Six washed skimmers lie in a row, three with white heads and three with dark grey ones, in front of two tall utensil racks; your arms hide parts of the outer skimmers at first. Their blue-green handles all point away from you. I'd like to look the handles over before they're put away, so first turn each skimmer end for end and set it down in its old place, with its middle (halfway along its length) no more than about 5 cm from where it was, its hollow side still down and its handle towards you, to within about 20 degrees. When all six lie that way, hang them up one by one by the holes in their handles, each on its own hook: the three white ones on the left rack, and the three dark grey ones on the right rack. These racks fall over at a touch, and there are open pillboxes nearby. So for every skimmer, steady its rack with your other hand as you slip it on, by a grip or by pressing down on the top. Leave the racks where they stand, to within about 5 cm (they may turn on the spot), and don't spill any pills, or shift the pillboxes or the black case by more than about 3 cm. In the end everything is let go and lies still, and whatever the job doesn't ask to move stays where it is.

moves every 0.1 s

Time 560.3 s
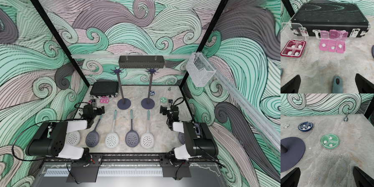C550 R560676365500542591600498501093 L402678364494550586600500508093

R503502500496500500460 L505501499496500500460
R505504501491499499460 L509501498492500499460
R509505502485498498472 L515500497487500499472
R511502503481497497492 L520496497484500498492
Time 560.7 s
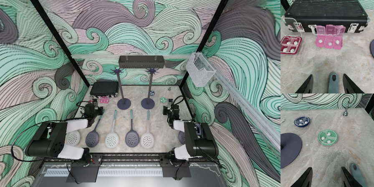C550 R562678366501551586600498500048 L405679364495557582600500506049

R512503499477496497500 L523496493480500498500
R512508494473495497500 L523500487476499498500
R512513488470495498500 L523504480472498498500
R511515485468494498500 L523506475470498499500
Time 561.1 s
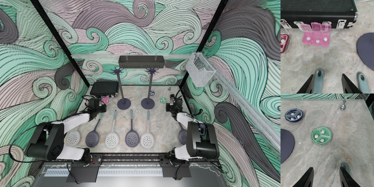C550 R568676369501567575600495503046 L415676364499571570600498503047

R511519481466494498500 L523508472468497500500
R511521478464494499500 L523512469467497500500
R511519476464494499500 L523513467465497501500
R511516475465494500500 L523510466466497501500
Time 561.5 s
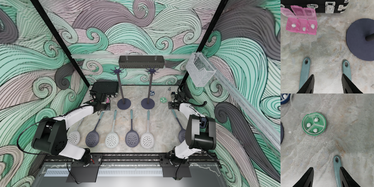C550 R573679368501585553600494507046 L425676361501587549600497503047

R511514473465493500500 L524505466466498501500
R512513471465494499500 L524502465467498500500
R508511473473495499500 L515503468474498501500
R507509473475495499500 L512503467476498501500
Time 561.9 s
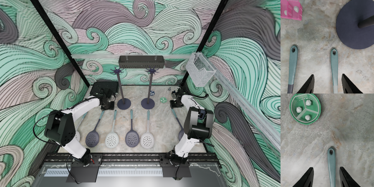C550 R577681365500596529599496513046 L433675357502596527600497504047

R507508473476496500500 L510504468477498501500
R508505480478496500500 L513502474478498501500
R506504482482497500500 L510502478482498501500
R504504481484497500500 L506505479485498501500
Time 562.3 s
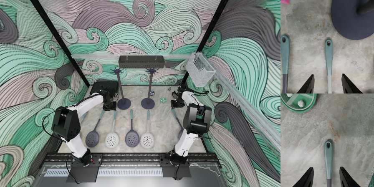C550 R580682363500599515599497516046 L437676353502599513600497505047

R502503482486498500500 L502508480488499501500
R502503485488498500500 L501509484490499501500
R503503486489498500500 L502510487491499501500
R503503487489498500500 L502510488492499502500
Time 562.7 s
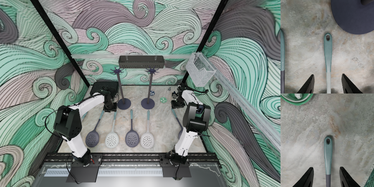C550 R581683361500600508599499517046 L438678351502600507600497505047

R503502488489498500500 L503511489492499502500
R502502489491498500500 L502508490493499501500
R501502489492499501500 L500505491494499501500
R500502489493499501500 L499502492495499501500
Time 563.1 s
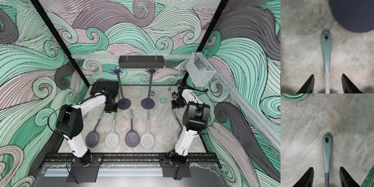C550 R581683360500600504598499518046 L439680350503600504600497505047

R500502491494499501500 L498502492495499502500
R499502492495499501500 L498502492495499502500
R499502492495499500500 L498502492495500502500
R500502493496499500500 L498501493496500501500
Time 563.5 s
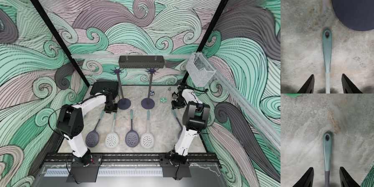C550 R581683359500600501598500518046 L439680349502600502600498506047

R500501495497499500500 L499500495
R500500497 L500499497
hold
hold
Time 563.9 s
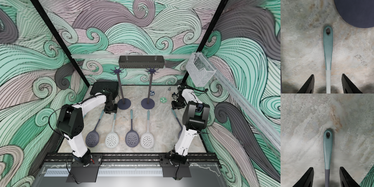C550 R581683358500600499598500519046 L439680348501600500600499506047

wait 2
L501513500
L501526499
L501536499
L501541499501499500500
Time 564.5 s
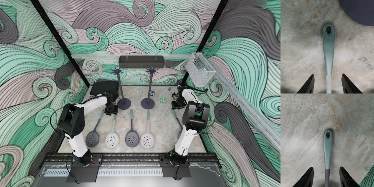C550 R581683358500600499598500519046 L439687347501600498600500506047

L502533503
L503526505503499499500
L503518507504499499500
L501514505
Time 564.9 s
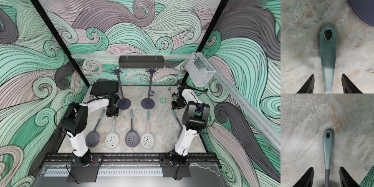C550 R581683358500600499598500519046 L439694347501600499600499507047

L500510502
L499508501
L499506500
L499506499
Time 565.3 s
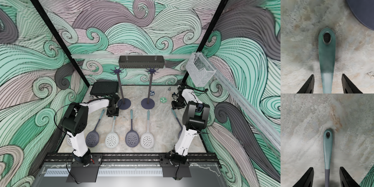C550 R581683358500600499598500519046 L440695348502600500600498507047

L498506498
L498506498
L498505499
L499503501
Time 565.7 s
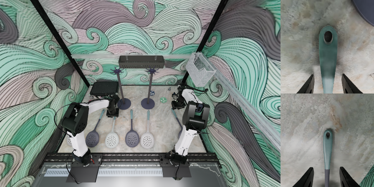C550 R581683358500600499598500519046 L439696347502600500600498507047

L499502501500500500460
L499501500500500501460
L499501500500500501474
L499500500500500501482
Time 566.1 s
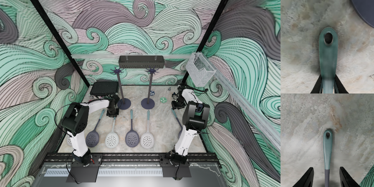C550 R581683358500600499598500519046 L439696348502600501600498507019

L499500500500500501482
L499500500500500501482
L499492500
L499485500
L500469500500502500490
L502454500500504500490
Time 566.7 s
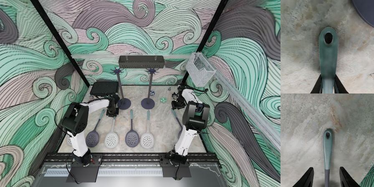C550 R581683358500600499598500519046 L439694348500600500600500507019

L505445496500511499490
L506440490500518499490
L506451484500523499490
L506464482499525500490
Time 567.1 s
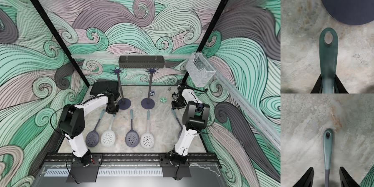C550 R581683358500600499598500519046 L442682347501600501600499493019

L505476483499524500490
L504482486499523500490
L504482490500519499490
L502482493501513498490
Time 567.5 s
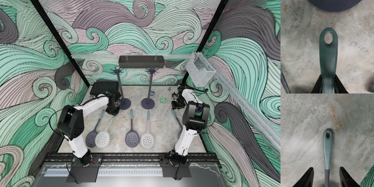C550 R581683358500600499598500519046 L444680344499600499596500474019

L501483495501508498490
L500484497502505498490
L500485497502504498490
L500485497502503498490
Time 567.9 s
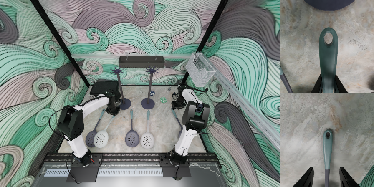C550 R581683358500600499598500519046 L444680344499600499595500470019

L500485497502503498490
L500487497
L500493497
L501498498
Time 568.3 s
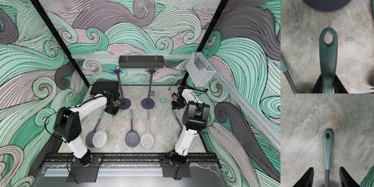C550 R581683358500600499598500519046 L444676343500600501595500468019

hold
hold
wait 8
L500500499500506500490
L499500496499513500490
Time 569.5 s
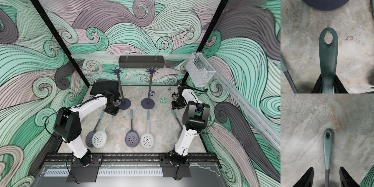C550 R581683358500600499598500519046 L444676343501600500594500465019

L498501493499521500490
L497501490499525500490
L496501487499528500490
L496500485499529500490
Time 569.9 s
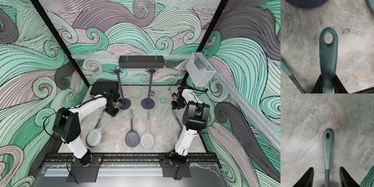C550 R581683358500600499598500519046 L444676340500600499584499446019

L497500486500530500490
L497500486500530500490
L497501486500530500490
L498502487500530500490
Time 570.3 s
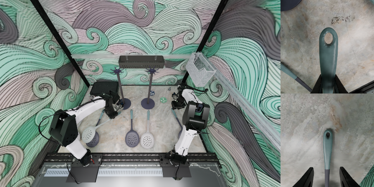C550 R581683358500600499598500519046 L444676336500600497565498424019

L499502487500530500490
L499503487501530500490
L499503486501530499490
L499503486501530499490
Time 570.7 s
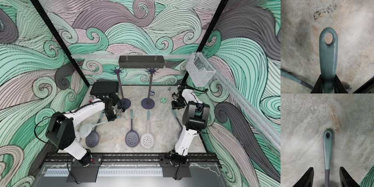C550 R581683358500600499598500519046 L445677331500600497541497409019

L500504487501530499490
L501505487501530499490
L502506486501530500490
L502506486501530500490
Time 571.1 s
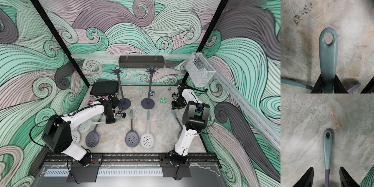C550 R581683358500600499598500519046 L446678325499600496514496401019

L503505486501530499490
L502505487501530499490
L502505487501529499490
L503505486501529499490
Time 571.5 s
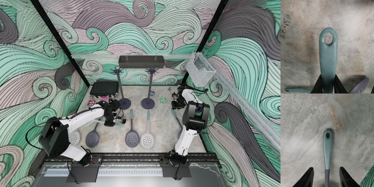C550 R581683358500600499598500519046 L447679320499600496485496401019

L504506485501529499490
L504505485501529499490
L504505485501529499490
L504505486501529499490
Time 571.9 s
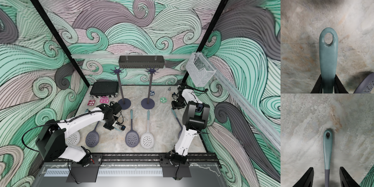C550 R581683358500600499598500519046 L449679314498600496458496409019

L504505486501529499490
L504505486501529499490
L503505485501529499490
L503505485501529499490
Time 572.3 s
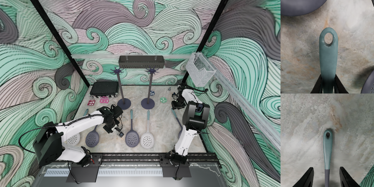C550 R581683358500600499598500519046 L450680308498600497434496425019

L503506485501529499490
L503507486500529499490
L503509486500529499490
L503510486500529499490
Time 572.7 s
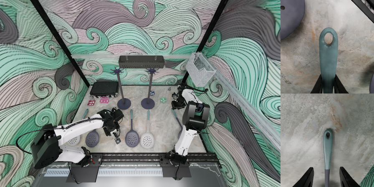C550 R581683358500600499598500519046 L451682303497600497415496447019

L503516485501529499490
L503520486501528499490
L502517491501521499490
L502516497501514498490
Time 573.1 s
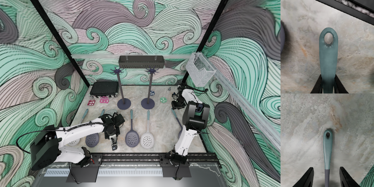C550 R581683358500600499598500519046 L451686298496600497405496470019

L502516500501508498490
L501519499501506499490
L501518499500504499490
L501517499500503499490
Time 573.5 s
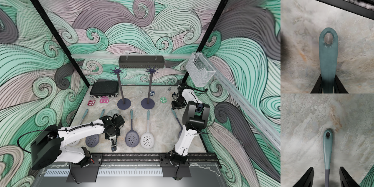C550 R581683358500600499598500519046 L451690298498600498403497475019

L500516500
L499516499
L499516499
L499515498
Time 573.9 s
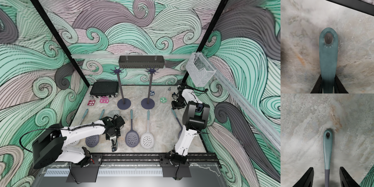C550 R581683358500600499598500519046 L451693298498600499403498476019

L499512499
L499509498
L499507498
L498507497
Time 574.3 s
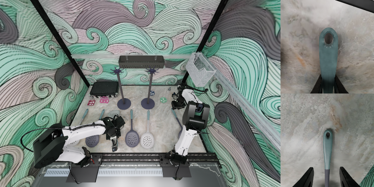C550 R581683358500600499598500519046 L452693298499600499403499476019

L497507497
L497507497
L498506498
L499504499
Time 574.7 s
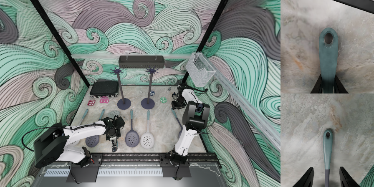C550 R581683358500600499598500519046 L451695298498600499403498476019

L499502499
L499501498
L499501498
L498501498
L498501498
L499500498
L499500498
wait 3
R501513501500501500500 L499500498499500501516
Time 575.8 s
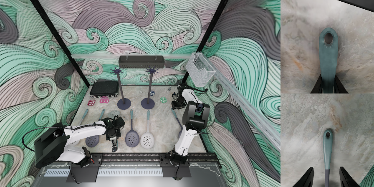C550 R581683358500600499598500519046 L451695298499600499403498476020

R502526501500503500500 L499500499499500501516
R502535501 L499499499499500501522
R503538504501503500500 L500499501500500500509
R503535507 L501493502501500500509
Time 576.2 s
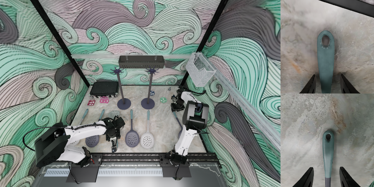C550 R581691356500600498598500517046 L451696296497600497403497477042

R503532507 L502489503502500500505
R502524506 L502478503
R502519505 L503468505
R501514504 L503458505503500498500
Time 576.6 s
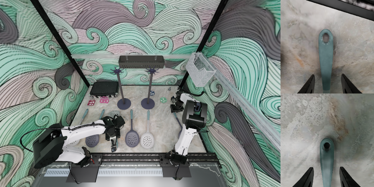C550 R582696357500600500599500517046 L451690297498600497403497477046

R501512503 L501454503
R500512501 L498467500
R500511500 L496481498
R500511499 L495492498
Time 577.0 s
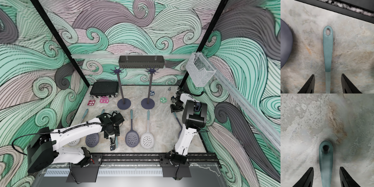C550 R582697358501600501599499517046 L451682297498600497403498477046

R500511499 L498495500
R500510499 L500495502
R500506499 L502495503
L502495504
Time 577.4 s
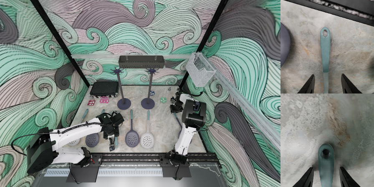C550 R582699358500600499599500516046 L451681297498600497403497477046

L502496504
R500501500500500500460 L501499503
R500501500500500500460
R500501499499500500475
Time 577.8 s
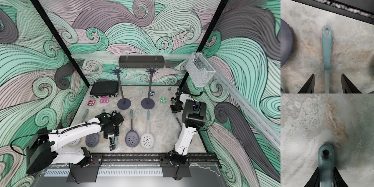C550 R582699358501600499599499516022 L451680297498600498403498477046

R499501499499500501479
R499501499499500501479
R499501499499500501479
R499493499
R499486499
R499472499
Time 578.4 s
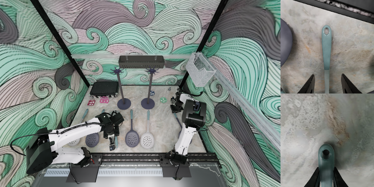C550 R582699358500600498599500516022 L451680297498600498403498477046

R500462501
R500458501
R500459499
R499461496
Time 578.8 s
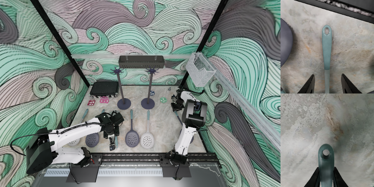C550 R582692358500600496599501516022 L451680297498600498403498477046

R499462497
R499462498503500499490
R499464499504500499490
R499466499504500499490
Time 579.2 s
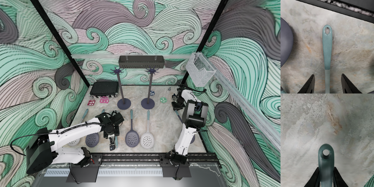C550 R582688358499600495599501516022 L451680298498600499403498477046

R500468500504500499490
R500468501504500499490
R500468501504500499490
R500470501504500499490
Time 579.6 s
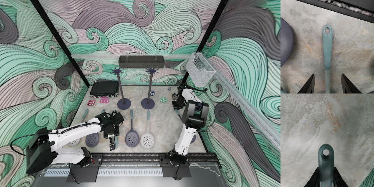C550 R582685358499600495599501516022 L451680298498600499403498477046

R499473500504500499490
R499476500504500499490
R500477500504500499490
R500477501505500499490
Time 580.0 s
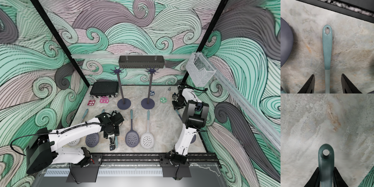C550 R582684357499600494599502516022 L451680298498600499403498477046

R500477501505499499490
R500479502505499499490
R500487502503499499490
R500496500
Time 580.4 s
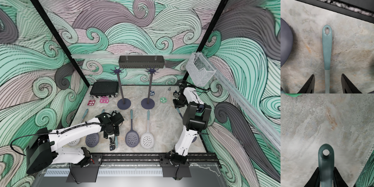C550 R582678358501600500599499516022 L451680297498600499403498477046

R500503499
R500504499
R500504500
R500504500
R500504500
R500504500
R500504500
R500503500
R501503500
R502504496499507500490 L494499504499493501500
R502505493499514500490 L488498509499486501500
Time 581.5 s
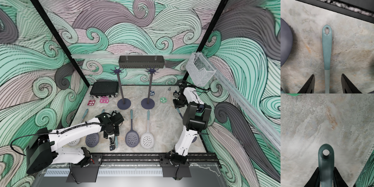C550 R582678358500600499599500514022 L451680298498600499403498475046

R503506489499522500490 L482498513499479501500
R504504487500527500490 L479497515499475501500
R505499488502529500490 L477496514499473502500
R505494489503530499490 L477495513499472502500
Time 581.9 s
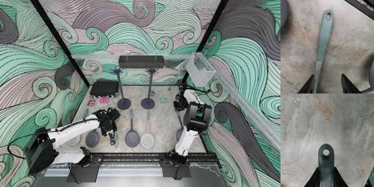C550 R584682352499600495600500492022 L445680304498600497412497453046

R505492491504531498490 L477495513499472502500
R504493491504531498490 L477494514500472501500
R504495489504532499490 L478493515500472501500
R505495488504532499490 L478492516500472501500
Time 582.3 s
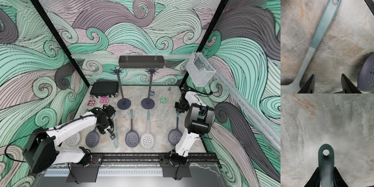C550 R585683348499600495593499464022 L438680308498600496428495431046

R506494489504532499490 L478491517501472501500
R505494489504531499490 L478492517501471501500
R505495489504531499490 L478493517500471502500
R504496487503531499490 L478493517500471502500
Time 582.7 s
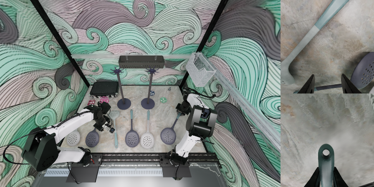C550 R587683343499600496580498439022 L432679314498600495450495414046

R504496487503531499490 L477493517500472502500
R504496486503531499490 L476493516500472501500
R504496485504532499490 L476493515500472501500
R504496485504532499490 L476494516500471501500
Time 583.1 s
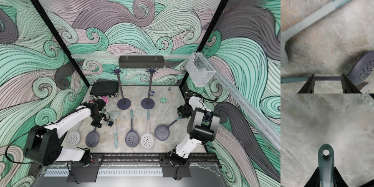C550 R589684336499600496559497419022 L424679320499600494475494403046

R504495484504531499490 L476494516500471501500
R504496485503531499490 L476494516501471501500
R504496484503531499490 L475494515501472501500
R505496483503531499490 L475494515501472501500
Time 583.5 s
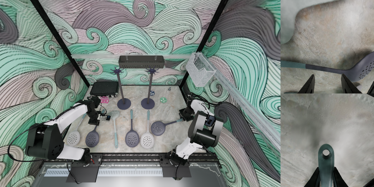C550 R590685330498600496534497406022 L416678325500600494503494400046

R505496482503531499490 L475494516500471502500
R505496482503531499490 L475495517500471502500
R505496483503531499490 L475495516501471501500
R505497482503531499490 L474494515501471501500
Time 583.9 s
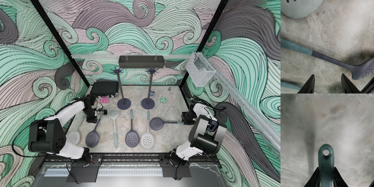C550 R592685322498600497505497400022 L408678330501600494530494405046

R505497483503531499490 L473493515501471501500
R505497483503531499490 L474493517501471501500
R505496483503530499490 L474494516501471501500
R505496483503530499490 L474494515501471501500
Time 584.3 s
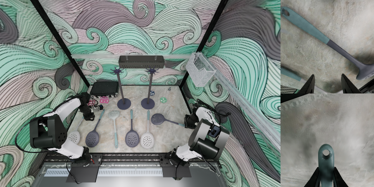C550 R594685315498600498477497403022 L399678336501600495555495417046

R505496483502530499490 L474493515501471501500
R504497484502530499490 L474493516501470501500
R504498483502530499490 L474493516501470501500
R504499482502531499490 L474493515501470501500
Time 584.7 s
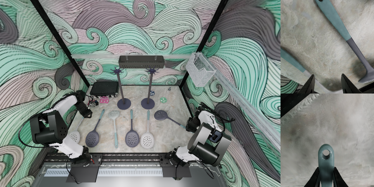C550 R595685309497600498450497413022 L391677341502600496576496435046

R504499483502531498490 L473493514501470501500
R504499484502530498490 L473493513501470501500
R504500484502530498490 L473495513501470500500
R505500484502530498490 L473496512501470500500
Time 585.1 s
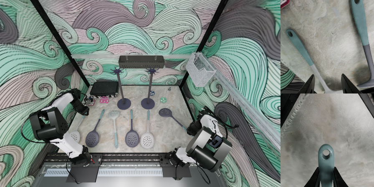C550 R596686302497600498428497431022 L381676345502600497591497458046

R505502484502530498490 L473498512501470500500
R504503484501530498490 L473499512501470500500
R503509485501529498490 L474508512502472500500
R503512486501527497490 L477514510502474500500
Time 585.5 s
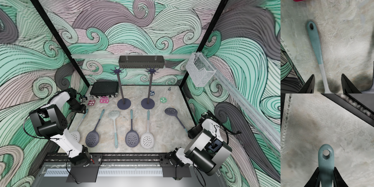C550 R596688296497600498411496454022 L373678348502600498599498484046

R503511490502522497490 L482514509502479500500
R504511495502516497490 L488508510503486501500
R506511499502511496490 L493502509503492501500
R505512501502508496490 L495499508504495501500
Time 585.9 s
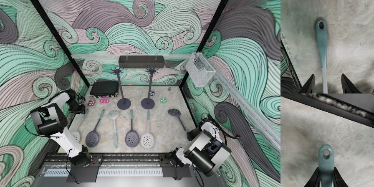C550 R595692294497600499406497467022 L370681348502600497600498496046

R504512500502507497490 L496498507503496501500
R504511500501506497490 L496498507503496501500
R504510501501505498490 L496498506502497501500
R504510501501503498490 L496498505502498500500
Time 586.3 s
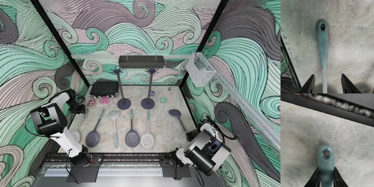C550 R596695293498600500404498471022 L369681349502600499600498498046

R503510501501503498490 L497498504
R502509501 L497499503
R502506501 L499500502
R503504501
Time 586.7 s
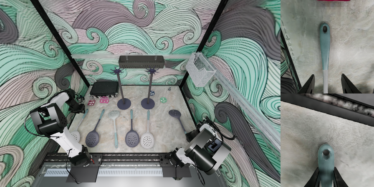C550 R596698294499600500404499471022 L369681350502600500600498499046

R503502500
R501502500
R501502499
R501502499
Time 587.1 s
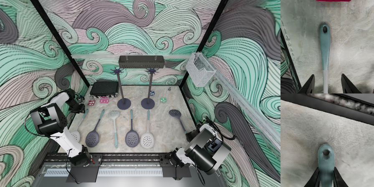C550 R596698294499600501404500472022 L369681350502600500600498499046

hold
hold
hold
hold
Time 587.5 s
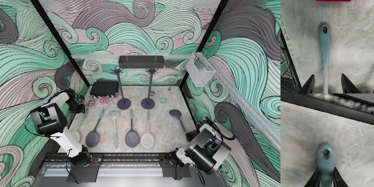C550 R596698294500600501404500473022 L369681350502600500600498499046

hold
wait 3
R499500500499500500514 L498512500
R499500500499500501513 L496524501
R500500500499500500519 L496534500
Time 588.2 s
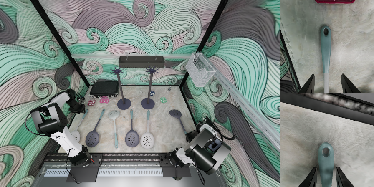C550 R596698294500600501404500473035 L368684351502600500600498499046

R500499499500500500508 L497539498
R500493500500499500509 L497532499
R501489500500499500505 L497525501
R500478500 L498517501
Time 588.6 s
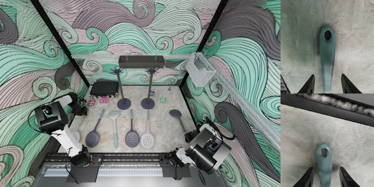C550 R596698293499600500404499473045 L367693351502600499600498500046

R502468501 L499514500
R501458501 L500510498
R499454499 L500507497
R495468497 L501506495
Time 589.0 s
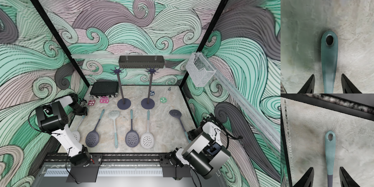C550 R598686295502600502404502473045 L367695352502600501600498500046

R493482495498499502500 L501505495
R492494494497500503500 L501505494
R495495495 L502505494
R498495498 L501505495
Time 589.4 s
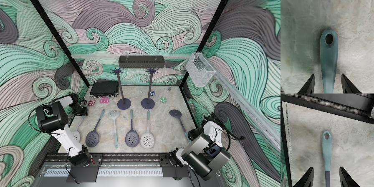C550 R596684294499600500404499473045 L367696351502600500600498499046

R499495499 L500503497
R501496500
R502496501
R501497501 L501501500500500501460
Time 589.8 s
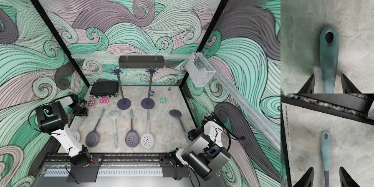C550 R596684293499600499404498474045 L367696350502600500600498499036

R501498500 L501500500500500501460
L501500500500500500474
L500499500500500500482
L500499500500500501482
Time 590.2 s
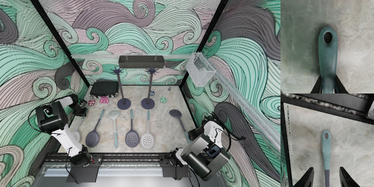C550 R596683293499600500404499474045 L367697350502600500600498499020

L500499500500500501482
L500492501
L500485501
L499471500500499500490
L499460500500498500490
L499458500
L501458496501494501490
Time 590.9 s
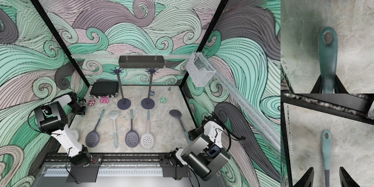C550 R596683293499600500404499474045 L367690351502600500600498499020

L503462492500492500490
L503466491500490500490
L502468493500491500490
L501471494501491501490
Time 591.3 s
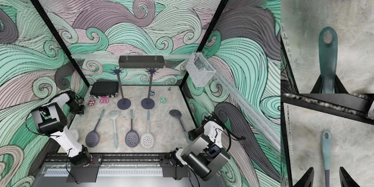C550 R596683293499600500404499474045 L367685349503600499600497506020

L501473495501492501490
L500476495501494501490
L500477494501491501490
L500478493502488501490
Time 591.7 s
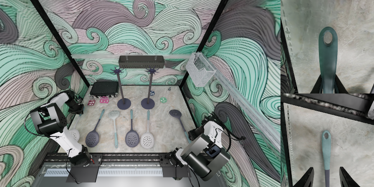C550 R596683293499600500404499474045 L368682348503600498599497512020

L500477492502485501490
L500479492502488501490
L500484492501491501490
L500488493500495500490
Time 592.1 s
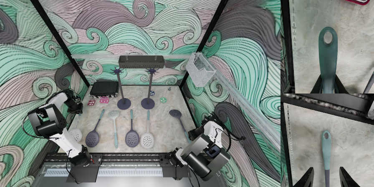C550 R596683293499600500404499474045 L367679348502600501598498521020

L501490493500496500490
L500489494
L500489494
L500490495
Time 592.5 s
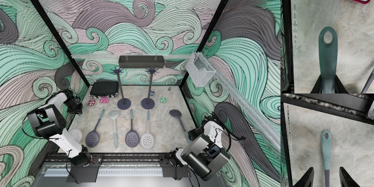C550 R596683293499600500404499474045 L367678347502600500597498523020

L500493497
L500497499
L500500500
hold
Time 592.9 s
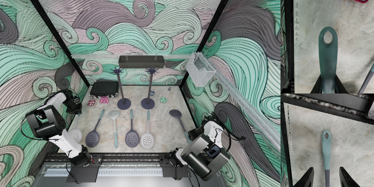C550 R596683294499600500404499474045 L367677346502600500597498524020

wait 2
R494500505500493500500 L500500497500494500490
R488500510500486501500 L500499493500487500490
R482499515500479501500 L500499489500480500490
R479498516500475501500 L500498486501476500490
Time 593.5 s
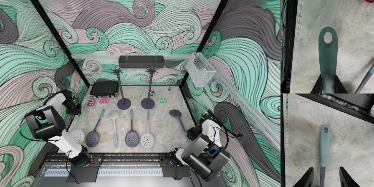C550 R594683297499600500408499461045 L367677343502600500593498536020

R478497516500473502500 L500498486501474500490
R477497515500473502500 L499499488502473501490
R477496516500472502500 L499499490502472501490
R476495516500472502500 L499500490502472501490
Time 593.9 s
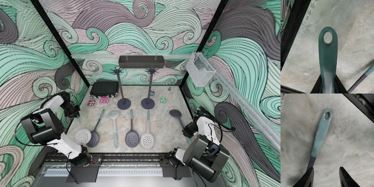C550 R587683302499600499422499437045 L367676337502600500581499559020

R476494517500472502500 L498500490502471501490
R477493518500472502500 L499500489503471501490
R477494519500472503500 L499500489503471501490
R476495518499472503500 L500500489503472501490
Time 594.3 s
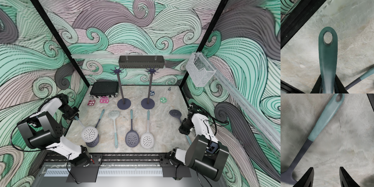C550 R581682307499600499443499418045 L366675332501600501561499579020

R475496517499472503500 L501499490503472501490
R474495517499472503500 L502500489502472501490
R474495517500473503500 L503501488502471501490
R474495517500473503500 L504501488502471501490
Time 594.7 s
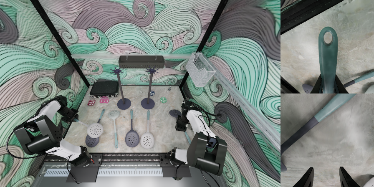C550 R574681313499600498468498405045 L367675326499600502538498593020

R473496517499472503500 L504502487502471501490
R473497517499472503500 L503502488502471501490
R472497517499472503500 L502503487502471502490
R472497516500472503500 L502503487502471502490
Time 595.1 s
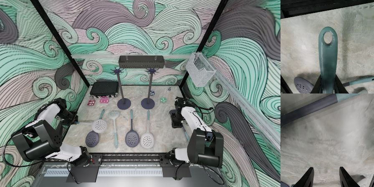C550 R567681318499600497495497400045 L369675320499600502511498599020

R472497516500472503500 L500504488502472502490
R471497516500472502500 L498504488502471502490
R471497517499472502500 L496505489501471502490
R471497517499471502500 L495506489501471502490
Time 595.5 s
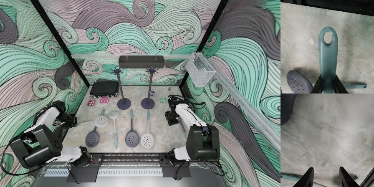C550 R558680324499600497523497403045 L370675315497600503483497598020

R472497517500471502500 L493506490501472501490
R472497516500471502500 L492507490501472501490
R471497515500471502500 L490507491500472501490
R471497516499471502500 L491507491500472501490
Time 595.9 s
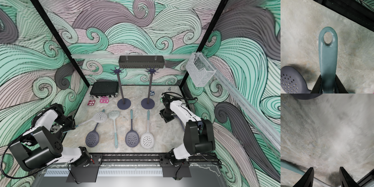C550 R550680329500600497549498413045 L369676310497600502456497590020

R471496516499471502500 L490507492500472501490
R471496515499471502500 L489508491500472501490
R470496514500471502500 L488508491500472501490
R470496513499471502500 L488509491500473501490
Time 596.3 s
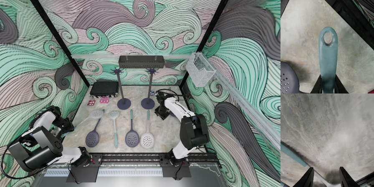C550 R542679335500600498571498430045 L367678307497600501433498574020

R470497513499471501500 L487510491500473500490
R470497514499471501500 L487511492500473500490
R470498513500470501500 L487513492500473500490
R470499512500470501500 L488516492500473499490
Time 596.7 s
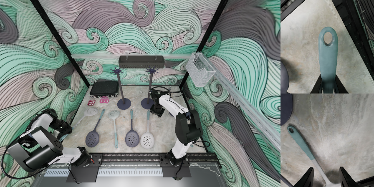C550 R533678340500600498588499452045 L363679303497600500415497553020

R470502511500470501500 L489524491499473498490
R471503511500471501500 L489529492499474498490
R479503508499478500500 L492525496500481499490
R482507507499482500500 L494522500501488500490
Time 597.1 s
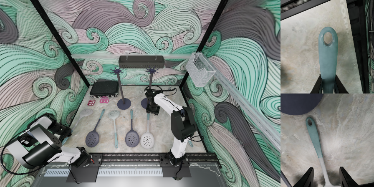C550 R525679343500600499597499475045 L362686299499600498405500531020

R485510505500485500500 L495519503501494500490
R486513505500487500500 L496519503501496500490
R486512506501488501500 L498519502
R487512506501490501500 L498516502
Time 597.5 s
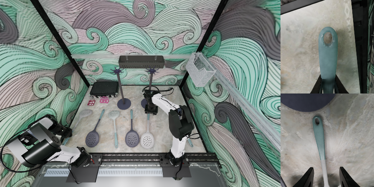C550 R522682344501600498599499486045 L361690299498600499404499527020

R489510505501492501500 L498513502500498499490
R491508504500494501500 L499514502
R493506503500496501500 L500515501
R494505502499497501500 L501516501
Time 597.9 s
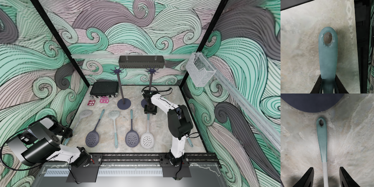C550 R521683345501600499599499490045 L361692299498600498403499526020

R494504502 L500515501
R494504502 L500512501
R494503502 L500509502
R495500502 L500507501
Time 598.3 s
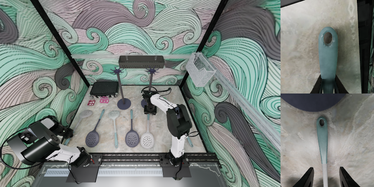C550 R521684345501600498600499491045 L360693300498600499403499525020

R496498502 L501507501
R497498502 L501507500
R498499501 L501506500
L501504500
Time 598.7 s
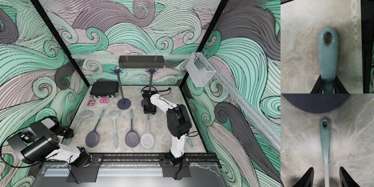C550 R520684345500600499600500492045 L361695300499600499403500525020

hold
hold
hold
hold
R500513499 L501500499500500500516
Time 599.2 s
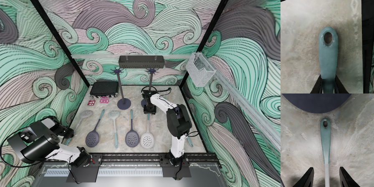C550 R520684345500600499600500492045 L361695300499600499403499525020

R500526499500499499500 L501500499500500500516
R500535499 L501500499499500500521
R501539498 L500499500500500501509
R500532501 L500494500500500501509
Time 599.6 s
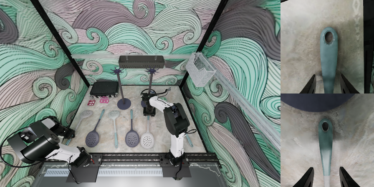C550 R520694345500600497600499493045 L361695300499600499403500525042

R500525502 L500489500500500501505
R500517502 L500479500
R501513501 L499468500
R502509499 L498457501
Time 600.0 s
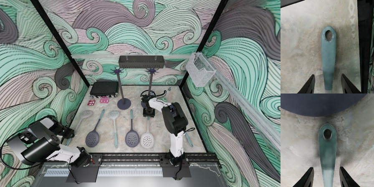C550 R519698346499600499600500493045 L360691300499600500403499525045

R503507498 L500452500
R504506496 L504465497
R504505495 L506480494498501498500
R504505495 L507492494497501497500
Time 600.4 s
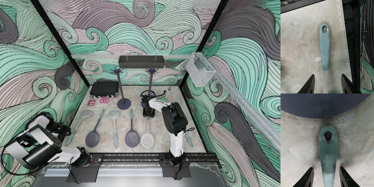C550 R519699346499600499600501493045 L360682301498600500403498525045

R504504496 L505494496
R503502498 L502494498
R503503498 L501494499
R503503498500500499460 L500495500
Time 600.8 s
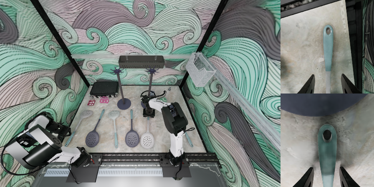C550 R519699346500600499600500493036 L361681300500600499403500525045

R503502498500500499460 L499496500
R502500498499500500474 L499497500
R501499498499500500481 L499498500
R501499498499500500481
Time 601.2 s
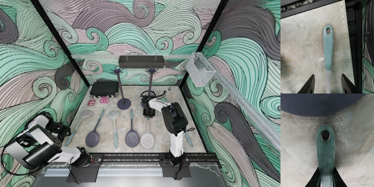C550 R519699346500600499600499493020 L361680300500600499403500525045

R500499498499500500481
R500492498
R500484498
R500469498499498500490
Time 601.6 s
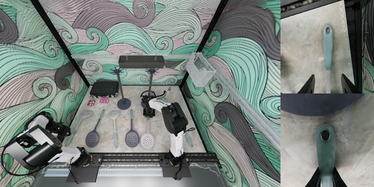C550 R520699345501600498600499493020 L361680300500600499403500526045

R499457498499497500490
R497455501501497501490
R496454499502493502490
R497457496502490502490
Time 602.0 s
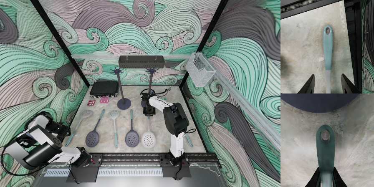C550 R520691345502600497600498497020 L361680300499600499403500526045

R497460494502489502490
R496463496502489502490
R496467497502491502490
R495471497503489502490
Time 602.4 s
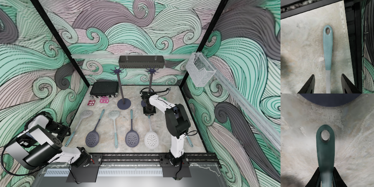C550 R519686343502600496600498507020 L361680300499600499403500526045

R495474496503487502490
R494475495503485502490
R494476494503483502490
R495478494503481502490
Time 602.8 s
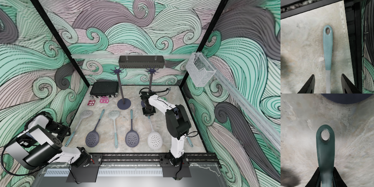C550 R518684341503600496598498522020 L361680300499600499403500526045

R496479495503484502490
R498481497503489502490
R499483497502494502490
R500484498502497502490
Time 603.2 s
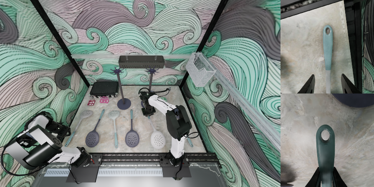C550 R517683341502600497595499532020 L361680300499600499403500526046

R500484498
R500484498
R500484498
R499486498
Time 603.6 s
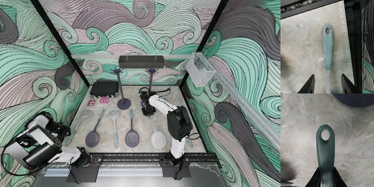C550 R517681340502600498594499533020 L361680300499600499403500526046

R499491499
R499496500
R498499502
R498499503
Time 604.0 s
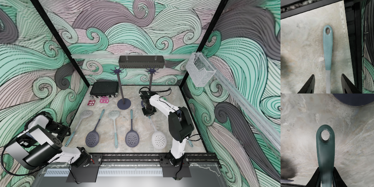C550 R517679340502600498594499533020 L361680300499600499403500526046

R498499503
R498499503
R499500502
hold
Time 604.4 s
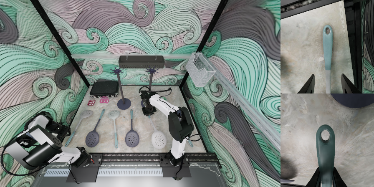C550 R517679340501600499594499533020 L361680300499600499403500526046

hold
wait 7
R499502497500493500490 L504500504500506500500
R499502494500486500490 L507499507500513500500
R499503490500479499490 L511499510500521500500
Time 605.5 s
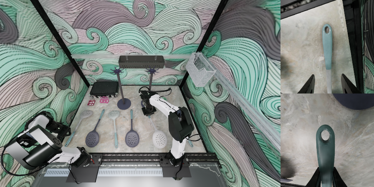C550 R516679340501600499592500539020 L361680301499600499405499531046

R499503486500474499490 L513498512500526500500
R499502484500471499490 L514498512500528499500
R500499485501470500490 L514498511499528499500
R500498487501470501490 L515498511499529499500
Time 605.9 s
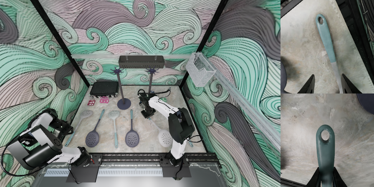C550 R515680336502600498579500562020 L364680305499600500416499555046

R501499486501470501490 L515497511499529499500
R500499486501469500490 L515497511499529499500
R500500485501469500490 L514496511499529499500
R499500485501469500490 L515496511499529499500
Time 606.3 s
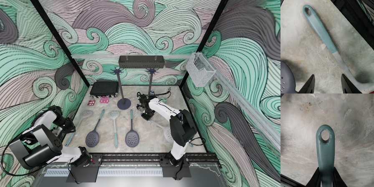C550 R514680333502600498558500581020 L368679309498600500435499576046

R501500485501469500490 L515496510499529499500
R501500485501469500490 L516497510498530498500
R502500485501469500490 L515497510498530498500
R502500485501469500490 L515497510498530498500
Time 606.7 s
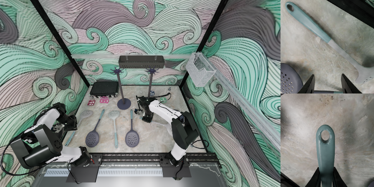C550 R514681328502600499532501595020 L371678313498600502459498591046

R502500485501469500490 L516500510498529498500
R501500485501469500490 L517501509497529498500
R501500484501469500490 L517502510497529498500
R501500484501469500490 L516501510497530498500
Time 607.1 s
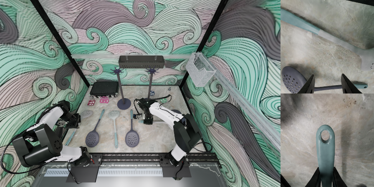C550 R513681324501600499504501600020 L375677318499600502486498599046

R502501483501469499490 L516501510498530498500
R501501483501469499490 L516501510498530498500
R501501483501469499490 L517502510498529499500
R502502484501469499490 L517502511498529499500
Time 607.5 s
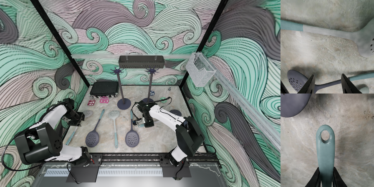C550 R512681319501600500474500597020 L380677322499600502515498599046

R502502484501470499490 L517502511497529499500
R502503483501470499490 L515501511498529499500
R501503483501470499490 L515501511498530499500
R501503483501469499490 L515501510498530499500
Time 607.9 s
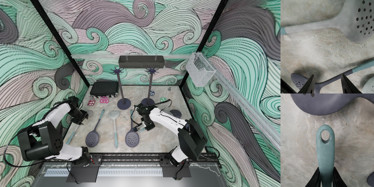C550 R511681314501600500448500585020 L385677326500600502542498591046

R501503483501469499490 L516501511498530499500
R502504483500469499490 L516500511498530499500
R502505482500470499490 L516500511498530499500
R502506482500470500490 L516500511498529499500
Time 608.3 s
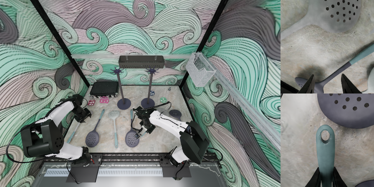C550 R511682308501600500425501567020 L389676330500600502566498575046

R502507482501470500490 L516500511497529499500
R502508482501470500490 L516500510497530499500
R501510483501470500490 L516500510498530499500
R501516483500470500490 L517500510498530500500
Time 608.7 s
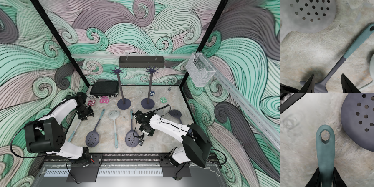C550 R511685303501600500409501542020 L394675335501600502584498554046

R501521484500470500490 L517500510498530500500
R501528487500476500490 L517501511498530500500
R501529492501483501490 L515502510498528500500
R500524496501489501490 L512503507498521500500
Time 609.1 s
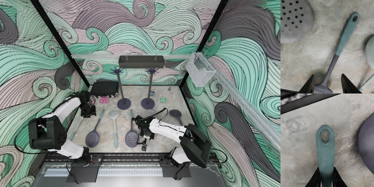C550 R511692298501600500402501522020 L399674338501600502596498529046

R500521499501494501490 L512504507498522500500
R500520499501496500490 L513505508498523500500
R501516498 L512505507498519499500
R502512497 L510508506499516499500
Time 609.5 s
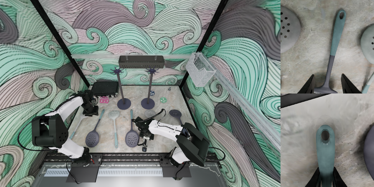C550 R511696299500600501402499518020 L403675340501600501599499510046

R503508497 L508510505499512499500
R504507497 L508512505499511499500
R506507496 L508514505499510499500
R506507496 L508515505499509499500
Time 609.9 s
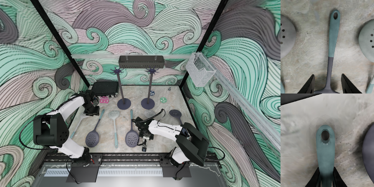C550 R510697299499600501402499518020 L404676341501600501600499501046

R506505496 L508516504499509499500
R504503498 L508516504499508499500
R502501500 L506513503499506499500
L505510502499504499500
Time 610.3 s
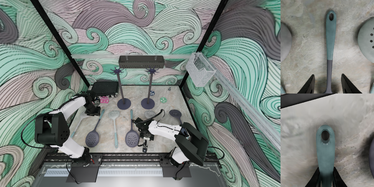C550 R511698298500600501402500517020 L405678342501600501600499496046

L504509501499503499500
L504509500
L504509500
L504507500
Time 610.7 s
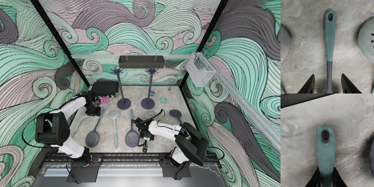C550 R511698298501600501401500517020 L406679342501600501600499494046

L503504501
L502502500
hold
hold
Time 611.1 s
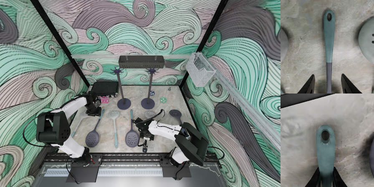C550 R511698298501600501401500517020 L406680342501600500600499493046

hold
hold
R500500499500500500515 L501511495
R500500499500500500515 L502523490
R500500500500500500521 L501530490
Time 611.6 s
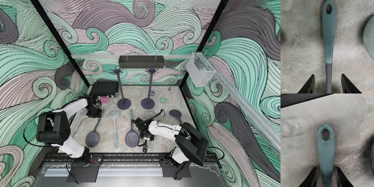C550 R512698298501600501401501517035 L406686339501600497600498493046

R500499500499500500509 L501529497
R500495499499500500509 L500522506504499500500
R500490499 L500520508504499500500
R499479500 L501514507503499500500
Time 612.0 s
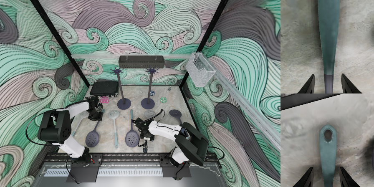C550 R512698298502600500401502517045 L406693338501600498600498493046

R498469501 L500510506
R496457502 L500505505
R498451501 L500502504
R501463498 L500501502
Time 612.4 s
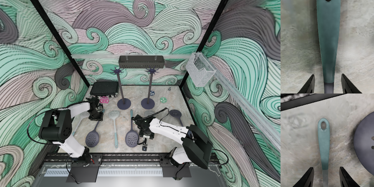C550 R510687299500600502401500517045 L407695339501600500600499493046

R504478497
R506491495
R503494497
R501494499 L500500500500499500460
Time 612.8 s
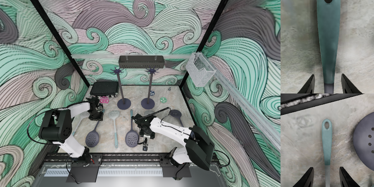C550 R512685298502600500401502517045 L407695339501600500600499493036

R500494500 L500500500500499500460
R499494501 L500500500500499500475
R498494501 L500500500500500500486
R497496501 L500500500500500500486
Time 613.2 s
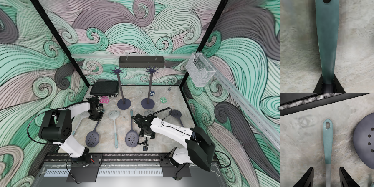C550 R512683298502600500401502517045 L407695339502600500600499493015

R498498501 L500500500500500500486
L500494500
L500487500
L500476500
L500467501
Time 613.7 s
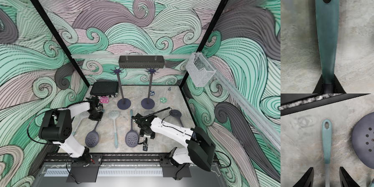C550 R511683298501600500401501516045 L407694339501600499600498493015

L500464502501501500490
L501464499502504500490
L502469495500506500490
L503473494500507500490
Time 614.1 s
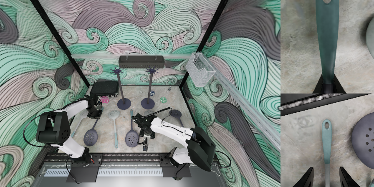C550 R511683298501600500401501516045 L407687339502600500600498492015

L502476496500507500490
L501477496501507500490
L501478497501507500490
L501477498502507500490
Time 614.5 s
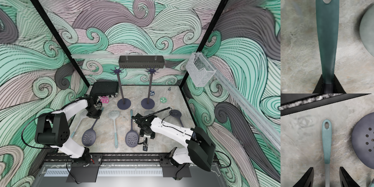C550 R511683298501600500401501516045 L408683338502600498599498487015

L502477499502507500490
L501480499502506500490
L501483499502505500490
L500485499502504500490
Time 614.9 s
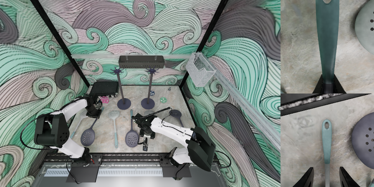C550 R511683298501600500401501516045 L408682338502600498599498484015

L500486500502503500490
L500486501503503500490
L500486501503502500490
L500488502503502500490
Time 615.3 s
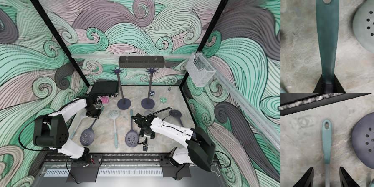C550 R511683298501600500401501516045 L408679338502600500598498483015

L500493501
hold
hold
hold
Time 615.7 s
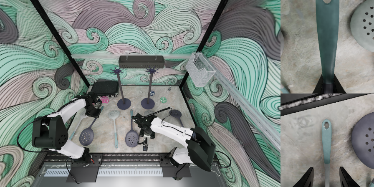C550 R511683298501600500401501516045 L408678338502600501598499482015

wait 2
R500500500501512500500 L501500498500507500490
R500500500501524500500 L502499495500513500490
R500500500500543500500 L503498492500520500490
R501500500500557500500 L504497489500524500490
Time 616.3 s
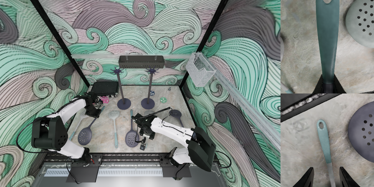C550 R511683298501600500408501539045 L409677338502600502595499469015

R501500500500567500500 L505497485500527500490
R501500499500572500500 L505498483499528500490
R501500500500574500500 L506498482499529500490
R501501500500575499500 L506499482499529500490
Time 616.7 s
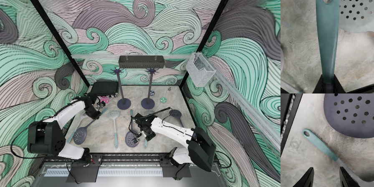C550 R510683299501600500450500587045 L412675334502600502584500445015

R501501500500575499500 L507499481499529500490
R501501499500576499500 L508500481499529500490
R501501500500576499500 L508500482498529500490
R501501500500576499500 L508501482498529500490
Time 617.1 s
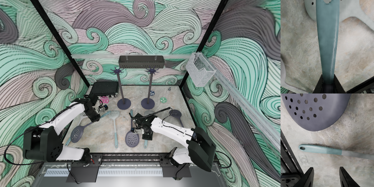C550 R511683300501600500518500598045 L415673329502600502564500424015

R501501500500568499500 L509502482498529500490
R501501500500560499500 L509503481498528500490
R492499511500546499500 L510503481498528501490
R484497522499535499500 L510504482499528501490
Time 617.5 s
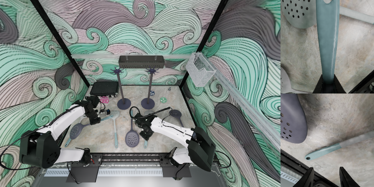C550 R510682302501600500566500575045 L419673324502600501540500408015

R475496532499528499500 L508505483499526501490
R474497534499524498500 L506505485498523501490
R475498532499522497500 L504505488498520501490
R485500520499516497500 L502505491498514501490
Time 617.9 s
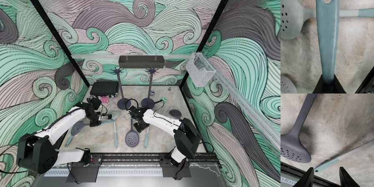C550 R500679313499600501581500559045 L422673320502600501518500402015

R486502521498516497500 L502506490498513501490
R486504523498517496500 L503506490499514501490
R479504532498519497500 L504506488499516501490
R485505524498515497500 L502505491499513501490
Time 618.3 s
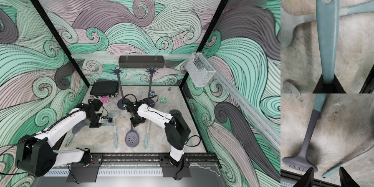C550 R494678322499600500588500547045 L424674317502600500504500400015

R486504522498515497500 L502505492499513501490
R485503523498516496500 L502506492499515501490
R479503529498518497500 L503507490499517501490
R478505533498520497500 L503508489499519501490
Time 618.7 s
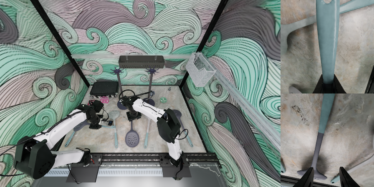C550 R486677332498600501594501534045 L425674315501600499489500401015

R480506532498521497500 L503508489499520501490
R486507525497519496500 L502508491499518501490
R491519517497517496500 L502508492500520501490
R496531511497514496500 L503509491500523501490
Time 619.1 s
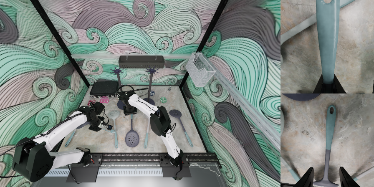C550 R480677341498600501598502519045 L426676311501600498470498405015

R500530505497510496500 L504511490500526501490
R500523505498507497500 L504512490500527500490
R501516504499505498500 L503514491500528500490
R501513503499504498500 L503516492501528500490
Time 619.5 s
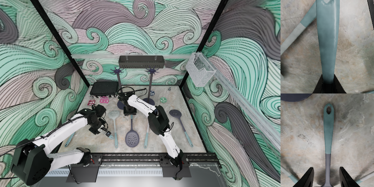C550 R480681341499600499599501514045 L428679307500600497446497416015

R501513503499503498500 L504523492501528500490
R501513502499502498500 L504527493501526500490
R501511502 L503522496501520500490
R501507502 L502520501502513499490
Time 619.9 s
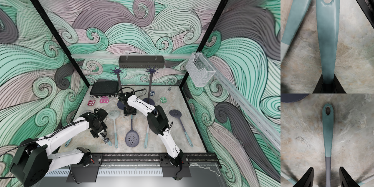C550 R480683342500600498599500512045 L428685303499600496427496432015

R501503501 L501519503502508499490
R501501500 L500520502501505500490
L500519501
L501516502
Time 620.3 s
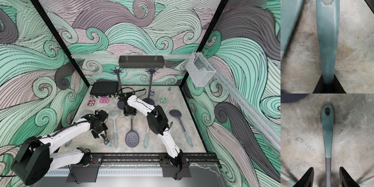C550 R480684342500600498599500511045 L428689303499600497423498436015

L500515501
L500515501
L499515500
L499514499
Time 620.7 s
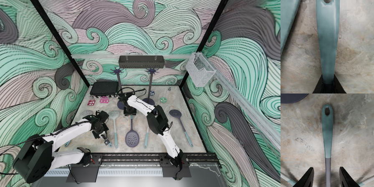C550 R480684342500600499599500511045 L429692303499600498423498436015

L499511500
L499509499
L499507499
L498507498
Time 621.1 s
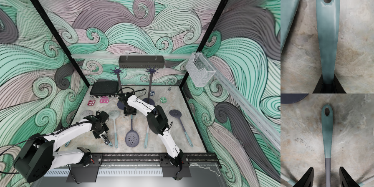C550 R480684342500600499599500511045 L429693303500600498423499436015

L498507498
L498507498
L498505498
L498503499
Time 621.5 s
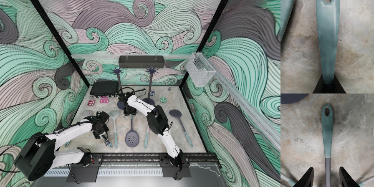C550 R480684342500600499599500511045 L429694303499600497423498436015

hold
hold
hold
hold
R502513501 L500500500500500500520
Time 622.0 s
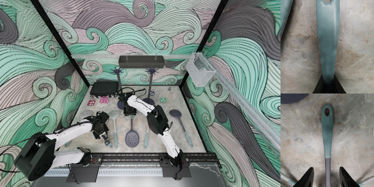C550 R480684342501600499599500511045 L428694303499600498423498436016

R502525502 L500500500500500500520
R501532503 L500500500500500500525
R498532507 L500499499500500500509
R495526509503499503500 L501495499499500500509
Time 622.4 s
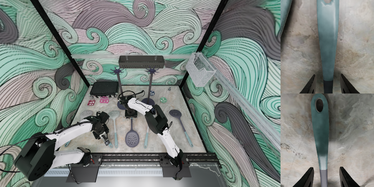C550 R482694341503600496599497511045 L428694303498600498423498436042

R494520509503499503500 L501490499499500500505
R493513508503499503500 L500479499
R494509507503499503500 L501469500
R496506505503499502500 L500459500
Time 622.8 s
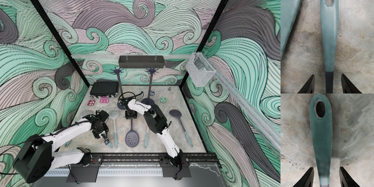C550 R481698342502600497599498511045 L429689304499600499423499436046

R497503504 L499455497
R496501504 L497468493
R496499504 L497482490497500501500
R497499504 L496494489496500501500
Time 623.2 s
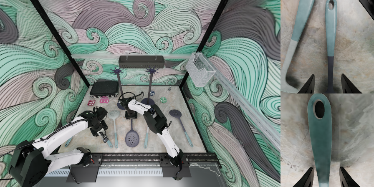C550 R482699342502600497599498511045 L429680305499600500423499436046

R497499505 L497496492
R497500504 L498496495
R497500504 L499496496
R497500503 L500496498
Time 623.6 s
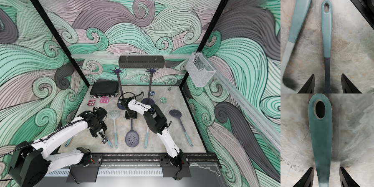C550 R482699342502600498599498512045 L428680303498600498423497436046

R498500503 L501497499
R498500503501500501460 L502498501
R498500503501500501460 L502498502
R499500500500500500474 L502498502
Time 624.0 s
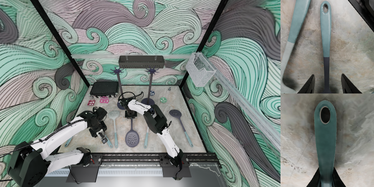C550 R480699343500600500599500512017 L428679303498600498423497436046

R501500498499500499484
R502500498499500499483
R501500499499500499483
R501492499
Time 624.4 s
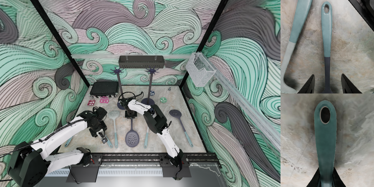C550 R480699343501600500599499512017 L428679303499600498423498436046

R500483499
R500469499499499500490
R501460497498498500490
R503462494498497499490
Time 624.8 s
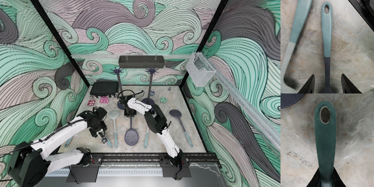C550 R479693345500600501599500513017 L429679303499600498423498436046

R504463490497494499490
R506466488497492498490
R505466488498491499490
R505468490498492500490
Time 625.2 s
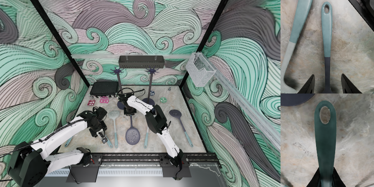C550 R480687344502600499598498519017 L429679303499600498423498436046

R505470490498493500490
R503473491499495501490
R502475490500491501490
R501476488499487501490
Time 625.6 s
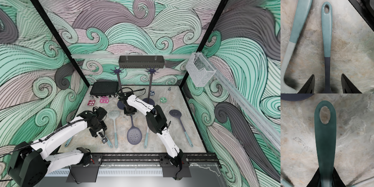C550 R480684343503600498597497525017 L429679303499600498423498436046

R500475488500485502490
R499474486500481502490
R498474485500478502490
R498475486500482502490
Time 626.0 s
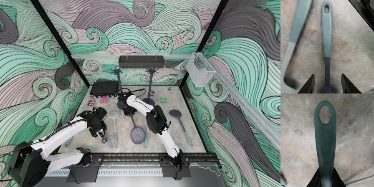C550 R480683342504600498592497540017 L429679303499600498423498436046

R499477488500488502490
R500478491501494503490
R500478492501497503490
R500478493501498503490
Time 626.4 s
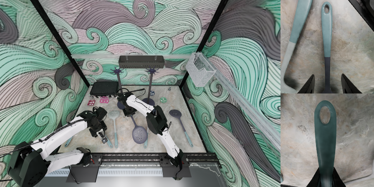C550 R479681341503600498589498546017 L429679303499600498423498436046

R501482493
R501491494
R500499496
R500503497
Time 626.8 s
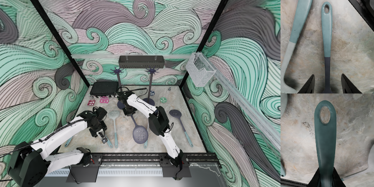C550 R480676340502600500588498547017 L429679303499600498423498436046

R500504498
R500504499
R500503499
R499503500
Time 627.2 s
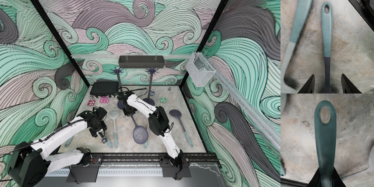C550 R480677339502600499588499547017 L429679303499600498423498436046

R499502500
R499502500
R499502501
R500502501
R500502501
R500502501
R500502501
R500502501
R500502501
R501502499500493500490 L500501500500488500500
R501502498500486500490 L500501500500477500500
R502502496500478500490 L500501500500459500500
R501499496500474501490 L500500500500445500500
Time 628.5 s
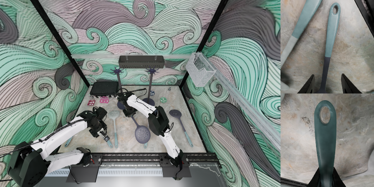C550 R481679338504600497582499557017 L429679304499600498439498421046

R501496495501471502490 L500501500500436500500
R500493495502469503490 L500501500500431500500
R500490494502468504490 L500501500500429500500
R499487495502468504490 L500501500500428500500
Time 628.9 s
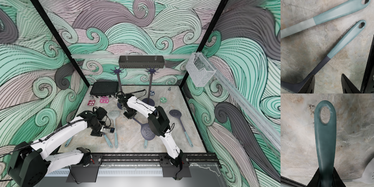C550 R481682336505600496564500577017 L429679305501600498498498400046

R498486495503468505490 L500501500500427500500
R499488495502468504490 L500501500500427500500
R500489493502468504490 L500501500500426500500
R499489494502468504490 L500501500500426500500
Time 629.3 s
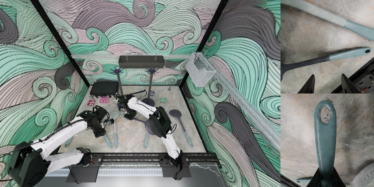C550 R482682334505600497539501592017 L428679307501600499562498421046

R499489493502468504490 L500500500500426500500
R499488494502468504490 L499501500500427500500
R499488494503468504490 L499501500500427500500
R500488493503468504490 L499501500500427501500
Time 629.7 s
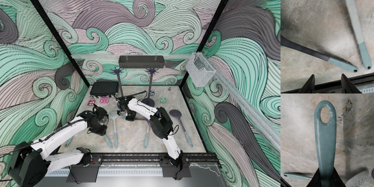C550 R482682331504600497511502599017 L427679307502600500598498478046

R500489493503468504490 L499501500500434501500
R499489493503468504490 L498501500500442501500
R498490493503468504490 L498500501500457501500
R498490492503468503490 L498499501500469501500
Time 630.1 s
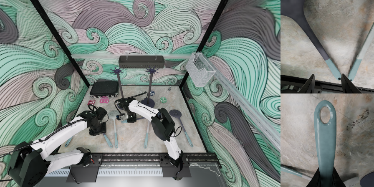C550 R482682327503600498482503598017 L426679306502600500596498529046

R498490492503468503490 L498496501500475502500
R498490491503468503490 L498493501500477502500
R499491491502468503490 L497493501500477502500
R498491490502468503490 L496494499500476502500
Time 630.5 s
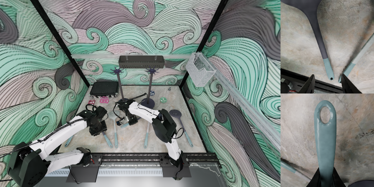C550 R482682324503600498454503589017 L426677307502600501587497549046

R497492490502469503490 L496504498499480502500
R497493488503469503490 L496511498500484502500
R496493488502468503490 L496511498500489502500
R496493488502468503490 L496510498500493502500
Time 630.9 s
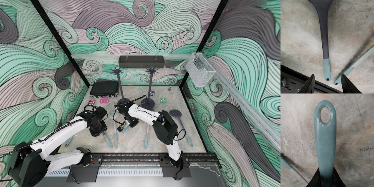C550 R482683319503600499430503572017 L425678306502600501579498561046

R495494488502469503490 L497507500501496502500
R496495487502469503490 L497506500501497502500
R496496486502469503490 L496506499
R496496487502469503490 L496505499
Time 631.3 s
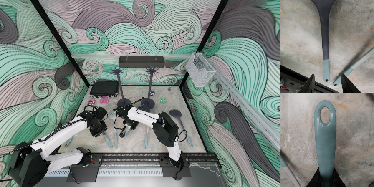C550 R481685314503600499413504549017 L425679306502600501578498563046

R496498487502469503490 L496504500
R495500487502469503490 L497502501
R495506486502469503490 L497501501
R495510487502470503490 L498500501
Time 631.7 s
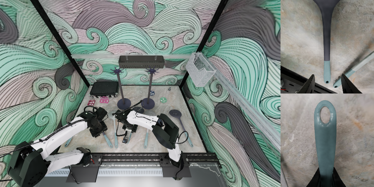C550 R481689308504600498402504522017 L424680306501600501577499564046

R496507492502477503490
R495506498502484504490
R494506502502490504490
R496507501502493504490
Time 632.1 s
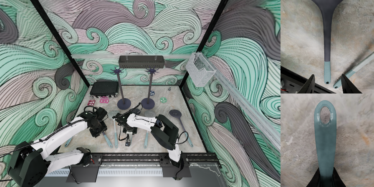C550 R481693306503600499400503507017 L424680306500600502577499564046

R497508500502495503490
R497507500501495502490
R496505501501496502490
R496506501501497502490
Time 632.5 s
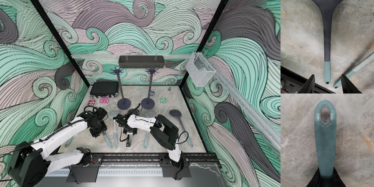C550 R481695306501600500400501504017 L424680306500600502577499564046

R498509500
R500509499
R499507500
R499505500
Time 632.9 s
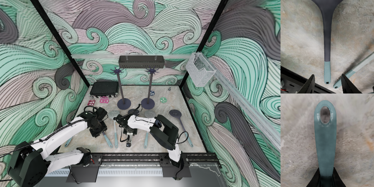C550 R480697306500600501400500504017 L424680306500600502577499564046

R500504499
R500504499
R501504499
R501503499
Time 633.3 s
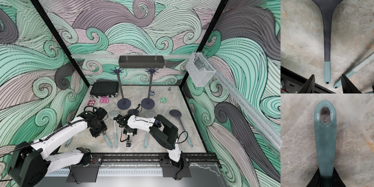C550 R480697306500600501400500503017 L424680306500600502577499564046

R501502499
hold
hold
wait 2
R500500500500500500517 L500512500
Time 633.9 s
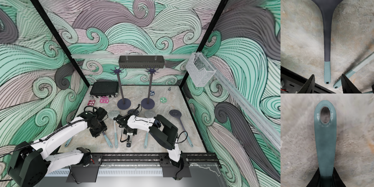C550 R480698306500600501400500502018 L424680306500600502577499564046

R500500500500500500517 L499525500
R500500500500500500523 L499535500
R500500499500500499509 L500538501
R500495499500500499509 L502530505
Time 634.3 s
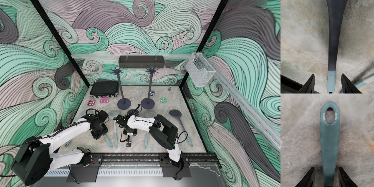C550 R480698306500600501400500502042 L423689304499600498577502564046

R500490500500500499505 L503524508503500498500
R501479501 L503517507503500498500
R500469502 L502514506503500498500
R500458502 L501509503
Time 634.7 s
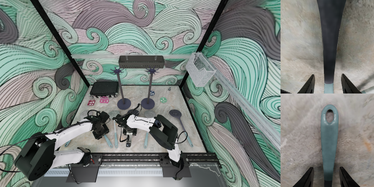C550 R480695306502600500400502501045 L424694306500600500577500564046

R501449501 L500507502
R502457500 L500505501
R504469500 L499505500
R506482498 L499505498499500500460
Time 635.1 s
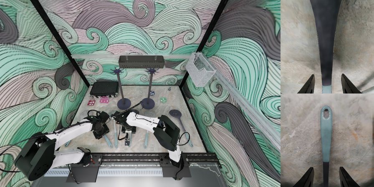C550 R479686306501600500400501501045 L424694306500600502577499564036

R505488499 L499505498499500500460
R503488501 L499504498499500500475
R501488501 L499503498499500500486
R500488502 L499503498499500500486
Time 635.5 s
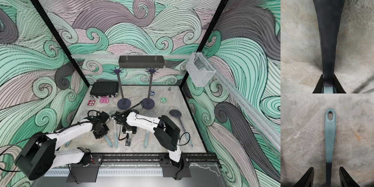C550 R480685305503600499400503501045 L424695306500600502577499564015

R499489502 L499503498499500500486
R499493503 L500498498
R500498502 L500492499
L499482499500501500490
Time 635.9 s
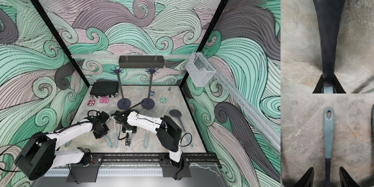C550 R480683306501600500400501501045 L424694306500600501577499564015

L499474500
L499472501500502500490
L498471503501503500490
L497475501500503500490
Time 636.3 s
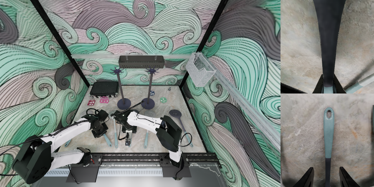C550 R480683306501600501400501501045 L424689307501600501578499563015

L496477499500504500490
L497478500500504500490
L498480501501503500490
L498480502501503500490
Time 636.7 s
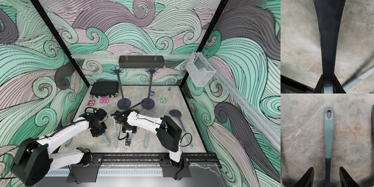C550 R480683306501600501400501501045 L423685306500600500580500560015

L498481502501503500490
L498480502501503500490
L499483502
L500486502
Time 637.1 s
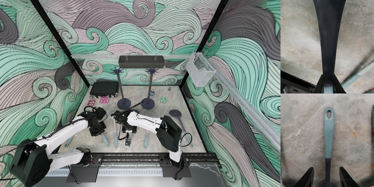C550 R480683306501600501400501501045 L422683307500600499581500558015

L500488502
L500489502
L501489503
L501489503503500499490
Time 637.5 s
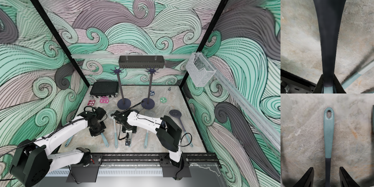C550 R480683306501600501400501501045 L422682307500600499581500558015

L501490503
L500494501
L500498500
hold
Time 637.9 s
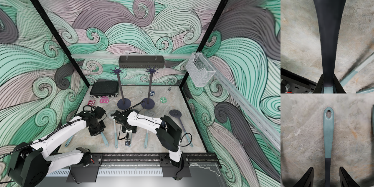C550 R480683306501600501400501501045 L422680307501600501581499558015

hold
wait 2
L496502503500504501490
L492503504500509501490
L486505507500515501490
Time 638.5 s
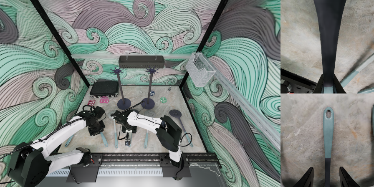C550 R480683306501600501400501501045 L421680307501600500584499555015

L481507508500520501490
L479507509500524500490
L479508510501527500490
L479507510501530500490
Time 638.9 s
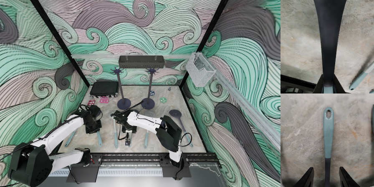C550 R480683306501600501400501501045 L415681310501600500592499539015

L479507510501531500490
L478509509501531500490
L478512510501531500490
L484519509502525500490
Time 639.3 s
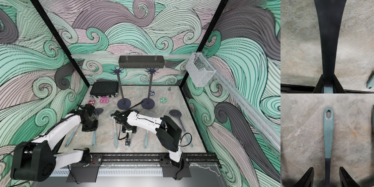C550 R480683306501600501400501501045 L408682313502600499599498515015

L490524507501519501490
L495526504501514501490
L496522505502510500490
L497519505503506500490
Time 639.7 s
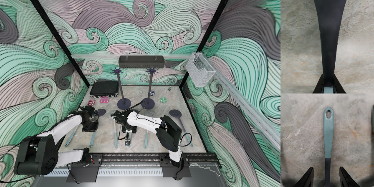C550 R480683306501600501400501501045 L407688313502600498600498501015

L498516505503503500490
L499515504
L499515503
L499513502
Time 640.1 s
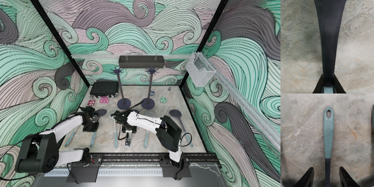C550 R480683306501600501400501501045 L406691314502600499600498499015

L499513501
L499513500
L500511500
L499509500
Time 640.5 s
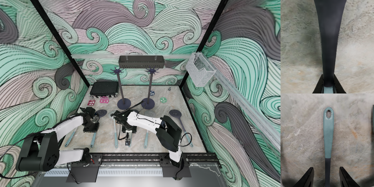C550 R480683306501600501400501501045 L406693314502600500600498499015

L499507501
L500506500
L500506499
L500506499
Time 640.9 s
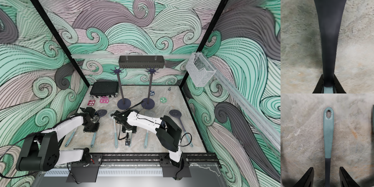C550 R480683306501600501400501501045 L406694315502600500600498499015

L499505499
L500503500
hold
hold
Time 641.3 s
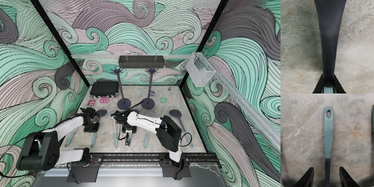C550 R480683306501600501400501501045 L406694315502600501600498499015

L500501498
hold
hold
L500500498
hold
L500500498
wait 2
R513498497500502500500 L500500498499500500520
R526496494500504500500 L500500498499500500520
R539494490500505500500 L500500498499500500525
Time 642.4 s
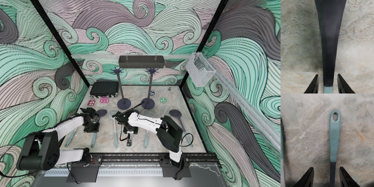C550 R485685304504600499400504503045 L406695315502600501600498499035

R543486490501507503500 L500500499500500500509
R541483491502507504500 L500499500500500500505
R540485491502507504500 L500496500500501500505
R540487490502507503500 L500493501500500500505
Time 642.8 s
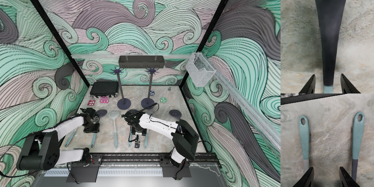C550 R499681301502600500401502510045 L406695314502600499600498499044

R542488489501507502500 L500490502
R535500490501505502500 L500479505
R530513490500504501500 L500469507503500500500
R518515492 L500458507504500500500
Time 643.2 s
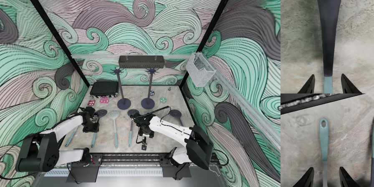C550 R511682298503600499401503516045 L406690314502600499600498499046

R507508497 L500453504
R498498502502500503500 L504463507505502497500
R497496502502500503500 L507476511507504495500
R499496501502500503500 L513484520511508491500
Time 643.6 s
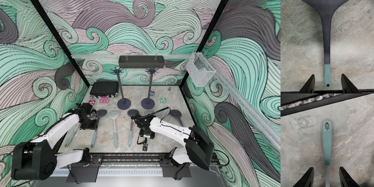C550 R511684298503600499401503517045 L407680316503600503600497497046

R499496500 L518484530516510488500
R500497500 L522480541522512485500
L525476548526512483500
R501501499 L526473552528513483500
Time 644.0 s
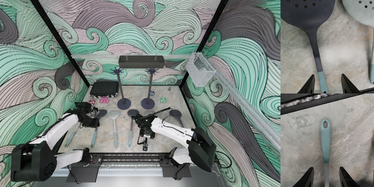C550 R511683298500600501401500517045 L412678322516598514598486486046

L527471553529514483500
L527469554530514482500
L527468554531514482500
L527466554531514482500
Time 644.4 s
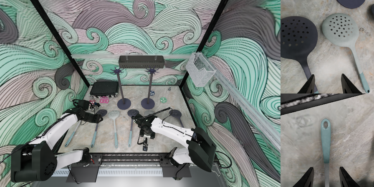C550 R511683298500600501401500517045 L418673333533589531593476472046

L527466552530515483500
L527467550530515483500
L526466549530516483500
L525464549531516482500
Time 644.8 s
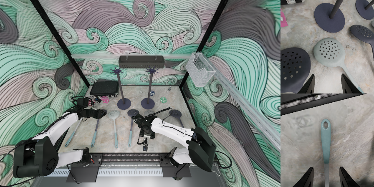C550 R511683298500600501401500517045 L424668345549575544585470456046

L525464547531516482500
L525462545531517483500
L525459542531517483500
L523458540532517483500
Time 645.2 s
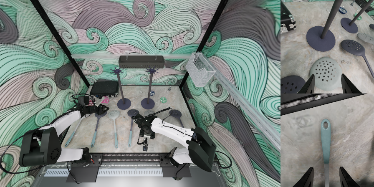C550 R511683298500600501401500517045 L430664355565557550574468440046

L521454540533517483500
L520451539533518484500
L520449538533518484500
L519446537533519484500
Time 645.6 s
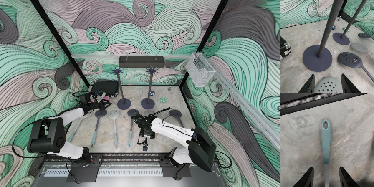C550 R511683298500600501401500517045 L434658365579536550560472425046

L517447532532518485500
L513453522527515488500
L511456517525514490500
L510458514522513492500
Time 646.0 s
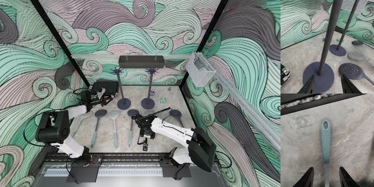C550 R511683298500600501401500517045 L437651372587518546549481415046

L508462514521512493500
L508467510518511494500
L507472506516509496500
L506474505514509496500
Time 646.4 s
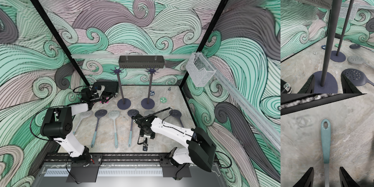C550 R511683298500600501401500517045 L439646375591508541542487410046

L506474505514508497500
L506476506514508497500
L506477505513508497500
L506479503512508498500
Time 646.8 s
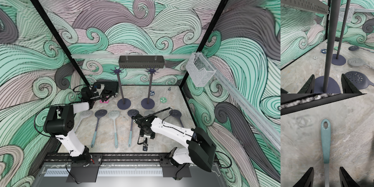C550 R511683298500600501401500517045 L439644378593503538538492408046

L505481501510507499500
L505483499509505499500
L504485499508504500500
L504488499507504500500
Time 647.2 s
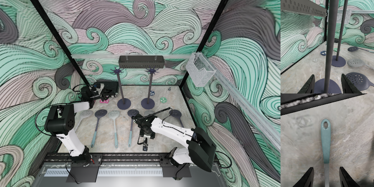C550 R511683298500600501401500517045 L439642378594501535535494407046

L504489499506503500500
L503490499506503500500
L502494500504502500500
L501497500
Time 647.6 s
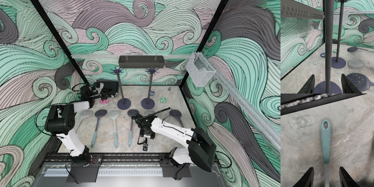C550 R511683298500600501401500517045 L440639378594499533533500406046

hold
hold
hold
hold
R501512501 L515501505
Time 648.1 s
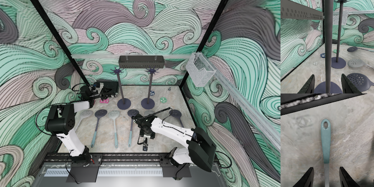C550 R511683298500600501401500517045 L440639378595499533533500405046

R501524502 L529501509
R501524502 L529501509
R498526503 L529501512
R495526505 L527501515498496500500
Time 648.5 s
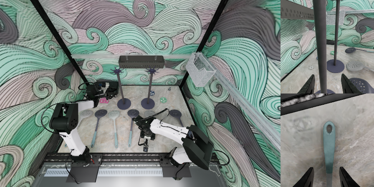C550 R513691298502600500401502517045 L451639379596499529529501404046

R495526504 L524500517498495500500
R495524504 L523502514498496500500
R494516505 L516503512498496500500
R494511505 L510503511497496500500
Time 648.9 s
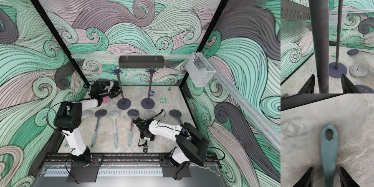C550 R512698298501600500401501517045 L458639382595499530530501405046

R496506504 L505503509497496500500
R497504502 L504502507498497500500
R499503501 L502502506498497500490
R500503500 L501503505498498500490
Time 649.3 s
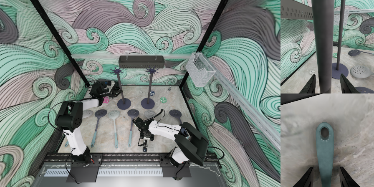C550 R511698299500600501401500517045 L460639383595499531531501405040

R500503499 L500502504498498500484
R501503499 L500502503498498500490
R501503499499500499460 L500501503499498500469
R500501500499501499460 L500501503499498500473
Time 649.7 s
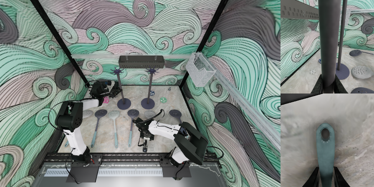C550 R512699299500600501401500517023 L459639384594499533533500406019

R500500500500500500475 L500501501499499500483
R500500500500500500481 L500501501499500500483
R500500500500500500481 L501501500499500501483
R500500500500500500481
R499493500
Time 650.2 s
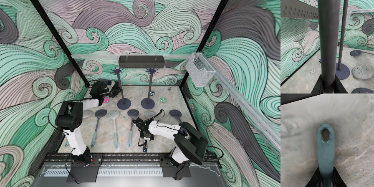C550 R512699299500600501401500517020 L459639384594499533533500406019

R499486501
R498474501500502501490
R497466503
R496464504501503502490
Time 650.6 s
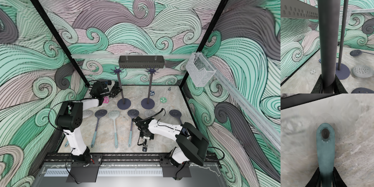C550 R511694299500600499401500517020 L459639384594499533533500406019

R496466504502504504490
R498472503501506504490
R498476502501506504490 L500502499
R496477504502506504490
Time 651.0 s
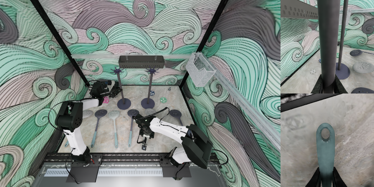C550 R510688299498600499402498521020 L459639384594500533533500406019

R495479504502505504490
R495480504502505504490
R495480505503505505490
R495480505503505505490
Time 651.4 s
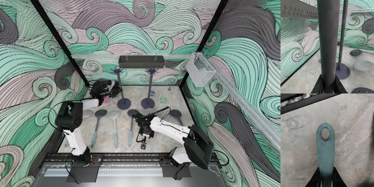C550 R509685300496600499403496524020 L459639384594500533533500406019

R496481505503505505490
R496483505503504504490
R497486504503503503490
R497487504503502503490
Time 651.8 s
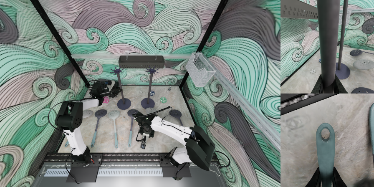C550 R509684300495600499404495526020 L459639384594500533533500406019

R497488504503502503490
R496488504503502503490
R497490504503501503490
R498494503
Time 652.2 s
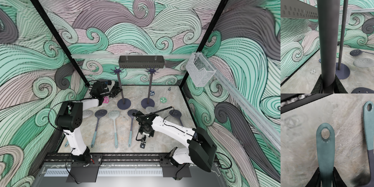C550 R508681301492600501404492527020 L459639384594500533533500406019

R500498501
hold
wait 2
R495494506499505505490 L500501500499496499490
R491489511498510509490 L500501501499491499490
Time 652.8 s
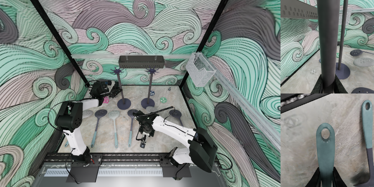C550 R508680302490600501405490530020 L459639384594500535535501406019

R486482516497515514490 L499501502499484499490
R482479518496516517490 L498501505499479500490
R479478518495517520490 L497500507499475500490
R477477519495518521490 L495500510499472499490
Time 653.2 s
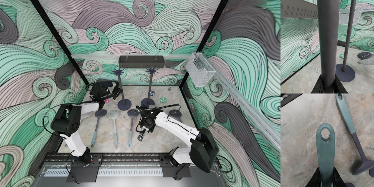C550 R504674308476597501414479547020 L461639382587500550550500413019

R477476519494518522490 L492501512500473499490
R476474521495518522490 L490501513500475499490
R476473522495517523490 L488502515500481500490
R475471523495517523490 L487502514500486500490
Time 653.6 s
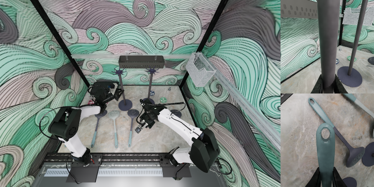C550 R500667315460591502431468564020 L463639381577500563563500423019

R475470524495517524490 L487502513500490500490
R474468525495517524490 L487502512500492500490
R475467525495517525490 L487502511500492500490
R475466526495516525490 L487502511500492500490
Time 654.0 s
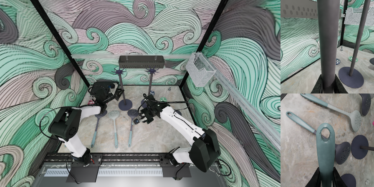C550 R495659323444582507452461578020 L462639382576500565565500424019

R476464527495516526490 L488502510500493500490
R476461528495516526490 L490502508500495500490
R477459530496516526490 L492502506500497500490
R478458531496516526490 L494502504
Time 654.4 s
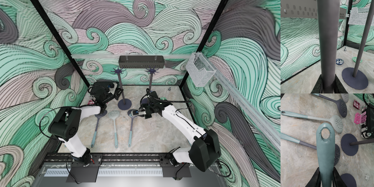C550 R491651331430570514476459588020 L460639384572500569569501428019

R479458533496517526490 L497501503
R480457534496517526490 L500502501
R481456536497518525490 L502501500
R483456537497518524490 L502501500
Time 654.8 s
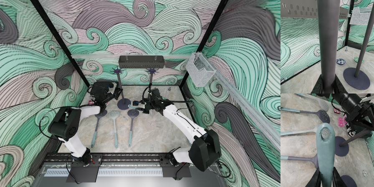C550 R488642340422557525502463593020 L459639384572500570570501428019

R484456538497518524490 L502501500
R486456539497518524490 L502501500
R487458540497519524490 L502501499
R488459541497519524490 L502501499
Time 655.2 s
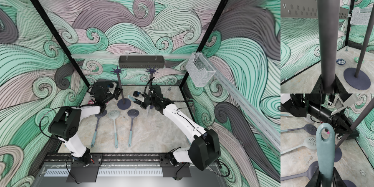C550 R486632349418544536526473592020 L459639385572500570570501428019

R488457541498519525490 L502501499
R489454541498519525490 L502501499
R487450540499517526490 L502501499
R487448539500516525490 L502501499
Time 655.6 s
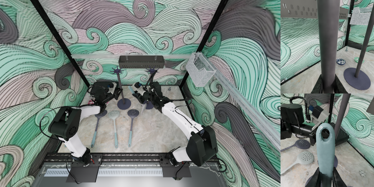C550 R484623360419531550548487587020 L459639385572500570570501428019

R488455532502512521490 L502501499
R484461526503508517490 L502501499
R482467521503505513490 L502501499
R480471519504504511490 L502501498
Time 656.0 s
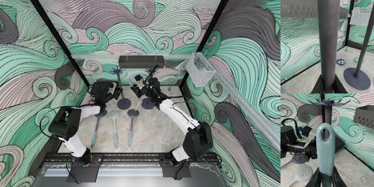C550 R481614367420522556557496582020 L459639385572500570570501428019

R482474516504503509490 L502501499
R485478514504503508490 L502501498
R486481512505502506490 L502501499
R487484510505501505490 L502501499
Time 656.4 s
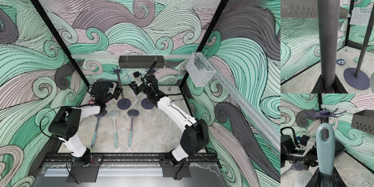C550 R479610370421519558559499581020 L459639385572500570570501428019

R487486510505500504490 L502501499
R487487509505500504490 L502501499
R486488509505500503490 L502501499
R487490507505500503490
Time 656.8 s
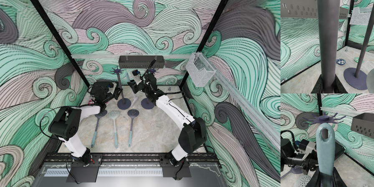C550 R477608372421517559559499580020 L459639385572500570570501428019

R489491506504500503490
R492493504504500502490
R493493504504500502490
R493493504504500502490
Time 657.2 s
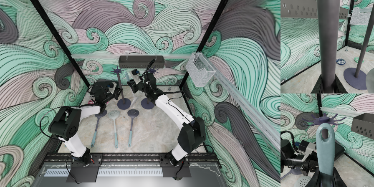C550 R476608372421517559560499580020 L459639385572500570570501428019

R492493504505500503490
R493493503505500503490
R496493502504500502490
R499493501503500502490
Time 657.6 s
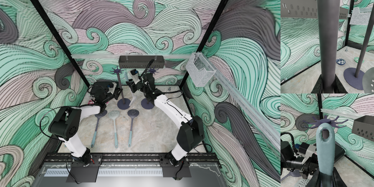C550 R474607373421515559559498580020 L459639385572500570570501428019

R500495501
R500497501
hold
hold
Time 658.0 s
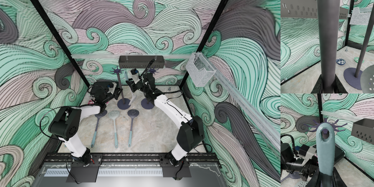C550 R474606373421513559559497580020 L459639385572500570570501428019

hold
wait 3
R497502501499500499490
R495503502498500498490
R493505503498500497490
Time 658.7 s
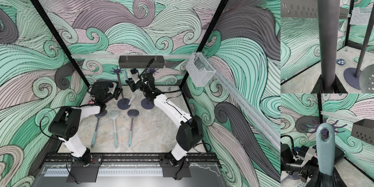C550 R473605374421513559560497580020 L459639385572500570570501428019

R493507502497499496490
R493509502497499497490
R493510502498500497490
R493510502498500497490
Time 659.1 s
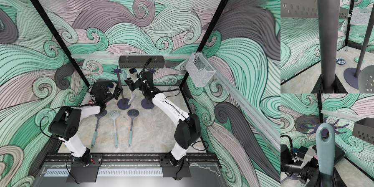C550 R471606376421515559559498581020 L459639385572500570570501428019

R495508500
R498504500
R500503499
R500503498
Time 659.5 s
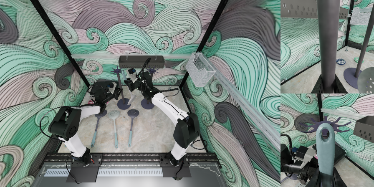C550 R470607376421516559559498581020 L459639385572500570570501428019

R500503498
R500503499
R499503499
R499502498
R499500499
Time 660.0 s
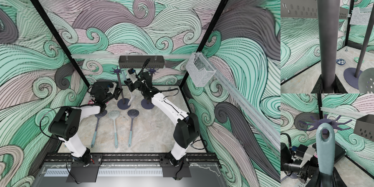C550 R470608376421517559559498581020 L459639385572500570570501428019

hold
hold
hold
hold
R499499501
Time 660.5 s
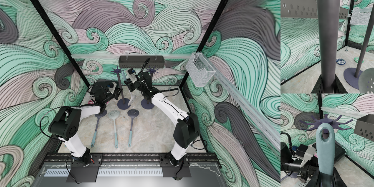C550 R470608376421518559559498581020 L459639385572500570570501428019

R497501502501500501490
R494503504
R491506506
R492505506
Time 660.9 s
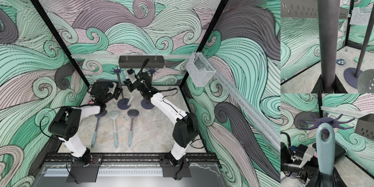C550 R469610376421518559559498581020 L459639385572500570570501428019

R493503506
R494501505
R493501506
R493501506
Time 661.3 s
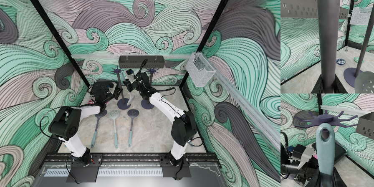C550 R467611378421518558559498581020 L459639385572500570570501428019

R493501506
R494502505
R495503504
R496503503
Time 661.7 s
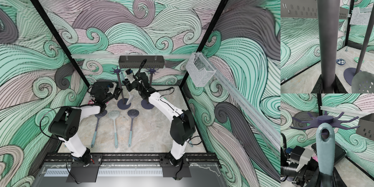C550 R466611379421517559559497580020 L459639385572500570570501428019

R496503502
R497503502
R497504502
R497503502
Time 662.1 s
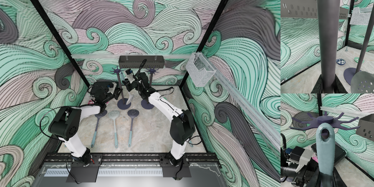C550 R466611379421517559559497580020 L459639385572500570570501428019

R497503501
R498504501
R499504500
R499504500
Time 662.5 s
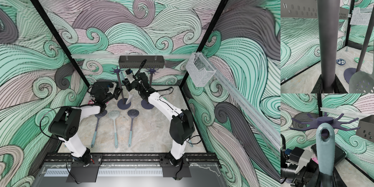C550 R466611379421515559559496580020 L459639385571500570570501429019

R499504499
R499504499
R499504499
R500504499
R500504499
R500504499
R500504500499500499515
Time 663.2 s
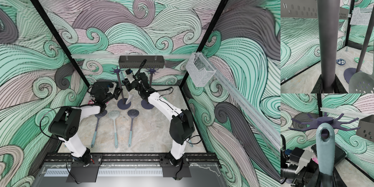C550 R466611379421515559559497580020 L459639385572500570570501428019

R500504499499500499515
R500503499499500499513
R502501500
R504500502
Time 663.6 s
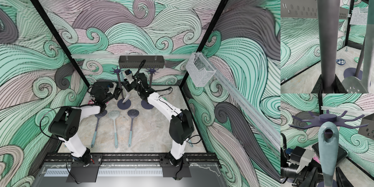C550 R465612379420517558559497581033 L459639385572500570570501428019

R503499502
R509498497
R515497493
R525494484 L499500500500500500514
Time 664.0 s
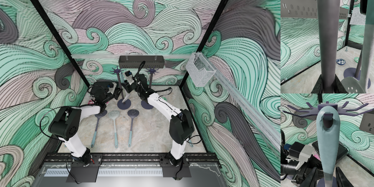C550 R466617378421520558559499581033 L459639385572500570570501428019

R535482475503501501500 L499500500499500500511
R530472478505500503500 L500500500500500500509
R530470477506500503513 L501485500505500499511
R529480478504500502513 L500473501509500498512
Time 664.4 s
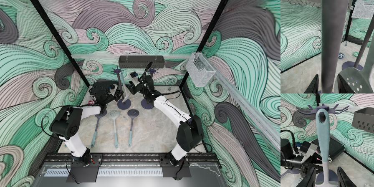C550 R475614373422520560561499579042 L459647385572508569570495428036

R536495477498503499507 L495472497510500498507
R540498477496505498500 L492472493510500498500
R542499478494507498500 L490474489509500498500
R542506478492509497500 L480477480508500498500
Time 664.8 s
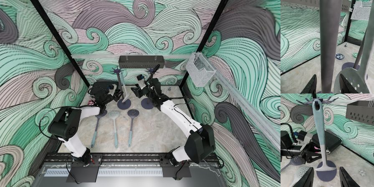C550 R487615366426525563565502576045 L457645383571506570570497429039

R542512481489510496500 L473480474507500498500
R538515484488511496500 L472481472506501499500
R538518485487512495500 L478482470507504502507
R539520483486513495500 L484485468508506505507
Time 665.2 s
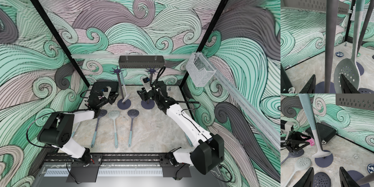C550 R498621362434536566573507568045 L448643375571505570571497429044

R537519484487512495500 L488490470507507507500
R539518483487513495500 L495498472506509511500
R540519482487513495500 L502503474506511514500
R539519481487512495500 L505507475505512515500
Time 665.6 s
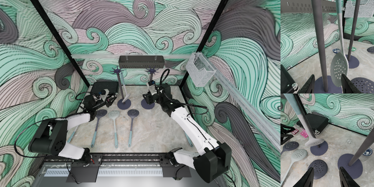C550 R509627358445548568581511558045 L447642367575508565565507424046

R540520480487513495500 L507510475505512516500
R539521478487513495500 L508511475505513516500
R538521478487513495500 L508511476505512516500
R540521477487513495500 L509511476506513516500
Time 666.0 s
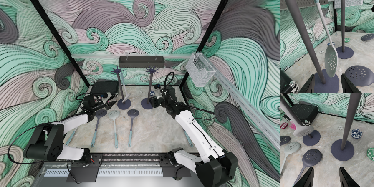C550 R521634353456560567588513546045 L449646361580518558555518419046

R540521477487513495500 L511510475506514515500
R539521477488513495500 L511508477507514515500
R538521476487513495500 L512506476507515515500
R539521475487513495500 L512504476508515515500
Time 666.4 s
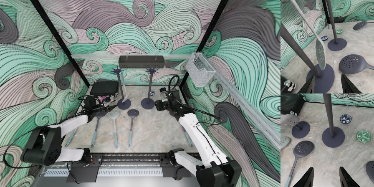C550 R533641348469570564594513532045 L451651355582529549543527414046

R537520476487512495500 L511502477508515514500
R537521474487512495500 L511503476508515514500
R537522473487512495500 L510504476507515515500
R535521474488512495500 L509503477507514514500
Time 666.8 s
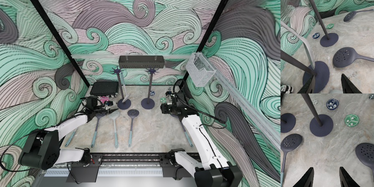C550 R545647342480579557598512517045 L454654348583539540527535410046

R535520474487512494500 L508503477507514514500
R535520473487512494500 L506505477507514515500
R533518475488511494500 L505505479506513514500
R534520473487512494500 L504505478506513515500
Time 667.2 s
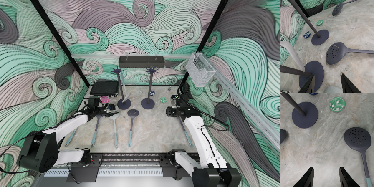C550 R556654336492587549600508502045 L457657342582549531510541409046

R534519472486511494500 L503506477506513516500
R532518473487510494500 L502504478506512514500
R530518474487509494500 L501505476506514516500
R528519475487509495500 L500507474506516518500
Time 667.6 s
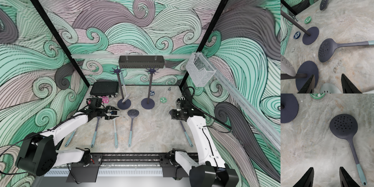C550 R567659330502592539599503489045 L458661335577560523492545411046

R519515480490506496500 L501507472506518520500
R510509486493502497500 L499508470506519520500
R504504490496500498500 L497508469506519520500
R501502493 L495508469506519520500
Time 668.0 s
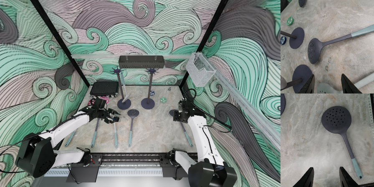C550 R570661327506594534599500484045 L460665327567573513468545417046

R501502494 L494507470506520520500
R501502494 L494506471506520520500
R501502495 L493505472505520521500
R500501496 L492505472505519521500
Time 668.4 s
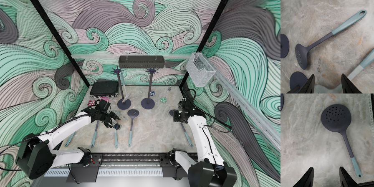C550 R570662326506594532599499485045 L460668318553584505443540428046

R500501497 L490505473504519521500
L489506473503519521500
L487505474503519521500
L487505474502519521500
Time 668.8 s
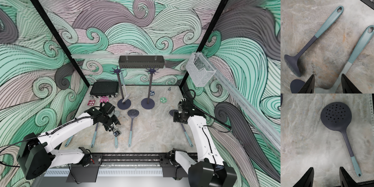C550 R570662325506595531599499485045 L459670310537593501424530443046

R500498501 L485507474501519521500
L484508475501519521500
L483509476501519522500
L483508478501519521500
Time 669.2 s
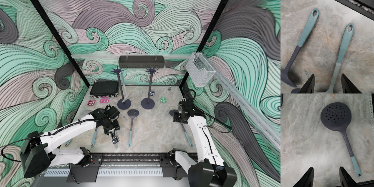C550 R570662325506595532599499485045 L456674303518598498410516460046

L485505484500514516500
L486506489500510512500
L488507492500507510500
L490509491499507509500
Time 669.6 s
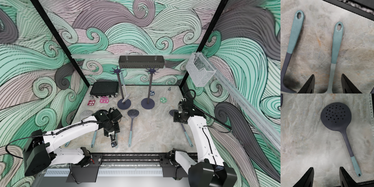C550 R570662325506595532599499485045 L454676301508600500405507469046

L490511490498506508500
L489512490498506508500
L490511491498506507500
L492510491498506506500
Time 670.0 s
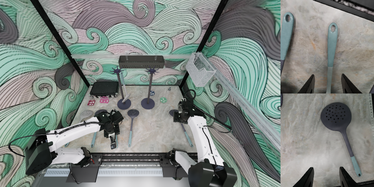C550 R570662325506595532599499485045 L453679299502600500404502473046

L493509492498505505500
L494506493499504504500
L495504495498503503500
L495503495498502503500
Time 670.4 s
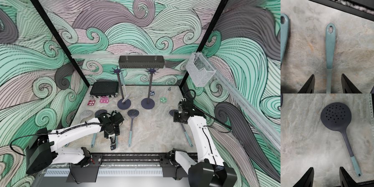C550 R570662325506595532599499485045 L452680298500600500403500475046

L495502495498502503500
L495502495498502503500
L495502495498502503500
L495502495498502502500
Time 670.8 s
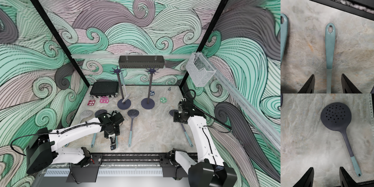C550 R570662325506595532599499485045 L452681298500600500403500476046

L495501495498501502500
L496501495
L497500496
L498500498
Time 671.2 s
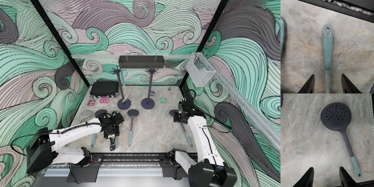C550 R570662325506595532599499485045 L451681297498600499403498477046

hold
hold
hold
hold
L501512501
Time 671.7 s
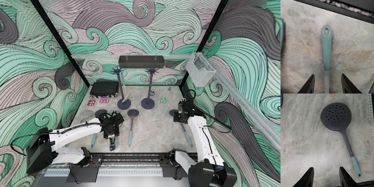C550 R570662325506595532599499485045 L451681297498600498403497477046

L502524503
L503533504
L507534507
L510527509503501496500
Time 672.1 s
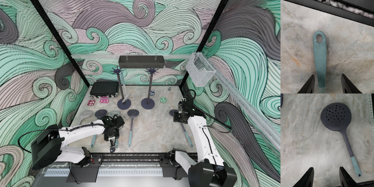C550 R570662325506595532599499485045 L449691295494600495403493477046

L512521511504501495500
L511514510504500495500
L510510509503500496500
L508506508503500496500
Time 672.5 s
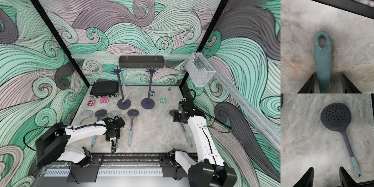C550 R570662325506595532599499485045 L450696296495600497403495478046

L507503507502500497500
L505502505502500497500
L505501505
L504501504
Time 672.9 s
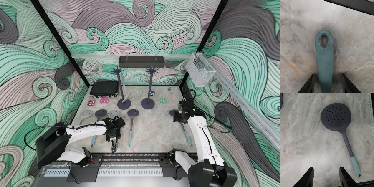C550 R570662325506595532599499485045 L451696297496600497402496478046

L504501504
L503501504501499498460
L502501503500499499460
L501500501500499500474
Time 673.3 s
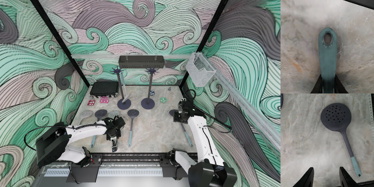C550 R570662325506595532599499485045 L451696298498600499403498478019

L501500500500500500482
L501500500500500500482
L501500500500500500482
L501493500
L502486501
L502472501500498499490
L503460503500497498490
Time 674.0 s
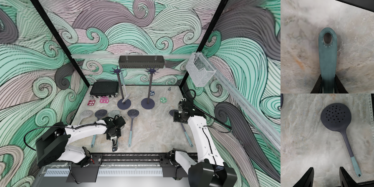C550 R570662325506595532599499485045 L452693298498600498403498478019

L504450504501492494490
L503446505501488491490
L499462501500489494490
L497478497499493497490
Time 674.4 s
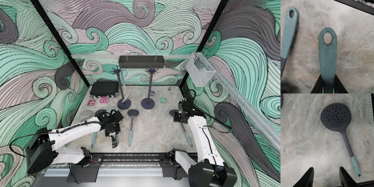C550 R570662325506595532599499485045 L454680301507600500405507470019

L496491495498496500490
L497494496
L498493498
L499493500
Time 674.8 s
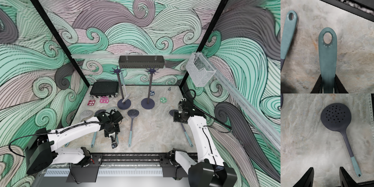C550 R570662325506595532599499485045 L454680300506600498405505468019

L500493501
L501494502
L501496502
L500498501
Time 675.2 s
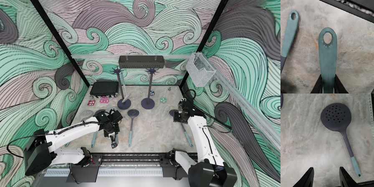C550 R570662325506595532599499485045 L454678300507600499406506467019

hold
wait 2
L501494505501495496490
L502487508502490492490
L502481512503484488490
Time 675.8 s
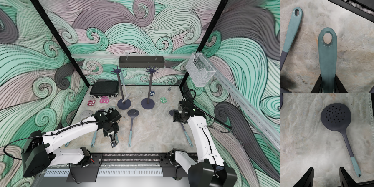C550 R570662325506595532599499485045 L453676301510599501408510461019

L504478513503481486490
L505478514502480484490
L507478515502480484490
L508478516502480483490
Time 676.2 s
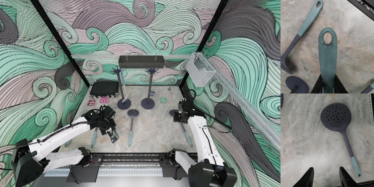C550 R570662325506595532599499485045 L452669305523597507421522443019

L509477517502479482490
L508476518503479482490
L508475519503479481490
L509474520503480481490
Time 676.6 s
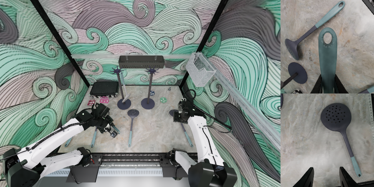C550 R570662325506595532599499485045 L452662310535592515440534428019

L508474521503480481490
R489497507503499499500 L508473521503480481490
R478495515507498499500 L508472522504479480490
R468492522510498498500 L508473522504481481490
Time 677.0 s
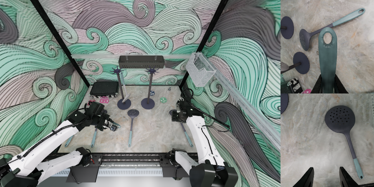C550 R566661327505594535599499489045 L452655314545586525463543418019

R466490526512499498500 L507475521504484483490
R467490528512501498500 L507478520504486484490
R468489529513503498500 L506478520504487485490
R468488531513504498500 L506477520505487485490
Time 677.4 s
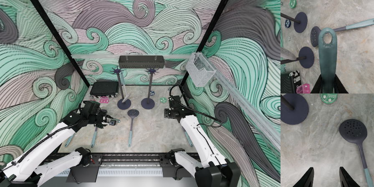C550 R553657334504589546600498494045 L451650318550580533483547413019

R468489531513504498500 L505477520505487485490
R480492524510504498500 L506482516505491488490
R480492524510504498500 L505482517505491488490
R476491525511504498500 L504481517505490488490
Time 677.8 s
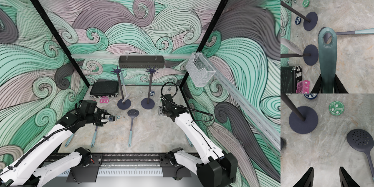C550 R544655341505584554600497494045 L450645322553575540498549413019

R467489528513502498500 L502480519505488487490
R476492522510502498500 L503483516505491489490
R477491522511503498500 L503483517505491489490
R474490523512503498500 L502482518504490488490
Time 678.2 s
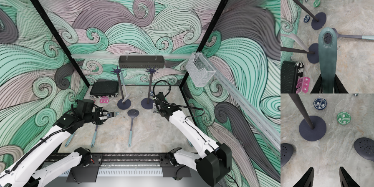C550 R535652347506579561600496496045 L449641324554570547512549414019

R465490526514502498500 L501480520505488487490
R474493521511503498500 L502482517505491489490
R474492521512504498500 L502481517506491489490
R471490521514504498500 L500480519506490488490
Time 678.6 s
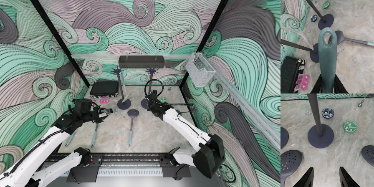C550 R524650352506572569600495496045 L448638327555565553525547415019

R463489522516502498500 L498478521506488487490
R473492518513503498500 L500481518506491489490
R473491517514503499500 L500481518506491489490
R470490517516504499500 L498479519506490488490
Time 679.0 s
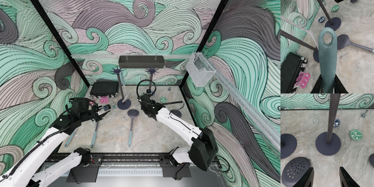C550 R514648356506564577600494497045 L447634330555560558538544419019

R460490517518503498500 L496477521506488487490
R470493514514503499500 L498480518507491490490
R471491513515504499500 L498479518507490489490
R469488512517504500500 L496477520507489489490
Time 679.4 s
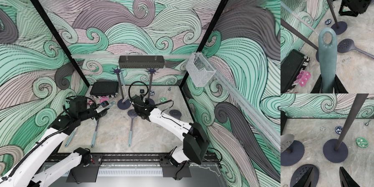C550 R503646359507554584600492497045 L445631333554555564550540423019

R458488511519503500500 L494475522507487487490
R469492509515503500500 L496479519507490490490
R470491509516504499500 L496477519508489490490
R469488509517504499500 L495475520508488489490
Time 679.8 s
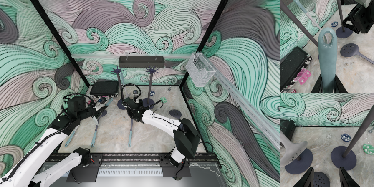C550 R492644361506542591600493496045 L443628336552550569561535429019

R458488508519503499500 L492472522508487487490
R468493505515502499500 L494475519508489489490
R470493506515503499500 L493473519509489489490
R469491507516504500500 L494471519509488488490
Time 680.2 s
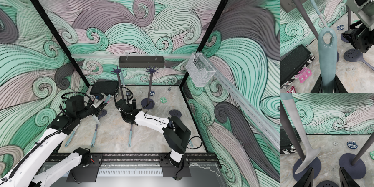C550 R481642363506529596600493496045 L440625339548546575571529436019

R459491508517503500500 L492469521509487487490
R454495506517503500500 L489466523510485485490
R457496506516503501500 L489464523510485485490
R464496505515504501500 L490464523510486486490
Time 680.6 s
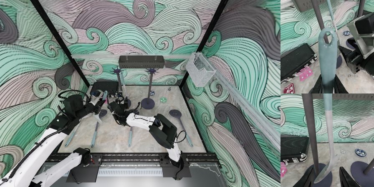C550 R466641365506514599600493495045 L437621343543540581582521446019

R478496503511504501500 L493469519510489489490
R482497502510504501500 L491470520510488488490
R484499501508503501500 L490470520509488488490
R482503501507502501500 L490470521509487487490
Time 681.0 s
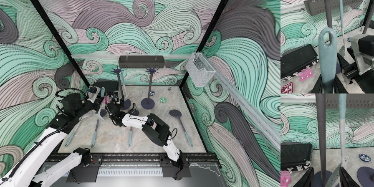C550 R460639367508505600600496492045 L435617346538535585588513455019

R485508499505502499500 L492472518509490490490
R491508498503501499500 L493472516509490490490
R495507498 L494473515509491491490
R497506497 L494473516510491492490
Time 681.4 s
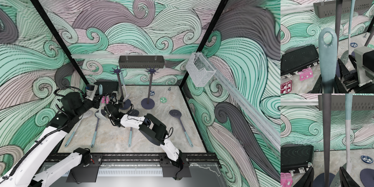C550 R457639367508501600600496492045 L433614348533532589593507463019

R497508497 L494474515510492492490
R497509497 L494474515510492492490
R497509497 L494473514509492492490
R497509498 L496474513509494494490
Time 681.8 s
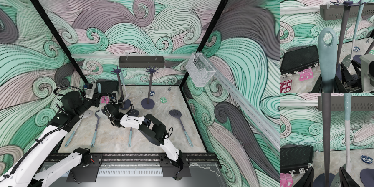C550 R457639367509501600600496491045 L431613350529530591595502469019

R498509499 L497477511509496495490
R499505500 L498480509509497497490
L499481509509497498490
L499482508509498498490
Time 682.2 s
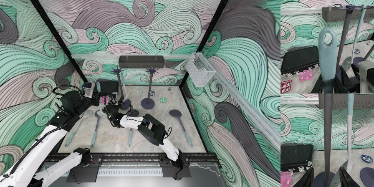C550 R457641366509501600599495491045 L430611351528528592596500471019

L500482508508498498490
L501484507508499498490
L500487506506499499490
L501489503505500499490
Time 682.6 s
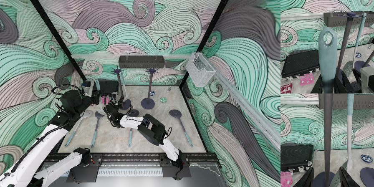C550 R457641366509501600599495491045 L430608352527524593596501472019

L501493501503500500490
L501496500
hold
hold
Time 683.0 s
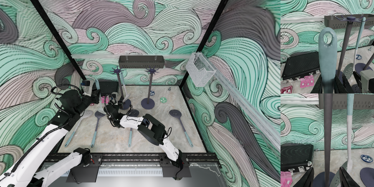C550 R457641366509501600599495491045 L430607353526521594596501473019

hold
R502500515
R504500529
R504500530
R507502536
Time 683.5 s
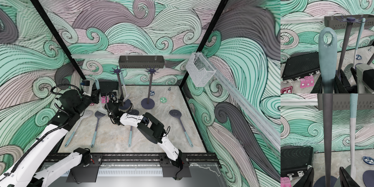C550 R458640372510500599599497490045 L430607353526521594596501473019

R505503538
R501503534
R500504529499498497500
R500505521498498497500
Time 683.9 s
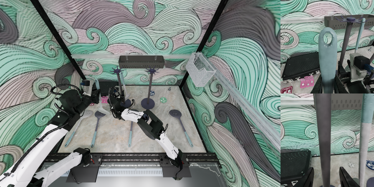C550 R459640382511500599599497489045 L430607353526521594596501473019

R499504517499498497500
R499503512499498498500
R499503509
R499503506499499498490
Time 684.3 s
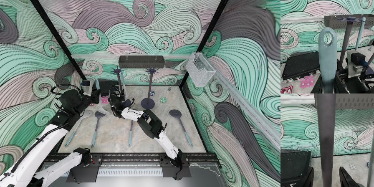C550 R459640385510500600599497490043 L430607352526522594596501473019

R500502505499499498490
R501502505499499498494
R501502505
R501502505
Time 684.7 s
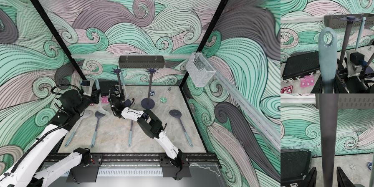C550 R458640385509501600599496491036 L430607352526522594596501473019

R501502504
R501502503499500500490
R500501501499500500490
R499501500500500500494
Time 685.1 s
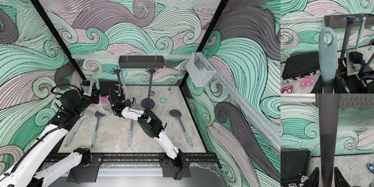C550 R459641386509501600599494491027 L430607352526522594596501473019

hold
hold
hold
R500498499501500501474
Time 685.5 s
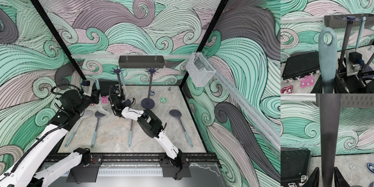C550 R459641387509502600599494491022 L430607352526522594596501473019

R500497499501500501474
R500498500500499501482
R500498500500500500482
R501498499500500500482
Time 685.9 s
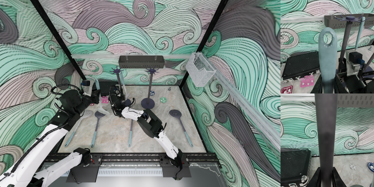C550 R459641387509502600599495491019 L430607352526522594596501473019

R500498499
R501498500
R501498500
hold
R500498499500496500490
R499498499500491500490
R498498499500484500490
R498499499500478499490
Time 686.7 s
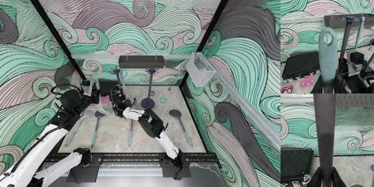C550 R458641386500501600600496500019 L430607352526522594596501473019

R497499499500475499490
R496499499500473499490
R495498499499472499490
R495499499499472498490
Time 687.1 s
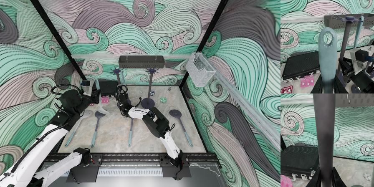C550 R458641387475501597597497525019 L430607352526522594596501473019

R494499497499471498490
R492499494500470498490
R490499491500469498490
R488499489500468498490
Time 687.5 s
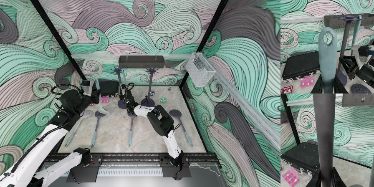C550 R458641389452501588588497548019 L430607352526522594596501473019

R488499487500467498490
R488499485500467498490
R488499483499467498490
R488499482499467498490
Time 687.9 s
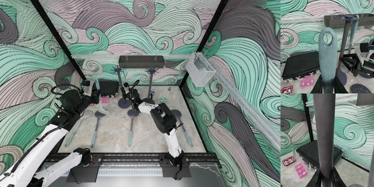C550 R457641389430501572572497570019 L430607352526522594596501473019

R488499483499470499490 L511501502502500499490
R488499485499473499490 L522503504503501499490
R487499486500480499490 L534505507505501499490
R487499486500486500490 L538511510506500498490
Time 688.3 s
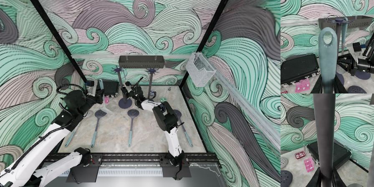C550 R457641389418502558558497582019 L439606352531518593595503468019

R488499487500490500490 L531513511505498498490
R488499488500492500490 L523506516505496498490
R489499489499493500490 L516496520505495497490
R490499490499494500490 L513491521505496497490
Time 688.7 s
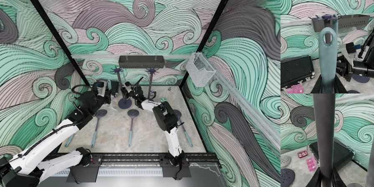C550 R456641387416502554554497584019 L448610356531517594595504468019

R491499492499495500490 L510488517505497496490
R493499494499496501490 L508485514505498496490
R494499495 L505486512503498496490
R496499497 L504489512502498497490
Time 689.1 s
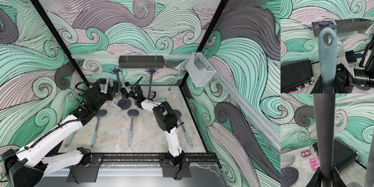C550 R455641386414503551551497586019 L450607361530513595595504469019

R497499499 L504493511501499498490
L503497511
R501499502 L502499508
R502499502 L503498508
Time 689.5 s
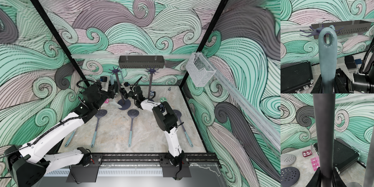C550 R454641385413503550550497587019 L452605363530513595595504470019

R502499502 L503498508
R502499502 L503498508
R502499502 L501500506
R502499502 L500502505
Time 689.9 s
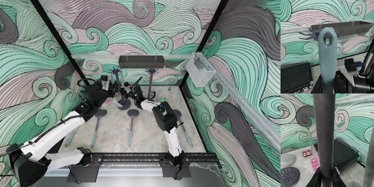C550 R454641385413503550550497587019 L452604364530513595595504470019

R502499502 L500501504
R502499502 L499501504
R502499502 L499501504
R502499502 L499501503
R502499502 L500500502
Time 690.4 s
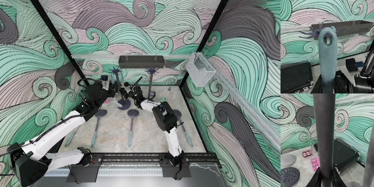C550 R454641385414502550550498587019 L452605365529513595595504470019

R502499501
hold
hold
hold
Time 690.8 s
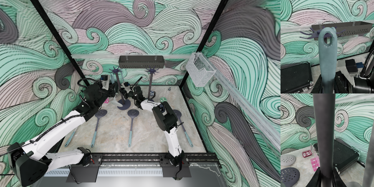C550 R454641385414502550550498586019 L452605365529512595595503470019

hold
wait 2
L498502502
L496503504498500501490
L495503505
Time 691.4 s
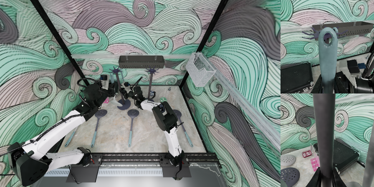C550 R454641385414502550550498586019 L451605366528512595596503471019

L497504505497501501490
L499507505496502502490
L500508503495502502490
L501509501496502502490
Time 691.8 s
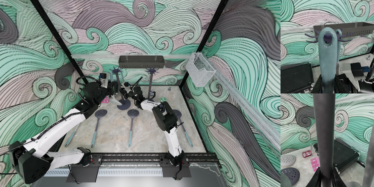C550 R454641385414502550550498586019 L450604368529513595596502471019

L502509498496501502490
L501508498497501502490
L501508498497501502490
L501508498497501501490
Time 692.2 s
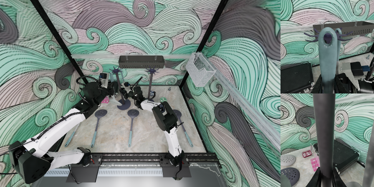C550 R454641385414502550550498586019 L450605368529514595595502470019

L501507498497501501490
L501505499
L500503499
hold
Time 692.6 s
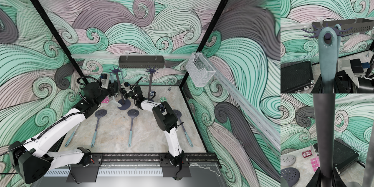C550 R454641385414502550550498586019 L450606368530516594595503469019

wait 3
L500500502501499500490
L501501504
L502503508
L503505511
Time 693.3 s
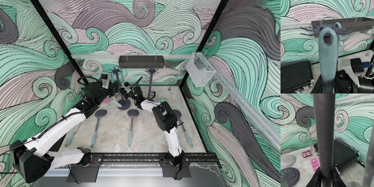C550 R454641385414502550550498586019 L451608369530518594595503469019

L503503511
L503500510
L503501509
L503501509
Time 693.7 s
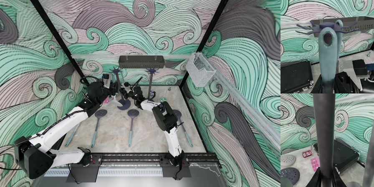C550 R454641385414502550550498586019 L452609371529517594595502470019

L502502509
L502502509
L502502508
L502502507
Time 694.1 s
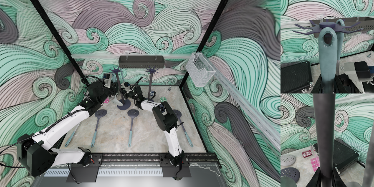C550 R454641385414502550550498586019 L452610373529516594595502470019

L501502505
L501502504
L501503504
L501502504
L501502504
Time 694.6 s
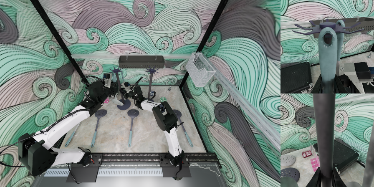C550 R454641385414502551551499586019 L452609373529516594595502470019

L501502503
L500503502
L499503501
L499503501
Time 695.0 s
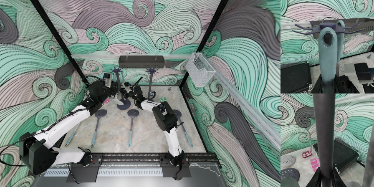C550 R454641385414502551551499586019 L453609374530515594595502470019

L499503501
L499503500
L499503500
L499503500
L499502500
L499502500
L499502500
L500502500499499500516
L500502500499499500516
L500502500499499500514
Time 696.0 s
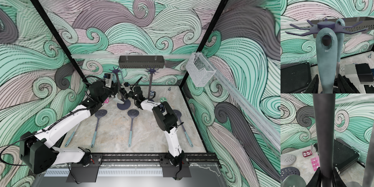C550 R454641385413502550550497587019 L453610374529516594595503470033

hold
L500497498
L500497498
L500496495
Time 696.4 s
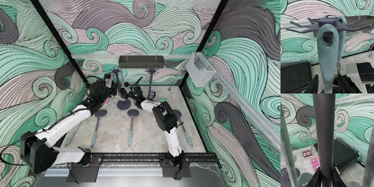C550 R454641385413502550550498587019 L452611374528517594596503471034

L499496492
L498495489
L497495487
L497496487
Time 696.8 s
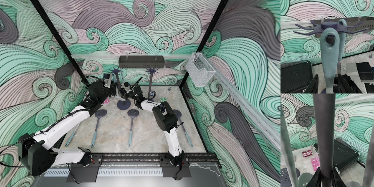C550 R454641385413502550550498587019 L451609373528516595596503471034

L499500490
L500502493
L501504494
L502503495
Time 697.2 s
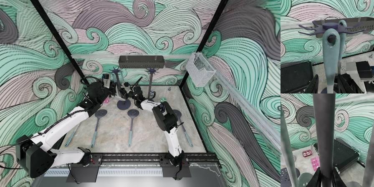C550 R454641385413502550550498587019 L451609372527516595596503472034

L502502495
L502501495
L501501495
L500500497
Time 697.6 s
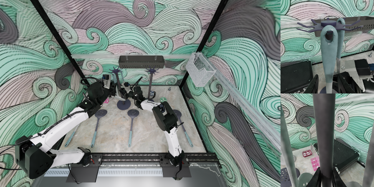C550 R454641385413502550550498587019 L451610371528516595596503471034

hold
hold
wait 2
L497498486
L493497471
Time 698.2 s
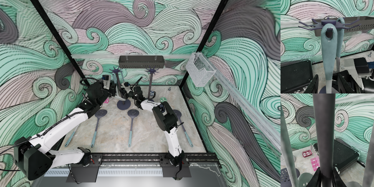C550 R454641385414502550550498586019 L451610369528517594596503471034

L493495473
L486495472500497497512
L481502473498494496512
L481511475495494497507
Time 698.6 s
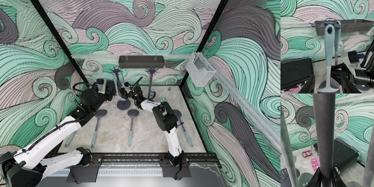C550 R454641385414502550550498586019 L447608358527514595596500472045

L475512477493490492500
L468514481492485488500
L475516488492487491500
L473519491491486489500
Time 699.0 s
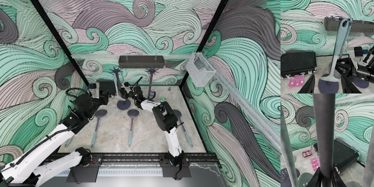C550 R454641385414502550550498586019 L439610351519517597598489483045

L470519493491484487500
L465523492490481485500
L461522491491479484500
L459522492491478483500
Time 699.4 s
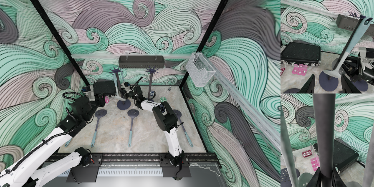C550 R454641385414502550550498586019 L430615348506522597596473500045

L459523493491477483500
L460524492491477482500
L461525492491478482500
L461526490491478482500
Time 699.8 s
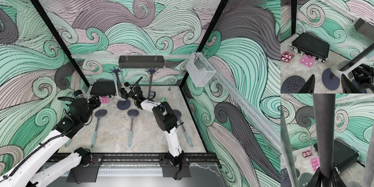C550 R454641385414502550550498586019 L418620346491530595588457522045

L461526489491478483500
L463526488491478483500
L464528487491478483500
L465528485491478483500
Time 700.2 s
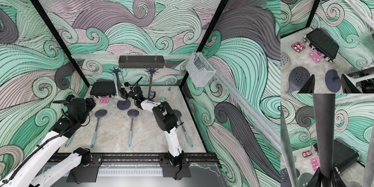C550 R454641385414502550550498586019 L407627342478539589572445542045

L466528484491478483500
L467528483490478483500
L468528482490478483500
L470527482490479482500
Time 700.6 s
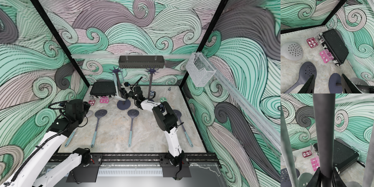C550 R454641385414502550550498586019 L397634337466550580550438560045

L473526482491479482500
L476524482491480482500
L477522482492480482500
L478521481493479482500
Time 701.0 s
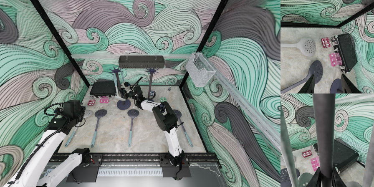C550 R454641385414502550550498586019 L388642331459562567524436573045

L478521481493479483500
L480521481493479483500
L480520481493479483500
L482519481493479483500
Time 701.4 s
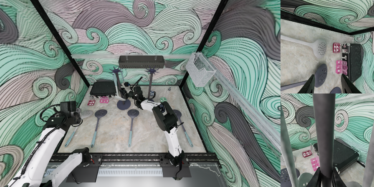C550 R454641385414502550550498586019 L381649325456572554496439579045

L483519481493479483500
L484520481493479483500
L484520481493479483500
L485519481493478483500
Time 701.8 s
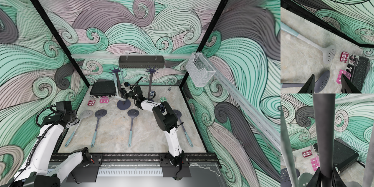C550 R454641385414502550550498586019 L375655320458582539469446578045

L485518481493478483500
L486517481493479483500
L487518480493479483500
L489517480493479483500
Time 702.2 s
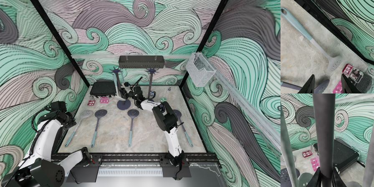C550 R454641385414502550550498586019 L370661314463589526444457570045

L489517480493479483500
L490517481493479483500
L490517480493479482500
L492518480493479482500
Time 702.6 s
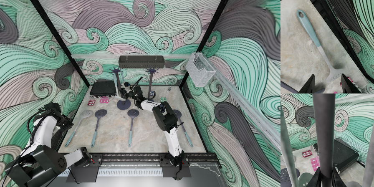C550 R454641385414502550550498586019 L365666309472595514424469557045

L492518479493479481500
L493519479493479481500
L495520480493480482500
L499515485494485486500
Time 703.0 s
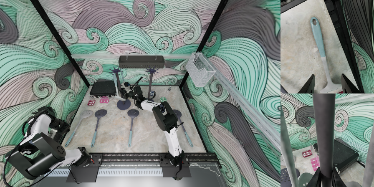C550 R454641385414502550550498586019 L361672304485599505410484540045

L503514488495489488500
L503512490496492490500
L503512490496493491500
L503513490496494492500
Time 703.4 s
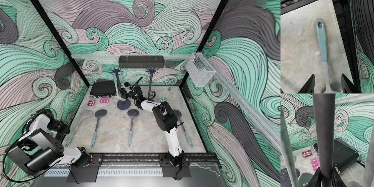C550 R454641385414502550550498586019 L360676303491600502406491533045

L503512491497494493500
L503513491497495493500
L504514490496495492500
L505515491496495492500
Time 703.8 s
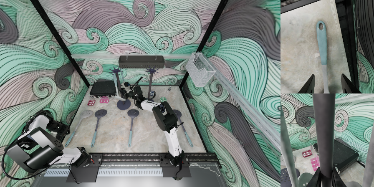C550 R454641385414502550550498586019 L359678302493600502404493529045

L505513491496496493500
L506510492496497494500
L506507492497498494500
L506506492497498494500
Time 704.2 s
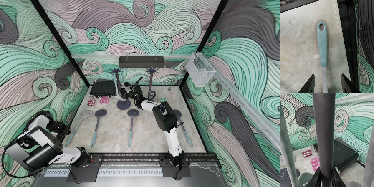C550 R454641385414502550550498586019 L359679302494600502404494527045

L507506492496498494500
L507506492496499494500
L507505493496499495500
L506502493497499496500
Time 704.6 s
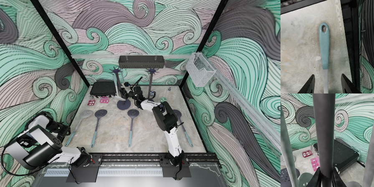C550 R454641385414502550550498586019 L360681301497600500403497526045

L505500495498500497500
L503500497
L502500499
hold
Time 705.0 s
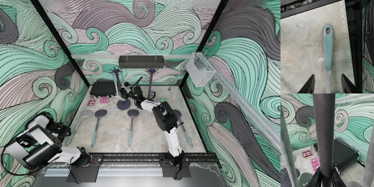C550 R454641385414502550550498586019 L361681300500600498403500526045

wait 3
L499512502
L499524502501499501500
L499533503
L496535505
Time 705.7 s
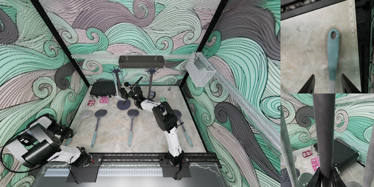C550 R454641385414502550550498586019 L363688298503600496403503525045

L492528508503499504500
L491522509503499505500
L492515508503500504500
L493511507503500504500
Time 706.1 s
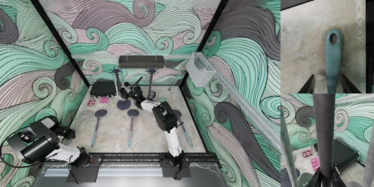C550 R454641385414502550550498586019 L362694299502600497403502525045

L494507505502500503500
L496504504502500503500
L497503504
L498503503
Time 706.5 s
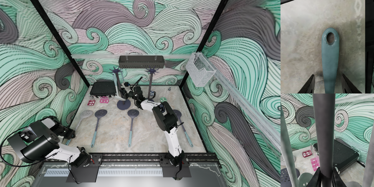C550 R454641385414502550550498586019 L361695300500600498403501525045

L498502503
L498502502
L498502502501500501460
L499501501500500501460
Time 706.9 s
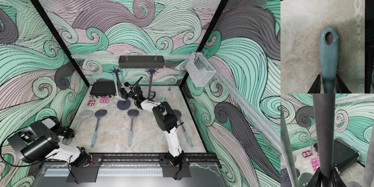C550 R454641385414502550550498586019 L361696300499600499403500525023

L499500501500500501475
L500500500500500500482
L500500500500500500482
L500500500500500500482
L500491500
L500482501
L501466503501503502490
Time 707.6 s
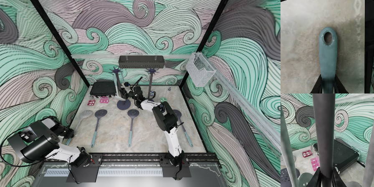C550 R454641385414502550550498586019 L361695300500600498403500525020

L501451507503506504490
L503445511506512508490
L508447512507516510490
L512459511507520510490
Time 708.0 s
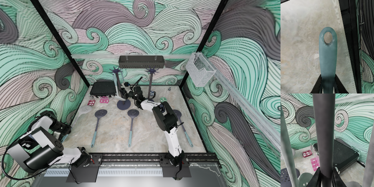C550 R454641385414502550550498586019 L361681304490599506407489534020

L512467512507521510490
L510472513508522511490
L509475514508522513490
L510477515509522513490
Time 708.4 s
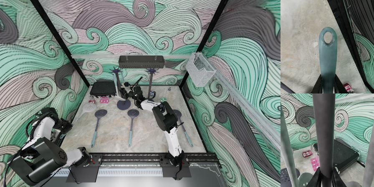C550 R454641385414502550550498586019 L365673308483597517417476551020

L509479516510522514490
L507479518511522514490
L507478520512522515490
L507477522513522515490
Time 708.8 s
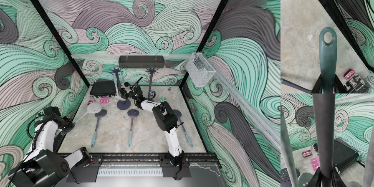C550 R454641385414502550550498586019 L369669312477593529432463564020

L508477523513523515490
L507476523514523515490
L508475524515523515490
L509474525515523514490
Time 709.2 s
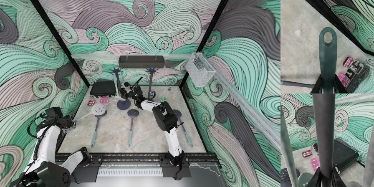C550 R454641385414502550550498586019 L372664316473586543452450572020

L510473526515524514490
L506477522512518511490
L502483516509512508490
L499486512507507505490
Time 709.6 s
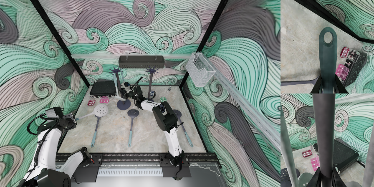C550 R454641385414502550550498586019 L374661320474581552466442574020

L499488510507505504490
L499488509507504503490
L499488509506503503490
L499489508505502503490
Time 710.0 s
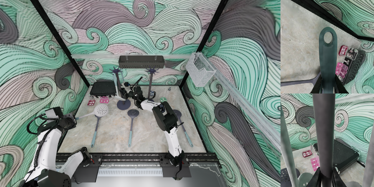C550 R454641385414502550550498586019 L374660321474580555469439573020

L499492506504501502490
L498494504503501501490
L499495502
L499498501
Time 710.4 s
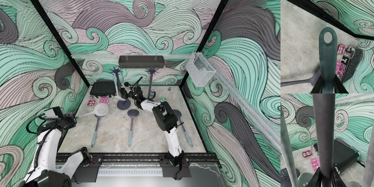C550 R454641385414502550550498586019 L374659322474578557471437572020

hold
hold
hold
hold
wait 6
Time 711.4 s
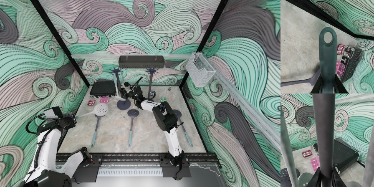C550 R454641385414502550550498586019 L373658322474577558471437572020

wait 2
L504495505502505503490
L507490509505511506490
L510484515508517510490
L513480518511521512490
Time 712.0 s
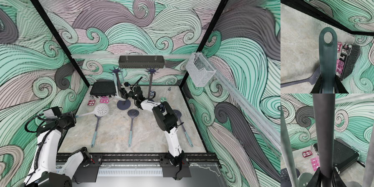C550 R454641385414502550550498586019 L374655325475573563481432571020

L516480520511523513490
L517482521511524513490
L518484520511525513490
L519485520511525513490
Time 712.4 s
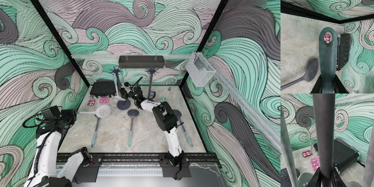C550 R454641385414502550550498586019 L377648331482563576505424564020

L520485519511525514490
L521484520511525514490
L522484520512525514490
L522483519512525514490
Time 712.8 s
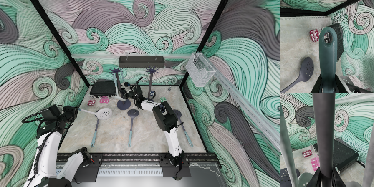C550 R454641385414502550550498586019 L382642337492552585528419552020

L522484519513525514490
L523484519513525514490
L524484519513525514490
L524483519514525514490
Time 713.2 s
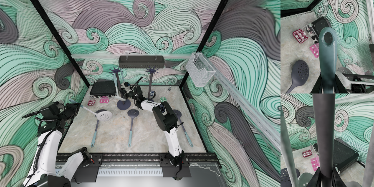C550 R454641385414502550550498586019 L387637342506542590548419535020

L525482518514526514490
L525480518515526515490
L526477517516526515490
L526474517517525515490
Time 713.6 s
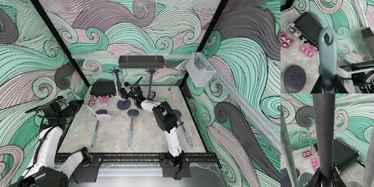C550 R454641385414502550550498586019 L392633348522534591563423514020

L526472516517525516490
L526474516517525516490
L526476515517525516490
L526478514517525515490
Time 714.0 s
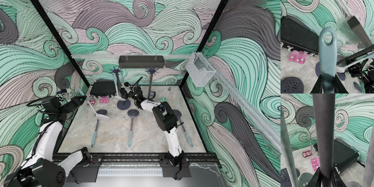C550 R454641385414502550550498586019 L398627354538527589573432489020

L527480513517525515490
L527480512517525515490
L527480511517525515490
L527481511518524515490
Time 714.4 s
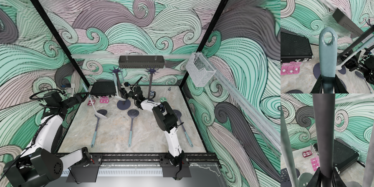C550 R454641385414502550550498586019 L404621359554521582576446464020

L528483510518524515490
L529486510518524514490
L529486510518523513490
L528488510518523512490
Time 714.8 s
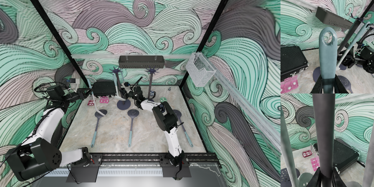C550 R454641385414502550550498586019 L412616364568517571572463441020

L529488510519523512490
L530488510519523511490
L535488511519523510490
L537488511519522509490
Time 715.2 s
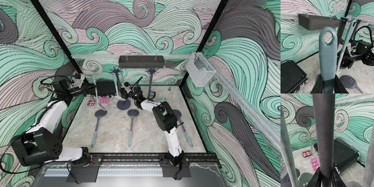C550 R454641385414502550550498586019 L420611369580513559560484422020

L529493507513516506490
L525493505509512504490
L523493505506508502490
L523492506505507502490
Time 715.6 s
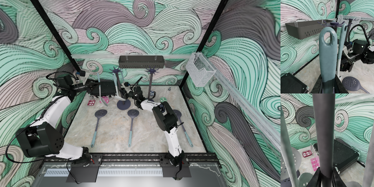C550 R454641385414502550550498586019 L427608371586511551551496414020

L522495506503506501490
L517497507503504501490
L513499506
L512499506
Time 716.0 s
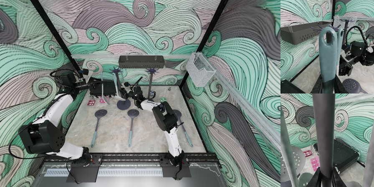C550 R454641385414502550550498586019 L432606373588510547547499412020

L511499506
L511498507
L511499507
L509500507
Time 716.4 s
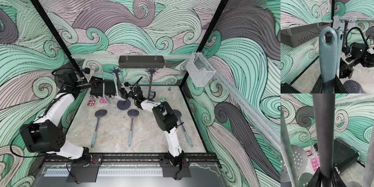C550 R454641385414502550550498586019 L435604374588510547547500412020

L507501505
L505502504
L504502503
L504502503
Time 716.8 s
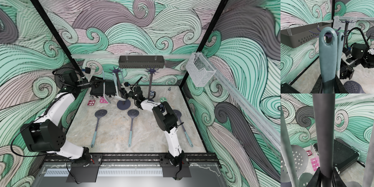C550 R454641385414502550550498586019 L435604374588510547547500412020

L504502503
L503502502
L502501502
hold
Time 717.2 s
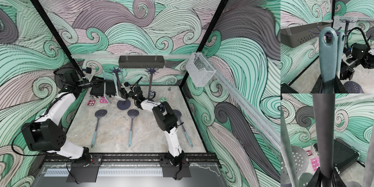C550 R454641385414502550550498586019 L436605375588510547547499412020

hold
hold
hold
L504502500499502501490
L508503500499503503490
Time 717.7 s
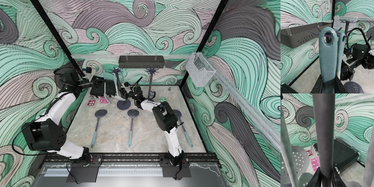C550 R454641385414502550550498586019 L437604375588510547547500412020

L510504499498503503490
L508507498497503503490
L507509498497502503490
L506510500497501502490
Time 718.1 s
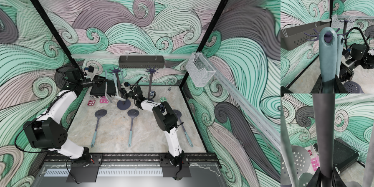C550 R454641385414502550550498586019 L440604376589512544544500410020

L507511501497501502490
L506509501
L503508500
L500505499
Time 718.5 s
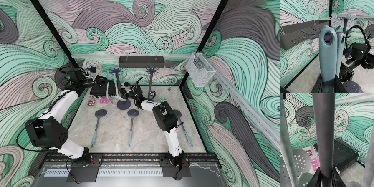C550 R454641385414502550550498586019 L442606376589514543544499410020

L499504499
L499504498
L500504498
L499503499
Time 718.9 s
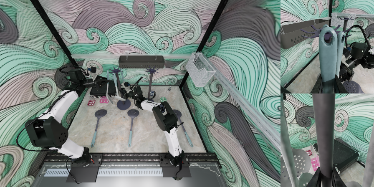C550 R454641385414502550550498586019 L442606376589514543544499410020

L500502499
hold
hold
hold
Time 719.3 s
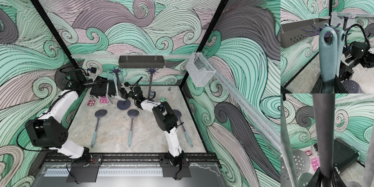C550 R454641385414502550550498586019 L442607376589515543544499410020

hold
L501500501
L503501501501499500490
L506503503
L510505504
L510507505
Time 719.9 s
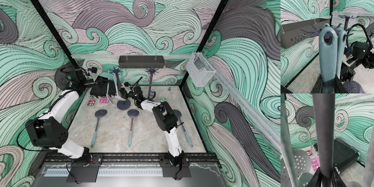C550 R454641385414502550550498586019 L443607377588515544545500411020

L510508506
L509508506
L508508505
L508508505
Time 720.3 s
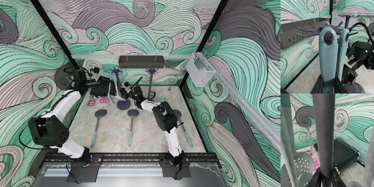C550 R454641385414502550550498586019 L445608378589515544544501410020

L506508504
L505508503
L503508502
L503507502
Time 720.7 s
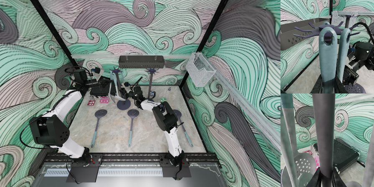C550 R454641385414502550550498586019 L446609379589515544544501410020

L503507502
L503507501
L502507501
L502507501
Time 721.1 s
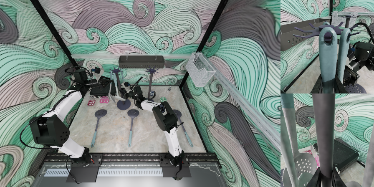C550 R454641385414502550550498586019 L446609379589514544544502410020

L502507501
L502507501497500500490
L501507500497500500490
L501507500497500500490
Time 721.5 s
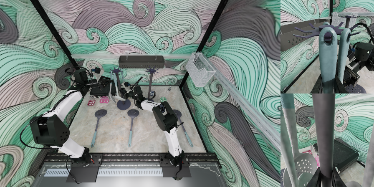C550 R454641385414502551551499586019 L446609379589513544544502410020

L501507500497500500490
L501507500497500500490
L501506500497500500490
L500506500
L500506500
L500506500
L500506500
L500506500
L500505500
L500505500
L500505500
L500504500
L500504500
L500504500
L500504500
L500504500
L500504500
L500504500
L500504500
L500504500
L500504500
L500503500498500500516
L500503500498500500516
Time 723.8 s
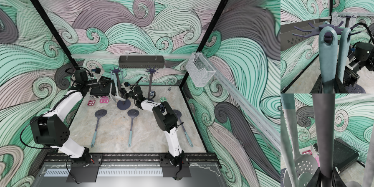C550 R454641385414502550550498586019 L447612379589515543544498410027

L500503500499500500513
L497483501507499500500
L496464499514500499500
L497461499515500499500
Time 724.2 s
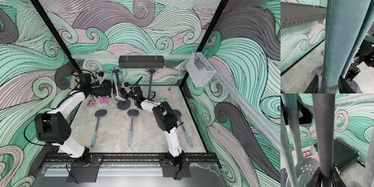C550 R454642385414502550550498587019 L447619380589520542544489411034

L492462495515500499500
L486467491513500500500
R500500501500500500514 L474477486508501500500
R500500501500500500510 L465488483504501500500
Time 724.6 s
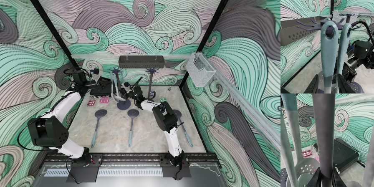C550 R454641385413501550550497586024 L442610377588515545546498411034

R500500501500500500508 L473497486
R500506501498500498511 L476502483499502500513
R501512500496500497512 L476507480498502501513
R508512496496500497507 L473515475492496503507
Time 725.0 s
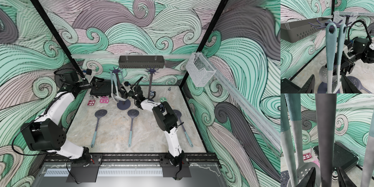C550 R454638385413498550550496586039 L433608373587516547548499412046

R515512492496500497500 L468522472488490504500
R527511485496500497500 L478528473485488505500
R536506479498500498500 L484532478484487506500
R536501481 L488531486485488506500
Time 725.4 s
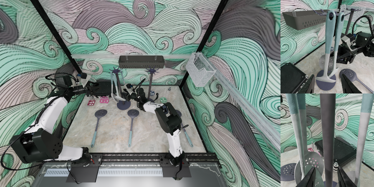C550 R461642380414503551551498586039 L426612365580524554557493418046

R535500477503497496506 L486536487483486506500
R531504471504494492506 L484538486482484507500
R522507475504494492500 L486532488485487506500
R513513473505490488500 L485531486485486506500
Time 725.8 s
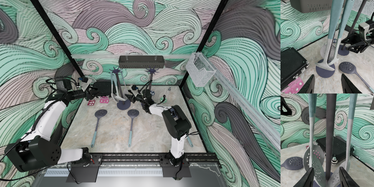C550 R470639373412503548548493587045 L423619361571537560568488427046

R506521472506487483500 L483534484483484506500
R503531467506484478500 L480539479480481507500
R501532464507483476500 L477539476479479508500
R499533462507482476500 L475539475479479508500
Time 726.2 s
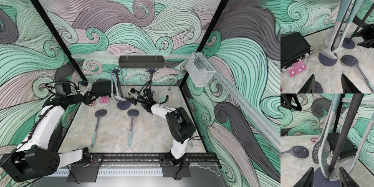C550 R470641366408514538534477591045 L419626355557550565580484441046

R500535462507481476500 L475541473478479508500
R499535461507480476500 L474542472478479507500
R498533459508479476500 L474543471477478507500
R498529458509479477500 L474542470477478508500
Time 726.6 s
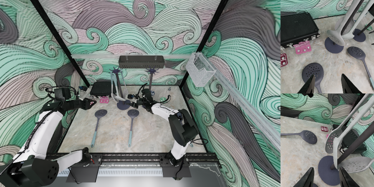C550 R469649356408531525513464592045 L412635348540565564590483461046

R500527457509479477500 L474541470478478508500
R502528457509480477500 L475541469478479508500
R504528458508480476500 L476541468478479508500
R507529459508480476500 L476540468478479508500
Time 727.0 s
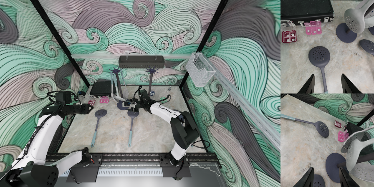C550 R467654346413547513487453587045 L405644340522579558597485483046

R509529460508481476500 L477540467478479509500
R511529460507481476500 L477539466478479509500
R513528459507481475500 L477538465478479509500
R513525461507480476500 L479533468481481508500
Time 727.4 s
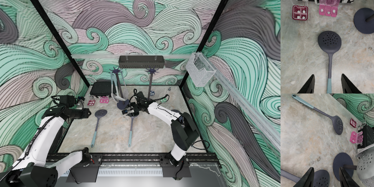C550 R467660336423564504462449578045 L399653332505589545600492504046

R515524462507480476500 L482529470483484508500
R516524462507480476500 L488521478488489506500
R517524462506480476500 L493515485491493504500
R518524463506480475500 L496511490494496502500
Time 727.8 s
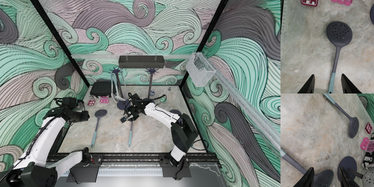C550 R468664326436577499439451563045 L396657327497592538599497514046

R519523465506480475500 L498510491495497501500
R519524466505480475500 L498510492495498501500
R521526466504480474500 L499510492495499501500
R522527467503480473500 L499508494495499500500
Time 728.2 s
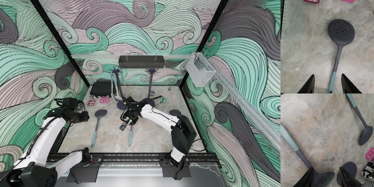C550 R470666318451587498421458545045 L396658326496593536599499516046

R523529468503480472500 L500505496497500500500
R525530468503480471500 L500503498
R527529469503480471500 L500502499
R528528471503480471500
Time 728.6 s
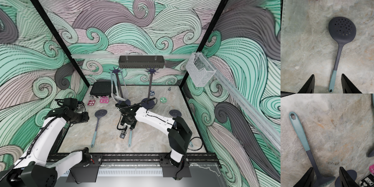C550 R471670310470595499408471525045 L396659325496594534599499516046

R528527473503481471500
R526524479501486476500
R525524484499489480500
R524524488498492483500
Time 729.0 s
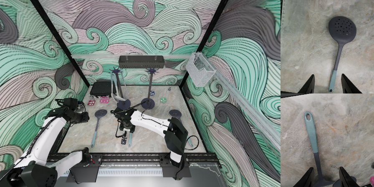C550 R473674306483599502402483512045 L396659325496594534599499516046

R523525488498493484500
R522526486497493484500
R522527485496494485500
R523527486496494485500
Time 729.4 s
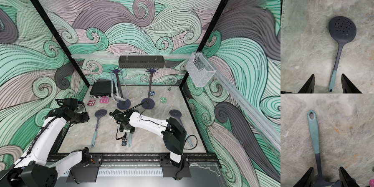C550 R474676305488599504401487507045 L396659325496594534599499516046

R523528486496494485500
R521526486496494486500
R520523487496496487500
R520520488495497488500
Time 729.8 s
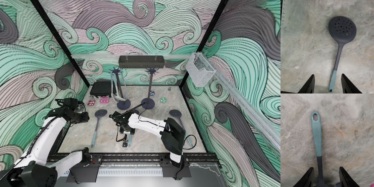C550 R475679304491599505401491504045 L396659325496594534599499516046

R520518489495497488500
R520518489495498488500
R520518489495498489500
R519518489494498489500
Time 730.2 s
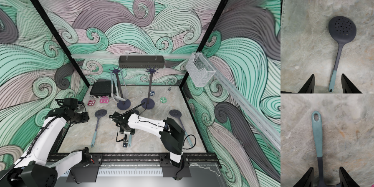C550 R476680304493600505400493504045 L396659325496594534599499516046

R518515490495498490500
R514509492496498492500
R509503495498499496500
R505500497
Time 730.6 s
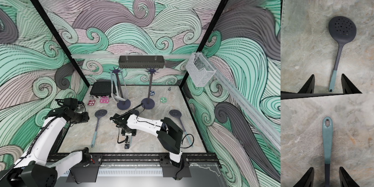C550 R480684301500600501400500502045 L396659325496594534599499516046

R502500499
hold
hold
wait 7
R497511500
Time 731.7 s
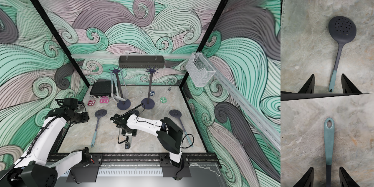C550 R480684301501600500400501502045 L396659325496594534599499516046

R496523500500501500500
R495532500
R494536501500502501500
R494532502
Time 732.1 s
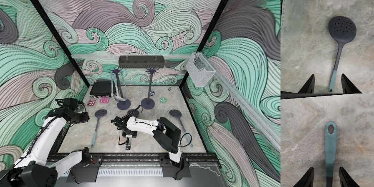C550 R481692300502600500400502502045 L396659325496594534599499516046

R493526503
R492519504501502502500
R493515503
R496511501
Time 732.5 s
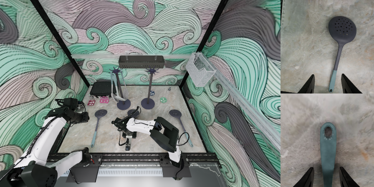C550 R479697301501600501400501502045 L396659325496594534599499516046

R498508501
R499507500
R499507500
R500507500
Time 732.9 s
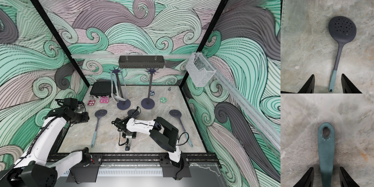C550 R479697301500600501400500503045 L396659325496594534599499516046

R500506500
R500504500
hold
R500500500500500500460
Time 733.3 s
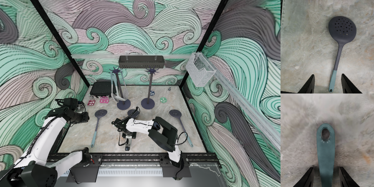C550 R479699301501600501400501504035 L396659325496594534599499516046

R500500500500500500460
R500500500500500500475
R500500500500500500481
R500500500500500500481
R500500500500500500481
R500493500
R500485500
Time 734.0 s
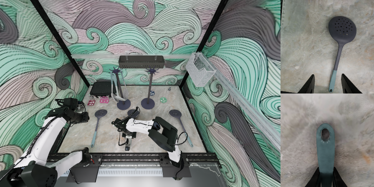C550 R479699301501600501400501504020 L396659325496594534599499516046

R500470501499501501490
R500456503
R500441508498505506490
R504431512497508509490
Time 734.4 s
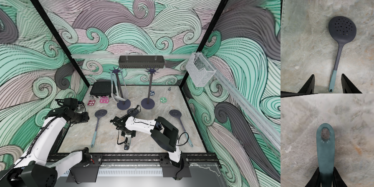C550 R478690301501600499400501505020 L396659325496594534599499516046

R507445509498507508490
R507464505498505505490
R505482499498502502490
R501488497
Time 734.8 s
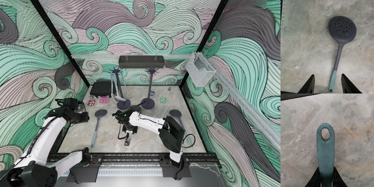C550 R480682304497600497401497511020 L396659325496594534599499516046

R499488500
R498488501
R498488502501501503490
R498489502501501503490
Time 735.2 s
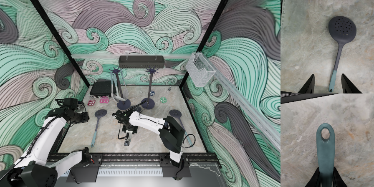C550 R480680303496600496401497511020 L396659325496594534599499516046

R499492502
R499495501
hold
hold
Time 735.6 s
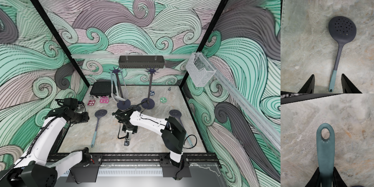C550 R480678303495600497401495511020 L396659325496594534599499516046

hold
R504495503499503503490 L510497506503503498500
R508490506498506506490 L520493512506506497500
R512485510497510509490 L531488518510509495500
R515484510495512511490 L537484521513511494500
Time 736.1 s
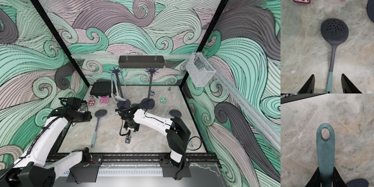C550 R482674306488599496402489518020 L402658328500593538600497507046

R512489507494511510490 L533482520513509493500
R510491508493511510490 L534480520514509493500
R509491509493511511490 L536478521514509492500
R507492509493510510490 L535478520514509492500
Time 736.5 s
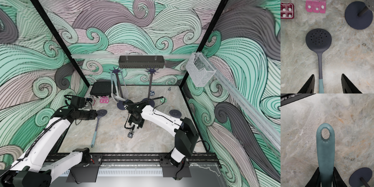C550 R487668310477597493407480532020 L413654332510588546599492494046

R508490510493511511490 L536476521515509492500
R506488512493511512490 L537473523516510491500
R505490510493510511490 L536474521515509491500
R506489512493510512490 L537472522516509491500
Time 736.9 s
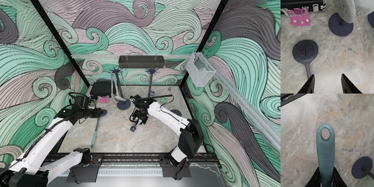C550 R490663316465593492415472545020 L423650337521582554597487481046

R505488512493510513490 L539471523516510491500
R504488512493510512490 L537472522515510491500
R502489510494509511490 L538472524516510491500
R500490509495507510490 L540471525516510490500
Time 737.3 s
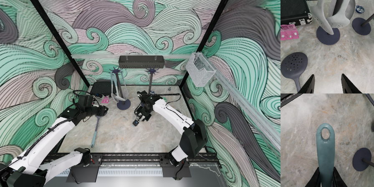C550 R493659321456589492424467557020 L434646341532574560594484469046

R499490508496506510490 L540470524516510490500
R496492505498503508490 L541471525516511490500
R495494503499501506490 L543470527516511490500
R494497502500500504490 L543471526516511490500
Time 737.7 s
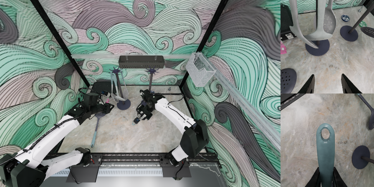C550 R494657322451587491428466561020 L446643346544565562588482457046

R495498502500500503490 L544470528517511489500
R495498502501500503490 L545469529518511489500
R495498502501499503490 L546469529519512489500
R496498502 L547471530519512489500
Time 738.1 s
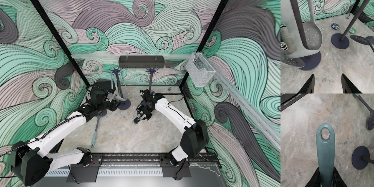C550 R494657322450586491429465561020 L458642353554556563582481446046

R497499502 L548470530520513489500
R498500502 L548470531520513489500
L549471530521513488500
L549472529522512488500
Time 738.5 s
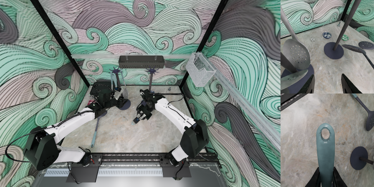C550 R493657322449585491429464561020 L471642360565545561574482435046

L548473528522512488500
L548474527522512488500
L548473527523513487500
L545474525522512487500
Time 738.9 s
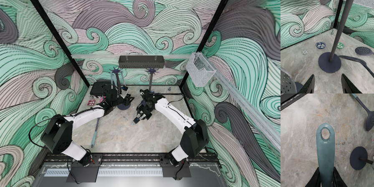C550 R493657322449585491429464561020 L484644368574532559565486425046

L542475521521512487500
L537475518520510488500
L532475514519509489500
L528476511517508490500
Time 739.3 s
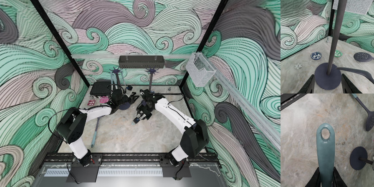C550 R493657322449585491429463560020 L494644373581519555558491419046

L522477508515507491500
L519479506513506492500
L516481505512505493500
L516483504511505494500
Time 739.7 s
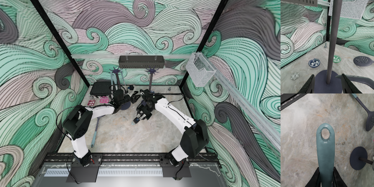C550 R493657322449585491429463560020 L498643375584511553554494416046

L515485504510505494500
L515486504509505494500
L514487504509504495500
L512487503508504495500
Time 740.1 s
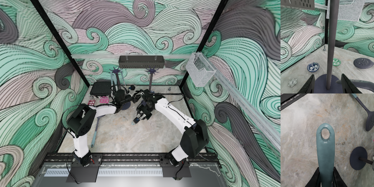C550 R493657322449585491429463560020 L501643376586507551551497414046

L509487501507503496500
L507487501506502496500
L506487501505502497500
L506488501505502497500
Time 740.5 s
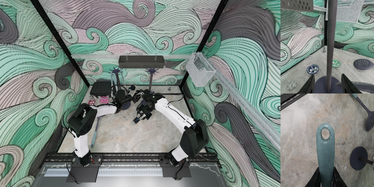C550 R493657322449585491429464560020 L502642376586504550550498414046

L505489501505502498500
L504492500504501498500
L503495499
L502498500
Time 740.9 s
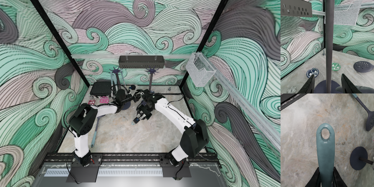C550 R493657322449585491429464560020 L503640376587501549549500413046

hold
hold
hold
hold
L512501507
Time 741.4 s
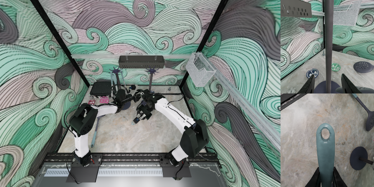C550 R493657322449585491429464560020 L504639376587500549549500413046

L526501514
L526502513
R504495503498504503490 L527507512497500502500
R508490506496508506490 L525510514496499503500
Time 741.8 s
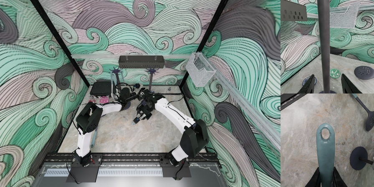C550 R493657323448585491430463561020 L513637380588497547547502412046

R512483512494512511490 L524509517496498502500
R515477515492516515490 L520512515496497503500
R515472517492517518490 L514514510495498503500
R515468518492517520490 L510512509495498503500
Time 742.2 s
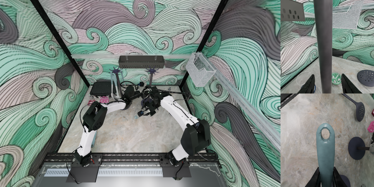C550 R500653330438578495446462575020 L520638384588497547547502412046

R514465519493517522490 L506510507496498503500
R514463521493517523490 L504509505496498502500
R513461522494517524490 L502509503496498502490
R513459522494516524490 L501510502497498502490
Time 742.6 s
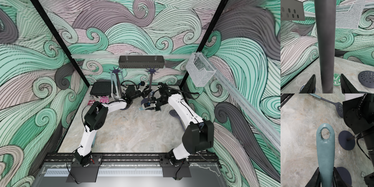C550 R507646339424565504470460587020 L521638385588498547547502412040

R514459522494516524490 L500509502497498502484
R516458523494516524490 L500509502497498502489
R518459524493515524490 L500509502497498502468
R519460524493515523490 L500508502497499502473
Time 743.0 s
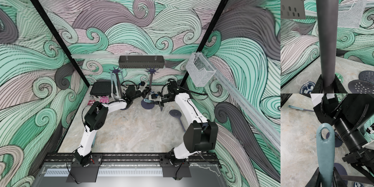C550 R515636349415550517496462593020 L521638385588499548548501412018

R512468517495510519490 L500506501498499502483
R514472517494509518490 L500506501498499502483
R518473519493509518490 L500506501498499501483
R518474519493508517490 L500506501
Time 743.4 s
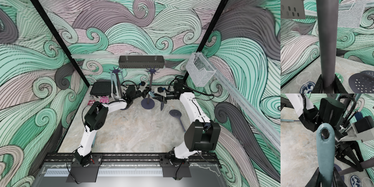C550 R522629356411538526513468594020 L521638385587499548548501413019

R523474520493509517490 L500506501
R524474520492508517490 L499506501
R525474519493508516490 L499506501
R527473520493508516490 L499506501
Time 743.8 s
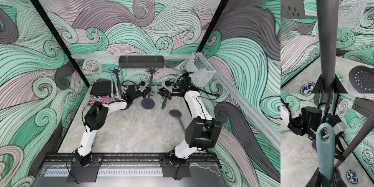C550 R531623363410528534529478593020 L521638385587499549549501413019

R528473519492508516490 L499506501
R529472520492507517490 L499506501
R523469521493506516490 L499506501
R516469519493505515490 L499505501
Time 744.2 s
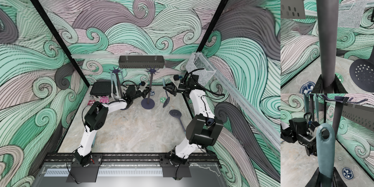C550 R542616371412520543541490590020 L521638385587499549549501413019

R509471516495503512490 L499505501
R499474512497501509490 L499505501
R493478510499500507490 L500505500
R490482508499499505490 L500505500
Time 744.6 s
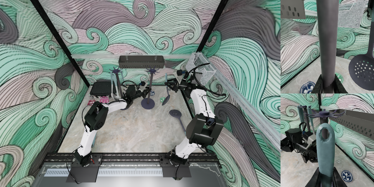C550 R544610375412514546546497589020 L521638385587499549549501413019

R487485506500498504490 L500505500
R488488505 L499505501
R491490504 L500505500
R491491504 L500505500
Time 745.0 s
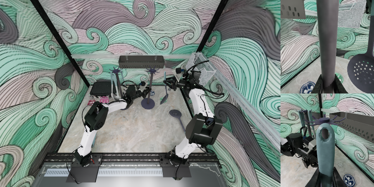C550 R541608376411512544545499590020 L521638385587499549549501413019

R490491505 L500505500
R489491505 L500505500
R492493505 L500505500
R495495504 L500505499
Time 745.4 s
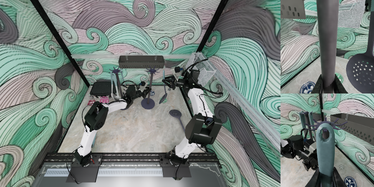C550 R539606377411512544544499590020 L521638385587499549549501413019

R497496504 L500504500
R497497503 L500504499
R497496503 L500504500
R497496502 L500503499
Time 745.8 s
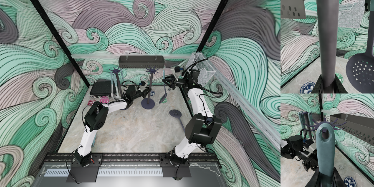C550 R539606377411512544544499590020 L521638385587499549549501413019

R497497502 L500503500
R499498501 L500503499
L500503499
L501503499
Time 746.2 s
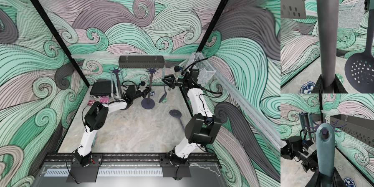C550 R538605378411511544544498590020 L521638385587499549549501413019

L500503500
L500503500
L500503500
L501503499
R496502500 L501503499
R493504500500500499490 L501503499
R491505500499499498490 L500502500
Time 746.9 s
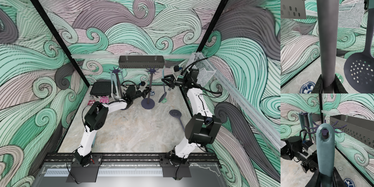C550 R537605378411512544544497590020 L521638385587499549549501413019

R492506499 L500502500
R493507500 L501502499
R493508501 L501502499
R492508502 L501503499
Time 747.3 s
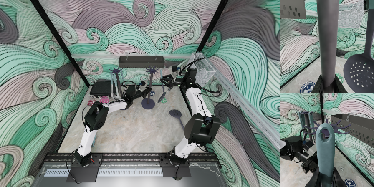C550 R534606378411513543543497590020 L521638385587499549549501413019

R495508502 L500502500
R497509501 L500502500
R500509501 L500502500
R500510500 L501502500
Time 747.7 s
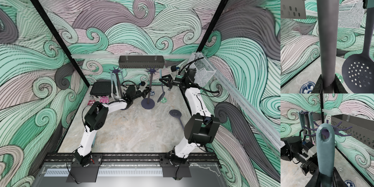C550 R533606378411513543543495590020 L521638385587499549549501413019

R500509500 L500502500
R500509500 L500502500
R500508500 L500502500
R500505500 L500502500
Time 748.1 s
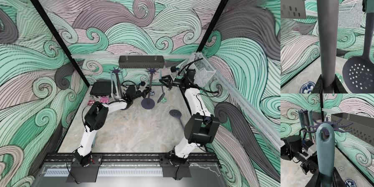C550 R534608378411513543543497590020 L521638385587499549549501413019

R500502500 L500502500
L500502500
L500502500
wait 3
R498500500
R497501501 L500502500
R493503503 L500502500
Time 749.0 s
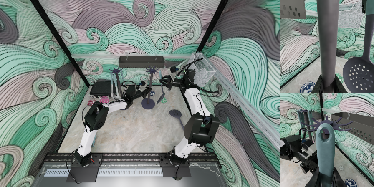C550 R533608379411513543544498590020 L521638385587499549549501413019

R490505504 L500502500
R489505504 L500502500
R488506505 L500502500
R491504505 L500502500
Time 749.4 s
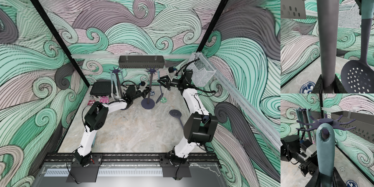C550 R531610380411514543544498590020 L521638385587499549549501413019

R494504505 L500502500
R493504504
R494505504
R495504503
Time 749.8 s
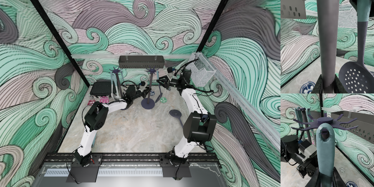C550 R529611381411513543543498590020 L521638385587499549549501413019

R494504502
R495504502
R495504502
R495505501
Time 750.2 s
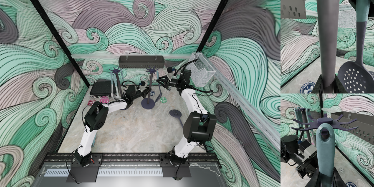C550 R529610381411513543543497590020 L521638385587499549549501413019

R495505501
R495505501
R496505501
R496504500
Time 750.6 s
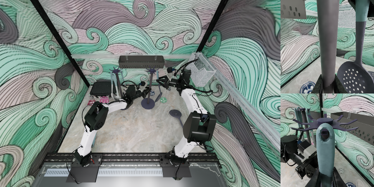C550 R529610382411513544544496590020 L521638385587499549549501413019

R496504500 L500502500
R496504500
R496504499
R497504499
R497504499
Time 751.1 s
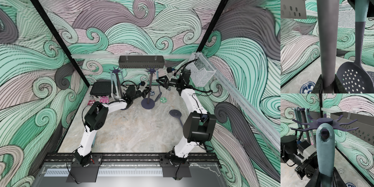C550 R529610382411513544544496590020 L521638385587499549549500413019

R498504499
R498504499
R499504499
R499504499
R499504499 L500502500
R499504499 L500502500
R499504499 L500502500
R499503499
R499503499
R500503499
R500503499
R500503500
R500503500
R500503499
R500503499
R500503500
R500503500
R500503499499499500515
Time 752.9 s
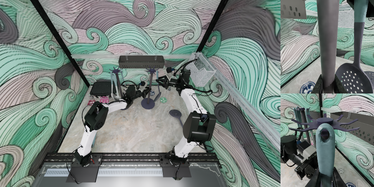C550 R528611382411513544544496590020 L521638385587499549549501413019

R500502499499499500515
R500502500499500500513
R509490502505502500500
R514479502509503500500
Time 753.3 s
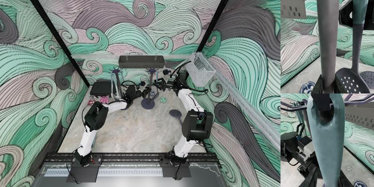C550 R524617381410516540541505591033 L521638385587499549549501413019

R513478501510503500500
R515478497509502500500
R516480491507500500500
R524482484505499500500
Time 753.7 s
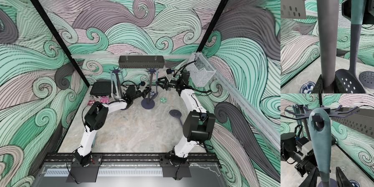C550 R530614382411514543544500590033 L521638385587499549549501413019

R532485480503499500500
R524488482
R523491481500499500512
R524494480498499500512
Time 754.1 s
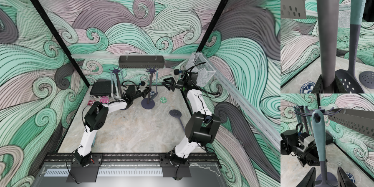C550 R541613378412514545546500589042 L521638385587499549549501413019

R529496476493503502507
R532498474490506504500
R526501475488507505500
R518502475487507506500
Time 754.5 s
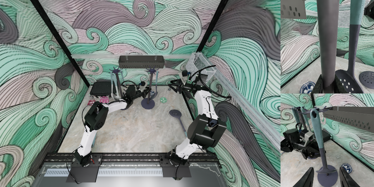C550 R553612373416516552553507584045 L521638385587499549549501413019

R513504478486507507500
R511505481486506507500
R508503486488505506500
R507503489489505506500
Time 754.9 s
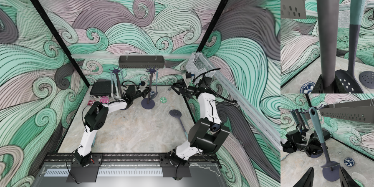C550 R557613369418517555558517580045 L521638385587499549549501413019

R505504489490505505500
R505504489490506505500
R505503491491506504500
R506503492492506504500
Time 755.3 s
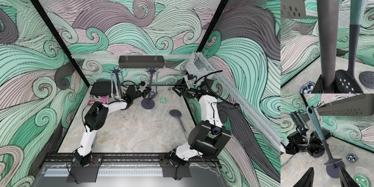C550 R559615366420518558560527575045 L521638385587499549549501413019

R506503493493506503500
R505502495494505503500
R503501497496504501500
R501500498497502501500
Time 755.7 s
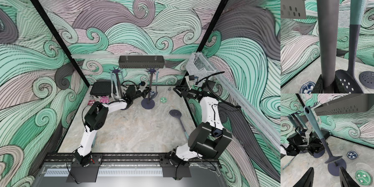C550 R560615365422518560562531572045 L521638385587499549549501413019

hold
hold
hold
hold
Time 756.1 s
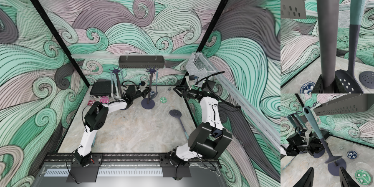C550 R561615365422519560563532571045 L521638385587499549549501413019

L500502500
hold
hold
hold
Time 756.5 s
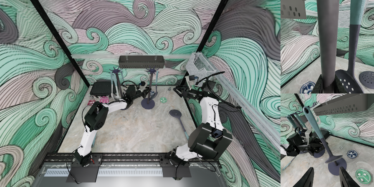C550 R560615364423519561563533570045 L521638385587499549549501413019

hold
hold
hold
R506503495495505503500
R512507489490511506500 L500502500
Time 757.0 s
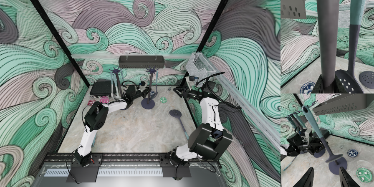C550 R561617363424520562564537567045 L521638385587499549549501413019

R517509486486515508500
R518506487486517508500
R518506489486518509500
R518509489485518510500
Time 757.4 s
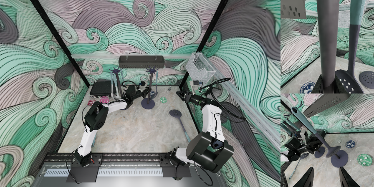C550 R567620357433524571570552548045 L521638385587499549549501413019

R518510489485519510500
R518509490485519510500
R518510490486520510500 L500502500
R518510490486520510500
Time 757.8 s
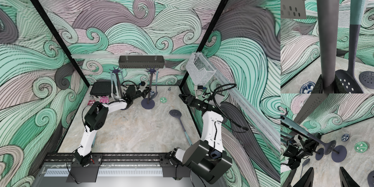C550 R572624352445529578571566525045 L521638385587499549549501413019

R518511490486521510500
R518511490487521510500
R517512489486521511500
R517513488486522511500
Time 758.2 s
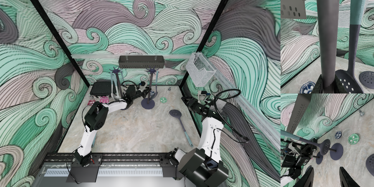C550 R576628347459536584566575500045 L521638385587499549549501413019

R517514488486522511500
R516516487486522511500
R516517487486522511500
R516518487486522511500
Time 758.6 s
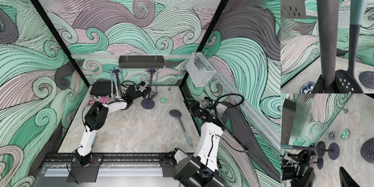C550 R580632342473544586555580477045 L521638385587499549549501413019

R516518486486523511500
R516519485486523511500
R516519485485523511500
R515520485486523511500
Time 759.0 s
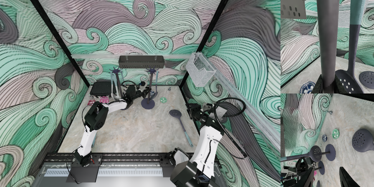C550 R584638336486553584538581455045 L521638385587499549549501413019

R515521485486523511500
R514521484486523511500
R514520484486524511500
R514520483486524511500
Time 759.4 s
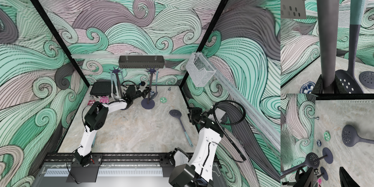C550 R587644331497563577517577438045 L521638385587499549549501413019

R513521482486524510500
R513522482486524510500
R513522482486524510500
R513522482486524510500
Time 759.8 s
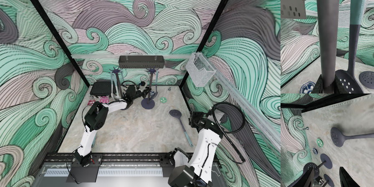C550 R590650324506573568494568427045 L521638385587499549549501413019

R512521482487524510500
R511522481486524510500
R511523481486524510500
R511523481486524510500
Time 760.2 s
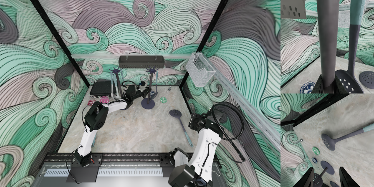C550 R592655318512582557470557424045 L521638385587499549549501413019

R511523481486524510500
R510523480486524510500
R510523479485524510500
R510522478485524510500
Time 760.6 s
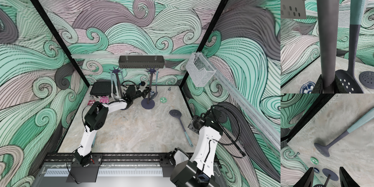C550 R594661313514589543448543427045 L521638385587499549549501413019

R510522478485525510500
R510520478486525509500
R509519478486524509500
R508519478486524509500
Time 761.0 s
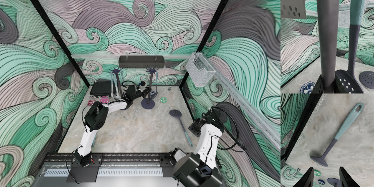C550 R595667306512595528428528437045 L521638385587499549549501413019

R507520478485524510500
R506520478485524510500
R505521478485524509500
R504520478486523509500
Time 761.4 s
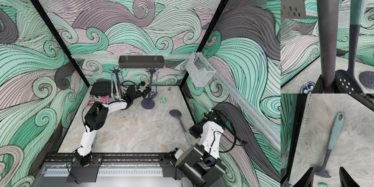C550 R596673301507599515413513453045 L521638385587499549549501413019

R502515483489517506500
R500516485490512505500
R499516487491509504500
R499517488491507504500
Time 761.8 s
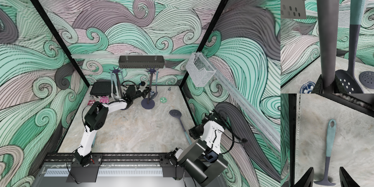C550 R596677298503600508407506465045 L521638385587499549549501413019

R500516490492506503500
R501514491494505502500
R502513492494505502500
R502512492494505502500
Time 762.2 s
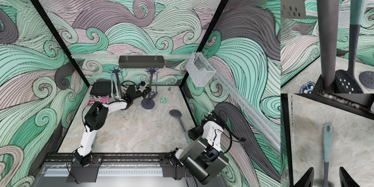C550 R596680296501600505405502469045 L521638385587499549549501413019

R502512493494504502500
R501510493495503502500
R501508493495502501500
R501505495495501501500
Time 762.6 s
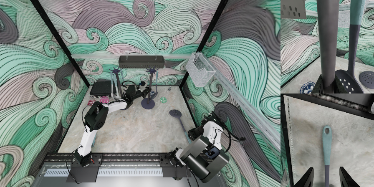C550 R596682296500600504404501472045 L521638385587499549549501413019

R501505495495501501500
R501504495495500501500
R501504495496500501500
R500502496497500500500
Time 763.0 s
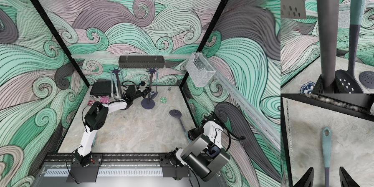C550 R596683295499600502404500473045 L521638385587499549549501413019

R500501497
R500500498
R499500498
hold
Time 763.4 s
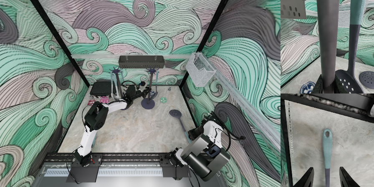C550 R596683294500600501404500473045 L521638385587499549549501413019

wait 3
R499513499
R499526500
R500535501
R504535505
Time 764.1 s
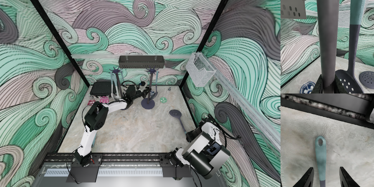C550 R594691292496600497404495473045 L521638385587499549549501413019

R508527508503500497500
R510521509504500496500 L500502500
R510514509504500496500
R508511508503500496500
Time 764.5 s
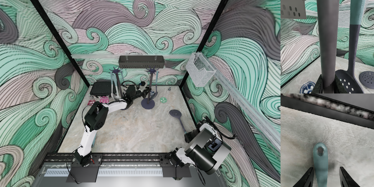C550 R595697293497600498404497473045 L521638385587499549549501413019

R507506507503500497500
R505504505502500498500
R504502503
R503502503
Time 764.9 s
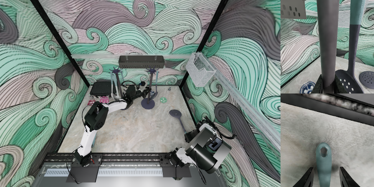C550 R595698294498600499404498473045 L521638385587499549549501413019

R502502503501500499460
R502502502501500499460
R502501502501500499474
R502501501501500499479
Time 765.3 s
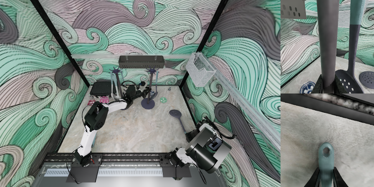C550 R596699294499600499404498473022 L521638385587499549549501413019

R501501502501500499479
R501501502501500499479
R501492502
R502483502501499499490
R502467505502497497490
R502452507503494495490
R501445512505488492490
R496448513505483490490
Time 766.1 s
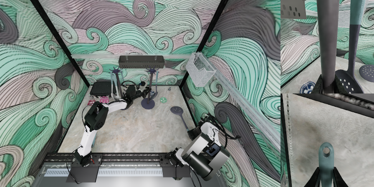C550 R598687297507600504406508468022 L521638385587499549549501413019

R491459511504479490490
R490465511504478489490
R492469513505478488490
R495470516507478487490
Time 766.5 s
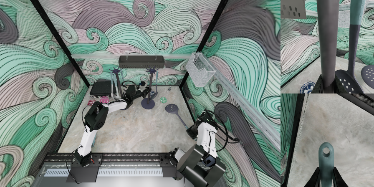C550 R596679301516598511415520450022 L521638385587499549549501413019

R496470517508477486490
R496470518509477486490
R495471519509477485490
R495472520509478485490
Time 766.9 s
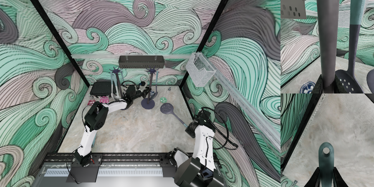C550 R594672305525594522431533436022 L521638385587499549549501413019

R497479515507484489490
R499486510505490493490
R501491506503494496490 L500502500
R501492505502496497490 L500502500
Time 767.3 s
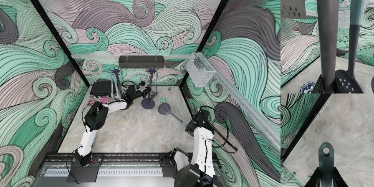C550 R594670307528592527439539431022 L521638385587499549549501413019

R500492505503497497490
R500492505503497498490 L500502500
R500492505503498498490 L500502500
R500493504502498499490 L500502500
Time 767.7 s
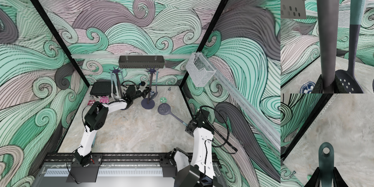C550 R594669307529592528441540430022 L521638385587499549549501413019

R500494504
R501495503
R501495503
R500497502
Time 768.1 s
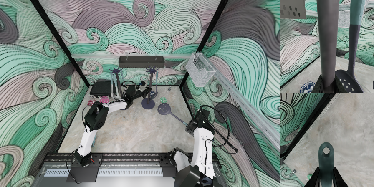C550 R594668308529591529442541430022 L521638385587499549549501413019

R500498502
L500502500
L500502500
hold
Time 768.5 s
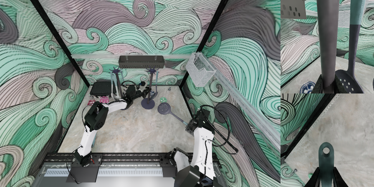C550 R594668308529591530442542430022 L521638385587499549549501413019

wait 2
R498495504502495496490 L500501500499497501490
R496490509504490493490 L500500501499493501490
R494484514507484489490 L498500502499486501490
R494482516508482487490 L498501503499480501490
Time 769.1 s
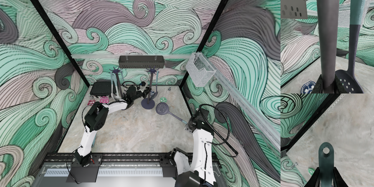C550 R592664312531587538452549427022 L522638385584499554554501416019

R494481517508480486490 L496501503499478500490
R493483517507479485490 L495500504499480500490
R492484517507479485490 L494501504499485500490
R490484518507479485490 L494501504499490500490
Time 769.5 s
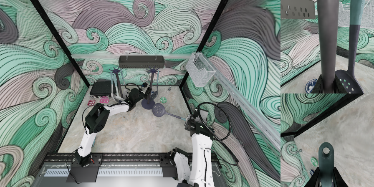C550 R590656317533578552476561424022 L522638385575499566566501425019

R490485519507479485490 L494501504499493500490
R489485520507478485490 L494501504499495500490
R489485520507479484490 L494501503499496500490
R487483520508479484490 L495501503499496500490
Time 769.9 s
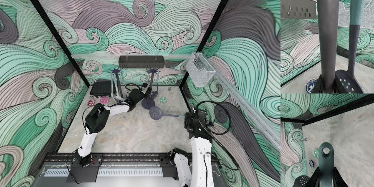C550 R586650323531570565501568426022 L522638385574499567567501426019

R486482520509479483490 L495501503499497500490
R486481521510479483490 L495500503499496500490
R486481521510479483490 L495501503499496500490
R485480522510479483490 L495501502499497500490
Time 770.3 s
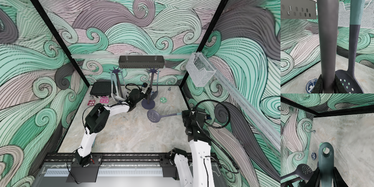C550 R582644329526559576526571435022 L522638385574499567567501426019

R484479522510479483490 L495500503499496500490
R482478522511479482490 L495501503499496500490
R481478522511479482490 L495501502499497500490
R480477522512479482490 L494500503499496500490
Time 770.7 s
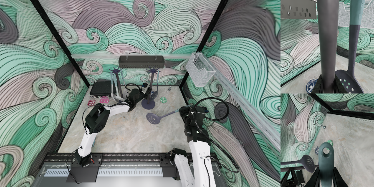C550 R577637335518549585550570449022 L522638385574499567567501426019

R480477521512480482490 L495501503499497500490
R479477521512480482490 L495501502499497500490
R477477521512479482490 L495501502499497500490
R477476521512479482490 L496500502499497500490
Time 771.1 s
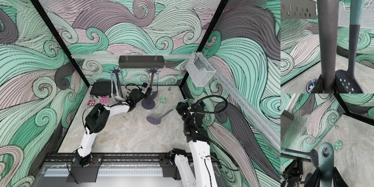C550 R570630340507538592570564468022 L522638385574499567567501426019

R476477521512479482490 L496501502499497500490
R475475520512479482490 L496501502499497500490
R475471519514478482490 L495501502499497500490
R475467519515478482490 L495500502499497500490
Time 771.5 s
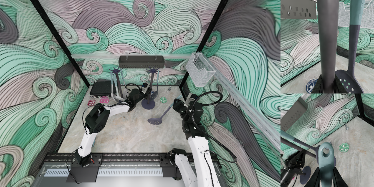C550 R563626346494533594583554487022 L522638385574499567567501426019

R474465518516478482490 L495501502499497500490
R473466518516478482490 L496501502499497500490
R472468517516478482490 L496501502499497500490
R473470515516478482490 L496501502499497500490
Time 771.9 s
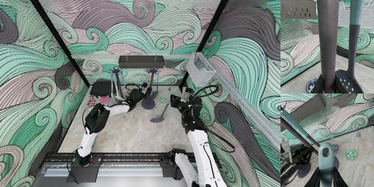C550 R556621352478527594591540509022 L522638385574499567567501426019

R473468515517478483490 L495501502499497500490
R472469515517478483490 L495501502499497500490
R471470515518479483490 L496501502499497500490
R471471514518479483490 L496501502499497500490
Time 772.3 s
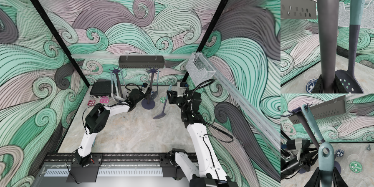C550 R548614357463521590592524532022 L522638385574499567567501426019

R470470517519479483490 L496501502499497500490
R470469519519480484490 L495501502499497500490
R477474514516485488490 L495501503499497500490
R480477512513489491490 L496501502499497500490
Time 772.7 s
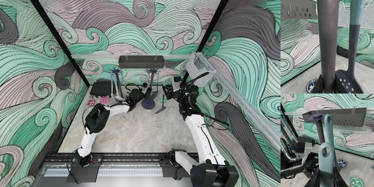C550 R540608363450516585586507550022 L522638385574499567567501426019

R483480511510493494490 L496501502499497500490
R483480514509494495490 L496501502499497500490
R487484513507495497490 L495501502499497500490
R490487511506497497490 L495501502499497500490
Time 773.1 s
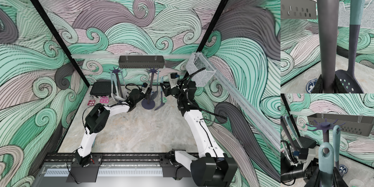C550 R535604367445514583583501555022 L522638385574499567567501426019

R492489509505498498490 L496501502499497500490
R492489508505499499490 L496501502499497500490
R494490509504500499490 L496501502499497500490
R495491510504500499490 L495501502499497500490
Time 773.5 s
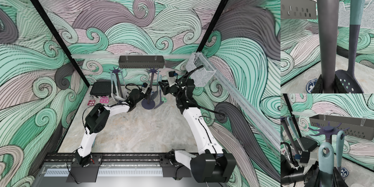C550 R532602368443514581582499557022 L522638385574499567567501426019

R495491510504500499490 L495500502499497500490
R497493508503501500490 L495501502499497500490
R499494506503501500490 L496501502499497500490
R500494504503501500490 L496501502499497500490
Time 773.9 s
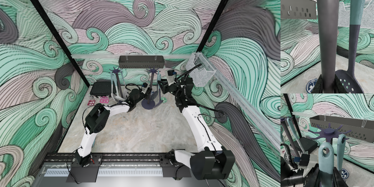C550 R531602370443514581582498558022 L522638385574499567567501426019

R500494504503501500490 L496501502499497500490
R501494504503501500490 L495501502499497500490
R500495504503501500490 L495501502499497500490
R500495503 L495501502499497500490
R500496502 L496501502499497500490
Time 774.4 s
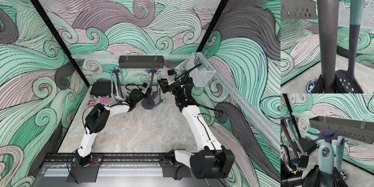C550 R531601370443512582582497557022 L522638385574499567567501426019

R500497501 L496501502499497500490
L496501502499497500490
L495501502499497500490
L495501502499497500490
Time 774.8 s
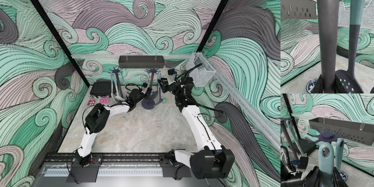C550 R531600371444511582582497557022 L522638385574499567567501426019

L496500502499497500490
L496501502499497500490
R499502501499502500490 L496501502499497500490
R497503503498504499490 L495501502499497500490
R496504504498505499490 L495501502499497500490
R497505505498505499490 L495501502499497500490
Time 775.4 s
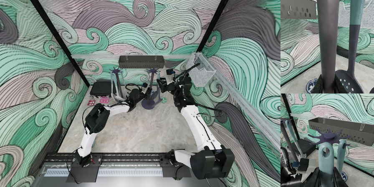C550 R530600371445511583583496555022 L522638385574499567567501426019

R501506504497504499490 L496501502499497500490
R503505503497503500490 L496501502499497500490
R503504502498502500490 L496500502499497500490
R502503500 L495501502499497500490
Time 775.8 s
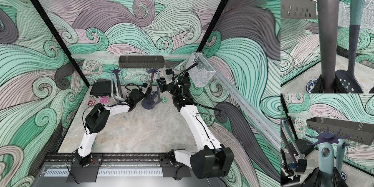C550 R530601372448512584585496553022 L522638385574499567567501426019

R502504500 L495501502499497500490
R501504500 L496501502499497500490
R501503500 L496500502499497500490
R501504500 L496501502499497500490
R501503500 L495501503499497500490
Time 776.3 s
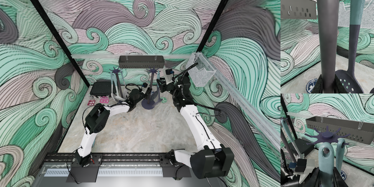C550 R530601372448513584585496553022 L522638385574499567567501426019

R501502500 L495501502499497500490
L496501502499497500490
L496501502499497500490
L496501502499497500490
L496501502499497500490
R500501502 L496501502499497500490
R499502503 L495501503499497500490
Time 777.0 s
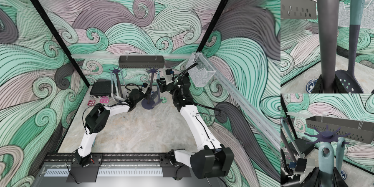C550 R530602372448514584585497553022 L522638385574499567567501426019

R497504507 L495500503499497500490
R495504509 L496501502499497500490
R495502508 L496501502499497500490
R495500507 L496501502499497500490
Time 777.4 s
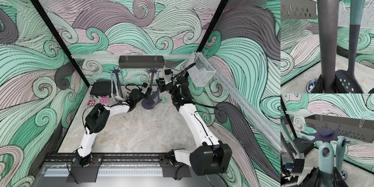C550 R529604374448514584585497553022 L522638385574499567567501426019

R496501507 L496501502499497500490
R496502508 L496501502499497500490
R495503508 L496501502499497500490
R495503508 L495501502499497500490
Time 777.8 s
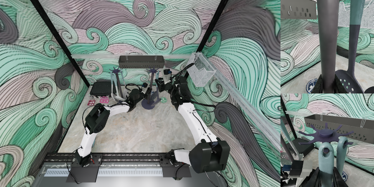C550 R528605376448514584585497553022 L522638385574499567567501426019

R496503507 L495501502499497500490
R497503505 L495500502499497500490
R498502504 L496501502499497500490
R499502503 L496501502499497500490
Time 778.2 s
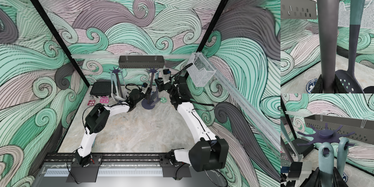C550 R528605377447513584585497553022 L522638385574499568568501426019

R499502503 L496501502499497500490
R499502503 L496501502499497500490
R499502503 L496501502
R499502502 L496501502
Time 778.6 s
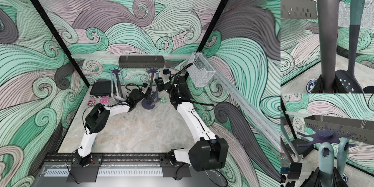C550 R527605378448513584585496553022 L522638385573499568568501427019

R499502502 L496501502
R500503501 L496500502
R500502501 L496501501
R500503500 L496501501
R500503500 L497501501
R501503500 L497501501
R501502500 L497500501
R501502500 L496501502
R501502500 L496501502
R501502500499500500514 L497501502
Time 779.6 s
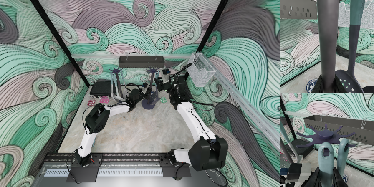C550 R527605378448513584585496553022 L522638385573499568568501427019

R501502500499500500513 L497501501
R501502500499500500511 L497501501
L497500501
R500497498 L497501501
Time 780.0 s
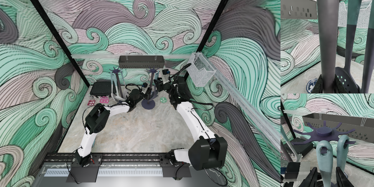C550 R527606378449515584585497552033 L522638385573499568568501427019

R499496498 L497501502
R503495492 L497500501
R506494486 L497501501
R514493474 L497501501499498500514
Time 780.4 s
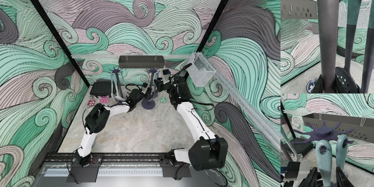C550 R529606377449515585585497552033 L522638385573499568568501427019

R519492462 L496500502499498500511
R513493468 L496500502499498500509
R510497469501498499512 L500468502507500493511
R510506470500500499512 L502433502514500486512
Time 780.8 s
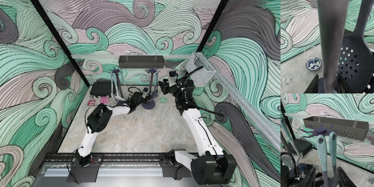C550 R535603368451512586586497550042 L521658385570521568570500428036

R507511476498500499507 L503425503516501484507
R504506484 L503427502516501485500
R496507495501505498500 L496432496515501485500
R492516499501512498500 L490447489512500488500
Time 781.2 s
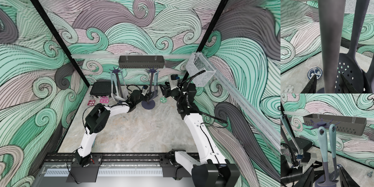C550 R536606364453514587588497548045 L520645385571509569570501428039

R488518502502516498500 L479469479508500492500
R489511505504519498500 L472491472505500495500
R497501508505519499500 L474500474503500496500
R498501509506522500500 L473497476502500497507
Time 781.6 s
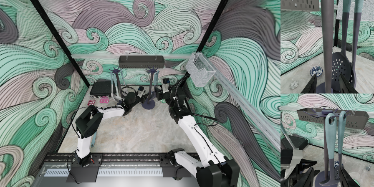C550 R530611365465516592593494536045 L513642376571507570570501428041

R497507510506525500500 L472491478502499496507
R494514509505525500500 L466491477498498498500
R497516509504525500500 L463493477494496500500
R503509507505524501500 L465499480491495501500
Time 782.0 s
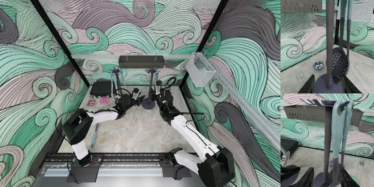C550 R525617367484515597598491518045 L502638368570509571571500430046

R502508506506524501500 L463510481486494504500
R499512505507525501500 L461522482482493506500
R499513504506522501500 L466528485482494507500
R498518502506523502500 L465530484482493508500
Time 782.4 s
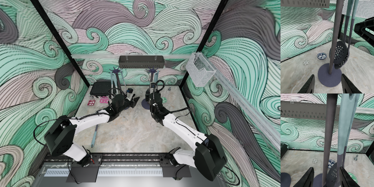C550 R521623369503513599599488499045 L492637362566521572575494434046

R498517501508524503500 L464532482481493508500
R496515500508521503500 L465532482482493508500
R494521499508521503500 L463530482481492508500
R495521498509522504500 L462530480481492508500
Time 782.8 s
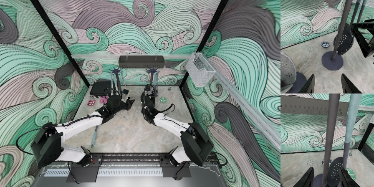C550 R518631370521508597597488480045 L481640357559536572579490440046

R493521497509520505500 L463532480481492508500
R494518498508518505500 L461533478481492508500
R497510498509516507500 L460534478480492508500
R497504499509514508500 L461534478481493508500
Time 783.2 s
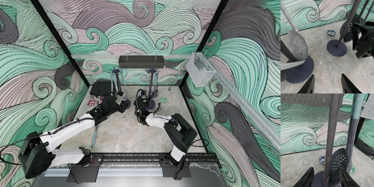C550 R515641370536504593593488464045 L470643351551551570584487448046

R498500498508510506500 L461534477480493508500
R499497497506506505500 L461535476480493508500
R500494497504504504500 L464534476480493507500
R499494497503502503500 L463535475479493507500
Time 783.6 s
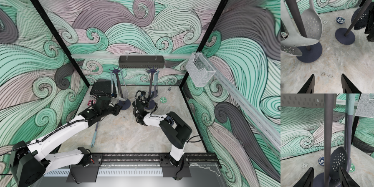C550 R515641370542502591590493458045 L457648345541564565589486457046

R498496498 L463535474479494507500
R497497498 L465534475480494507500
R497498499 L465533474480495507500
R498499500 L465533473479495507500
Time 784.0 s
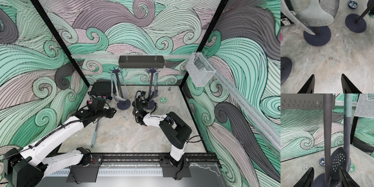C550 R515640370543501590590496457045 L446653340532576556593486466046

L468531475480495506500
L467530474480495506500
L467528474480495506500
L470525476482496506500
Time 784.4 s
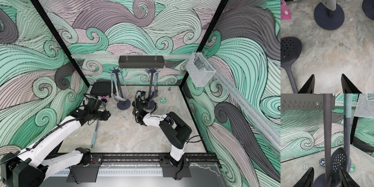C550 R514640370543501590590496457045 L434660333523587544596486477046

L469524475481496506500
L468524475481496506500
L471521478483496506500
L471521477482496506500
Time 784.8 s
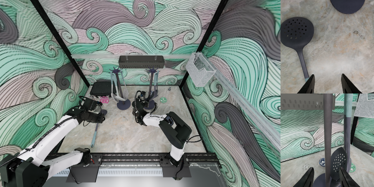C550 R514640370543501590590496457045 L424664327515594532598489486046

L470522475480495507500
L471521478482495506500
L473522478482496506500
L475521479484497506500
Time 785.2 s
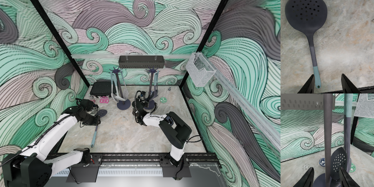C550 R514640370543501590590496457045 L415668322509598518599492494046

L477522480484497506500
L480522481485498505500
L486519484488499504500
L490521485489500503500
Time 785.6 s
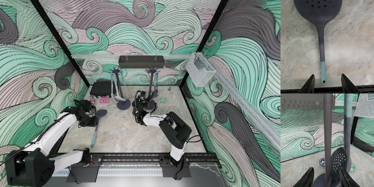C550 R514640370543501590590496457045 L409671319504599511600496497046

L493522487490500502500
L493523487491500502500
L494522489492499502500
L494521491493500502500
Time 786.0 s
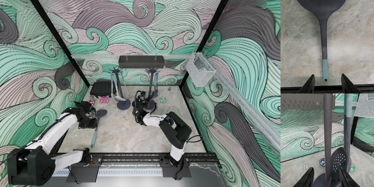C550 R514640370543501590590496457045 L408674316503600506600497498046

L495520493494499501500
L494520494494499501500
L495518494494500501500
L497516495495500501500
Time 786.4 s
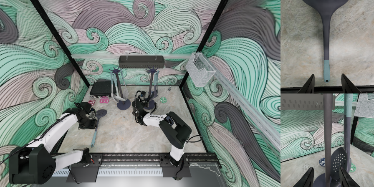C550 R514640370543501590590496457045 L407676316502600505600498499046

L498514495495500501500
L498513496495500501500
L498513496495500501500
L499512496495500501500
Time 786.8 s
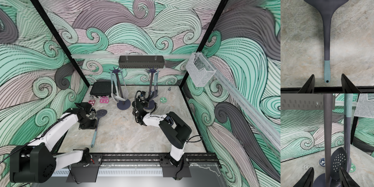C550 R514640370543501590590496457045 L406678315502600503600498499046

L499510496496500500500
L499505497
L500502499
hold
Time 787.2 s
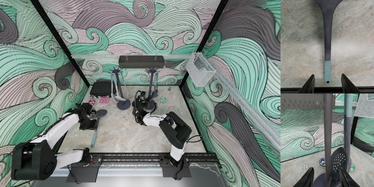C550 R514640370543501590590496457045 L406680315502600500600498499046

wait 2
L500513500
L500525501
L500533501
L500533505
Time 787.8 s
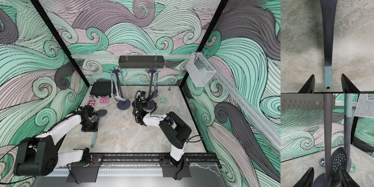C550 R514640370543501590590496457045 L406688312502600496600498499046

L500525509504499500500
L500520511505499500500
L500513511505499500500
L500509509504499500500
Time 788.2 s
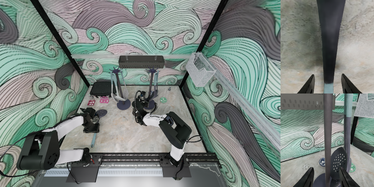C550 R514640370543501590590496457045 L406695314502600498600498499046

L500504507503499500500
L500502504
L500501502
hold
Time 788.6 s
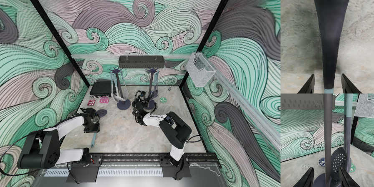C550 R514640370543501590590496457045 L406695315502600500600498499046

L500500501500499500460
L500500501500499500460
L500500500500499500474
L500500500500499500486
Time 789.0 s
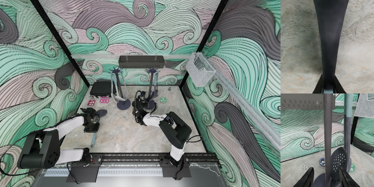C550 R514640370543501590590496457045 L406695315502600500600498499015

L500499500500499500486
L500499500500500500486
L500494500
L500489501
L499478501
L498468501500501500490
L496458502501504500490
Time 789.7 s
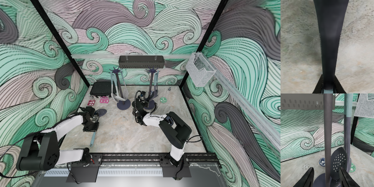C550 R514640370543501590590496457045 L406691315502600500600498499015

L494452500501507500490
L495465496500507500490
L498479493499506500490
L500492492497504500490
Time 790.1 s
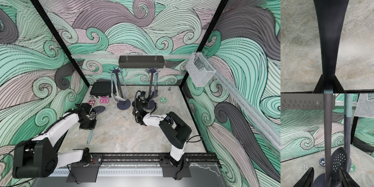C550 R514640370543501590590496457045 L405681316502600501600498496015

L500495495498503500490
L500495499
L500495501
L500495502
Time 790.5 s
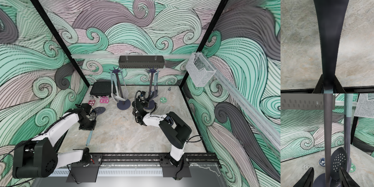C550 R514640370543501590590496457045 L405681314502600499600498494015

L500495503
L500497503
L500498502
hold
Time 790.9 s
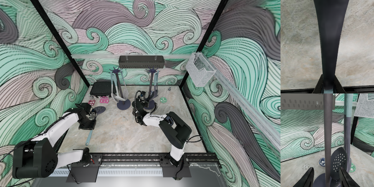C550 R514640370543501590590496457045 L405680315502600500600498493015

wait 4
L496501499500505500490
L491502499500509500490
L484505498500516500490
L480507497500522500490
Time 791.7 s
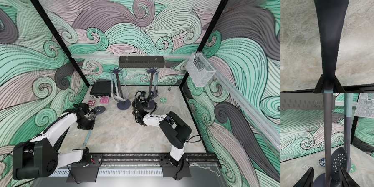C550 R514640370543501590590496457045 L401680315502600500599498486015

L479507496500527500490
L479508495500530500490
L479509494500531500490
L479510494500532499490
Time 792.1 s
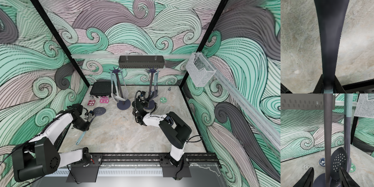C550 R514640370543501590590496457045 L394681314501600500593499462015

L484518495500527499490
L490525496499522499490
L495529497499517499490
L497525499499512499490
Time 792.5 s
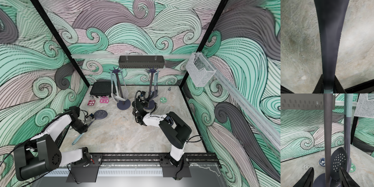C550 R514640370543501590590496457045 L391686312501600499583499445015

L498521501500507499490
L500518501500504499490
L501518499500502498490
L501518497
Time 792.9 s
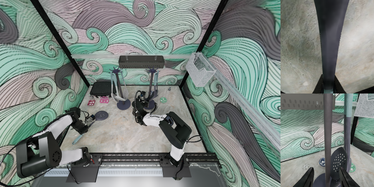C550 R514640370543501590590496457045 L390689313500600500581500441015

L502517497
L503517498
L504517498
L504514497
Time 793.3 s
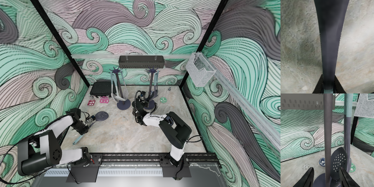C550 R514640370543501590590496457045 L390692313500600500580500441015

L504511497
L504509497
L504509496
L504509495498501498490
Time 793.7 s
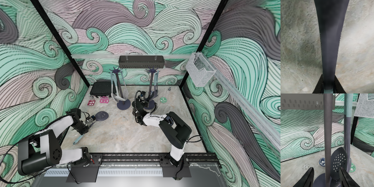C550 R514640370543501590590496457045 L390693313500600501580501441015

L505509495498501497490
L504507495498500498490
L503504498
L502501500
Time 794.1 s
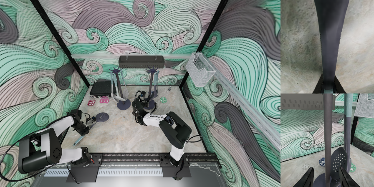C550 R514640370543501590590496457045 L390694312501600499580499440015

L502501501
hold
hold
hold
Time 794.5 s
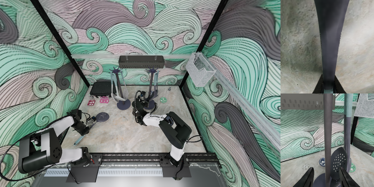C550 R514640370543501590590496457045 L390695312501600499580498440015

hold
L501500499500500500520
L500499499500500500520
L500499499500500500525
L500499500500500500509
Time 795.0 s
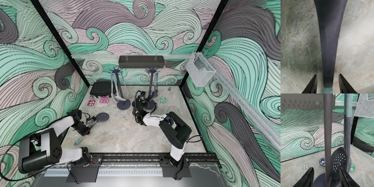C550 R514640370543501590590496457045 L391695312502600499580498440039

L500494500500500500509
L500490499500500500505
L499479499
L499469501
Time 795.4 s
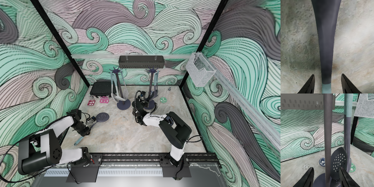C550 R514640370543501590590496457045 L391692312502600499580498440046

L499458502
L500454498
L501467494497487499500
L502482491496475499500
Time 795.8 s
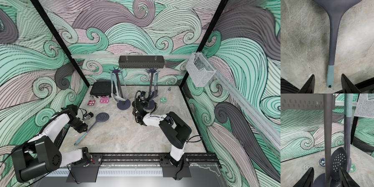C550 R514640370543501590590496457045 L390681314501600503583501444046

L503494490496456498500
L502496493497442499500
L500496496499432499500
L500496498499427500500
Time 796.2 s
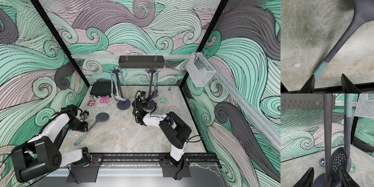C550 R514640370543501590590496457045 L389681313502600501600498493046

L499496499499424500500
L499496499499423500500
L499496499499422501500
L498496499499422501500
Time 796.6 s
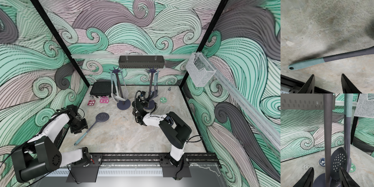C550 R514640370543501590590496457045 L388681312502600501579498561046

L498496499499422501500
L497496499499422501500
L497496499499422502500
L497496499499422502500
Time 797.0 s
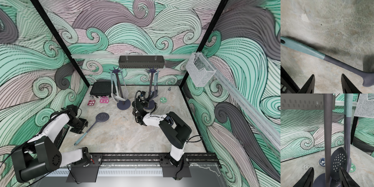C550 R514640370543501590590496457045 L388681310501600501517498599046

L497496499499431502500
L496496499499439502500
L495497497499455502500
L493497494499467502500
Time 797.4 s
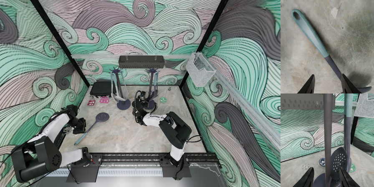C550 R514640370543501590590496457045 L388681308501600501463500593046

L491497491499474502500
L489498488499476502500
L489499484498476502500
L489500483498477501500
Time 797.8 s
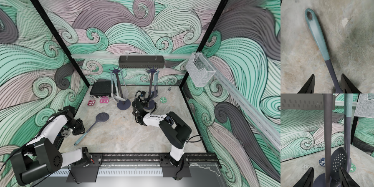C550 R514640370543501590590496457045 L386680306500600502441499581046

L492500486498483501500
L493500487498485501500
L495500487497486501500
L493500486497485501500
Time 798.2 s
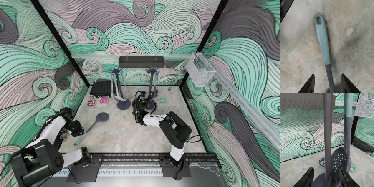C550 R514640370543501590590496457045 L385681304500600502430499571046

L495500488497489501500
L495500488497489501500
L496500487497489501500
L496500488497491501500
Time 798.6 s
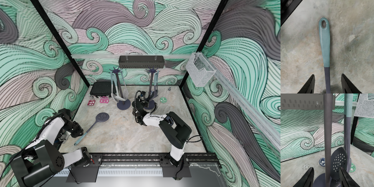C550 R514640370543501590590496457045 L384681302500600502423499563046

L497500490497494501500
L498499492497497501500
L499499492497498501500
L499499492497498501500
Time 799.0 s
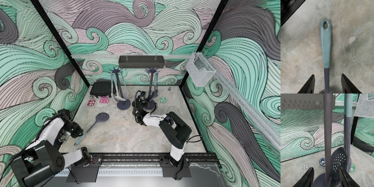C550 R514640370543501590590496457045 L383681302500600502421499561046

L499499492497498501500
L499500492497499501500
L499500493497499501500
L499500495
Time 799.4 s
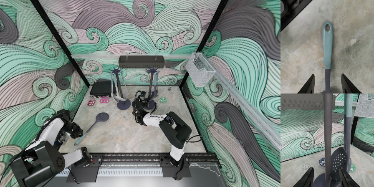C550 R514640370543501590590496457045 L383681300499600500420500560046

L499500497
hold
hold
hold
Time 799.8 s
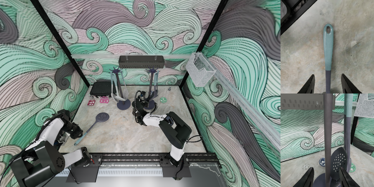C550 R514640370543501590590496457045 L383681299499600499420500560046

hold
R507500513
R515500526
R514500526
R515500530 L499512501
R511500531 L499524500
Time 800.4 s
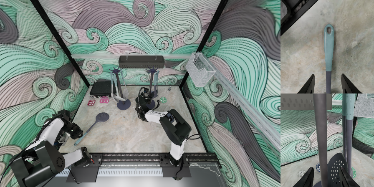C550 R521640378545501589589497455045 L384682299499600498420501560046

R508500529499497499500 L498532502
R507501526499497499500 L496533506
R505502518499498498500 L494527510504501502500
R501502515 L493522511505501503500
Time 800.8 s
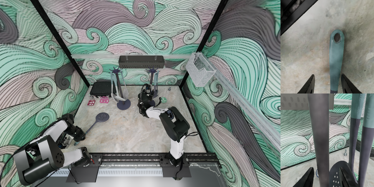C550 R524640386545501589589497455045 L384692297501600496419503559046

R500502510 L494515512505501503500
R500500507 L494511511504501502500
R499499504499499499490 L495507509503501502500
R499499503499499499490 L496505507
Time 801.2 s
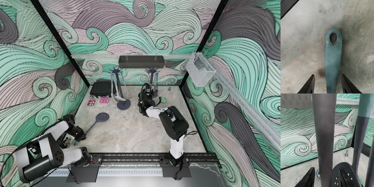C550 R524640387543501590590496457039 L384695298499600498419501559046

R499499503500499499484 L497503505
R500500502500499499490 L498503504
R500500502500500500468 L498503504501501500460
R500499501500500500473 L499503503501501500460
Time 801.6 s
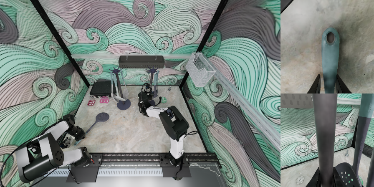C550 R524640388543501590590496457019 L383695299499600499419500559023

R500500501500500500482 L499502503501501500475
R500500501500500499482 L499502502501501500482
R500500501500500499482 L499502503501501500482
L499502502501501500482
L499493503
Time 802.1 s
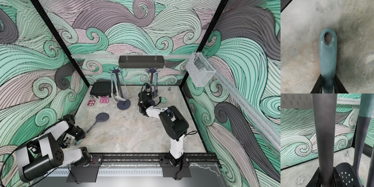C550 R524640388543501590590497457019 L383695299499600499419500559020

L499484504501502501490
L500470507502504502490
L501456509503506503490
L502462507503506503490
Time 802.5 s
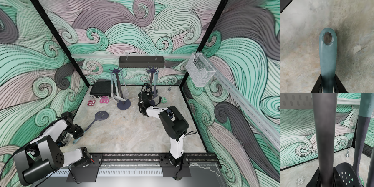C550 R524640388543501590590497457019 L382688302495600502421495561020

L508464507504511504490
L513466506503515505490
L514465512506519508490
L512466517509520509490
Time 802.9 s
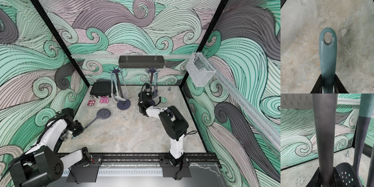C550 R524640388543501590590496457019 L384679306490599509432486572020

L513471516510519510490
L513474517510519510490
L513475518510518509490
L510476518510516508490
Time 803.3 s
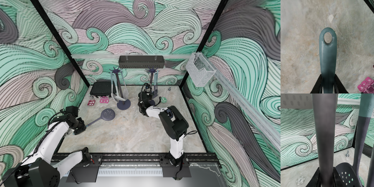C550 R524640388542501591591496458019 L389675310484597519449476582020

L508478518510514507490
L504481515509510506490
L504481514509508505490
L504482514509507504490
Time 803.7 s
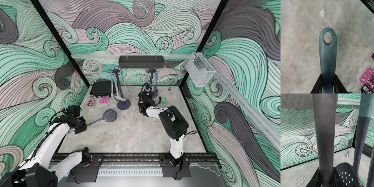C550 R524640388542501591591496458019 L390672312482595524459471586020

L505482515509507504490
L505481515509507504490
L505481515509507504490
L505480515510507504490
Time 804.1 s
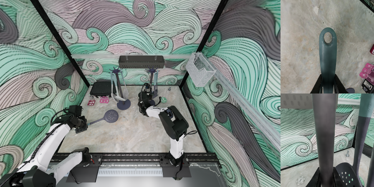C550 R523640388542501591591496458019 L392671313481594528465467588020

L504482514509506503490
L502483512508504502490
L501485510507502501490
L501486510507502501490
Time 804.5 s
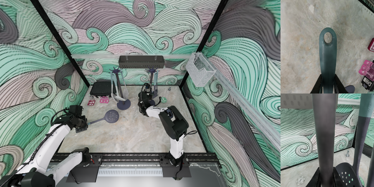C550 R523640388542501591591496458019 L392670314481593530468465588020

L501486509507501501490
L501486509507501501490
L501487508506501501490
L500492506504501500490
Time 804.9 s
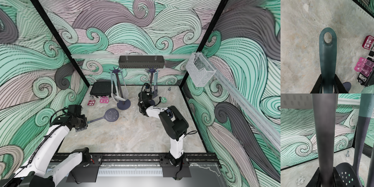C550 R523640388542501591591496458019 L393667316480591535470460587020

L500497503
hold
hold
hold
R499500500499496500490 L507495506503505502490
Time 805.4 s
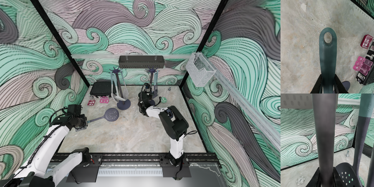C550 R523640388542501591591496458019 L393667317480591536470459586020

R499500500499492500490 L514490512505511505490
R499500500499485500490 L520484519509516508490
R498501498500479500490 L521481522511518510490
R495501497500475500490 L521479524512519511490
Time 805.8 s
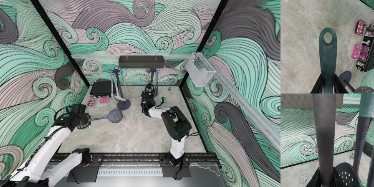C550 R524640389530501595595497470019 L400663322483587546489451587020

R491500496499473499490 L521478525512519512490
R489500497499471499490 L522476526513519512490
R487500496499470500490 L523476526514519512490
R485500494499469500490 L524475526514519512490
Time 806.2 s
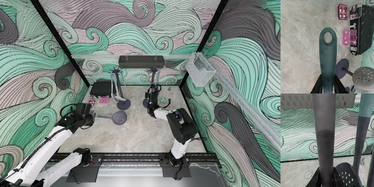C550 R525640391508501600600496492019 L408657329486579560514442580020

R483500493499468500490 L525475526514519512490
R481500491499467500490 L527473526515519513490
R479501490499466500490 L528474527515519513490
R478501489499466501490 L529474526515519513490
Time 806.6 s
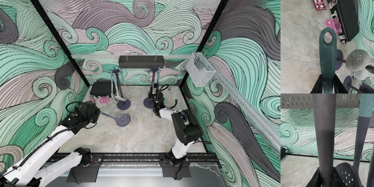C550 R525640392483502599598496517019 L418651335493570571538436567020

R478501487499466501490 L530472526516518513490
R478501486499469501490 L532470526517518513490
R479501486499472501490 L533469526518518513490
R479501486499479501490 L534469525518518512490
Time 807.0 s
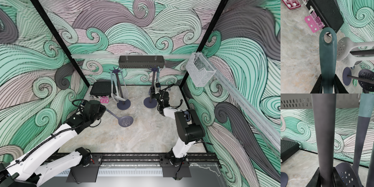C550 R525640392462502592592496538019 L429645342502560580558434548020

R480501488499484501490 L535468524518518512490
R481501490499488502490 L536467524519518512490
R483501490498490502490 L538466523519518512490
R485502491498492503490 L538467522519518512490
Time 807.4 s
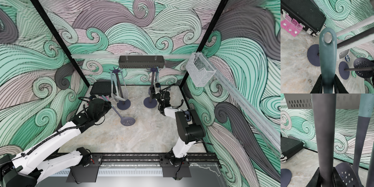C550 R523640391457501590590494543019 L440638347512550586574437525020

R486502492498493503490 L540466521519519512490
R487502492497493503490 L541466520518519511490
R488502493497494503490 L543467519518520511490
R490502494497496503490 L544468518518521511490
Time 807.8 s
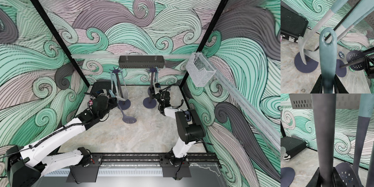C550 R521640390453502588588495547019 L452631353524540589584446502020

R493502495498498503490 L545469516518522511490
R495501496 L546469515518523510490
R498501498 L547469513518523510490
R500500499 L547470512518523510490
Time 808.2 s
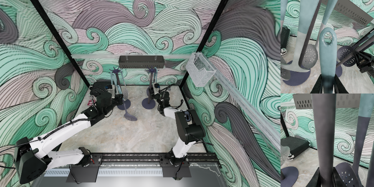C550 R519640389451502587587496549019 L465625357538533587588458477020

L547471511519523510490
L546471511519523509490
L546472510520522509490
R502500501 L546471509520522509490
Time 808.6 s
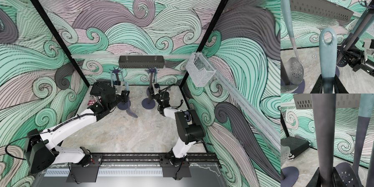C550 R519640389451502587587496549019 L478620361552526581585473454020

R502500501 L547471509521522509490
R502500501 L547470510521522508490
R502500501 L546471511521520507490
R502500501 L538476508517516505490
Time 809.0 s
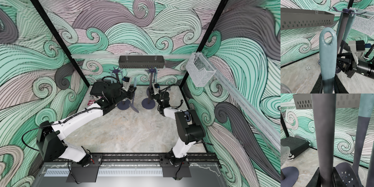C550 R519640389451502587587496549019 L491614365565520574576489436020

R502500501 L533478507514513503490
R502500501 L527480507511510502490
L524481509509508501490
L521486508507506501490
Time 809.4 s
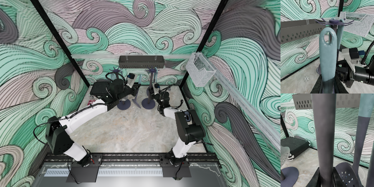C550 R520640389451502587587497549019 L498608368570514570570498429020

L518491506505505501490
L515496505503504501490
L513498504502503500490
L512498505
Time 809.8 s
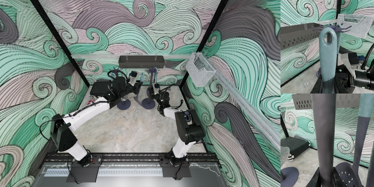C550 R520640389451502587587497549019 L501606370572513568569501428020

L512498505
L512497506
L510498504
L508500502
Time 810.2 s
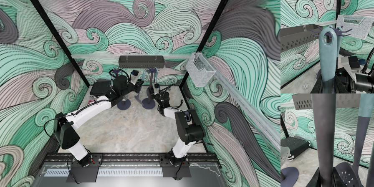C550 R520640389451502587587497549019 L503605372572513568569501427020

L506501501
L506501501
L506501501
L506501501
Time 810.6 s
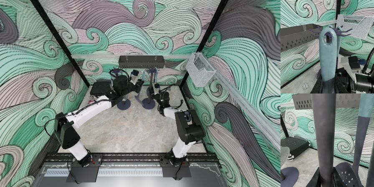C550 R520640389451502587587497549019 L504605372572513568569501427020

L505501500
L503499500
L501496499
L501494500
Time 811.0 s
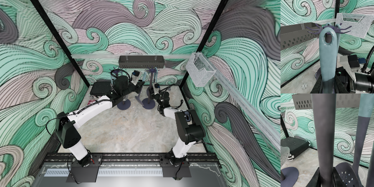C550 R520640389451502587587497549019 L505606372573514567568501426020

L500495500
L500496500
L500498500
hold
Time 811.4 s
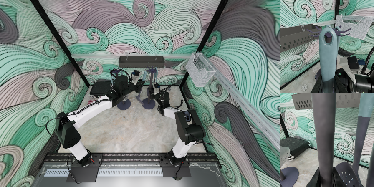C550 R520640389451502587587497549019 L505605372573512567568501426020

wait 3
L502501501499501501490
L505502503499502502490
L506503503498502502490
L506508504497502503490
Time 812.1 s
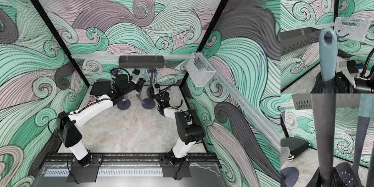C550 R520640389451502587587497549019 L506603373574510566567501425020

L505513504496501503490
L504513504496501503490
L502512502497501503490
L500510501497500503490
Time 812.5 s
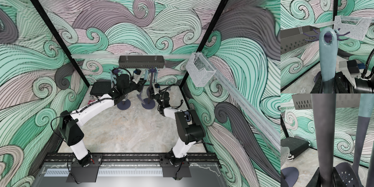C550 R520640389451502587587497549019 L508604373575512565566501425020

L499507500498500502490
L499507501498500502490
L499507501498500502490
L499507501498500502490
L499506501
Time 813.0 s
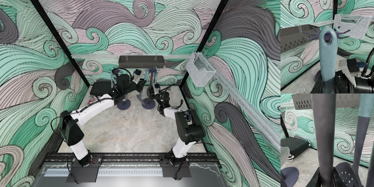C550 R520640389451502587587497549019 L508605373575513565566501424020

L500504501
L500502500
hold
hold
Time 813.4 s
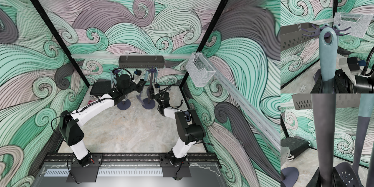C550 R520640389451502587587497549019 L508606373575515565566501424020

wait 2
L500499501500499500490
L501500503499498501490
L504503506
L506506509
L507509507
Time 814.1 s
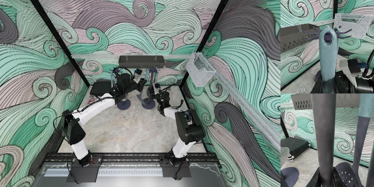C550 R520640389452502588588498548019 L509605375575514565566501425020

L507511507
R497500499 L506513507
R498500499 L506511507
L505506505
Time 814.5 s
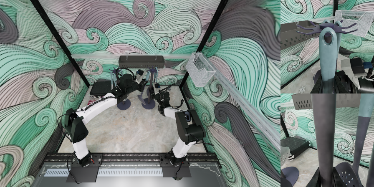C550 R520640389451502587587498549019 L511609376574516565566501425020

L504504506
L504505506
L504506506
R498500499 L503506505
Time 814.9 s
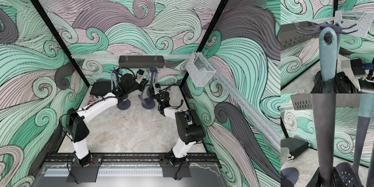C550 R520640389452502588588499548019 L512608377575516565565501424020

R498500499 L502506504
R498501499 L501506504
R498501499 L501507504
R498501499 L501507504
R498501499 L501506504
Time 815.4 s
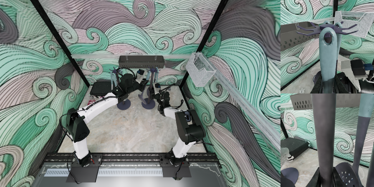C550 R520640389452502588588499548019 L512608377575515565565501424020

R498501499 L501506503
R498501499 L500507503
R498501499 L500506502
R498501499 L499506502
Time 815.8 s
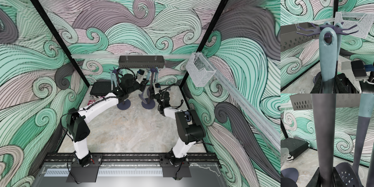C550 R521640389452502588588499548019 L512608377574514565566502425020

R498501499 L499506502
R498501499 L499506501
R498501499 L499506501
R498501499 L499506501
R498500499 L500506500
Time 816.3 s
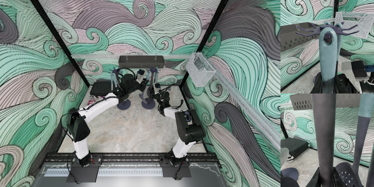C550 R520640389452502588588499548019 L512608378574514566566502425020

R498500499 L500506500
L500505500
L500505500
L500505500
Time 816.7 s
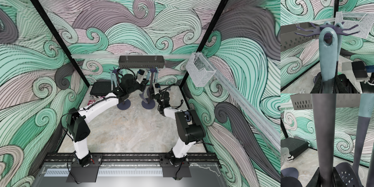C550 R520640389452502588588498548019 L512609378574514566566502425020

L500505499
L500505499
L500504499
L500504499
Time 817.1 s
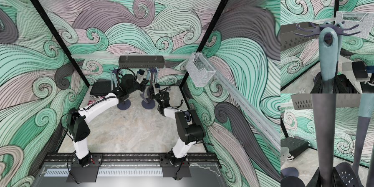C550 R520640389452502588588498548019 L512609378574515566567501425020

L500504500
L500504500
L500503499
L501503499
L500504499
L500503500
L500503500
L501503499
L501503499500500500516
L500503499500500500516
L500503500500500500513
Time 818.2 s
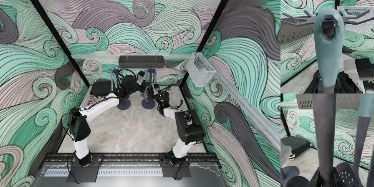C550 R518640388449501586586494551019 L513615378573520566567501426033

R506501503498503503490 L499488499503500498500
R507502504497503503490 L499474498505500495500
R507502504497503503490 L499474498505500495500
R507502504497503503490 L493473493505500495500
R507502504497503503490 L488473489505500496500
R506501503498503503514 L478472478505500496500
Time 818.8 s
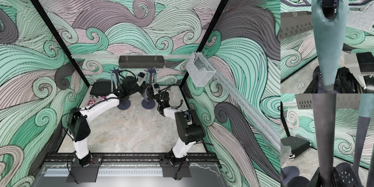C550 R519640388450502587586496550019 L511616377573522565567500426034

R504501502498502502510 L470471470505501496500
R503500501499501501508 L476472476506501495500
R503497502501501501511 L475472477506501495513
R503494502502501502512 L472478477505500496513
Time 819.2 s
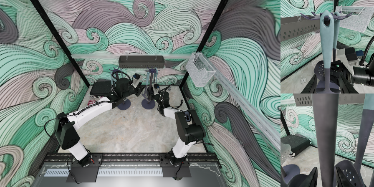C550 R519642388450504586586497550036 L504612369573520566567501426042

R503494502502501502507 L466487471504500497507
R503494502502501501500 L474484477504501497500
R507494495 L475480477505501496500
R510494487 L474482477505501496500
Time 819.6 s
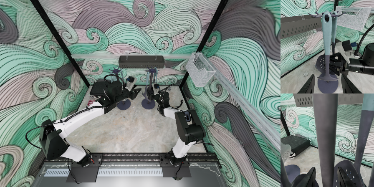C550 R519643388450504586586498550039 L495612361572520566568500426046

R516495474 L479489481504501497500
R521488465503501501500 L487487489504501497500
R520481466505500501500 L496485496504502497500
R519480466506499501506 L498491498503502498500
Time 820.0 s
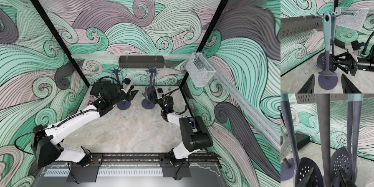C550 R526644378451506587587498549040 L491611358572518566568500426046

R517484467505499501506 L498491498503502498500
R516489467504499501500 L498491499503501498500
R512489472504499501500 L498491499503501498500
R508489481503498501500 L498493498
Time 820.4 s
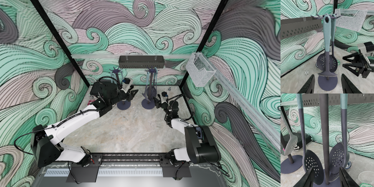C550 R531643369451504587587498549045 L491610358573517566567500426046

R506490484503498500500 L498494498
R506492485 L499496499
R506494485
R505495487
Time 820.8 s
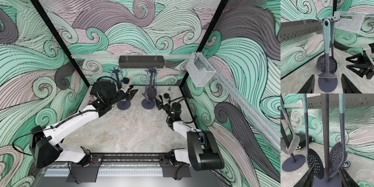C550 R533641365451502587587498549045 L491608357574515566567501425046

R504496489
R504498489
R504499489
R505499489
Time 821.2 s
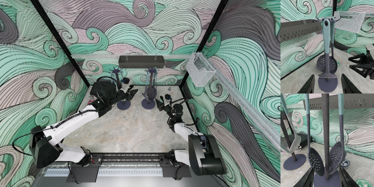C550 R535640362450501587587497550045 L491608357574515566566501425046

R503499492
R501499495
R500499497
R500499497
R501499497
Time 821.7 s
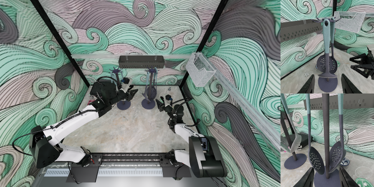C550 R535640361450501587587497550045 L491608357574515566566501425046

R500499497
R500499498
R500500499
hold
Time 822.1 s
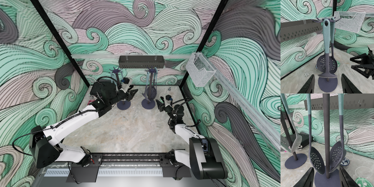C550 R535640360450502587587498550045 L491608357574515566566501425046

hold
hold
hold
hold
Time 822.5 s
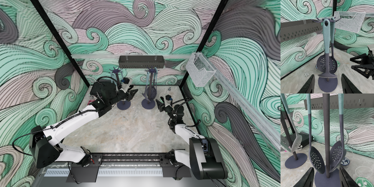C550 R535640360450502587587498550045 L491608357574515566566501425046

hold
hold
hold
hold
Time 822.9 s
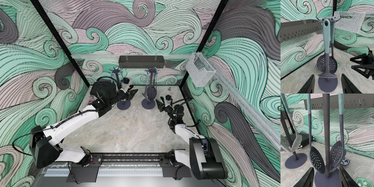C550 R535640360450502587587498550045 L491608357574515566566501425046

hold
hold
hold
hold
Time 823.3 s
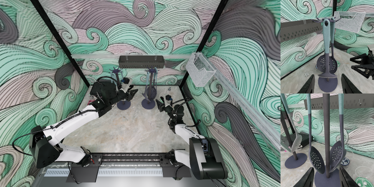C550 R535640360450502587587497550045 L491608357574515566566501425046

done
